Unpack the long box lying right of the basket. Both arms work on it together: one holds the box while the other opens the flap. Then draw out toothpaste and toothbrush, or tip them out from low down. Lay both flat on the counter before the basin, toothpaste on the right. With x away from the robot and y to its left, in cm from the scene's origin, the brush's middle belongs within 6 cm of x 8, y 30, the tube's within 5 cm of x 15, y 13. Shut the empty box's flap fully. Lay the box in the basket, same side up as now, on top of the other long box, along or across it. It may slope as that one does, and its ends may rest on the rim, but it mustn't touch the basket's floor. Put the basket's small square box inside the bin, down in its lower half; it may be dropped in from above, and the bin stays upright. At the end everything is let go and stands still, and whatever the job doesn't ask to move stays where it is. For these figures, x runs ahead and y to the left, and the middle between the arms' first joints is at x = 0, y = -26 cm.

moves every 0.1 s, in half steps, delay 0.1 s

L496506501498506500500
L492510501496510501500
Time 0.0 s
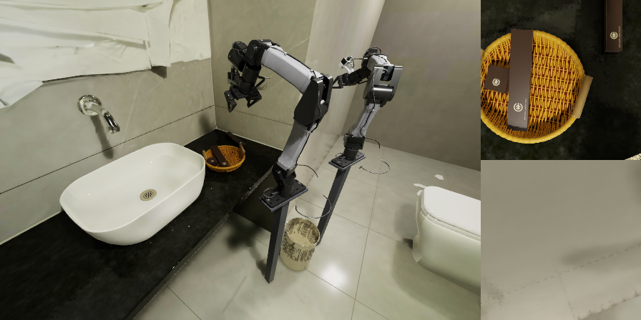C535 R639576539455556570584501554092 L498576446475588540584499554092

L484524502490524503500
L476536503486536502500
L470546504482546502493
L471548508482554502493
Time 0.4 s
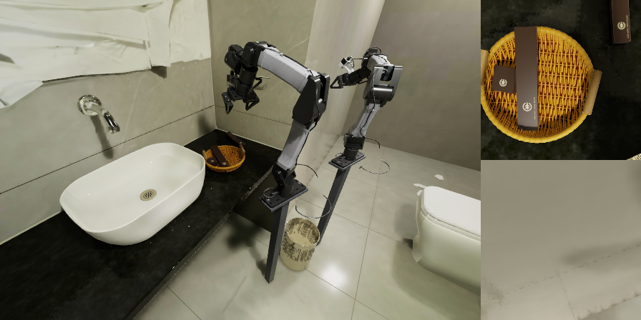C535 R639576539455556570584501554092 L495579445477590536588504547091

L473548510482558504493
L475548509484560504500
L475548509484562504495
L473548510484562502500
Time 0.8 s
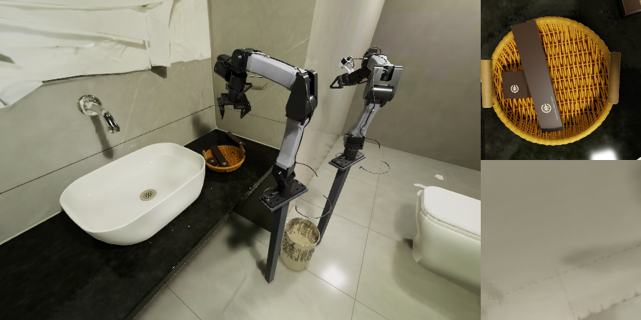C535 R639576539455556570584501554092 L490587445483594530597510523082

L473548508482562502495
L473548508484560502500
L473544506484560504495
L470542504484560504500
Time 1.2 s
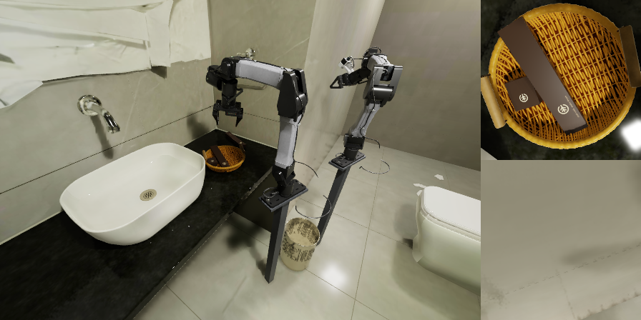C535 R639576539455556570584501554092 L485595446490597524599511495077

L468544502480558505495
L464544499481558507500
L462540499479558509495
L459536498481558509500
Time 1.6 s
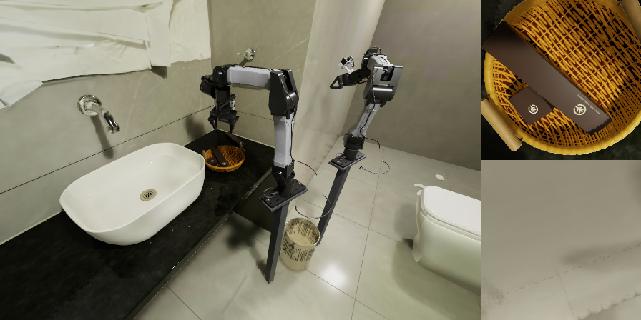C535 R639576539455556570584501554092 L480604446495599516594510468071

L457536498479558509495
L457536496479556509500
L459538494479556507495
L459538494477556507500
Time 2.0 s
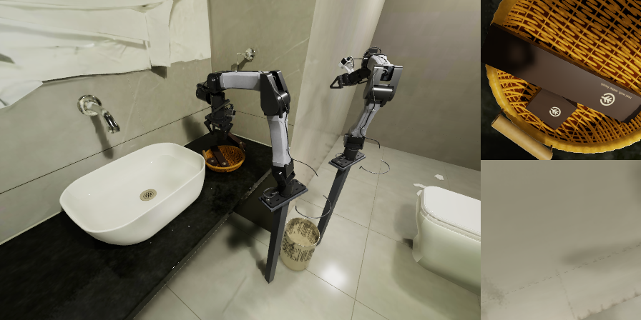C535 R639576539455556570584501554092 L474611447495600509582509443065

L459540494477556507500
L461542493479554507500
L473530494482540504500
L481528493486532504500
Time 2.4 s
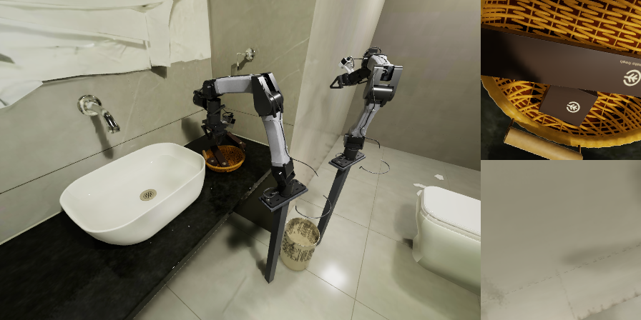C535 R639576539455556570584501554092 L468618447492600500563505423063

L489530491488526502500
L495536491488522500500
L500540488487520496500
L502538488487516494500
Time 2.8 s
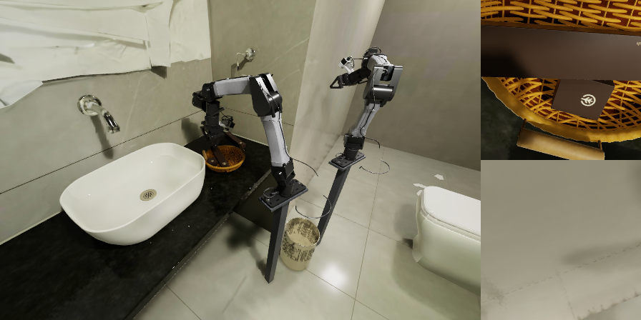C535 R639576539455556570584501554092 L465621447488599499555506417063

L505530489489512493500
L507530489489510493500
L508532487489510493500
L508534487489510493500
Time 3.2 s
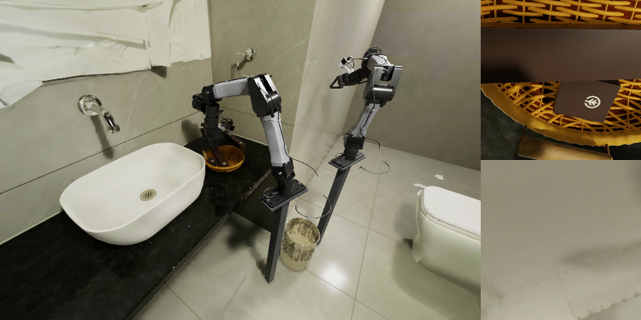C535 R639576539455556570584501554092 L464623447487599498551505414063

L508534487489508493500
L508528487489506493500
L510522486491506493500
L510518486491504491500
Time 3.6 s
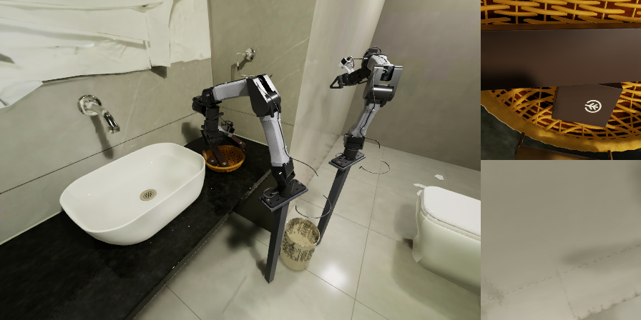C535 R639576539455556570584501554092 L464625447486599498550505413063

L512518486491504491500
L513516488491504491500
L513516488491504491500
L513514488491502491500
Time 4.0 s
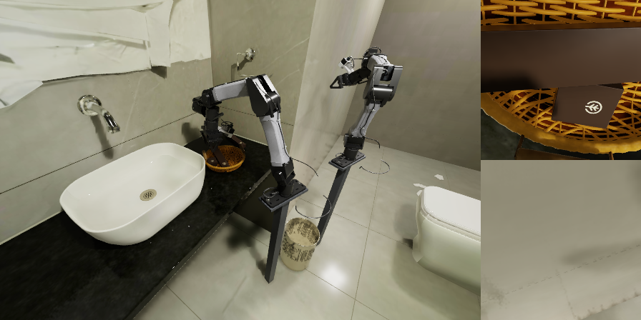C535 R639576539455556570584501554092 L464627447487599497549503413063

L513508488493502493500
L513502490495500495500
L511498492
L507498495
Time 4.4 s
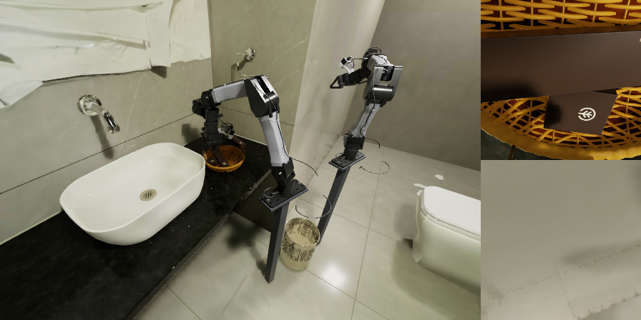C535 R639576539455556570584501554092 L465628446490599494548500412063

L506498497
hold
hold
hold
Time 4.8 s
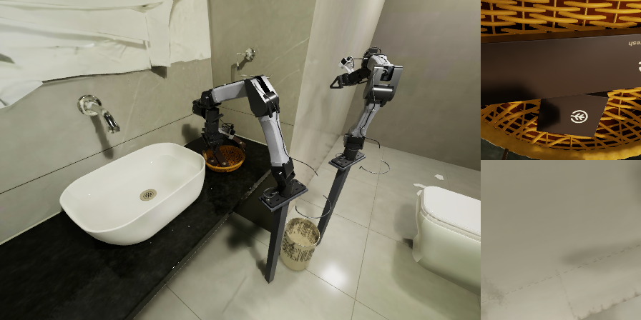C535 R639576539455556570584501554092 L465628445491599493548499412063

hold
L502502500
L502506498
L503520495501500504500
L501528496501502506500
L494536499503502510500
L483530508506502513500
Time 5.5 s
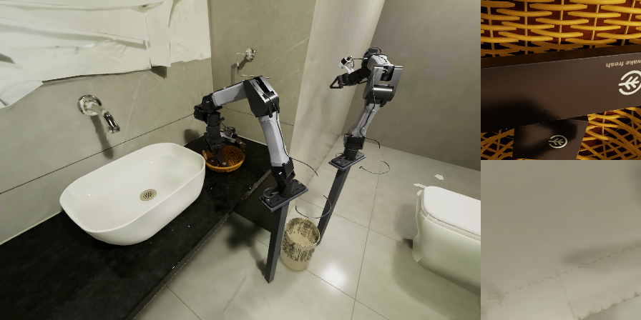C535 R639576539455556570584501554092 L469633442495599490548493413063

L476520513508502515500
L472516516510502515500
L474516516510502513500
L478518513508502511500
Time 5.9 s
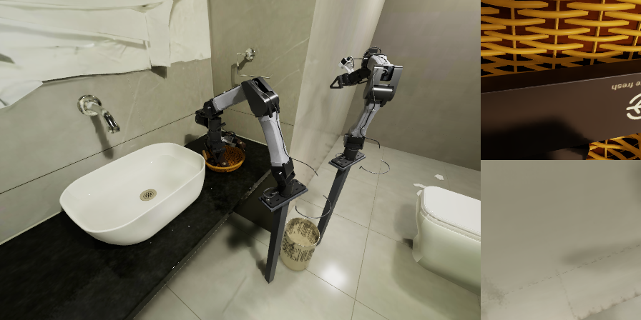C535 R639576539455556570584501554092 L468638442493599490548494412063

L478516513507502509500
L479518511507502507500
L481514511505502507500
L483518508505502505500
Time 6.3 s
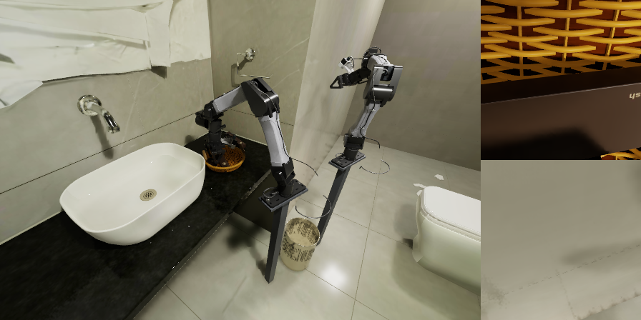C535 R639576539455556570584501554092 L468640442491599491548497412063

L483522508505502505500
L485522508503500506500
L487520508
L485514508
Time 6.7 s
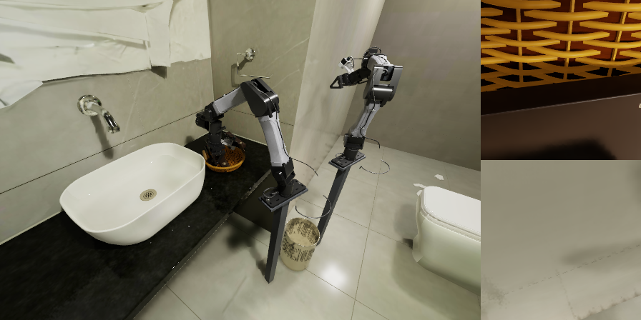C535 R639576539455556570584501554092 L467642443490599492547497412063

L485510508
L487510508
L487510508
L489508506
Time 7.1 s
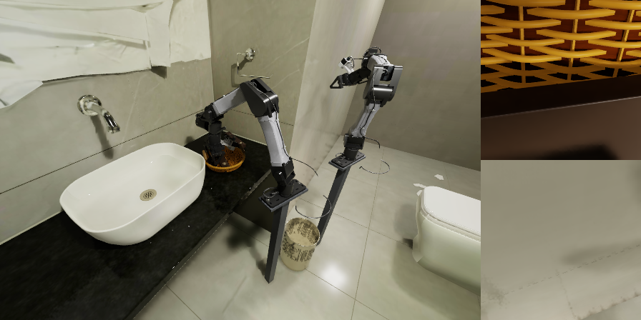C535 R639576539455556570584501554092 L467642443490599492547498412063

L492504503
L496502503
hold
hold
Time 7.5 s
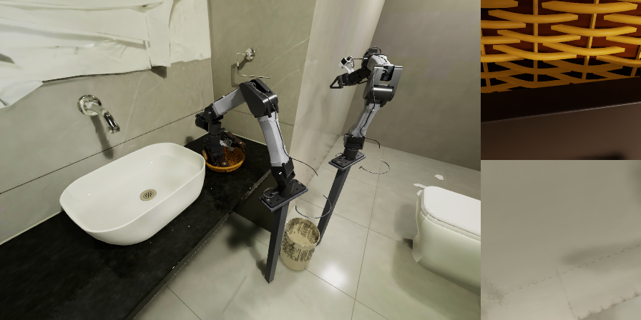C535 R639576539455556570584501554092 L466643444488599493547499412063

hold
L502500498500500498473
L502500498500500498473
L502500500500500498486
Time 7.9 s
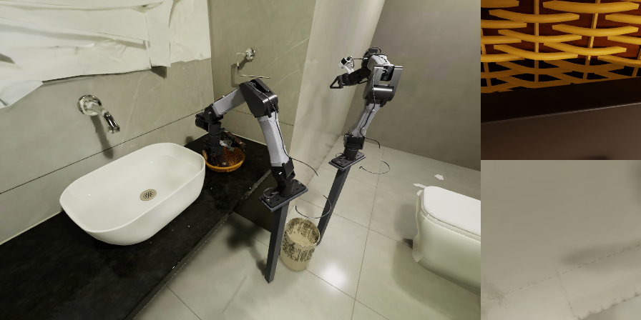C535 R639576539455556570584501554092 L465643444488599493547499412047

L502500500500500498494
L502500500500500498494
L502500500500500498494
L502500500500500498504
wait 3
L500490498
L500480498
L500452498
L498424498
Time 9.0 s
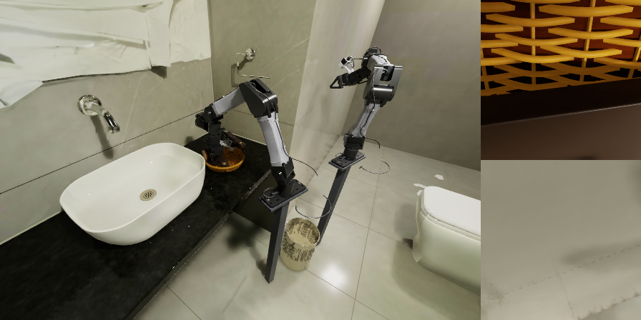C535 R639576539455556570584501554092 L466643443489599492547498412043

L506398499
L520382497502496502500
L551390491504492501500
L573396490506486501500
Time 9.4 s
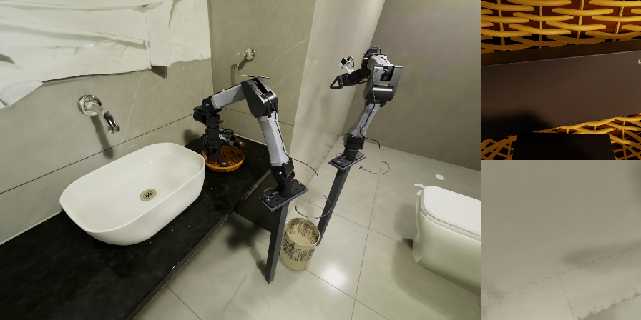C535 R639576539455556570584501554092 L466634444491599491548496412042

L573414490508484503500
L587444490508482499500
L599470486507478495500
L607480487507476495500
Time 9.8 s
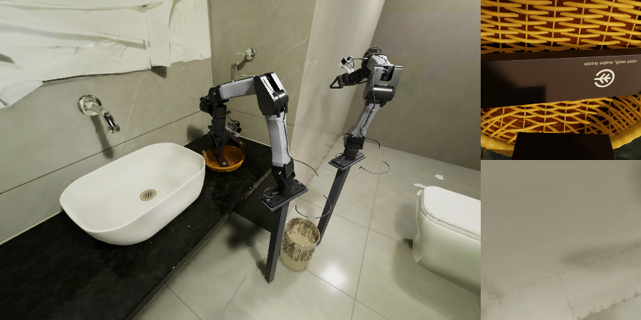C535 R639576539455556570584501554092 L477624441491599491553497416042

L582476497510480499500
L581474499514478498500
L585478499514474498500
L602484494514472496500
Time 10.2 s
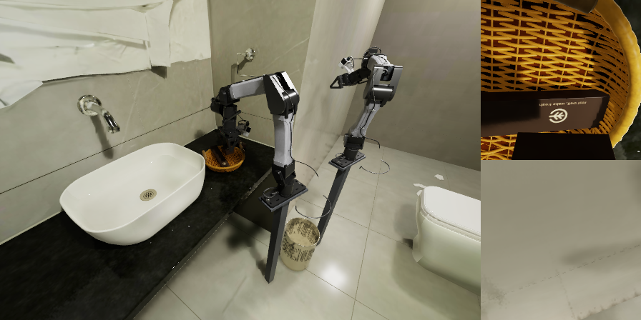C535 R639576539455556570584501554092 L489624440493599490560496420042

L583480499514478498500
L582482497516476498500
L586484496516474496500
L602488494515472494500
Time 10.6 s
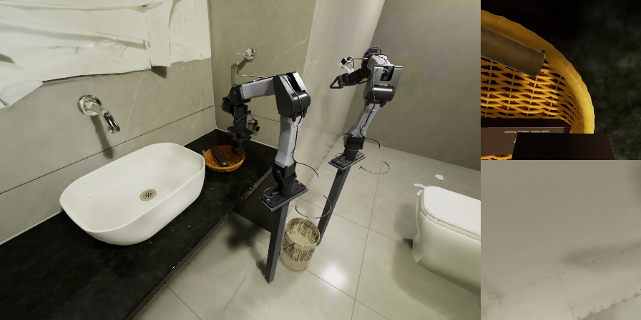C535 R639576539455556570584501554092 L499623439494599492566497425042

L583484499514476496500
L582486495513474494500
L588488494513472494500
L604492490513470492500
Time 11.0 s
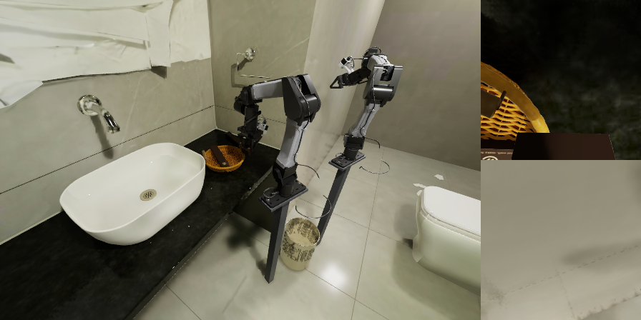C535 R639576539455556570584501554092 L511623439495600494572499430042

L583488491513474494500
L582490491513472492500
L585494490511470492500
L601496488511470490500
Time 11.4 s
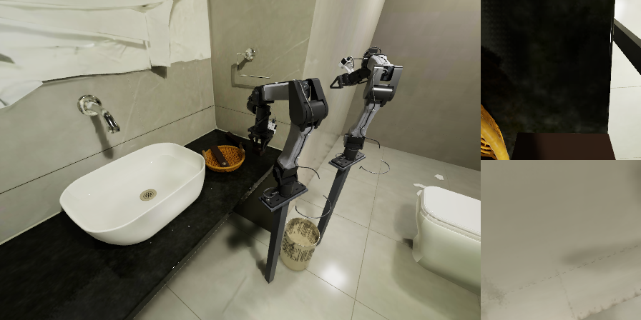C535 R639576539455556570584501554092 L525623438496600496578501437042

L581494489511472490500
L579496487513468490500
L585502486513464492500
L599506484515464492500
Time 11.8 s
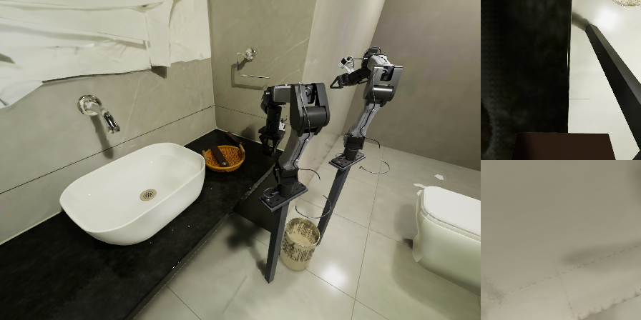C535 R639576539455556570584501554092 L535623436498600498582501443042

L575502490515468490500
L570504494517462490500
L576510498519458489500
L593516497521460491500
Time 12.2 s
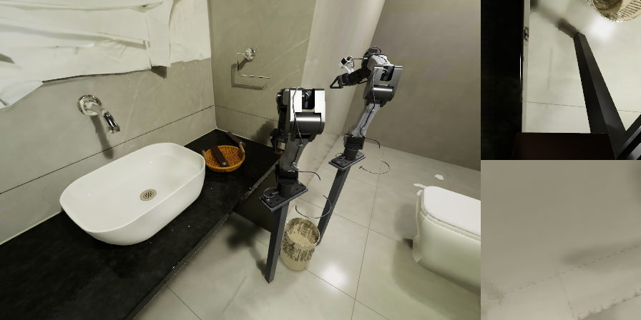C535 R639576539455556570584501554092 L547625433498600499588501452042

L572508506521462491500
L570508511523456491500
L574512512525454491500
L588518506525456491500
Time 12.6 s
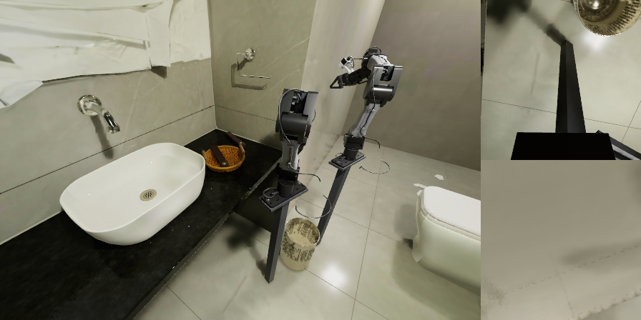C535 R639576539455556570584501554092 L559628430499600502593502462042

L566512513523460491500
L567512517523456491500
L575516516523454491500
L584520511523458493500
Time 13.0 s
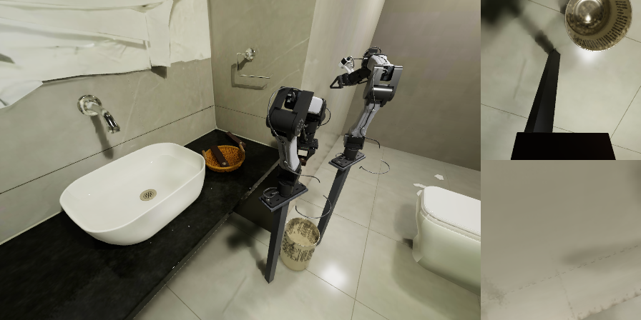C535 R639576539455556570584501554092 L572631428498600507597504476042

L571514515523460491500
L561510520523462489500
L557504520522464487500
L557502518522470487500
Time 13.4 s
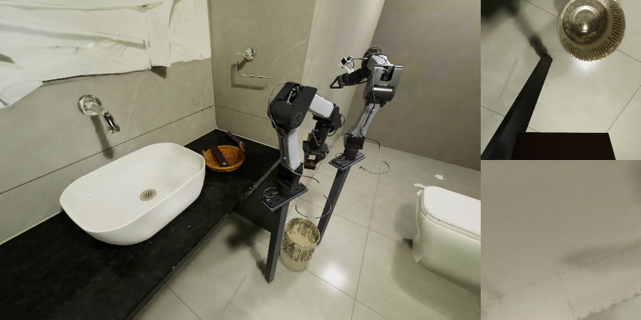C535 R639576539455556570584501554092 L580635426495599509599506488042

L555498521520474487500
L551492521520478485500
L546488524518482485500
L546482524520484485500
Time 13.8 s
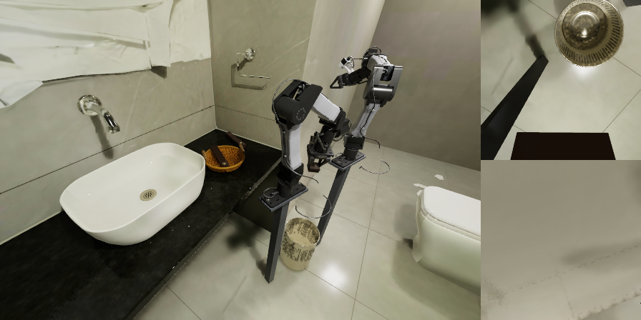C535 R639576539455556570584501554092 L584638425493599511600507497042

L546482524518486485500
L545484522518488485500
L545484522518488485500
L541484523516490486500
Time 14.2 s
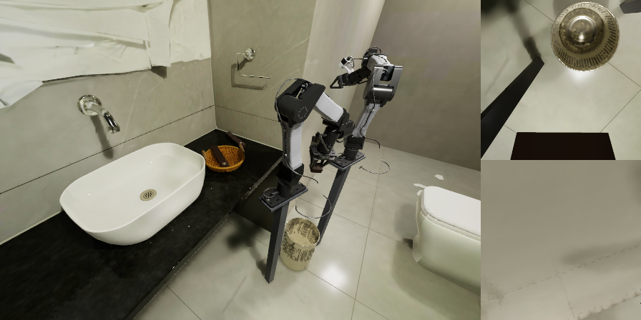C535 R639576539455556570584501554092 L587639425492599513600507502042

L537480523516492486500
L531480522516494486500
L529480520514496486500
L529480520514496486500
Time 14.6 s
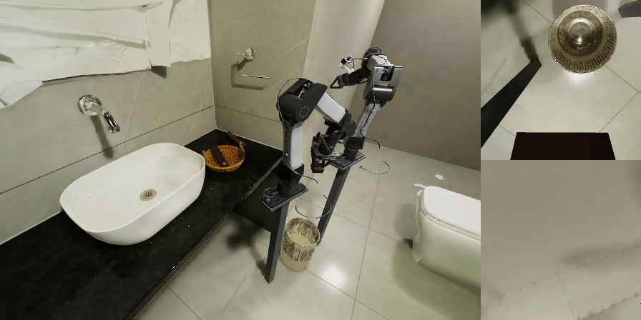C535 R639576539455556570584501554092 L589639425492599514600507504042

L527480521514496486500
L525480519512498486500
L518484514509498491500
L509486509507500493500
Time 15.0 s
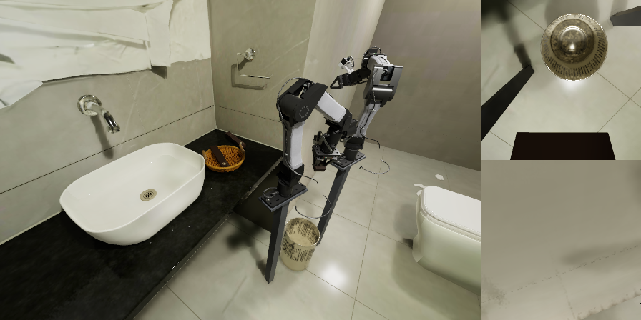C535 R639576539455556570584501554092 L591638427496598518600503506042

L505490503503500495500
L500496500
L500500498
hold
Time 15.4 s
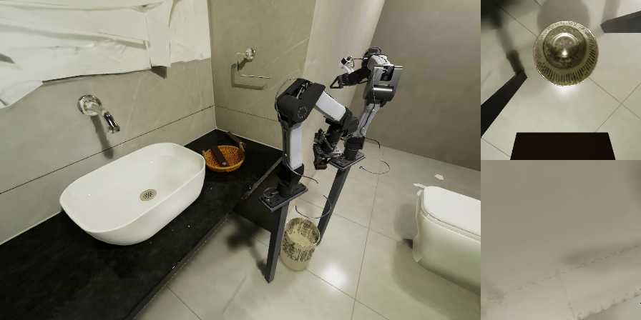C535 R639576539455556570584501554092 L592636428498598520600501506042

hold
L498502498500500500521
L498502498500500500521
L498502498500500500513
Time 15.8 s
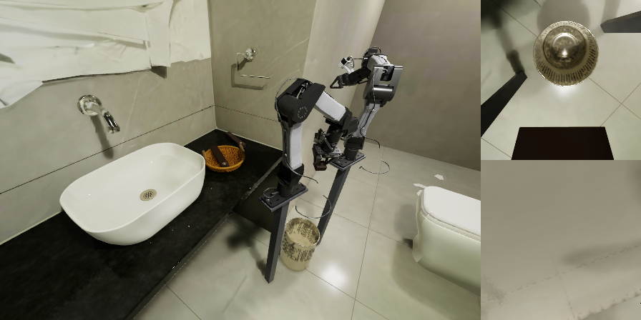C535 R639576539455556570584501554092 L592636428498598520600501506061

hold
hold
hold
hold
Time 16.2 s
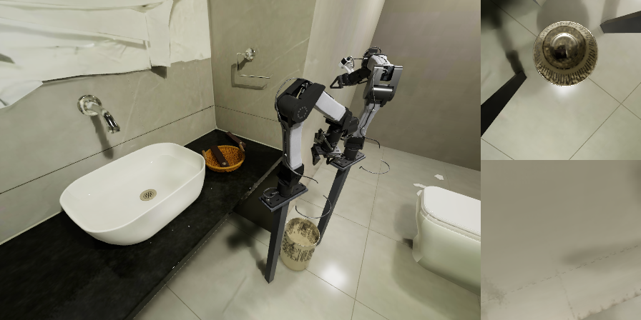C535 R639576539455556570584501554092 L592636428499598520600500506061

L498504498
L484500502
L473496506500498502500
R491502493 L446488516503496504500
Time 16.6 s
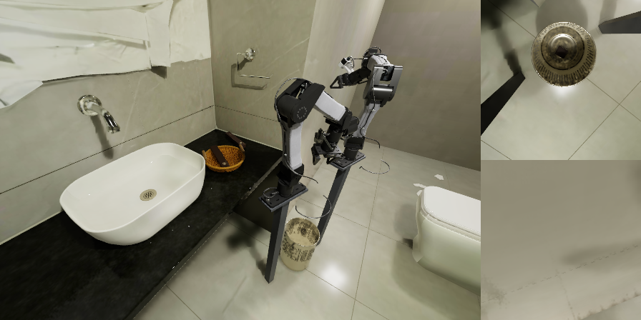C535 R639576539455556570584501554092 L592636428500598521600499506061

R482506486498498502500 L422484521505496507500
R482508484 L422488517503498510500
R470512474494498503500 L415488514502502514500
R459512463494498503500 L409490512500502516500
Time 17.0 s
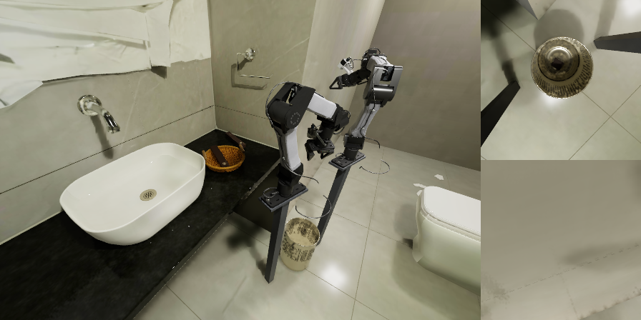C535 R637578538454556569584502555092 L585631433502596526599494512061

R449514454492498503500 L397488516500502518500
R462512461492500503500 L416492507498504516500
R462520455491500505500 L420492505496506517500
R456530445487500506500 L416492505496506517500
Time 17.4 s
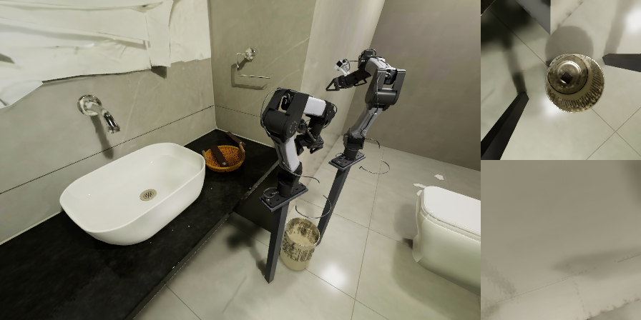C535 R631579533452557566582503557092 L574627437500595531599495516062

R442540433483498506500 L405488511498504514500
R456526445489500506500 L426494502496506513500
R464530444487502506500 L430494502496510513500
R466540440483502506500 L428496504493510511500
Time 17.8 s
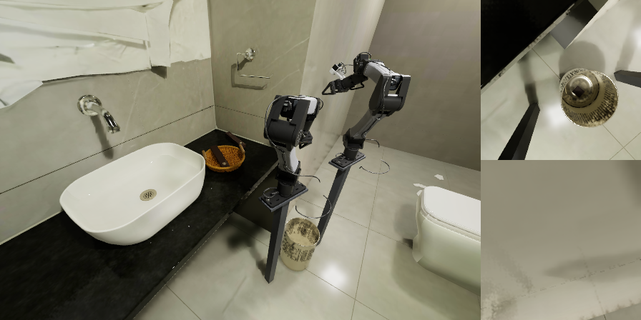C535 R622583524448559562580508560092 L561623441495594535598498520062

R456550429481500507500 L417488511495506511500
R468538442484500504500 L442492506495510507500
R474540441484502504500 L454492514496512503500
R477546438484502504500 L453490527500512500500
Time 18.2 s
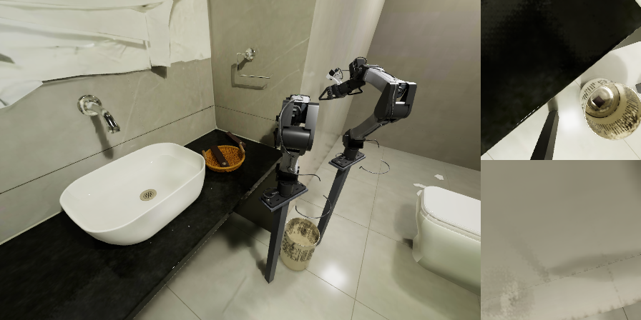C535 R616588516445561557578513562092 L547622443487593534597504524062

R470560425480500505500 L441484538506506499500
R480544442484502502500 L463484539508510497500
R481542448486500502500 L469484557512512496500
R481544450486498502500 L465488571514510498500
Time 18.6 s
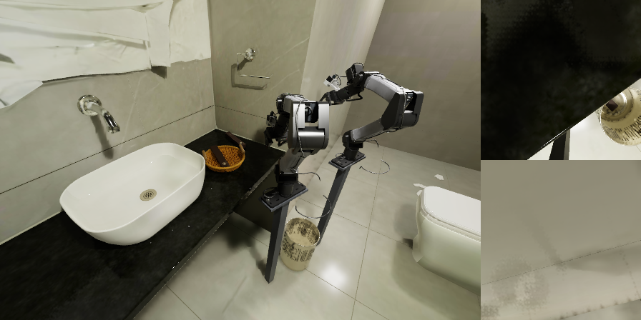C535 R611593507442562553575517563092 L537622445484593533595506529062

R474554441486494502500 L453488583518506498500
R484538454490498501500 L466486573518506498500
R481528462494496501500 L466484579522508499500
R475524467494492503500 L461482586524506499500
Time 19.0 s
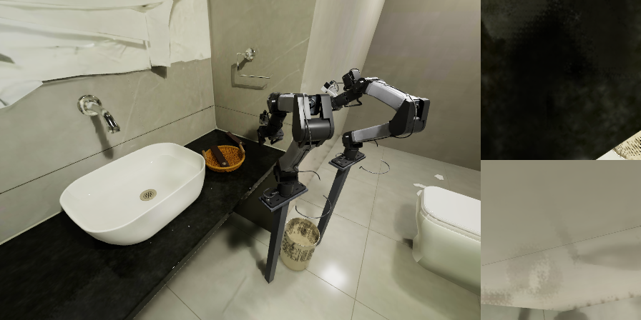C535 R607599499438564546571520567092 L530623452481592535594507532062

R467530464494486503500 L446486594524502499500
R476520475498490502500 L459486582522504499500
R471508482505488503500 L459484586524504501500
R463500483509482505500 L456482591524502501500
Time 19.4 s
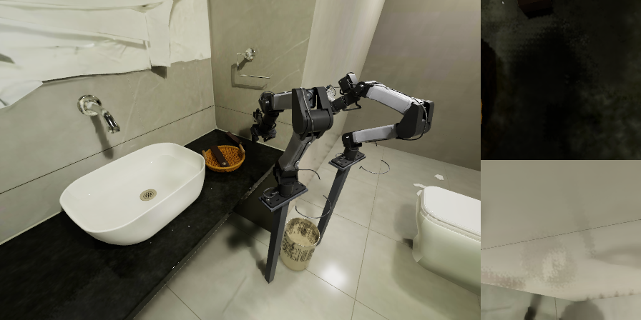C535 R601604492434565537564524573092 L522624460479589540593506536062

R455500478511476507500 L441484599526500500500
R464498487511484507500 L453484585522502501500
R464496487511484507500 L453484585525502503496
R461496481511482509500 L450484590525502503500
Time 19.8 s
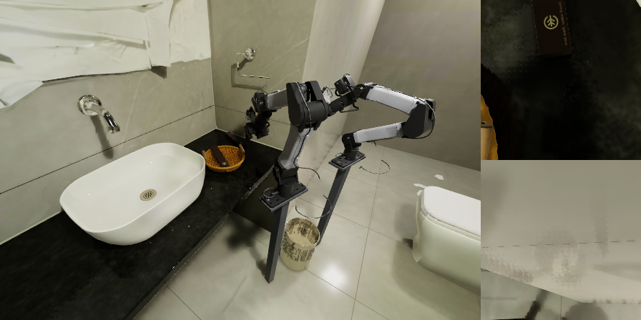C535 R596605488429564529554523581092 L514624468476587543591505541061

R456496474511476509500 L437486598527498502500
R465496483509484507500 L449486584525500503500
R465494479509484509500 L449484586525502503500
R462496471507480509500 L446484590525500503500
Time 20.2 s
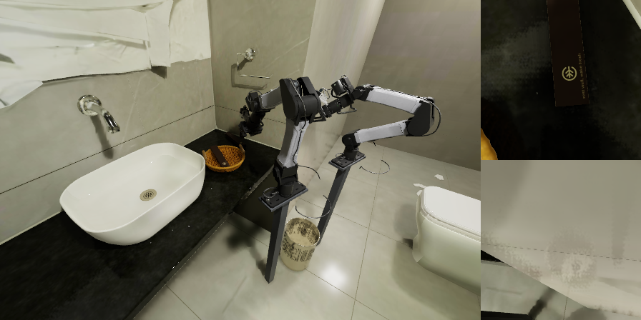C535 R589604482424561520541521589092 L506625478471583547589504546058

R456500462507474509500 L435486600527498504500
R468498476507484509500 L450488579523500503500
R465498468505482509500 L457494581523500503500
R465500462505480509500 L459498586523500503500
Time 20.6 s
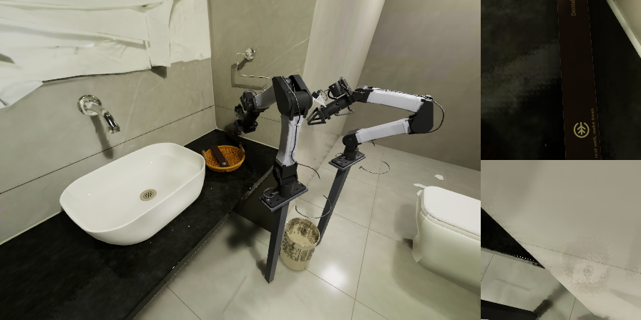C535 R585605475420559511528521594092 L499626486468580551587504549058

R462498455505476509500 L458504591523498503500
R472498474505486509500 L467502571520498501500
R475498481505490509500 L474498562518498502500
R477498483503492508500 L480496559518498502500
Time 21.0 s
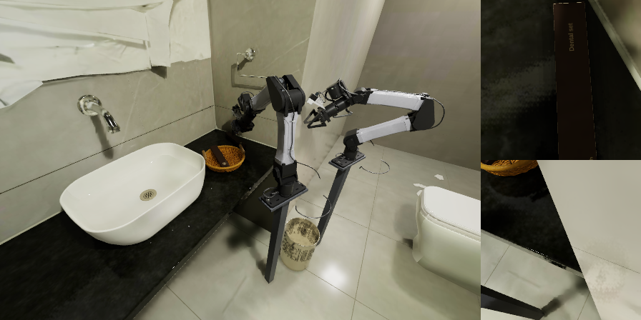C535 R581605468418557500514520597092 L496629494467578554587502550058

R479498479503490508500 L482500559516498502500
R479498483503492508500 L483504553514498500500
R482500486503494508500 L484504547512498500500
R485500492503496506500 L488498544512500502500
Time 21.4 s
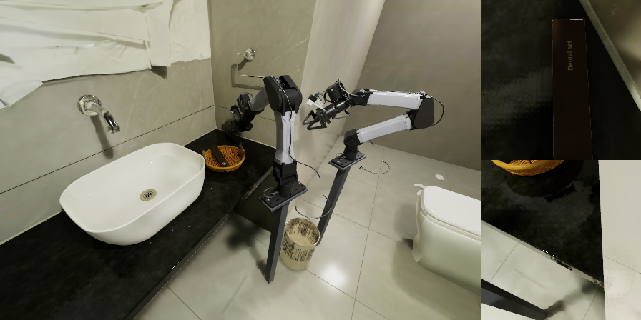C535 R578605463417556494506519598092 L494631498466576556586500552058

R485498492501496506500 L490500544512500502500
R485498492501496506500 L492502544510500503500
R486500488501496506500 L492504544510500503500
R486500488501496506500 L491502540510500503500
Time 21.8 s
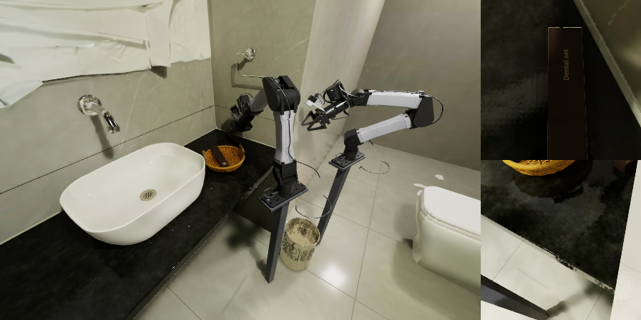C535 R577605461417555492503519598092 L494631501466575556585500552058

R489500495 L491498536510500503500
R490498501 L490496532510500503500
R493498505 L490494530508500503500
R493498505 L492496529508500503500
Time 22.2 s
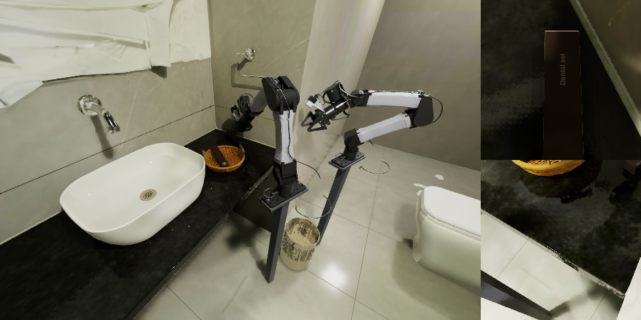C535 R577605460417554489500519598092 L494632502465575557585499553058

R493500505 L492496527508502503500
R493500505 L493498523506502501500
R495500505 L496498515
R494498503 L497496510
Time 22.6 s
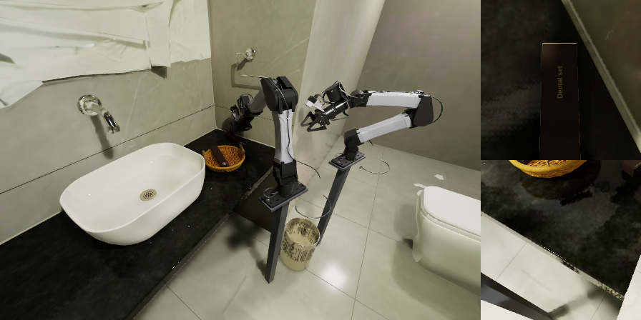C535 R576605460416554490501519598092 L493632504465573558585499553058

L501498504
hold
hold
hold
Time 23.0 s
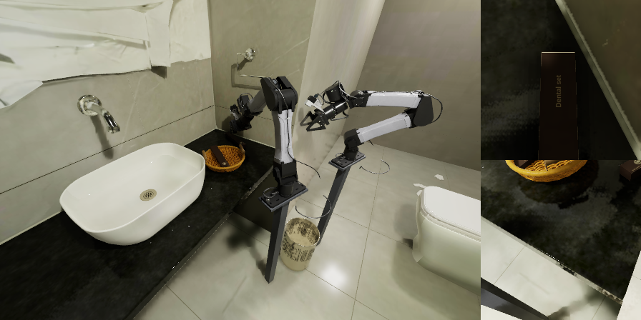C535 R576605460415553491501519598092 L492631505464572559585499553058

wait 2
L498510502
L495518507
L488536516
L485544520
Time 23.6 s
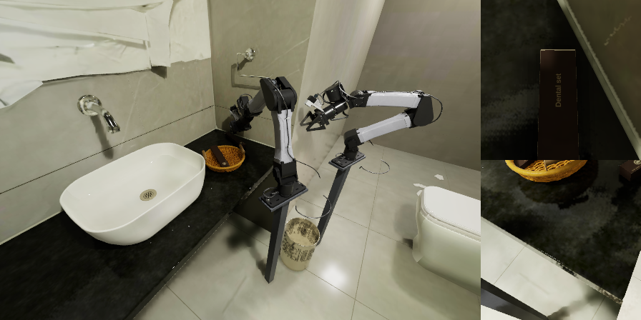C535 R576605460415553491501519598092 L492634506465573559585499552058

L487536520
L489528520
L489516520506500501500
L487514520506500503500
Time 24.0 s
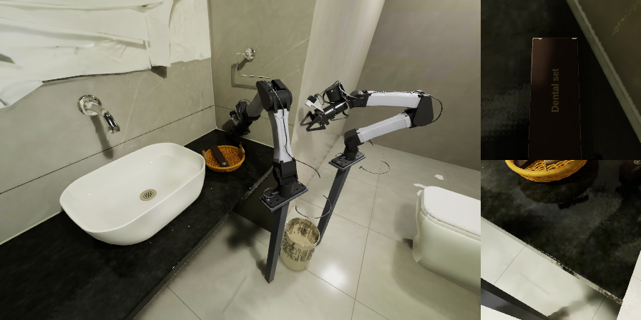C535 R576605460415553491501519598092 L491641508465574558585499552058

L488514514
L489514512
L489508510
L489508510
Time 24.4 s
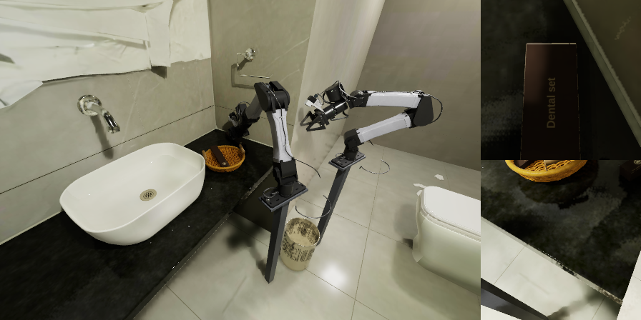C535 R576605460415553491501519598092 L491644510465573558585499552058

L489508508
L489512506
L490508503
L492504501
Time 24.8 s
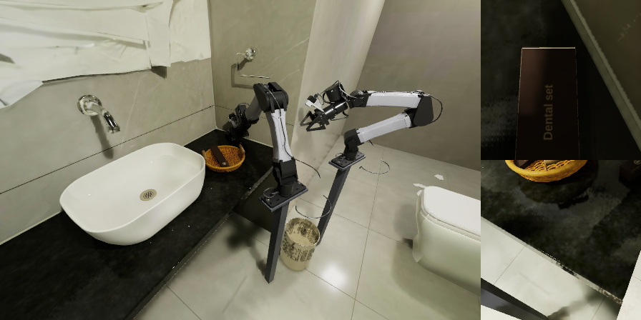C535 R576605460415553491501519598092 L490646512465573559585499552058

L492500501
L492498501
L492498499
L494500499
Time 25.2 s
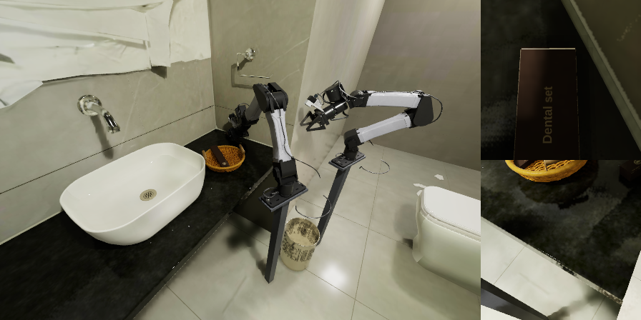C535 R576605460415553491501519598092 L490646512465572559585499552058

L494500499
hold
hold
hold
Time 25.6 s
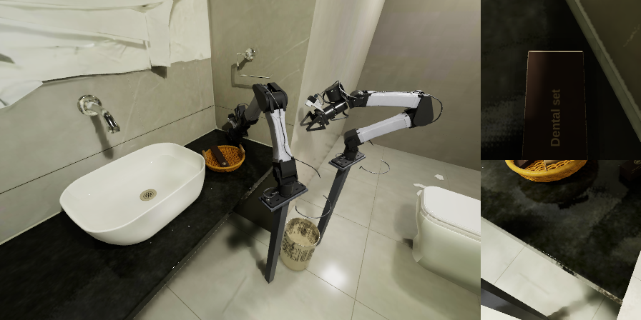C535 R576605460415553491501519598092 L489646512464572559585499553058

hold
L502500500500500500462
L502500500500500500462
L502500500500500500480
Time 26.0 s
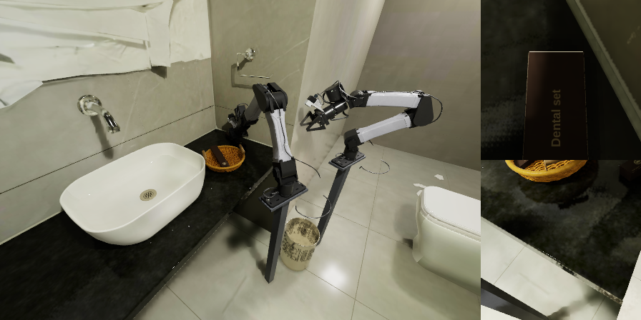C535 R576605460415553491501519598092 L489646512464572559585499553031

L502500500500500500490
L502500500500500500490
L502500500500500500490
hold
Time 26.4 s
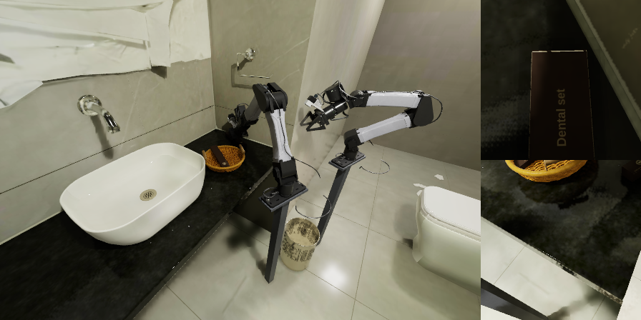C535 R576605460415553491501519598092 L489646512464572559585499553031

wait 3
R491496493496500501500 L501492496
R480492485490500501500 L499484490
R457480469480502503500 L499466480
R437464464473504508500 L498448472
R433452469473508512500 L498440468
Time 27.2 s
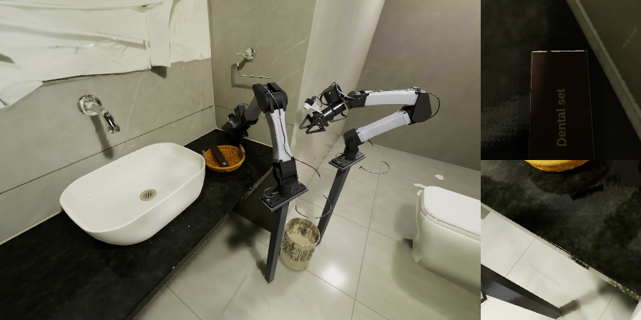C535 R574608455419556484499525597092 L489646512464572559585499553031

R427434470472512518500 L498422456
R422420462471512522500 L503418445
R419416455469512522500 L507422436494504499490
R419418455465512523500 L508424428492504497490
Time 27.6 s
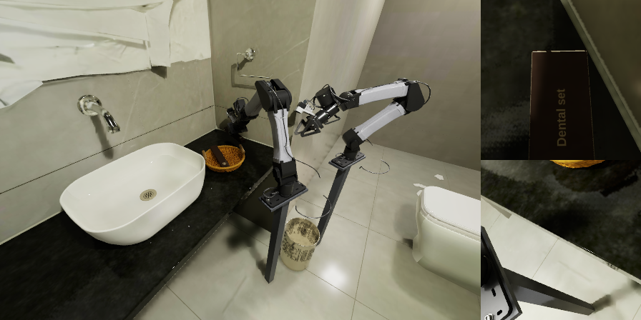C535 R565608447421556476500539592092 L487635509463570561585499553031

R422422458465514521500 L512428424492506497490
R424424458463514521500 L513432417490506497490
R425422466463516521500 L516440409490506497490
R426422476463518521500 L517448403489506495490
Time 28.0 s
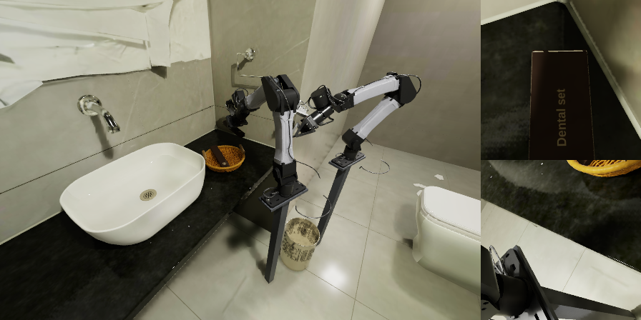C535 R557606438420552469502554584092 L486622501463569562585500552031

R427420484462520519500 L516456399489508495490
R428422492462520519500 L516466395491508495490
R431424495464518519500 L518474393491510495490
R433426499464518519500 L521480390491510495490
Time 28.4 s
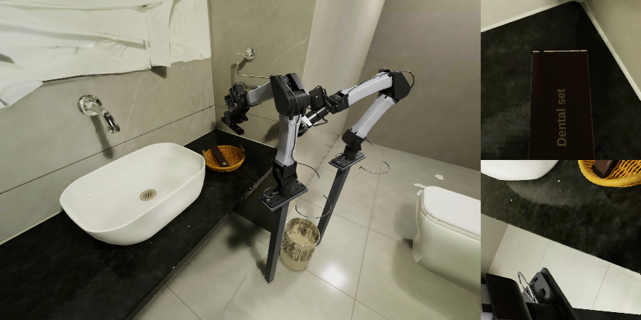C535 R548603434418546467509568572092 L485612487463569562586500551031

R447430499472514520500 L523488420491510495490
R447432499472514520500 L525490420493510495490
R445432499470514518500 L525492416493512493490
R437434497466514517500 L522490396493512493490
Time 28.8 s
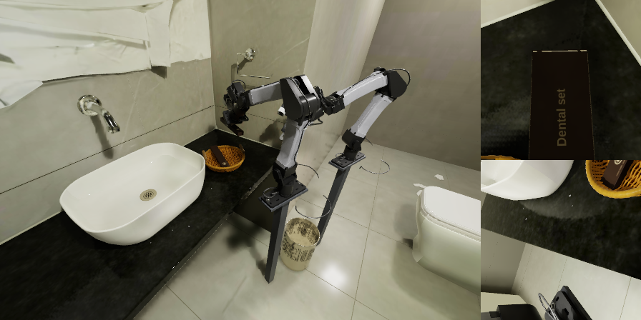C535 R543601434416542467513576564092 L485608477464570562587501549031

R447436499472512518500 L523488418495510495490
R449436497472510518500 L530490421495512495490
R447434497470510518500 L531494419495514493490
R439436496466512519500 L531494403495514491490
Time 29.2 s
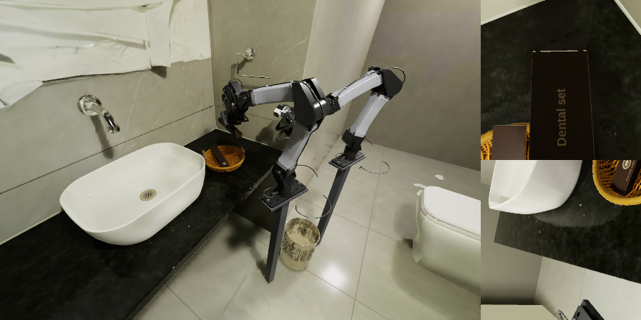C535 R537600433414538467517583553092 L483604466465570563588502548031

R449438497472510518500 L530496421495512493490
R451438497472510518500 L538496426495514491490
R449436497470510518500 L540498424495516491490
R443438496466510517500 L538490410497516490490
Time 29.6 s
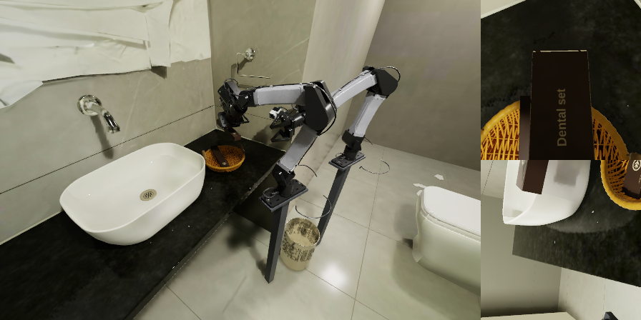C535 R531600433412534467519589540092 L482601453466570562589502546031

R453442498472508516500 L537486428499514492490
R453444498472508516500 L540480436501518494490
R451442497470508518500 L540470436501518496490
R445444495466508517500 L536462422503518495490
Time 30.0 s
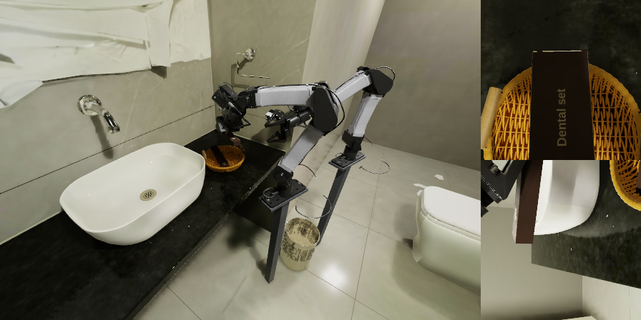C535 R526599432410529467521594526092 L482600439468573561589501545031

R455446496472506518500 L539466442504516497490
R451444497466506517500 L545468447505520495490
R445444495460506518500 L547472443505520493490
R447446495464504517500 L544472452505518493490
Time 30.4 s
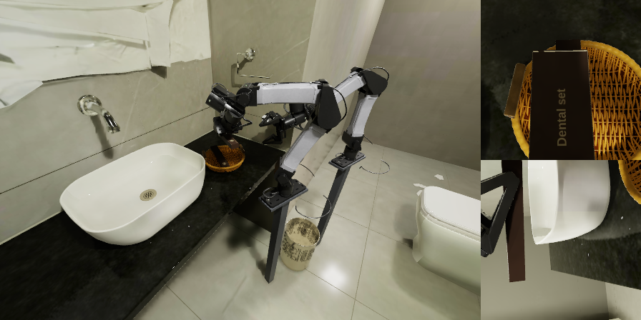C535 R520600432409525467522597511092 L481595427468572561590504543031

R445452493460504516500 L542482466505516491490
R443450494454504516500 L548490481506518487490
R433450495450504517500 L543492492508514487490
R431456497450504517500 L538492499509510489490
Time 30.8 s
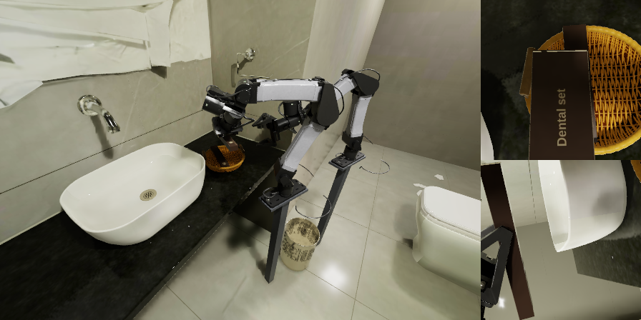C535 R512602431408519466524597491092 L481593420469573561591505540031

R426452502460502518500 L540494511509510489490
R426448508470500518500 L536494511509508489490
R439446512480500519500 L534492510509506489490
R449448513486500518500 L532492510509504489490
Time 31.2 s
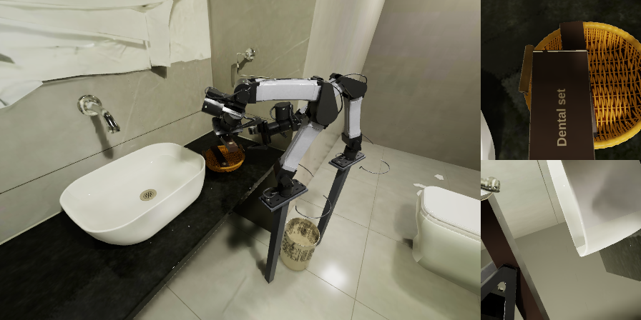C535 R504602430408514465523595477092 L482593420471572562593505537031

R454458518492500515500 L527494508509502491490
R455462522494500515500 L521496507505502491490
R459466524496500513500 L515496504
R465468521498502512500 L508498501
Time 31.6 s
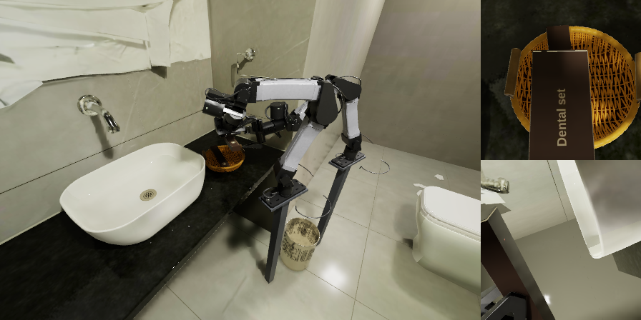C535 R498601430407511464521594474092 L485593421475572565593500536031

R470468518498502512500 L504498499
R472472518499500510500
R470474520499500510500
R468476520499502508500
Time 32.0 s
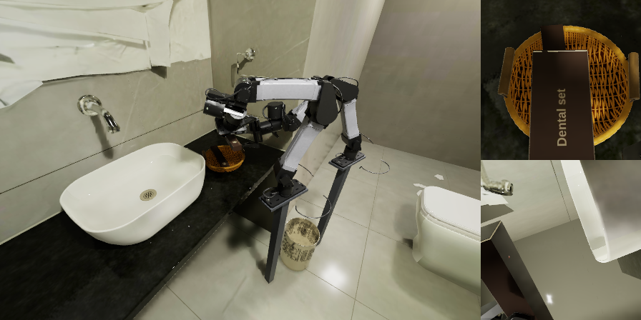C535 R496600430407509464520594473092 L486592421476572566593498536031

R475478522499502508500
R480480519499502506500
R484482518499502506500
R484482518499502506500
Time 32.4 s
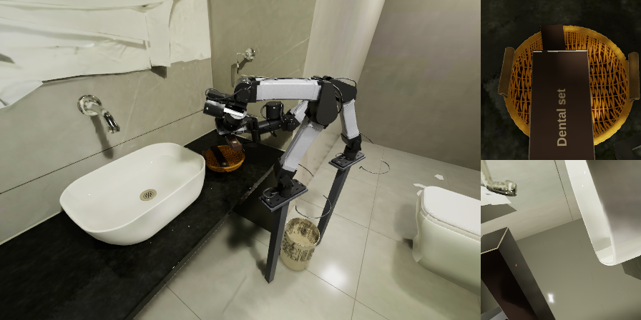C535 R494599431407508464519594473092 L486592421476572566593498536031

R484482518499502506500
R484482518499502506500
R488484516
R493490509
R498494502
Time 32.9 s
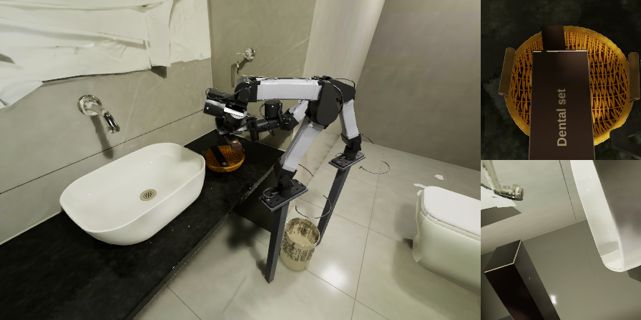C535 R492598433407506465517595473092 L486592421476572566593499536031

R500496498
R500496498
R500494500
R500494500
R500494500
R500494500
R500496500
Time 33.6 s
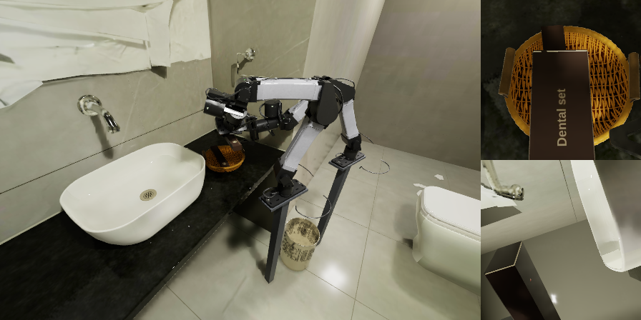C535 R492598433407506464517595472092 L486592421476572566593499536031

hold
hold
hold
hold
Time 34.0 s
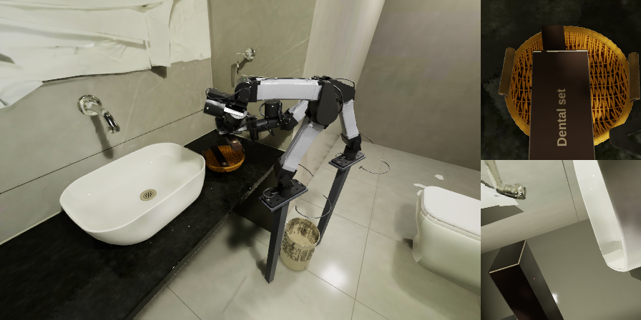C535 R492597433407505464516595472092 L486592421476572566593499536031

hold
R474500500500500502500
R447500497501500506500
R429502496499500508500
R431512495501500506500
R451514497501500504478
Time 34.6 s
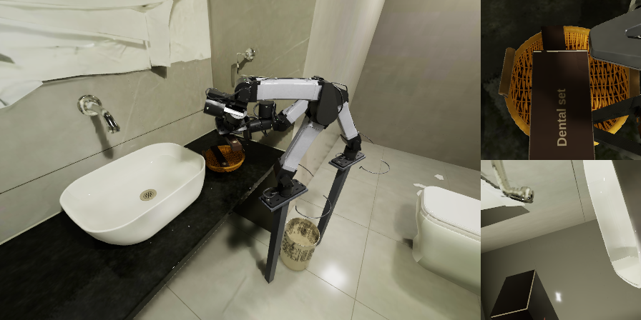C535 R483596433407501464512595472092 L486592421476572566593499536031

R467508496500500502478
R486506498500500500460
R494504497500500500471
R498510498500500498485
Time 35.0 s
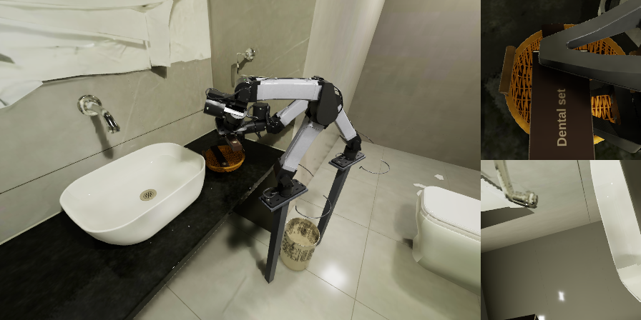C535 R478596433406498465508596472050 L486593421476572565593499536031

R499522496501500494500 L501498504
R499522496501498494500 L501498504
R499522496501498494500 L501498504
R500522500501500494500 L501498504
R499522504501500494500 L501498504
R497520508501502494500 L501498504
R498520514501502494500
R496520519501502494500
R497520523501504494500
R496520527501504494500
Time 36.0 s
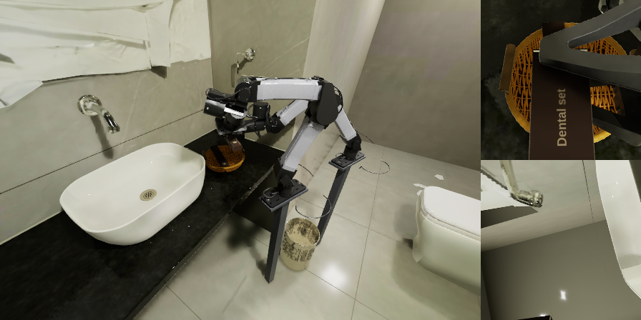C535 R477595434406497465507596472043 L486593420476572565593499536031

R496520527501504494500
R497518525501504494500
R497516523501504494500
R499514520501504494492
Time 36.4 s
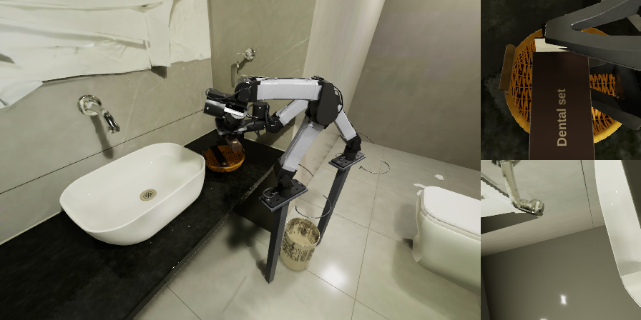C535 R477596437406497467507596472043 L486592421476572565593499536031

R499514520499504494492
R497520521501504494488
R497526521501504492492
R496534519501504490485
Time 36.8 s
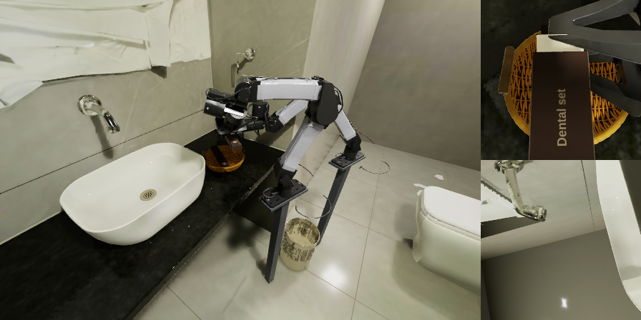C535 R476596439405497468507596472030 L486592421476572565593498536031

R496538515501502490489
R496540513501502490490
R496544513501502490495
R497534510501502490500
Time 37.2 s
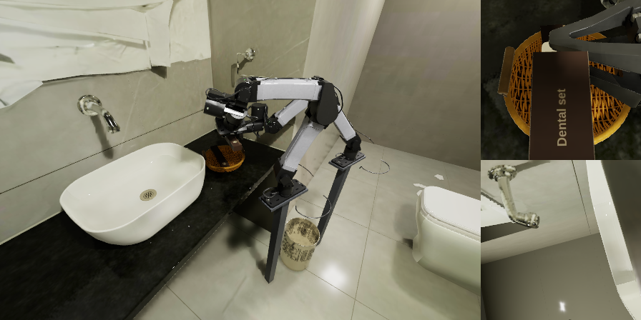C535 R476600441405500469509595472015 L486592421476572566593498536031

R499522510501502494500
R508512511501502494512
R516506514501502494512
R533506522501504490522
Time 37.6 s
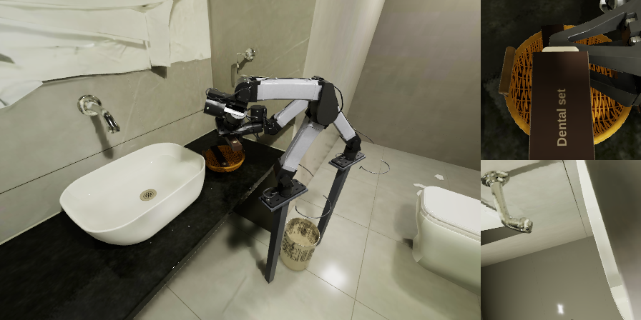C535 R475603442405502470511595472025 L486592421476572565593499536031

R548504528500506488516
R546484524501504494508
R543450520500504500500
R539434517501504506500
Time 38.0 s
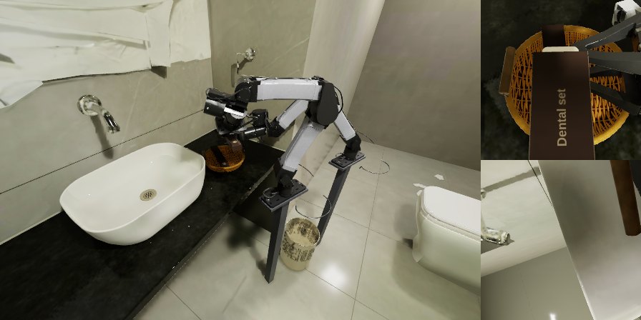C535 R480611445405510471519594471040 L486592421476572565593499536031

R540442515
R538452515501502504500
R534456515500504502500
R532454514
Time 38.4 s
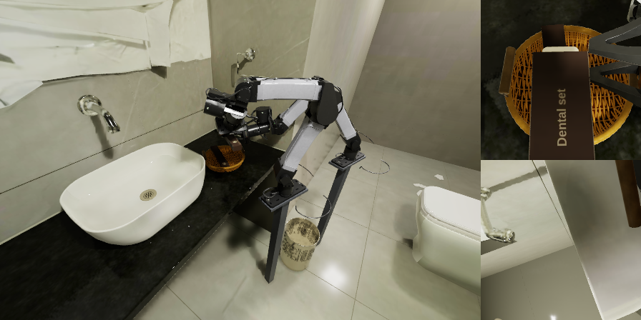C535 R484610446405511472519594471040 L486592421476572565593499536031

R532448512
R532450512
R528452512
R522452511501502506500
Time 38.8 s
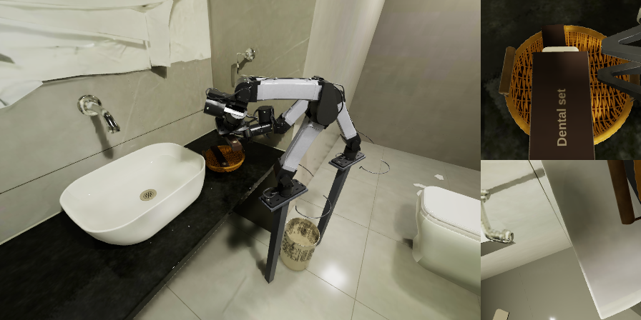C535 R487610447405513473521593471040 L486592421476572565593499536031

R517450508501502506500
R517448506501502508500
R517450506501502506500
R515452506501502506500
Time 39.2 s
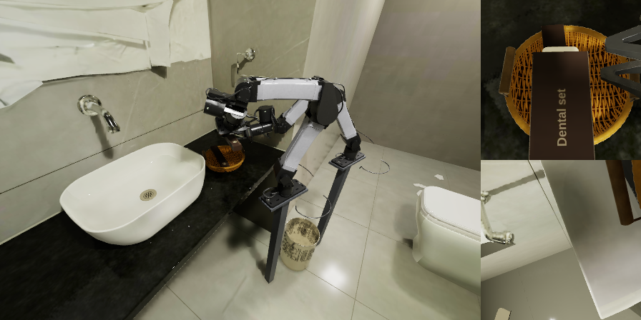C535 R487610447405512473520593471040 L486592421476572565593499536031

R513456506501502506500
R509472505
R505494503
R500510502
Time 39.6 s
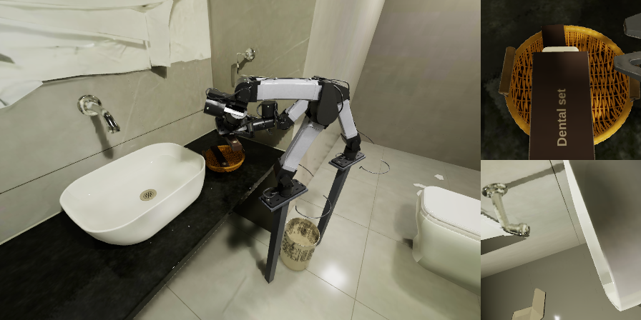C535 R489602448404508473516594471040 L486592421476572565593499536031

R500514500
R500510500
R500508500
R498504500
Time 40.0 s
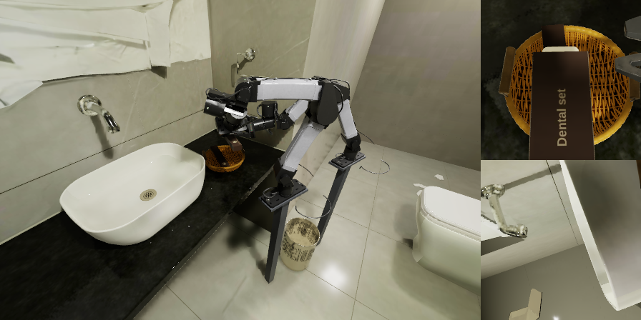C535 R489603448404509473517594471040 L486592421476572565593499536031

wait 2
R505496493502498500500 L502504498500494500490
R512488484 L503506495500490500490
R532470467504494501500 L509512491500480500490
R548450451507490505500 L514522486497472496490
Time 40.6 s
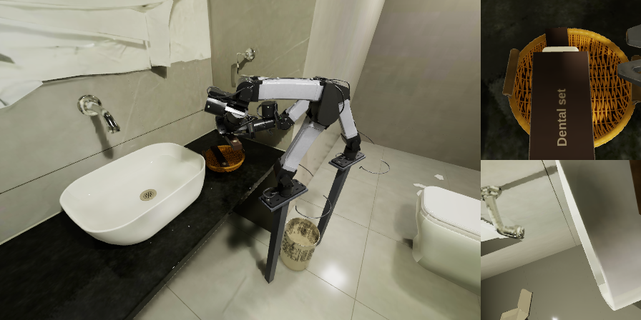C535 R490604448404511473519594471040 L486591421473571565592500538031

R541444458507492507500 L510526486497476494490
R543438448510490511500 L508528483495470493490
R549446445511488507500 L507534479495464493490
R548464451508490503500 L509536481495464493490
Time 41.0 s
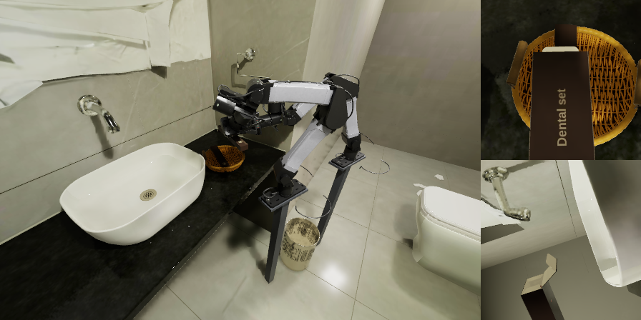C535 R497597443405509470517595474040 L488592419465571562587499550031

R557458456511490505500 L507532479495462495490
R563454459511492507500 L505532477495458495490
R564460463511492505500 L503534475493460495490
R568456466511492507500 L503534475493458495490
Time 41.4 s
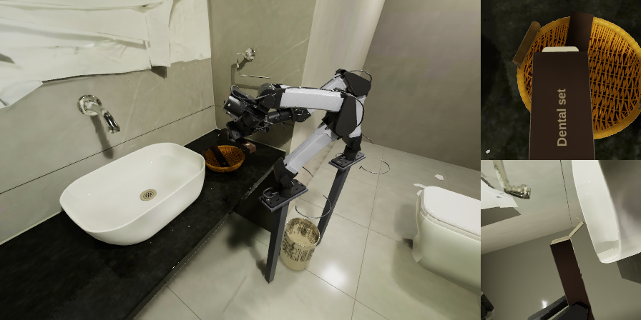C535 R506591438406509467517596478040 L492595417457572555577498564031

R573460470513494506500 L500532472493456495490
R571470474513494504500 L498534472493456495490
R573472474513494504500 L498532470494454497490
R578476477513494504500 L498532468494452497490
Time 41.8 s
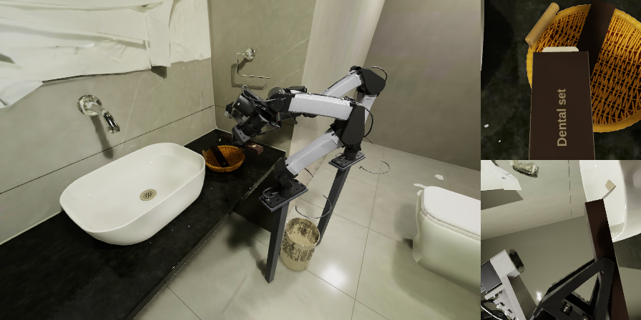C535 R519583435407507464514598484040 L495599415449573545564497577031

R574484478512494502500 L498530468494454499490
R578488479513494504500 L496532468494452499490
R580492479513494504500 L496534468492450499490
R576500481512494502500 L496532468492452499490
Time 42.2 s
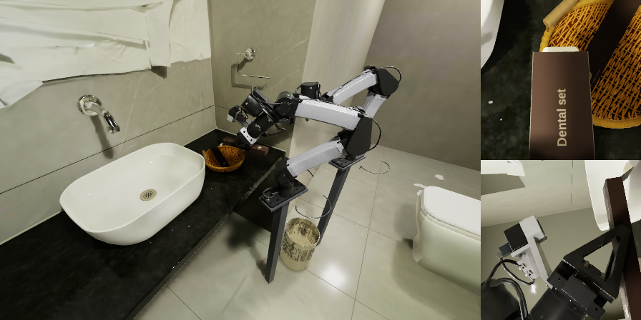C535 R530580433407507463512599488040 L498601414444574537552497586031

R578502481513494504500 L496536468492448499490
R580506483515494504500 L497540466492444501490
R574512484513494504500 L498540468492446503490
R575516486515494504500 L499542464492440503490
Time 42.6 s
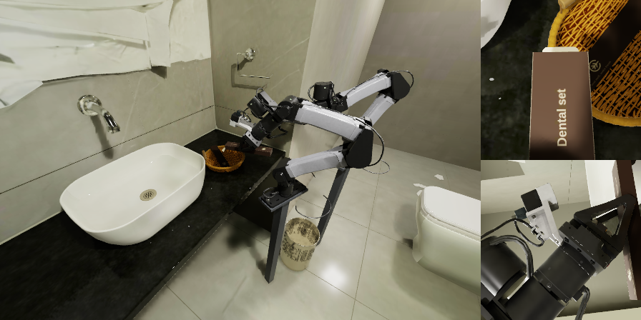C535 R544579432408506461509599493040 L500606414441576527538496592031

R577522487515494504500 L501546462492436503490
R565526489512496502500 L501542462492442503490
R551522491510496501500 L504548455490436501490
R537522491510496501500 L508554455488430502490
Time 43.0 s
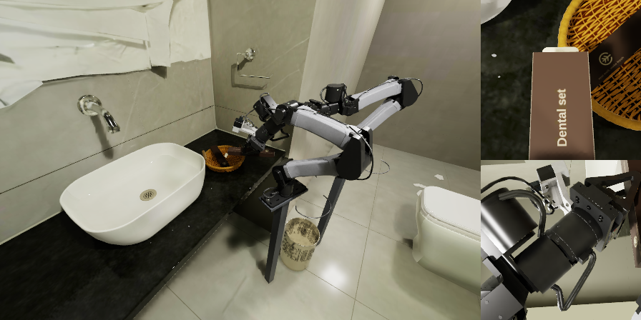C535 R556580431409504459506600499040 L503611415439577517520494598031

R523520491508496499500 L514564458486428500490
R513516490506498499500 L516566455484426502490
R503508492 L510562452487422506490
R501506492 L508560455487424508490
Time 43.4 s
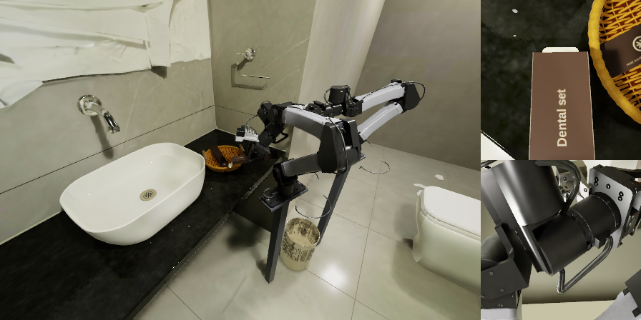C535 R560583431409505459505600501040 L508622415443582498489495599031

R501504494 L501562460489430506490
R501504494 L495564466490436503490
R501504494 L486554474496448499490
R499504496 L482546484503456492490
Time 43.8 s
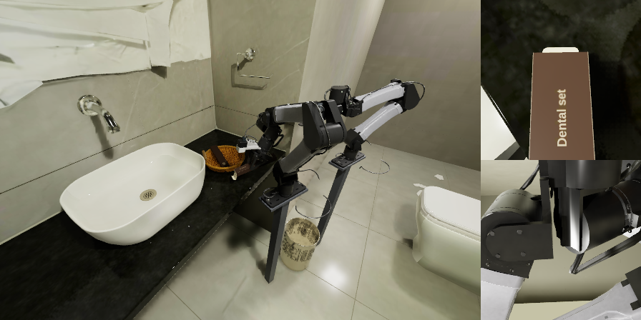C535 R560583430409506458505600502040 L509632413451584478459500591031

L484526484508470483490
L488508486509482477490
L490490487510496472490
L491476493512504470490
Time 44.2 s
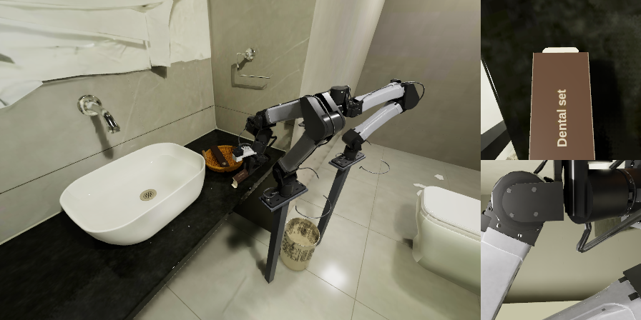C535 R560583430409506458505600503040 L506635412463590477443497582031

L493470493512510468490
L501472490508514469490
L510478483502516471490
L518490481494518475490
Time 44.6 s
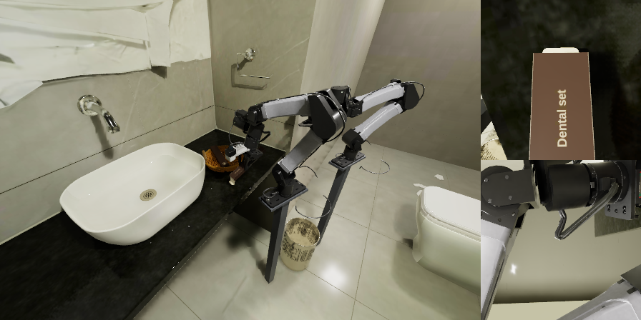C535 R560583430409506458505600503040 L502629413474596490440492580031

L519496479493516477490
L517494479495512476490
L513490478495510476490
L513490480495510478490
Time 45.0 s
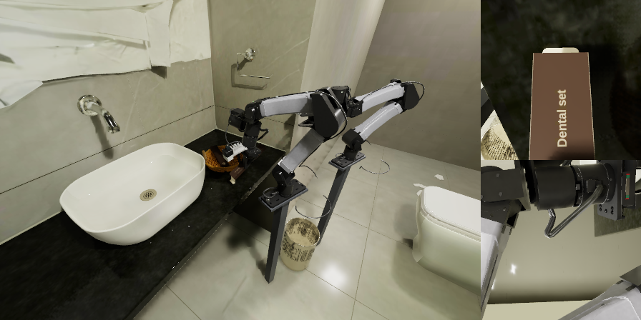C535 R560583430409506458506600503040 L502627413480598494442493581031

L516494482493510481490
L518496481493510481490
L516498482492508483490
L516502482490508485490
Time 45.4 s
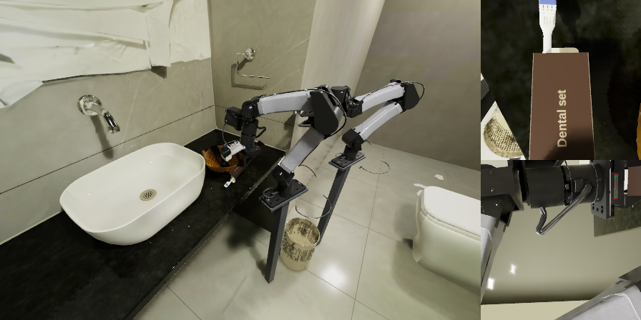C535 R560583430409506458506600503040 L502626412485599497443494582031

L516504482490508487490
L515504480488506489490
L515504480489506491490
L512502484489504493490
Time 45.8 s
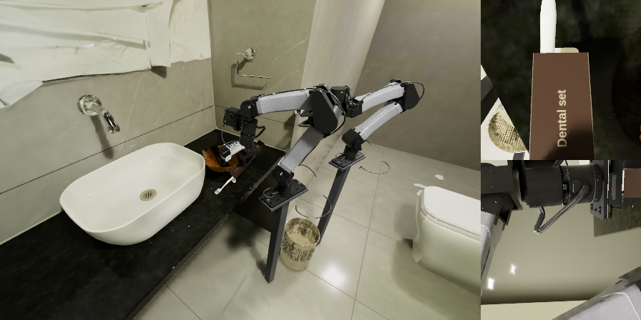C535 R560583430409506458506600503040 L503626412489599497444497583031

L506502487491504495490
L503500490494502499490
L499500492
L497498492
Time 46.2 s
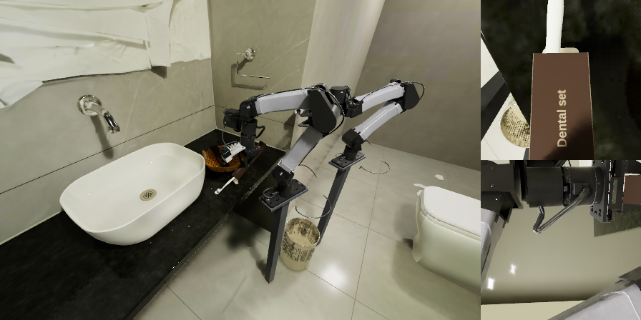C535 R560583430409506458506600503040 L504626411492600495446500584031

L497498494
L497500496
hold
hold
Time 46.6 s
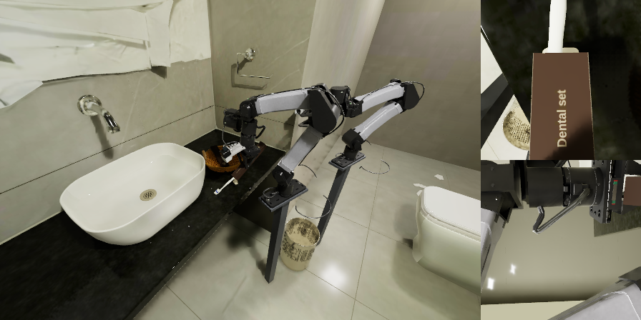C535 R560583430409506458506600503040 L504626410491599493446501584031

hold
hold
hold
hold
hold
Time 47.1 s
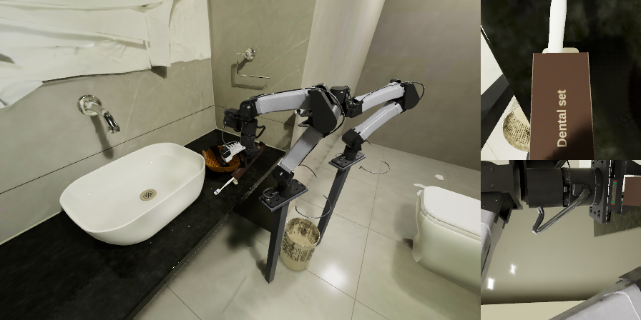C535 R560583430409506458506600503040 L504626410491599493446501584031

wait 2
L498498500502498498490
L498494498503500495490
L496486499505500491490
L494478501509502489490
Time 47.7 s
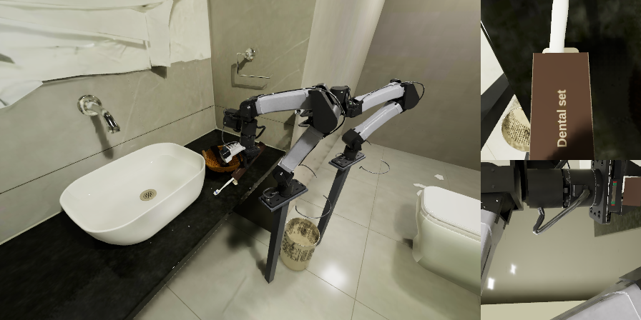C535 R560583430409506458505600503040 L503625409491599493444500583031

L497476506508504487490
L503482508510506485490
L510492511508506485490
L512496511506506487490
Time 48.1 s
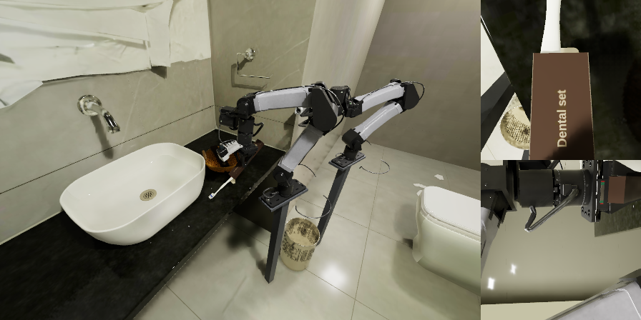C535 R560583430409506458505600503040 L501622407492600494443500582031

L512498513507506489490
L508498513507506491490
L506498513507504491490
L506498513505504491490
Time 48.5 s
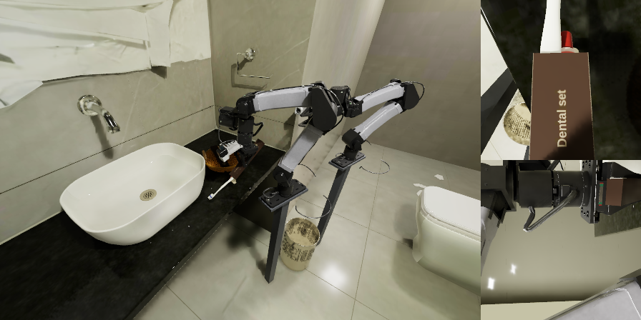C535 R560583430409506458505600503040 L502622408494600495444501583031

L506498511505504493490
L505500507503502495490
L505500503
hold
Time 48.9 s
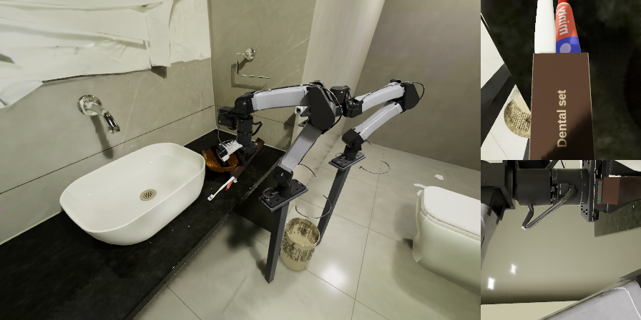C535 R560583430409506458505600503040 L502622409497600497445501584031

hold
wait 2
L500502502497500505490
L502504502493500509490
L505510503488498518490
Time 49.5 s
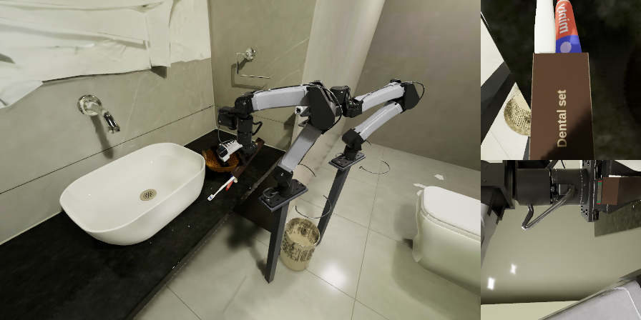C535 R560583430409506458505600503040 L503622409497600497446501584031

L508516501482496529490
L505524495475494538490
L499526492472490546490
L488528489473486550490
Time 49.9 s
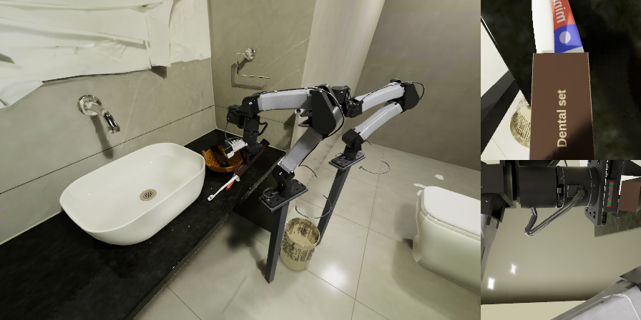C535 R560583430409506458505600503040 L507624412489599491451503587031

L484526488473484554490
L480524489473482556490
L478522489474484558490
L476522489474484558490
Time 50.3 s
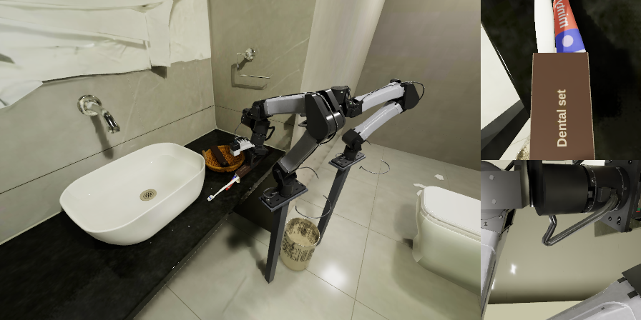C535 R560583430409506458505600503040 L509628413471593478453506588031

L476522487471484556490
L474518487473486554490
L476516487477488552490
L476512485479490549490
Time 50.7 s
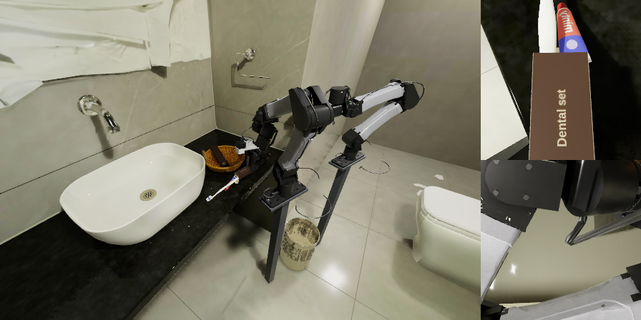C535 R560583430409506458505600503040 L509632413456582463450511586031

L480510485478492545490
L482498486479494537490
L486488488482496529490
L493472493486498518490
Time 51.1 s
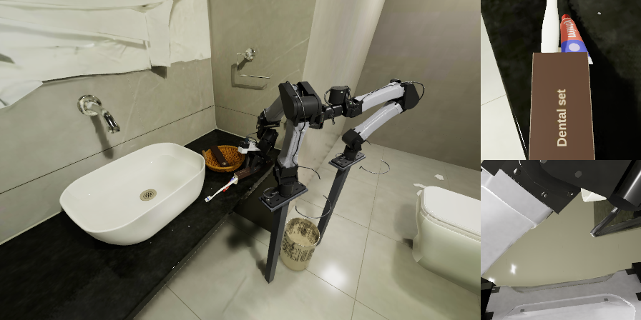C535 R560583430409506458505600503040 L508635413447571453446514583031

L502458498487500508490
L508450501488500502490
L518454496485500494490
L520464485485500492490
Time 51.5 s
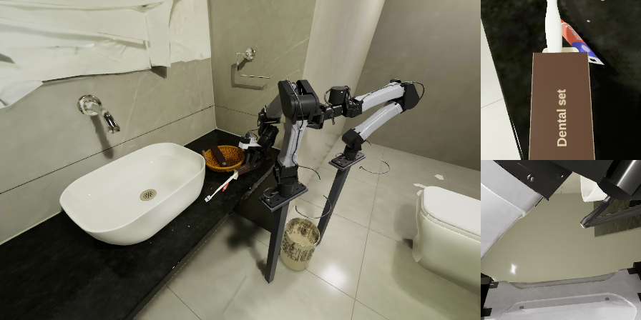C535 R560583430409506458505600503040 L509631417446570453446514583031

L520474481485498492490
L513482478485498496490
L509486479488498498490
L505490479488500502490
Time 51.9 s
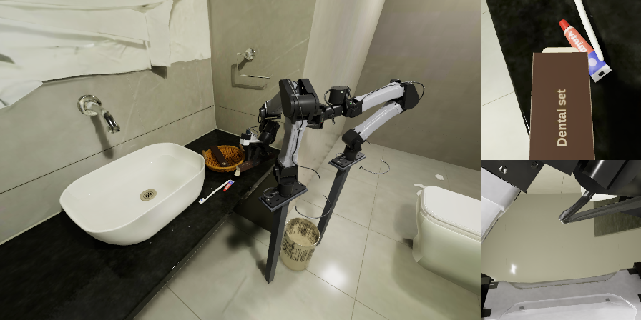C535 R560583430409506458505600503040 L511628418450572452446518582031

L503492479488500502490
L502492482490500503490
L502492482490500503490
L502492484492500503490
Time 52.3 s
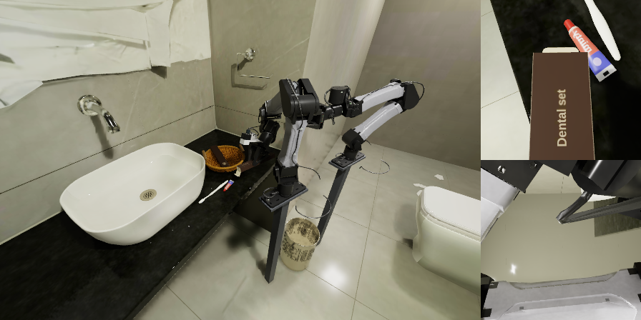C535 R560583430409506458505600503040 L511628417450571451446519582031

L500494486492500503490
L499496490
L497498492
L497500496
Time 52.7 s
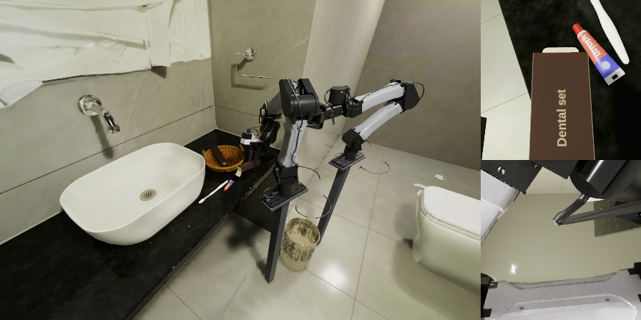C535 R560583430409506458505600503040 L512627416450570449446521581031

L495500497
L496500499
L498500498
L498500498
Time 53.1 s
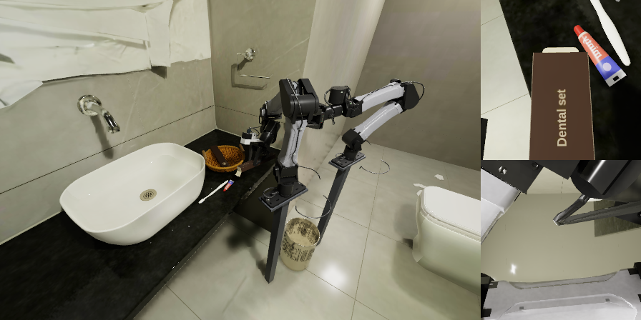C535 R560583430409506458505600503040 L512627415450569448446521581031

hold
hold
hold
hold
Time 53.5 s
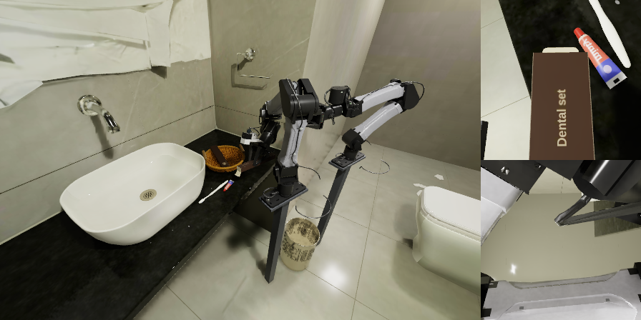C535 R560583430409506458505600503040 L511627415449568448446522581031

L496496501502504500490
L492490501504508499490
L482474502510518499490
L474460504514526500490
L464444505518538500490
L456436504518546500490
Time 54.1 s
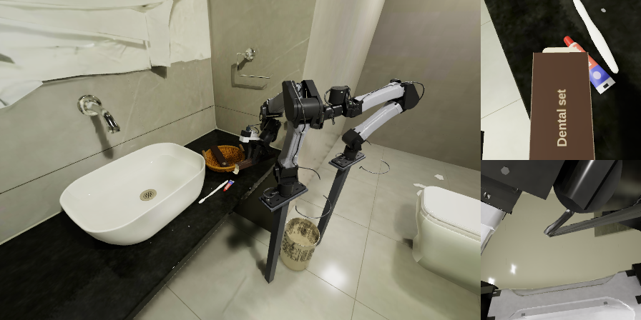C535 R560583430409506458505600503040 L509623415445571455452517586031

L451432509518552500490
L448428517520556501490
L447430527519560504490
L447428538521564505490
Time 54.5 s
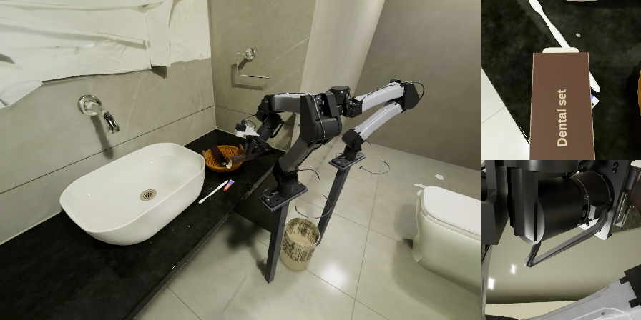C535 R560583430409506458505600503040 L504614411440575472470511595031

L450434549521568505490
L456436559523572505490
R488494500 L459442566521574507490
R474488500 L461442570523576509490
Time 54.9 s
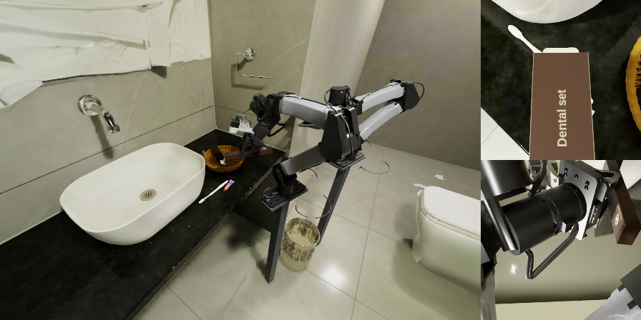C535 R560583430409506458506600503040 L499609408438578489496510599031

R448476501500502500513 L461442572524576511490
R426458502499504504513 L461440572524574515490
R428442504499504510508 L463438572525566519490
R426440506498504514512 L463432572527564523490
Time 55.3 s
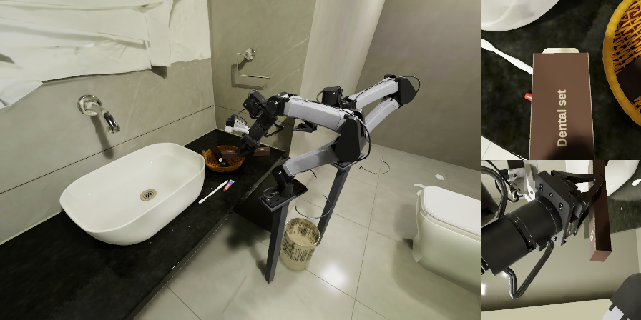C535 R552586429410512458512599503053 L497609409443582503517508598031

R420442509498504516511 L461426568528560524490
R411448512498506514506 L458422564528558528490
R407458515498506512511 L456414565528560530490
R407460517498506514511 L454414563529560532490
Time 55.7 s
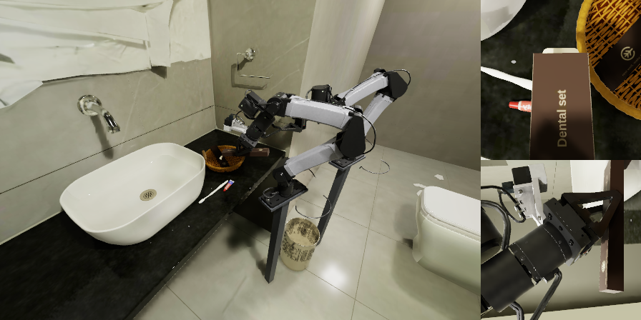C535 R538584428409511460511599503068 L497608411449584518537503593031

R408464519498506514505 L454414561527560533490
R408472521500506512510 L454416559525560533490
R408478523500504512510 L453414557525562535490
R410482522500504512506 L455416553525560535490
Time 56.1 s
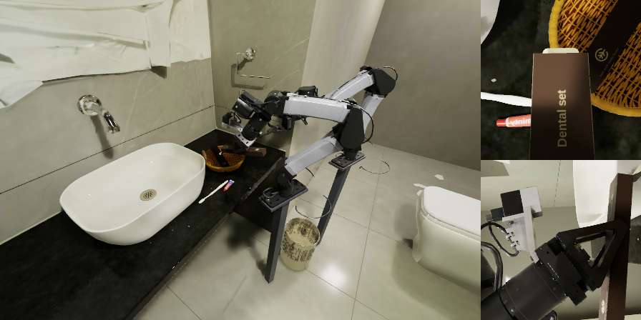C535 R525585429408510462510599502080 L495606413454584530552498585031

R410490522500504512508 L458418550523560533490
R410496522499504510508 L462418550523562533490
R418492523499502510500 L466422545520558532490
R423488525499502510500 L469424543520558532490
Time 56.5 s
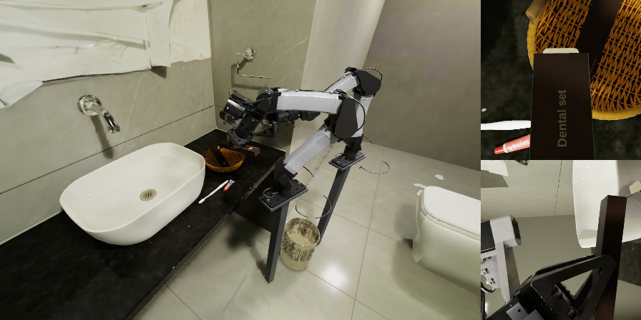C535 R510589431407510464510599502090 L491603415462582543570494572031

R429484526499500510500 L471428540520558532490
R435484523499500510500 L473428538520554532490
R445484524499500508500 L472430534520548532490
R454486520499500506500 L476434534520542530490
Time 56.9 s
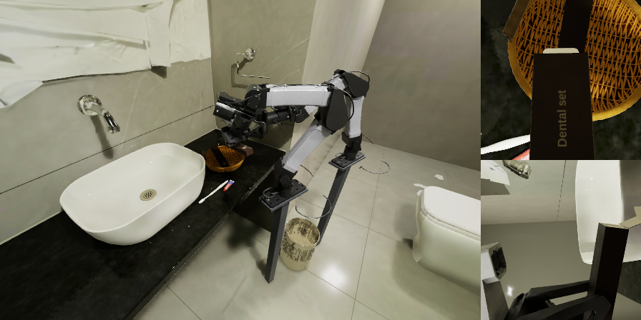C535 R501590433407508464508600502090 L489601417471581551581492558031

R460484520501498506500 L476438530520536530490
R464486519 L478440529520530528490
R468490518 L477442527520526528490
R474494518 L475444526520522528490
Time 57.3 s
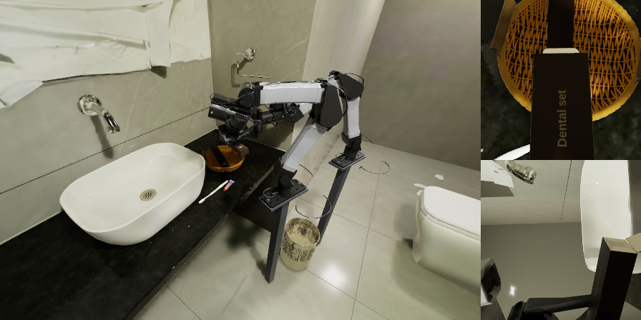C535 R496589434407506464506600501090 L489600418477580555588493548031

R474498518 L475444524520520528490
R474498518 L473444524520520526490
R472500518 L471444524520520526490
R478500517 L473446524520516526490
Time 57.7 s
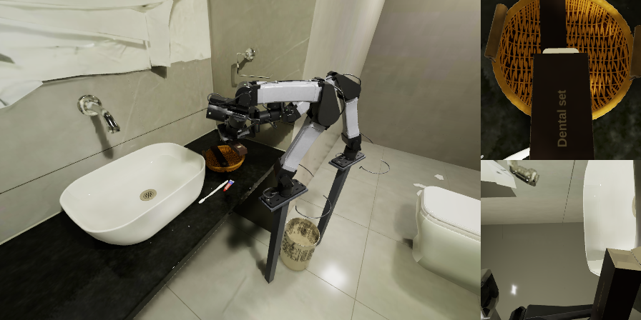C535 R493588435407505464505600501090 L488599418480579557591493542031

R482502517 L475448522520514526490
R486504516 L477448521520512526490
R488504516 L475448522520510526490
R488504516 L477454521517508522490
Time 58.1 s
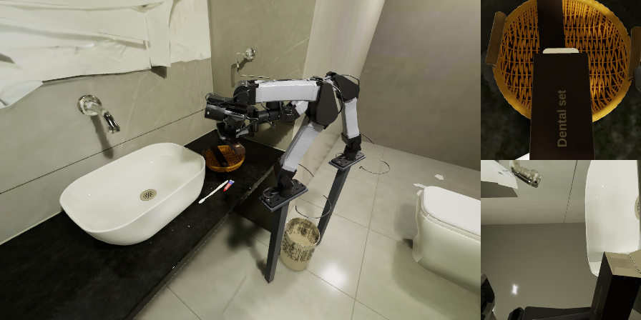C535 R493588435407504464504600501090 L488597419480578559592494539031

R488504516 L484468518514506516490
R490506514 L488476514512504513490
R495510507 L491484509509502509490
R498510500 L495490507505502505490
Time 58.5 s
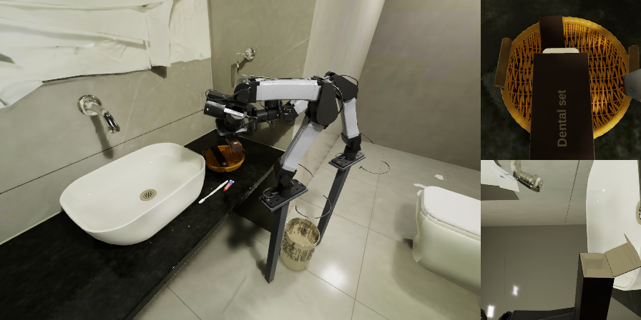C535 R491588437407504464504600501090 L486594421477573564593497537031

R500506498 L496494503
hold
hold
hold
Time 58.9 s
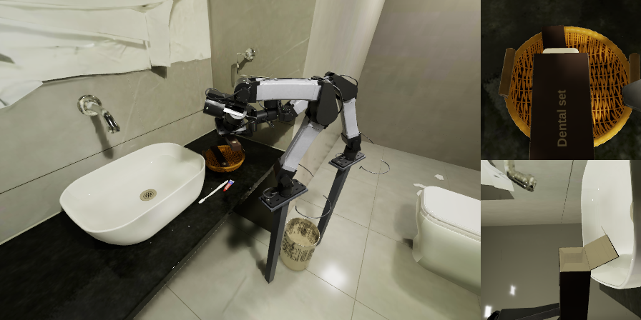C535 R491589437407506464506600501090 L485593421476572566593499536031

hold
hold
R473496498499500504500
R447492493499500508500
R430494489499500510500
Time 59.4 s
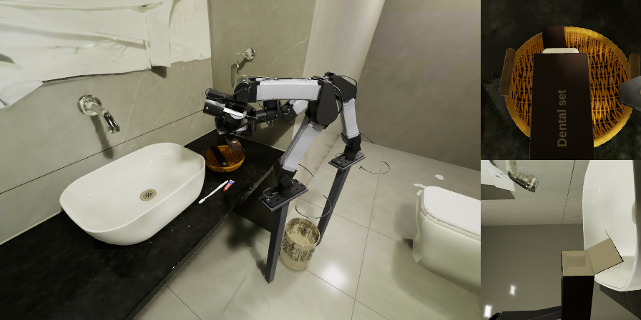C535 R489588437407505464504600502090 L485592421476571566593499536031

R434500487499500508500
R452500486499500506500
R466498490499500506500
R484498500498502502493
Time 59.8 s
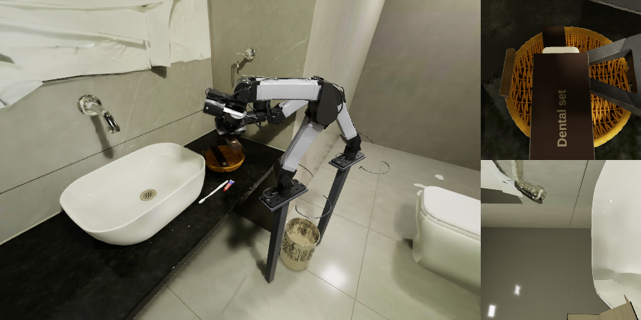C535 R478588437407500464499600502090 L485592421476571566593499536031

R491500509498502500493
R496500517498504500483
R496496519498504502486
R497492523498504502481 L502504500
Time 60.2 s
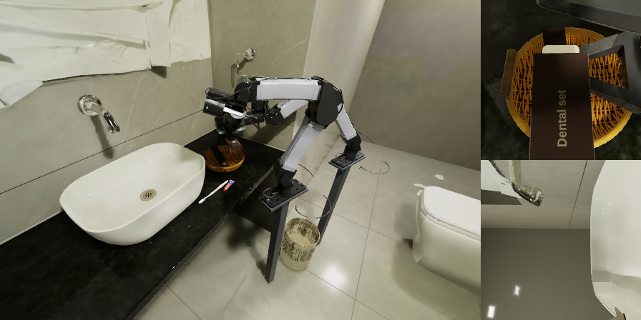C535 R477589438407501464500600502075 L485592421476571566593499536031

R497488523499506504487 L502504500
R498488516499504504479 L502504500
R499490508499502504485 L502504500
R499490506499502504492 L502504498
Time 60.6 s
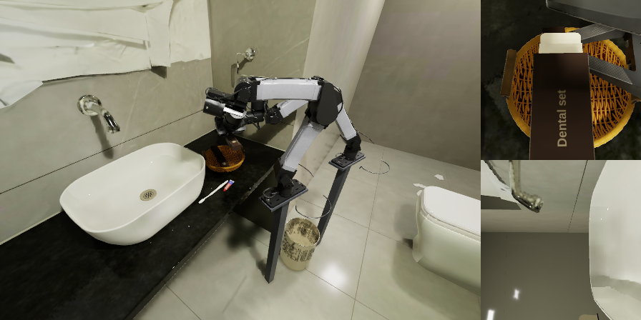C535 R476589440406501466500600502049 L485592421476571566593499536031

R499490504 L502504498
R499490504 L502504498
R499490504
R501490504499502504486
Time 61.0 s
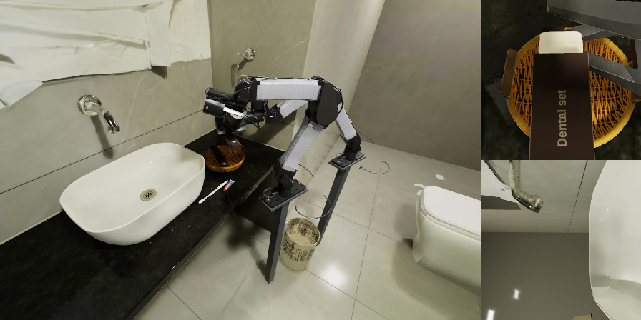C535 R476589440406501466500600502045 L485592421476571566593499536031

R500490502499502504486
R500486500499500504480
R501480496499500506487
R502478488499498506489 L502504498
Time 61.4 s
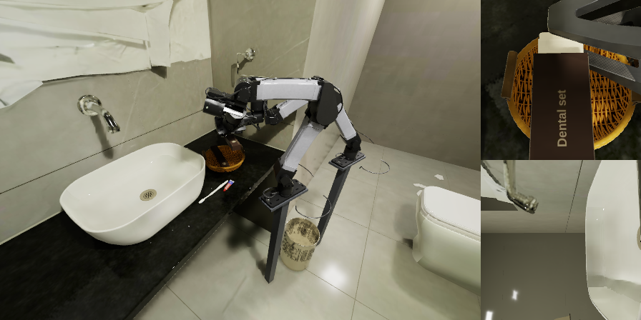C535 R476592440406503466502600502023 L485592421475571566593500536031

R505472479499498508495 L502504498
R506470473499496508500 L502504498
R506468469499496508500 L502504498
R508468469499496508500 L502504498
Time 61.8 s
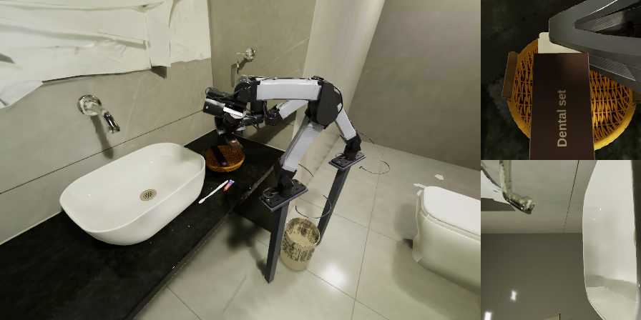C535 R476593440406503466503600502016 L485592421475571566593500536031

R507468463499494508500 L502504498
R507468463499494508500 L502504498
R507468465499494508500 L502504498
R508468469499496508500 L502504498
R506468473499496508500 L502504498
R507468477499496508500 L502504498
R505468481499498508500 L502504500
R506468485499498508500 L502504500
R505468489499498508500 L502504500
R504468497499500508500
R503468506499502508500
R524466515499504506500
R543466520499504504500
R556466527498506502500
R547450522499504506500 L499492504
R543442516499504508500 L497486508507502505490
R542450508499502506500 L497486508509502505490
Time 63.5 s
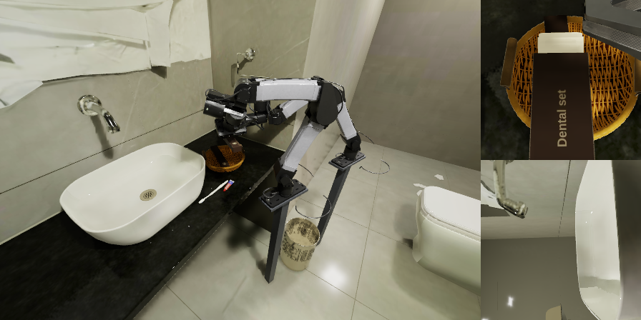C535 R480593444405505468505600502016 L485594420476574563593499537031

R545468508 L497486508507502505490
R542472510498502500500 L497486508507502505490
R538472511 L497488508506502503490
R535470507 L499490506506502503490
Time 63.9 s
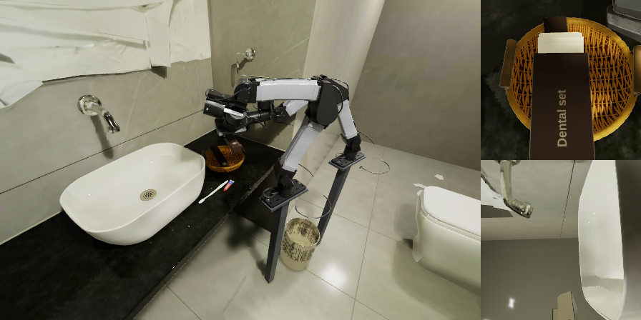C535 R484592446405506469506600502016 L485594420476573564593499537031

R537470505498502502500 L499490506
R537470503 L499492504
R534468501 L498496500
R527466502 L498496500
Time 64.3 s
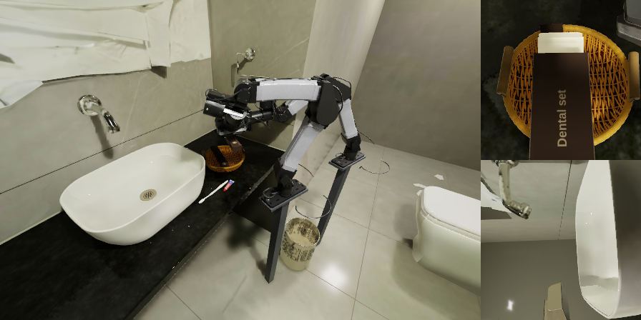C535 R487593447405507470507600501016 L486593421477572566593498536031

R522468501
R520470501
R520470499
R520470499
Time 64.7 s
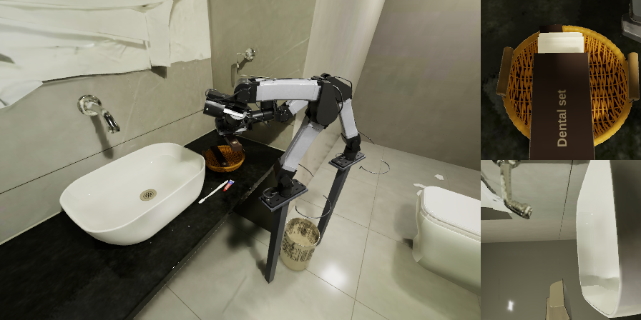C535 R487592447405507470507600501016 L486593421477572566593498536031

R518472500
R510482499
R504496499
R500508500
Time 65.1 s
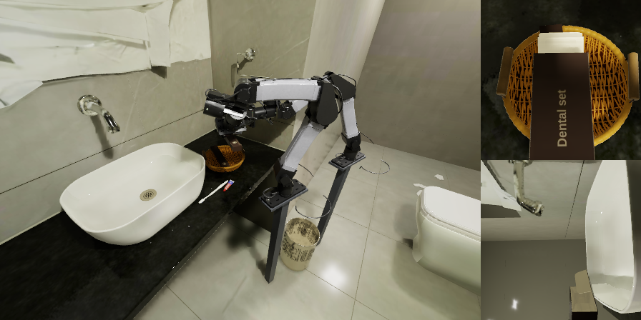C535 R490587447405504470504600501016 L486593421477572566593498536031

R500512500
R500508500
R500506500
R498504500
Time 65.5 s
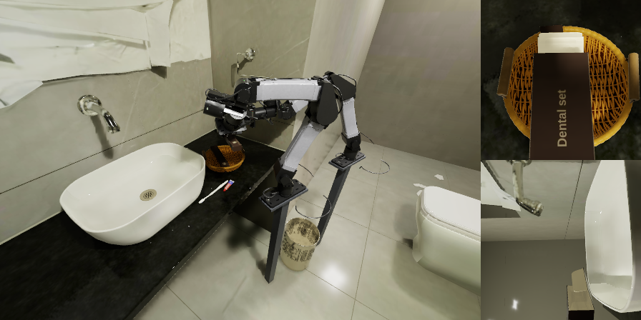C535 R490588447405504470504600501016 L486593421476571566593498536031

R498504500
R498504500
R498504500
R498504500
R489504495500500500540
R481502493500498500540
R464500487500498502540
R449500479501496504519
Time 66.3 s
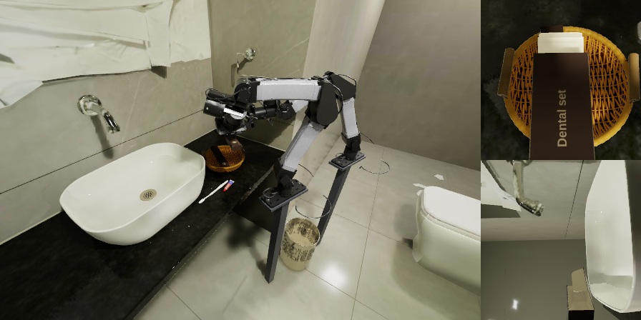C535 R489587447405503470503600501059 L486593421476571566593498536031

R435514470501494504510
R431530465500494500500
R436536460500492500500
R443532453500492500500
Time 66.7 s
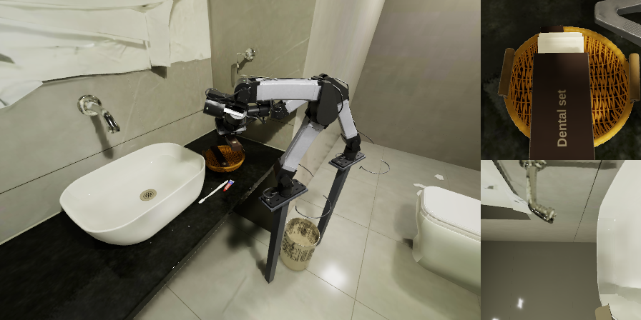C535 R480585447405498470498600501073 L485593421476571566593498536031

R462528459500494498487
R476526469500494498487
R485526476501496496492
R485526480
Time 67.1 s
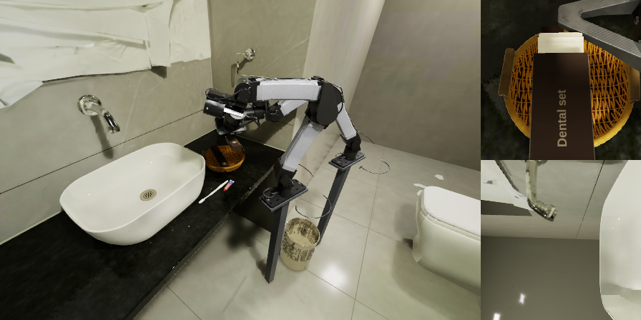C535 R477585444405497468496600501061 L485593421476571566593498536031

R485526480
R487526480
R489528479501496494485
R495522480501496496485
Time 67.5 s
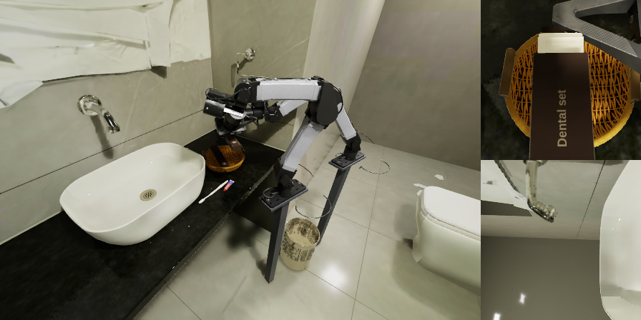C535 R475586444405497468496600501057 L485593421476572566593499536031

R497514478499496496480
R501508480500496498488
R501506478500496498488
R502504484500498498493
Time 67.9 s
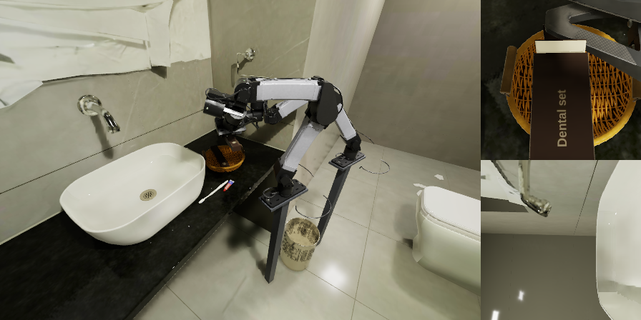C535 R475588440406498466497600501034 L485593421476572565593499536031

R501502490500498498500
R504500483
R503500477
R504500473500494500500
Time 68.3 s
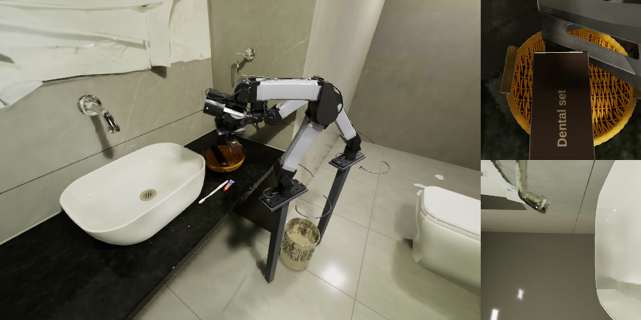C535 R475588439406498466498600501029 L485593421475572565593499536031

R505500475500494500500
R505500475500492500500
R505498479500494500500
R504500483
R504500487
R503500492
R503498495500496500500
R504500497
R501500508500498500500
R500498516500500500500
R524498529501502496500
R544498538501504494500
R557498545501504492500
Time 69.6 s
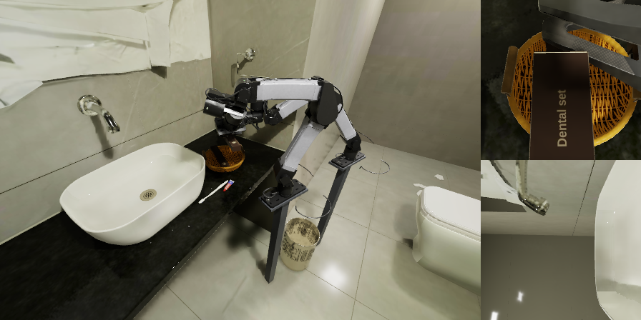C535 R475590440406500467499600501029 L485593421475572565593499536031

R562476540499504496486
R556456543500504500486 L495502497
R550464542500506500493 L493502495
R544470538 L493504493494498503490
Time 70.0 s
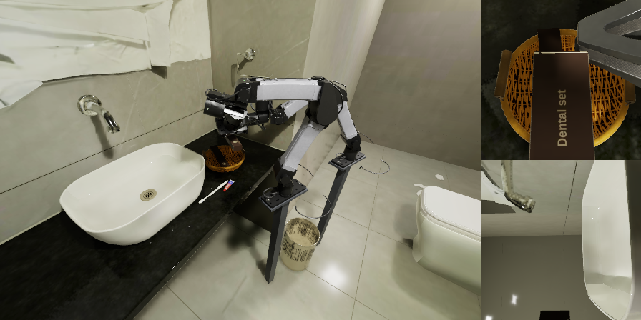C535 R482592441405504468504600501015 L486592422477571567593497536031

R539468537 L495504495
R537464535 L497504494
R537460537501504504500 L497504494
R537458535501506504500 L499506494
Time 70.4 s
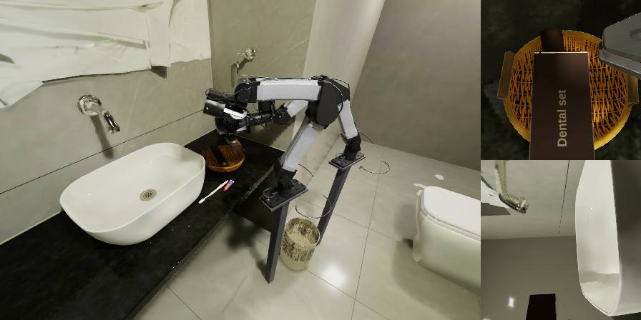C535 R486594443405507469507600501015 L485592422476570567593498536031

R537456533501504506500 L499504494
R531458532501504506500 L499504496
R524462531501504504500 L500504498
R522464529501504506500
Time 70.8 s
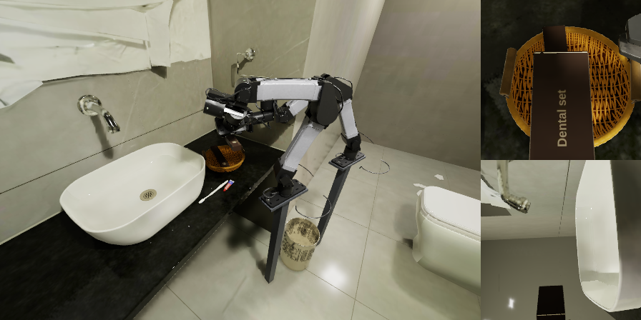C535 R487593444405507469507600501015 L485592421475572565593499536031

R522464527501504506500
R522464527501504506500
R522462527501504506500
R517462524501502506500
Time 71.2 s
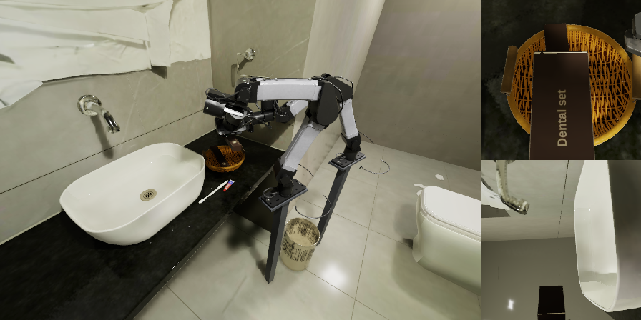C535 R488593445405507470507600501015 L485593421475572565593499537031

R512470513
R506492501
R501508496
R499514496
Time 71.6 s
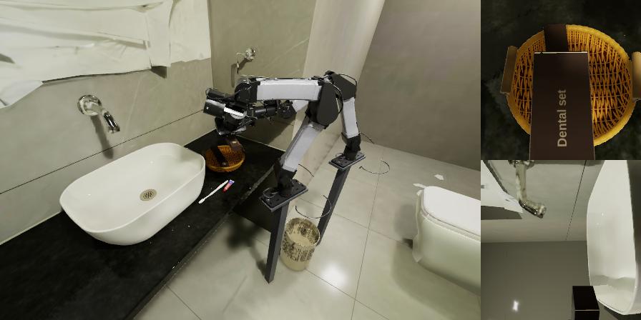C535 R490587448404504471504600501015 L485593421475572565593499537031

R498510498
R498508498
R498508498
R498508498
R498506498
R498506498
R498506498
R498506498
R498506498
R498506500
R498504500
R498504500
R498504500
R498504500
R498504500
R498504500
R498504500
R498504500
R505498493
R514494486
R534482471500496500513 L495506509504498501490
R554470454500494500513 L490510515506496501490
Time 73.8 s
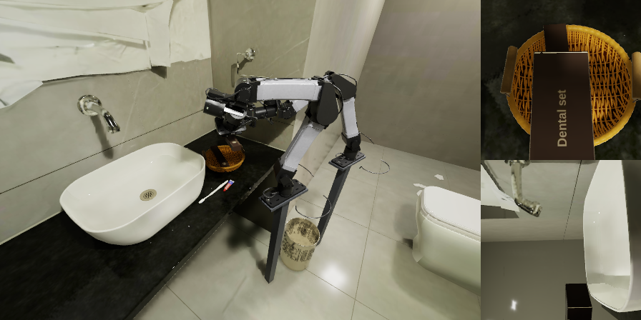C535 R491589448405506470506600501018 L485593421475572565593499537031

R549454457501494504507 L492510515506498501490
R559424456501494510510 L479516527510494503490
R565416459502494512510 L471524540513492506490
R564434467501496508505 L471524542515492506490
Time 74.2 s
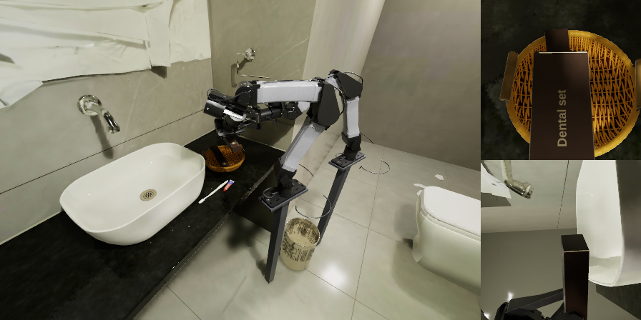C535 R497588441406508466508600501034 L484595424474570566593499538031

R566440469501496506500 L460524548517488510490
R571448474 L449524553518484512490
R576454478501498504500 L448530560518484514490
R582450481 L442532560516484514490
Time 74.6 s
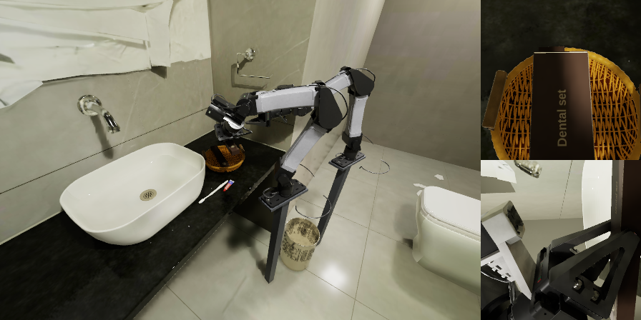C535 R507583436408508463508600502037 L482602433473565571592496539031

R585450484499500506500 L437532559514482516490
R583456487 L437532557512482514490
R585462488 L439544557508484513490
R589468490501500504500 L441552557506484511490
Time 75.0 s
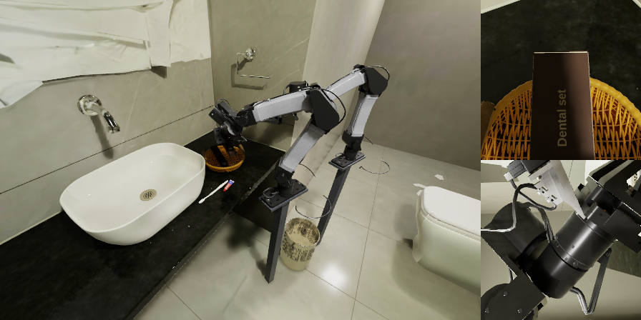C535 R520578433408507461507600502037 L478611444468559574591496542031

R586476492 L447550552504486512490
R588480492 L449548543504488512490
R592486491501500504500 L451546537504488512490
R582492493 L458542530502488512490
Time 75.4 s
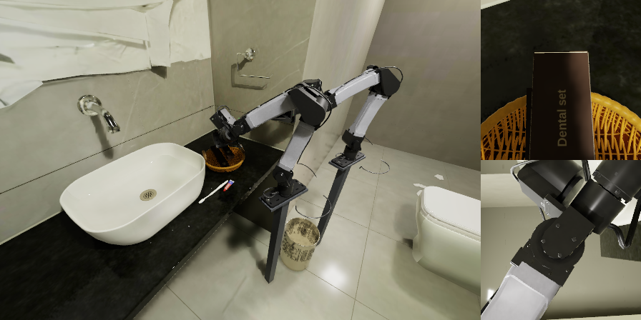C535 R532577431409507460507600502037 L475619452467559574590495543031

R582498497500500502500 L465542523501490510490
R583502499 L468538515501490510490
R580510497 L469536508501492510490
R570508498500500502500 L474532504499492510490
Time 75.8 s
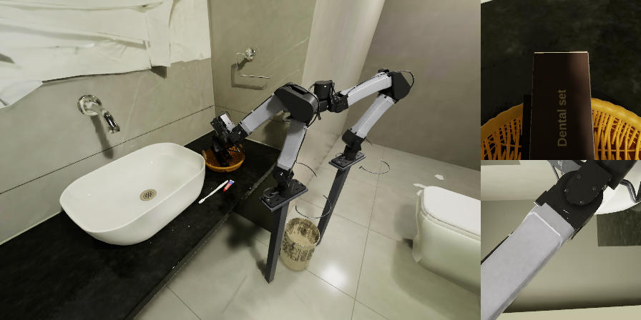C535 R546579430409507459507600503037 L473627456466558574589496545031

R557508500 L478526501499494508490
R549512501 L480520501499494508490
R542510500 L482520498499494506490
R536504499 L484520498499494506490
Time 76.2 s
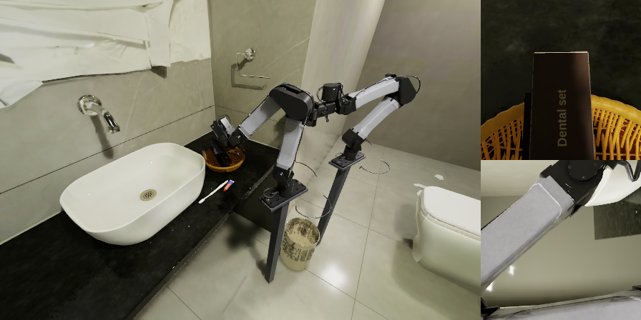C535 R553581430410508458507600503037 L472629456465557574589497545031

R529500502 L485520496499494504490
R525500503 L485518496499494504490
R525500503 L485518496499494504490
R525500503 L485520496497494505490
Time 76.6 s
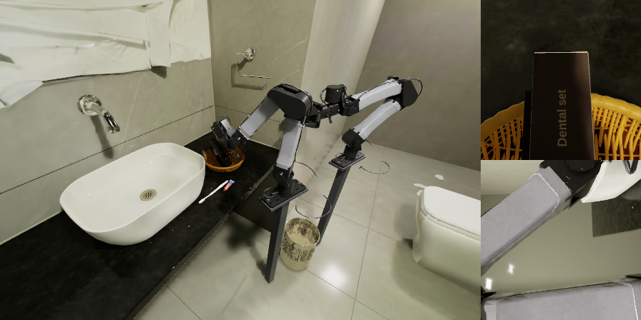C535 R556583430410508458507600503037 L472631456464556574589497545031

R525500503499500504500 L485520496496494503490
R520498501 L487518496496494503490
R516498502 L487516496497494505490
R512494502 L487514496497494505490
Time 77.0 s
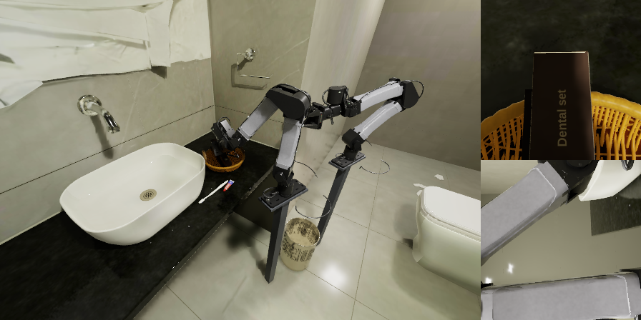C535 R559584430410508458507600503037 L472631456464556574589497545031

R510492503 L487514496496494503490
R510490503 L487514496496494503490
R508490503 L490512497
R508492501 L492506497
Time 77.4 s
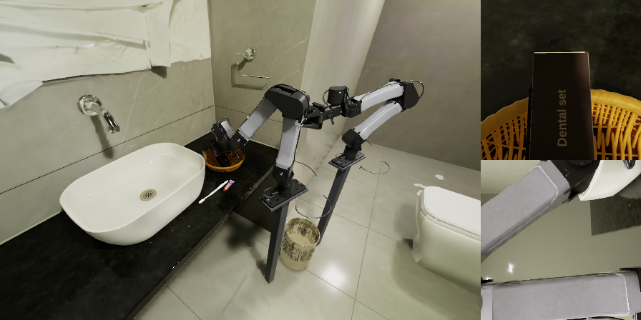C535 R559584430410507458507600503037 L471633456462557573588498547031

R504496501 L496502499
hold
hold
hold
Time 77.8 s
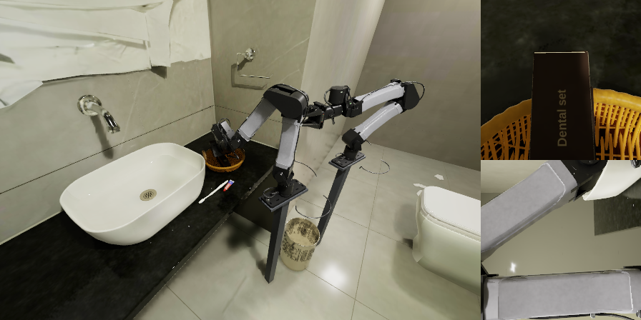C535 R560583430410506458505600503037 L470633456461557572588500548031

hold
L500500500502502500517
L502500500502502500517
L502500500500502500512
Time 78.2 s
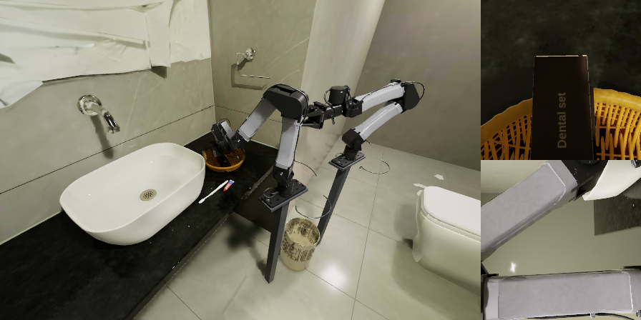C535 R560583430410506458505600503037 L470633456461557572588500548040

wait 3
L504490497
L505484495
L511464488
L515446480500500498500
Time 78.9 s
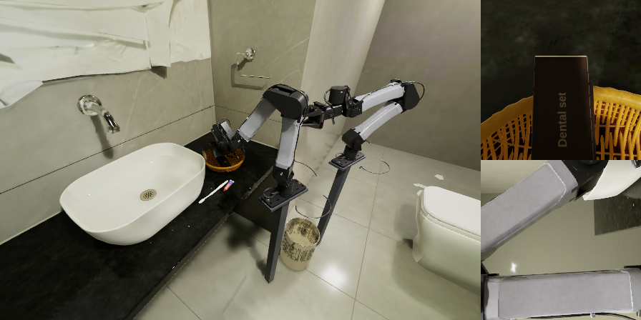C535 R560583430410506458505600502037 L471634455461557572588499548046

L522424467495496497500
L527416460491492493500
L531416449482486488500
L536424439473480481500
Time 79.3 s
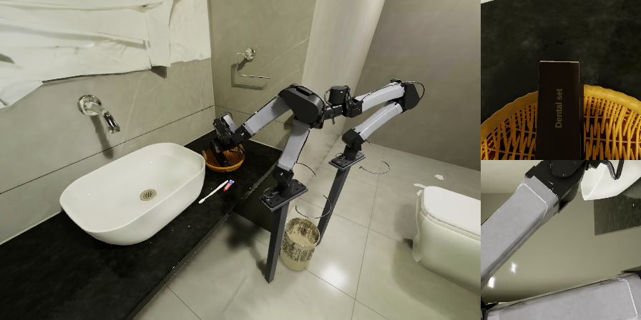C535 R560583430410506458505600502037 L474623451460558571587499550046

L537442430469474478500
L540454426466470474500
L537474434470474476500
L533480443475478479500
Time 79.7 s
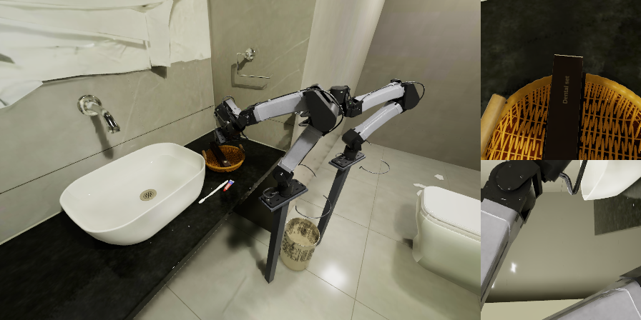C535 R560583430410506458505600502037 L477612444457567561582500558046

L523488459482484486500
L514490472487488492500
L507484481494492497500
L502478486496492501500
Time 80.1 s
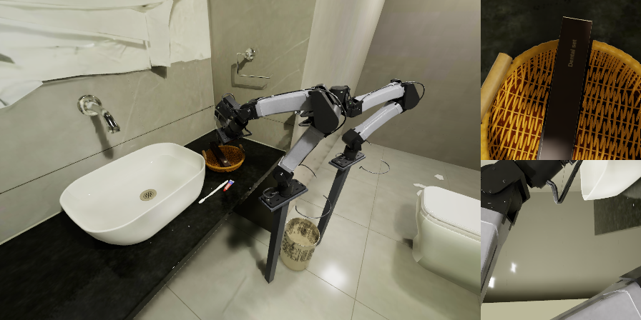C535 R560583430410506458505600502037 L480613440460575552578498562046

L499474490499494504500
L499472492499494504500
L497476492499496504500
L499486494
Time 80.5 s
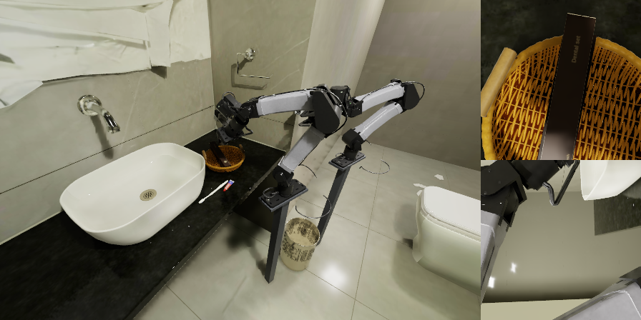C535 R560583430410506458505600502037 L480611439459576551577499564046

L501498496
L502502498
hold
hold
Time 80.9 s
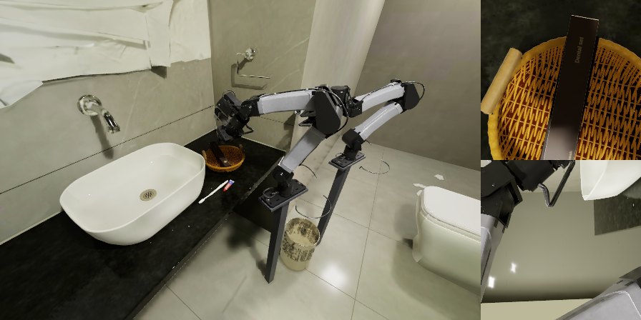C535 R560583430410506458505600502037 L481610438458576550576500565046

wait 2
L500500500502496502500
L500500498502492502500
L503506490504480501500
L504512485506472499500
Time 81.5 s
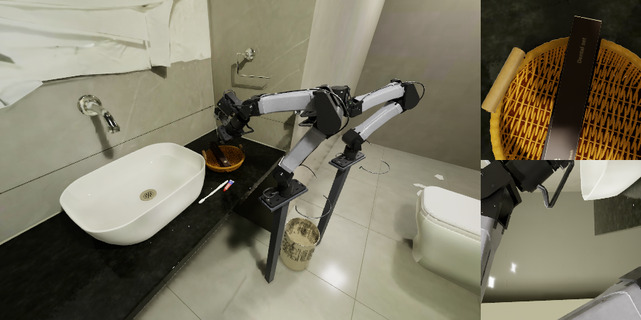C535 R560583430410506458505600502037 L480609437457576549575499567046

L507524477506460497500
L504530473508452497500
L504532469508446497494
L499530466510440499494
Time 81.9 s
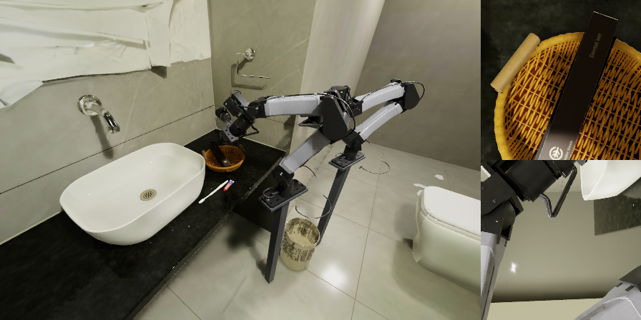C535 R560583430410506458506600502037 L483610435450575543562497578045

L497528464510438499494
L495528462510438499500
L495528462510436499500
L497530460508436499500
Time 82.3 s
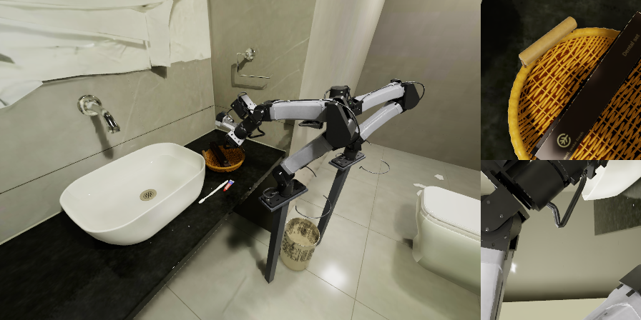C535 R560583430410506458506600502037 L484612430441574532539492592039

L500530458508436499500
L502532453508434499500
L505536449506434497494
L509540446503434495494
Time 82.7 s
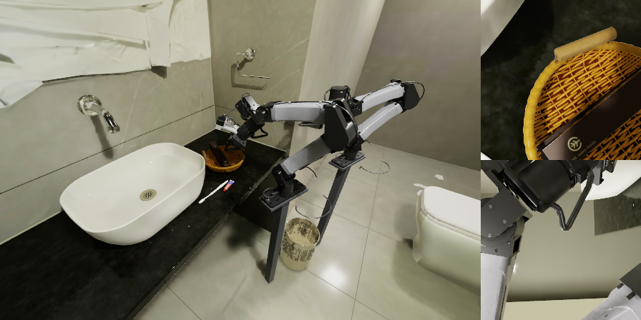C535 R560583430410506458506600502037 L484613427433572517509485598036

L512544444501434496494
L514548442499434494500
L514548440499436492500
L516546439499436492500
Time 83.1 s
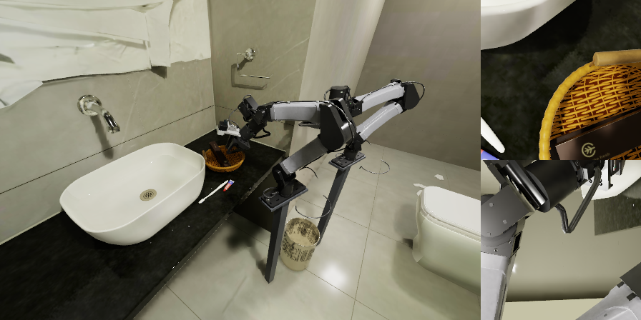C535 R560583430410506458506600502037 L485615423431572504483480596031

L516542441499436494495
L516538443499436494495
L509538444497438496500
L502538443498442498500
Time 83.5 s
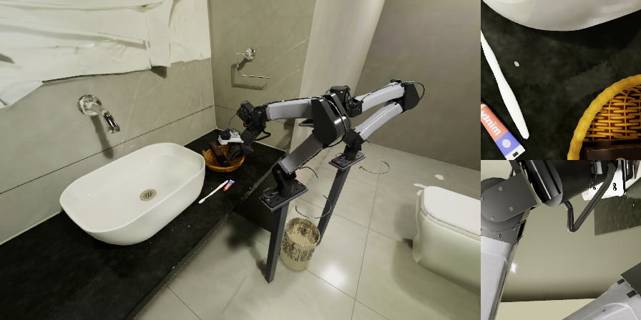C535 R560583430410506458506600502037 L487621416437576485452477585026

L490544445498448498500
L482548446498454500500
L483548450494464499500
L484548460494474501500
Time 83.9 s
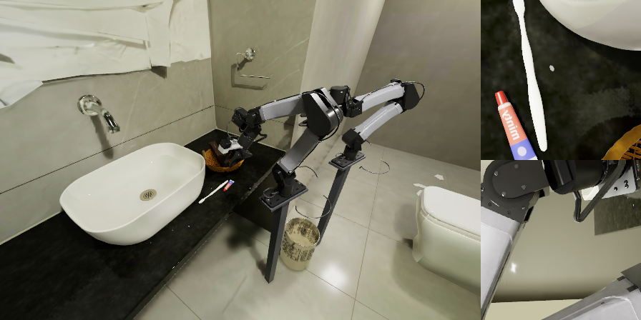C535 R560583430410506458506600502037 L485626411442578474435476572026

L489548465492480499500
L493546467492484499500
L494542471492486497500
L498538470490488497500
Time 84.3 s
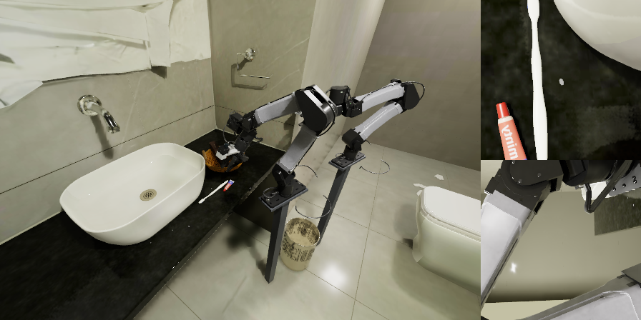C535 R560583430410506458506600502037 L482630409444578470429474565026

L500536474490492497500
L502536473490492497500
L504536471489492495500
L504538469489490495500
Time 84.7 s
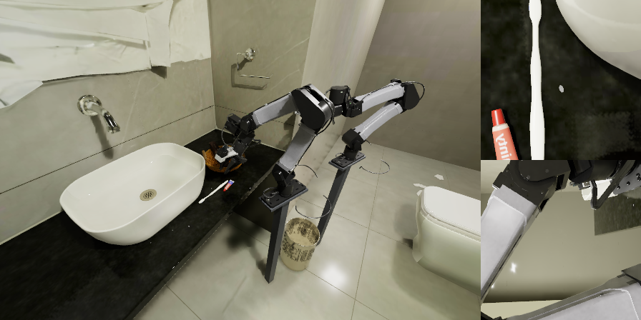C535 R560583430410506458506600502037 L481631408445577469427473562026

L506534471489492493500
L511532474489494493500
L511528476489496493500
L513526478489498493500
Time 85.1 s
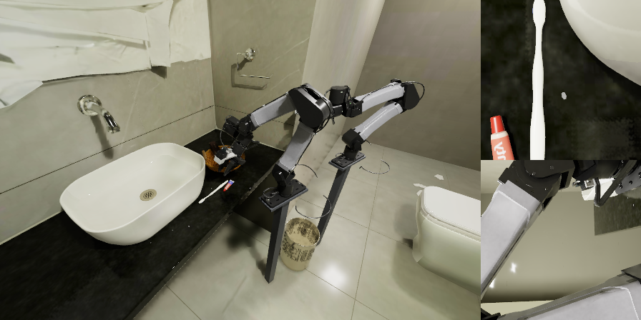C535 R560583430410506458506600502037 L479633407445577468425472560026

L513526478489498493500
L515528478487498494500
L513522480489498493500
L506512485492498497500
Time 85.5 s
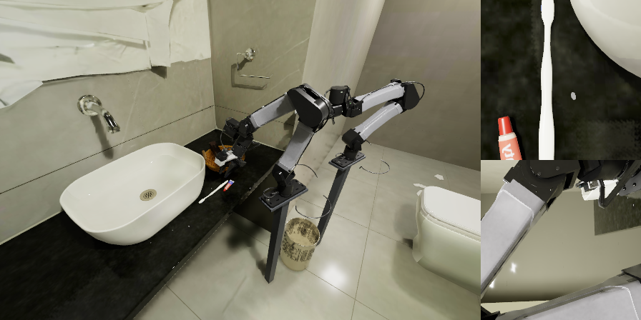C535 R560583430410506458506600502037 L481635406447578466424475560026

L501500492
L501500494
L501500496
hold
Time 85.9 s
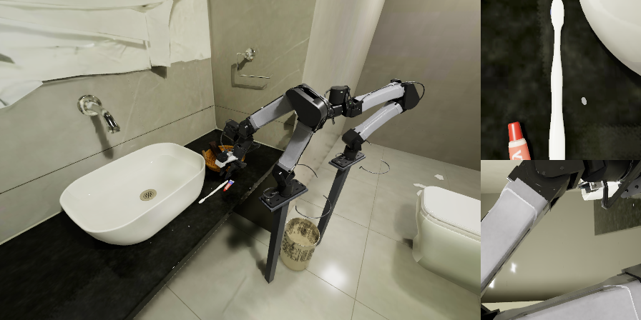C535 R560583430410506458506600502037 L481636405448577464424477560026

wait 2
L498506498
L493510495
L485522490
L478530487
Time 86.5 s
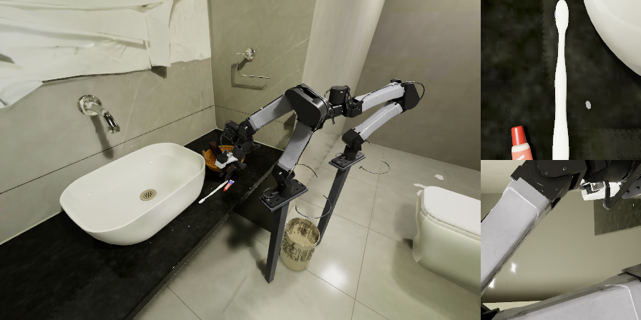C535 R560583430410506458506600502037 L481637403449577462423477559026

L481524495
L478522499502508502500
L474518504504508501500
L476522501504508501500
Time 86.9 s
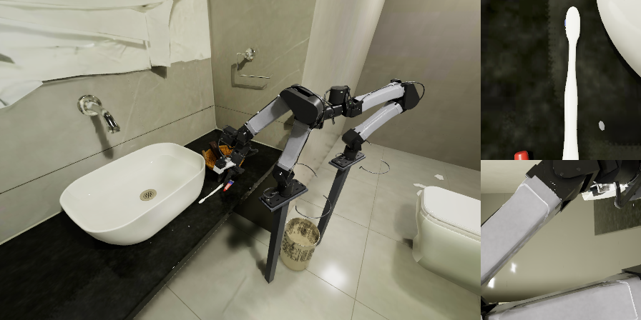C535 R560583430410506458506600502037 L478641400449576460422478558026

L481518507504508499500
L483516510506510499500
L481514511506508499500
L485516508506508499500
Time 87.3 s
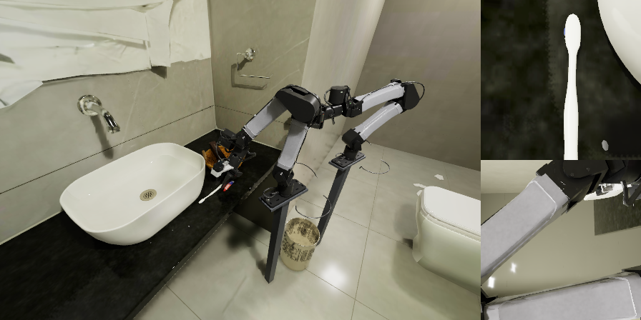C535 R560583430410506458506600502037 L476643398449576459422478559026

L485518510508508497500
L487516512508508497500
L488514514508508497500
L490512515508508499500
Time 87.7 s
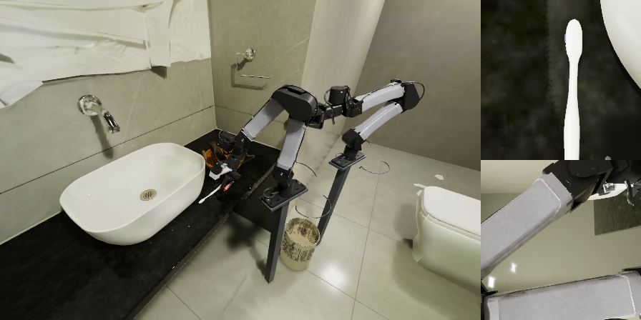C535 R560583430410506458506600502037 L475646397449575459422479559026

L494508515508508499500
L496508515508508497500
L496506517508508497500
L496506517508508497500
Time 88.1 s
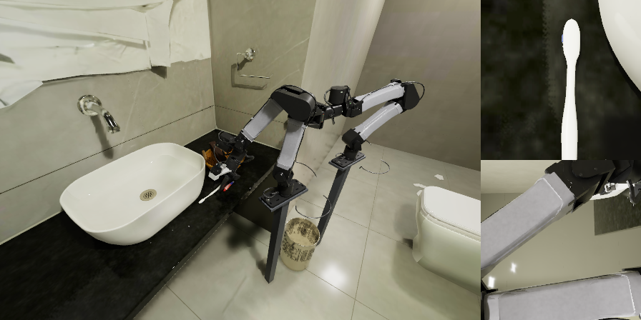C535 R560583430410506458506600502037 L474646397448575459422478559026

L496506517508508497500
L498504512506506497500
L499504508504504497500
L499502504
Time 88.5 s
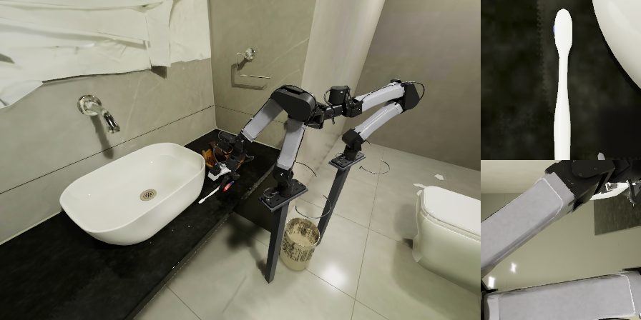C535 R560583430410506458506600502037 L474647398448577463423477560026

hold
hold
hold
L500500500500500500491
L500502500500500500491
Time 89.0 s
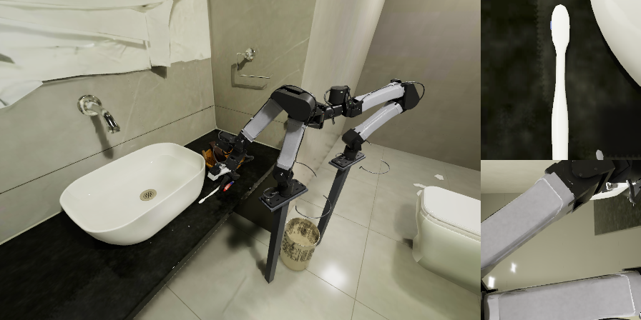C535 R560583430410506458506600502037 L474647399448577464424477561024

L500502500500500500488
L500502500500500500492
L500502500500500502492
hold
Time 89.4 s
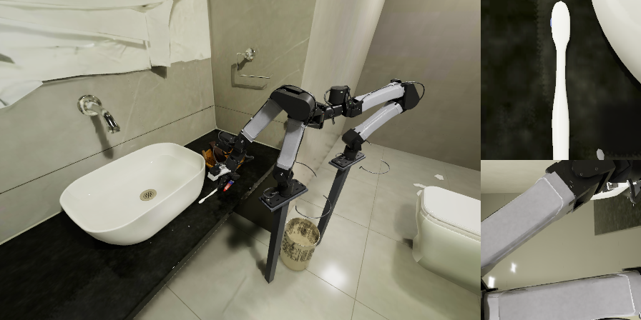C535 R560583430410506458506600502037 L474647399448578464424477561010

hold
hold
hold
hold
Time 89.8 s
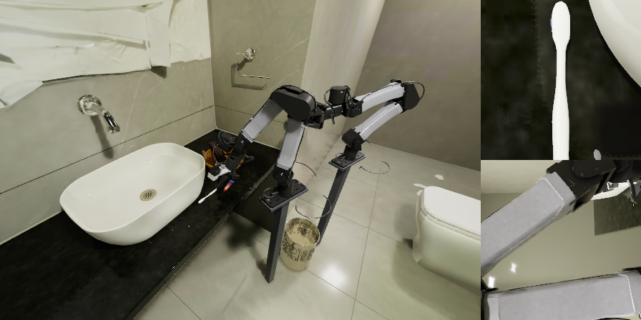C535 R560583430410506458506600502037 L474647399448577464424476561009

L502502498
L502502498
L504502497
L504502497
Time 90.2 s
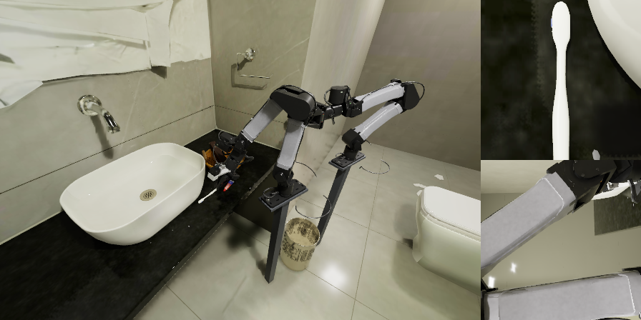C535 R560583430410506458506600502037 L473647399447577464424476561009

L504502497
L504502497
L504502497
L504502497
L504502497
L504502497
L504502497
L505494495
L507488495
L510472485
L514458472498498498500
L511452450
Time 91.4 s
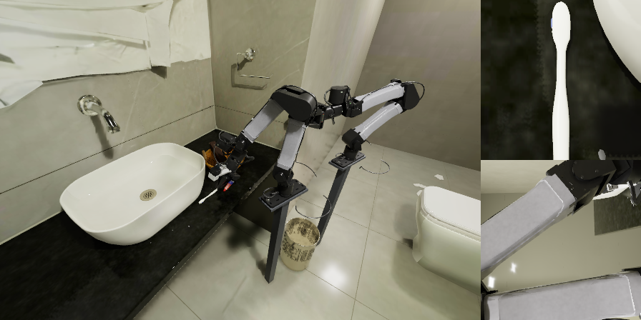C535 R560583430410506458506600502037 L475646398448577464424477560009

L507452434500496502500
L498468424
L487482423502502498500
L480490442504508497500
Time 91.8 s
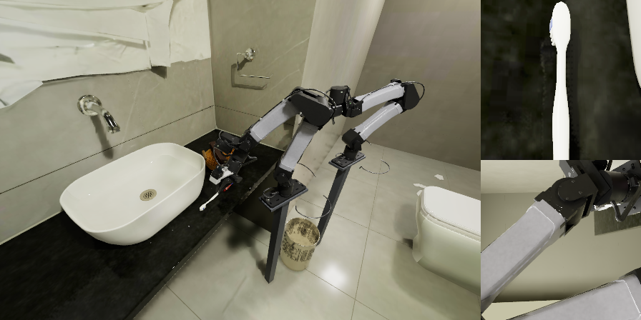C535 R560583430410506458506600502037 L477642385451577458419479555009

L459488449505510505500
L443484455506512511500
L437486454506510513500
L440482478504512514500
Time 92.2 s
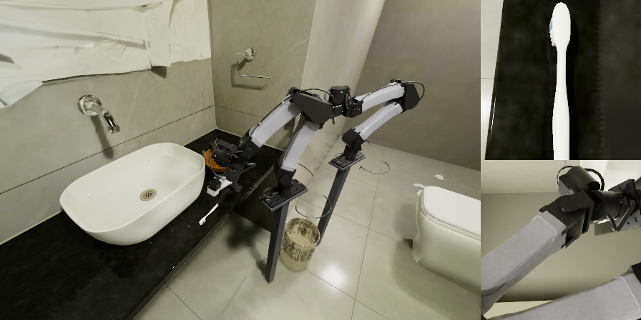C535 R560583430410506458506600502037 L477644373457580457417483553009

L436478487504512518500
L431474485503510520500
L431474479503508520500
L431472481503506520500
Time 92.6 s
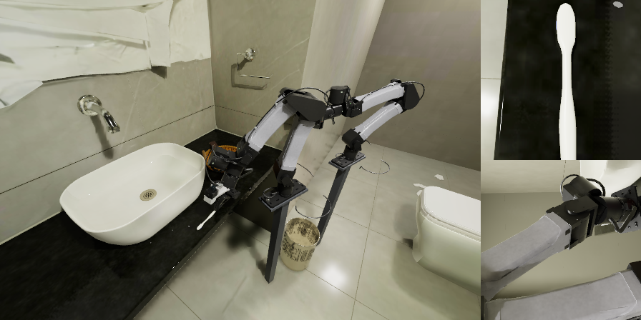C535 R560583430410506458506600502037 L475647368458581459417485554003

L440470492505508520500
L445476497504508518500
L449482499504508516500
L451486497504506516500
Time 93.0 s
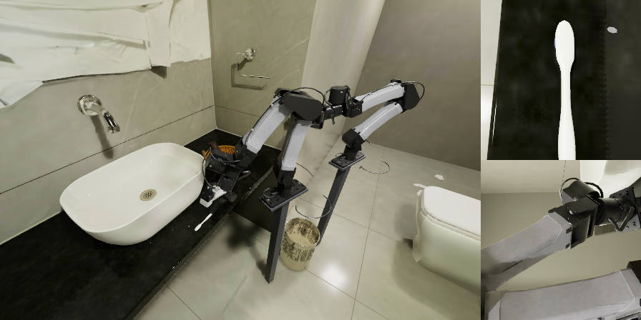C535 R560583430410506458506600502037 L472647366456580459418483555003

L453490498504506514500
L460494499506506511500
L464498503505506509500
L470498504505506507500
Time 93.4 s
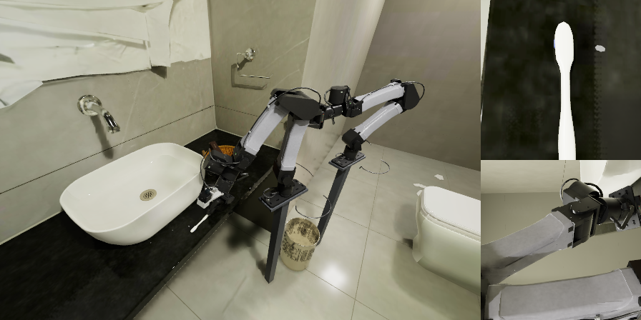C535 R560583430410506458506600502037 L469647364453577458419480555003

L476498505507506505500
L481498507506506503500
L483498508506504503500
L483498508506504503500
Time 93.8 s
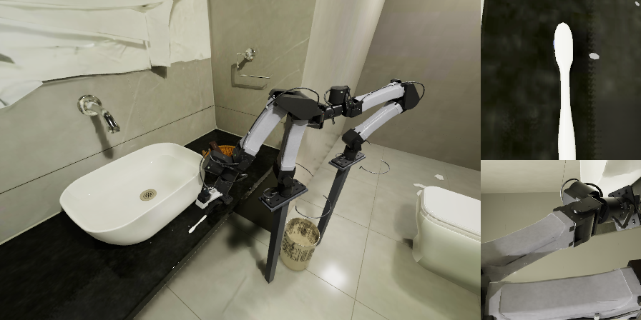C535 R560583430410506458506600502037 L468647364452577458419479555003

L483498508506504503500
L483498508506504503500
L487498508506504501500
L491498507504504501500
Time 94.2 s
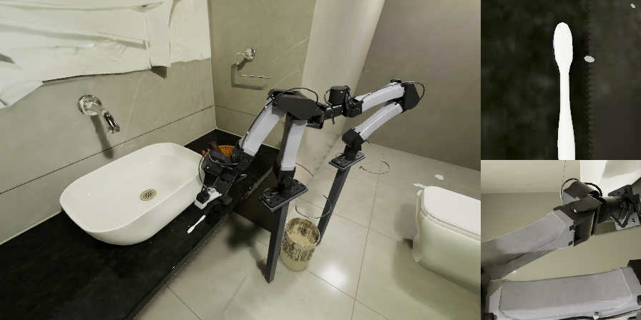C535 R560583430410506458506600502037 L467647364451577458419479555003

L493498507
L495498507
L497498505
L498498502
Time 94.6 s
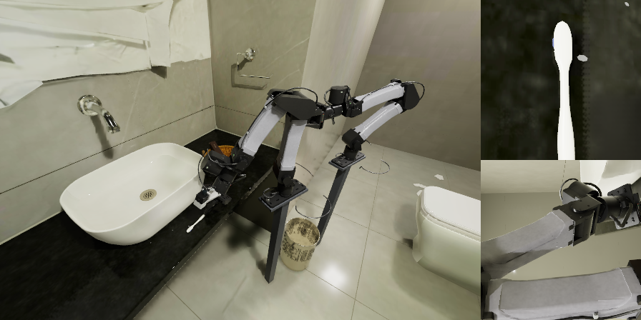C535 R560583430410506458506600502037 L466647365450577460420477556003

hold
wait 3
L502494500
L502488500
L509470505500498500507
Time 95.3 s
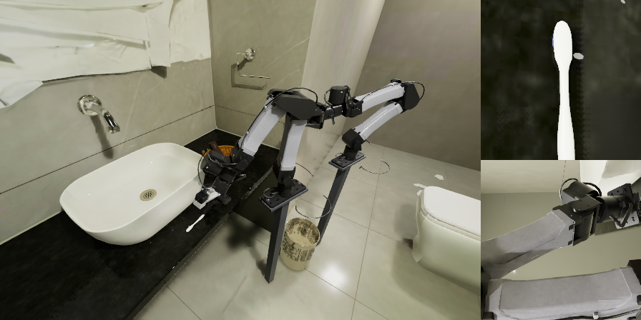C535 R560583430410506458506600502037 L466647365450578461420477556003

L513452508500498500507
L526426517498498502515
L527402523497498508512
L534388526499498504518
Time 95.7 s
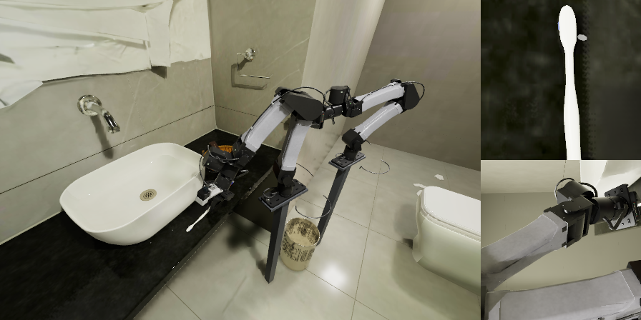C535 R560583430410506458506600502037 L470642368452580464421479558016

L542386525502496498512
L543388520506498483516
L547392518510500472510
L547402516513504464512
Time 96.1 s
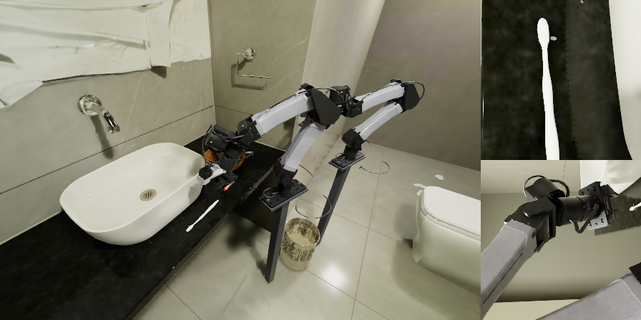C535 R560583430410506458506600502037 L472624373452582468423479560038

L551414515515506462507
L550446513513506462507
L547468508510504466500
L539486503503502477500
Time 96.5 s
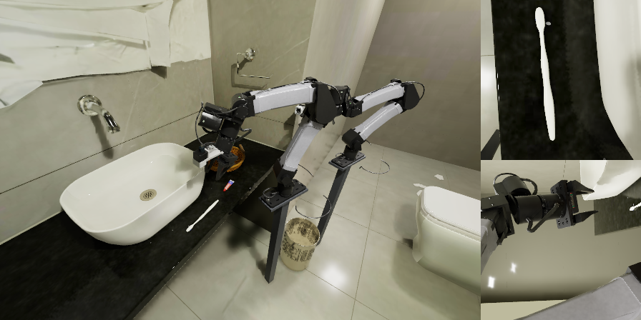C535 R560583430410506458506600502037 L475610376464590476423485562049

L526492498500500488500
L513492494
L505490491
L498486488495498505500
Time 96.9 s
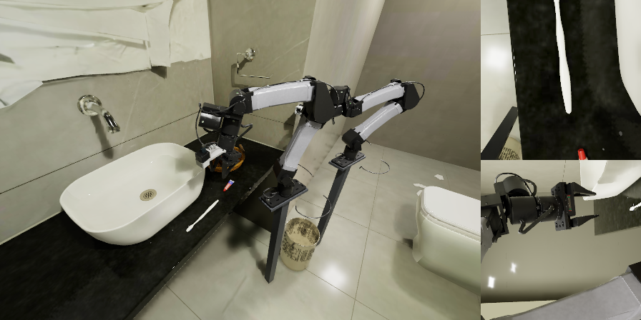C535 R560583430410506458506600502037 L480610378472594480423491563050

L494486489495498507500
L494486489495498507500
L495486491495498507500
L497488492495498505500
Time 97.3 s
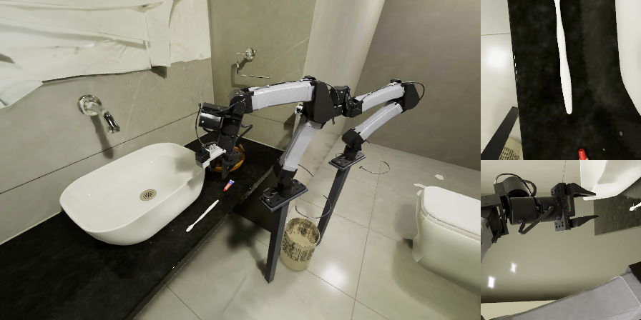C535 R560583430410506458506600502037 L480610377472594480423491563050

L499490492495498505500
L499492492494498503500
L499494494
L499496496
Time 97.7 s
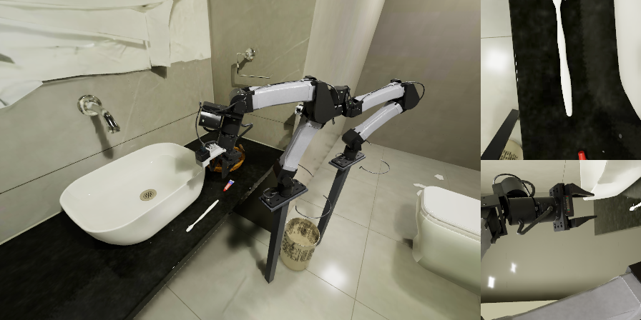C535 R560583430410506458506600502037 L480609377471593478423491563050

hold
hold
hold
hold
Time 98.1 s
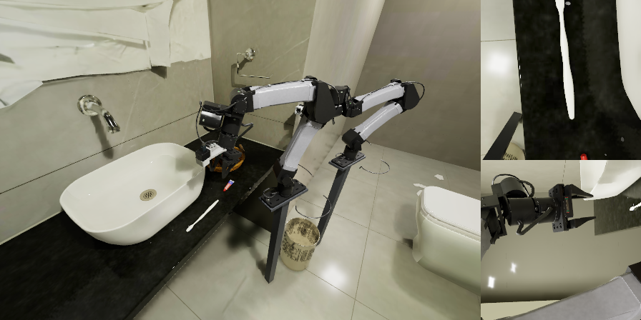C535 R560583430410506458506600502037 L480608376471593477423491563050

hold
hold
hold
hold
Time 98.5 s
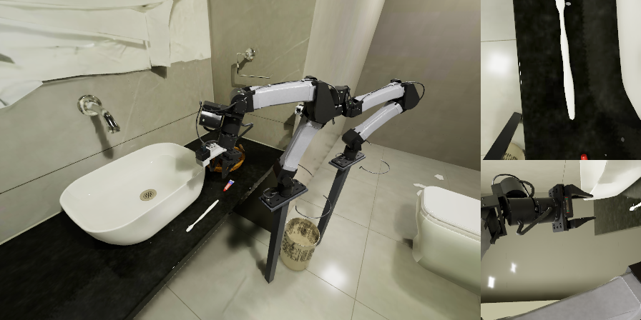C535 R560583430410506458506600502037 L480608376471593477423491563050

hold
hold
hold
hold
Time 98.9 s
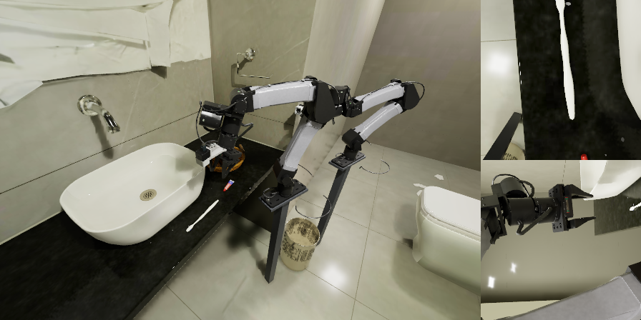C535 R560583430410506458506600502037 L480608376471593477423491563050

hold
hold
hold
hold
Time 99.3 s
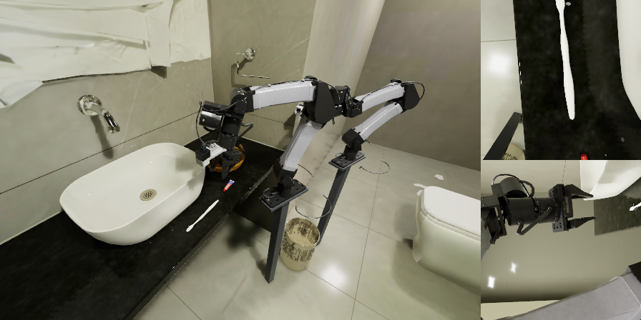C535 R560583430410506458506600502037 L480608376471593477423491563050

done
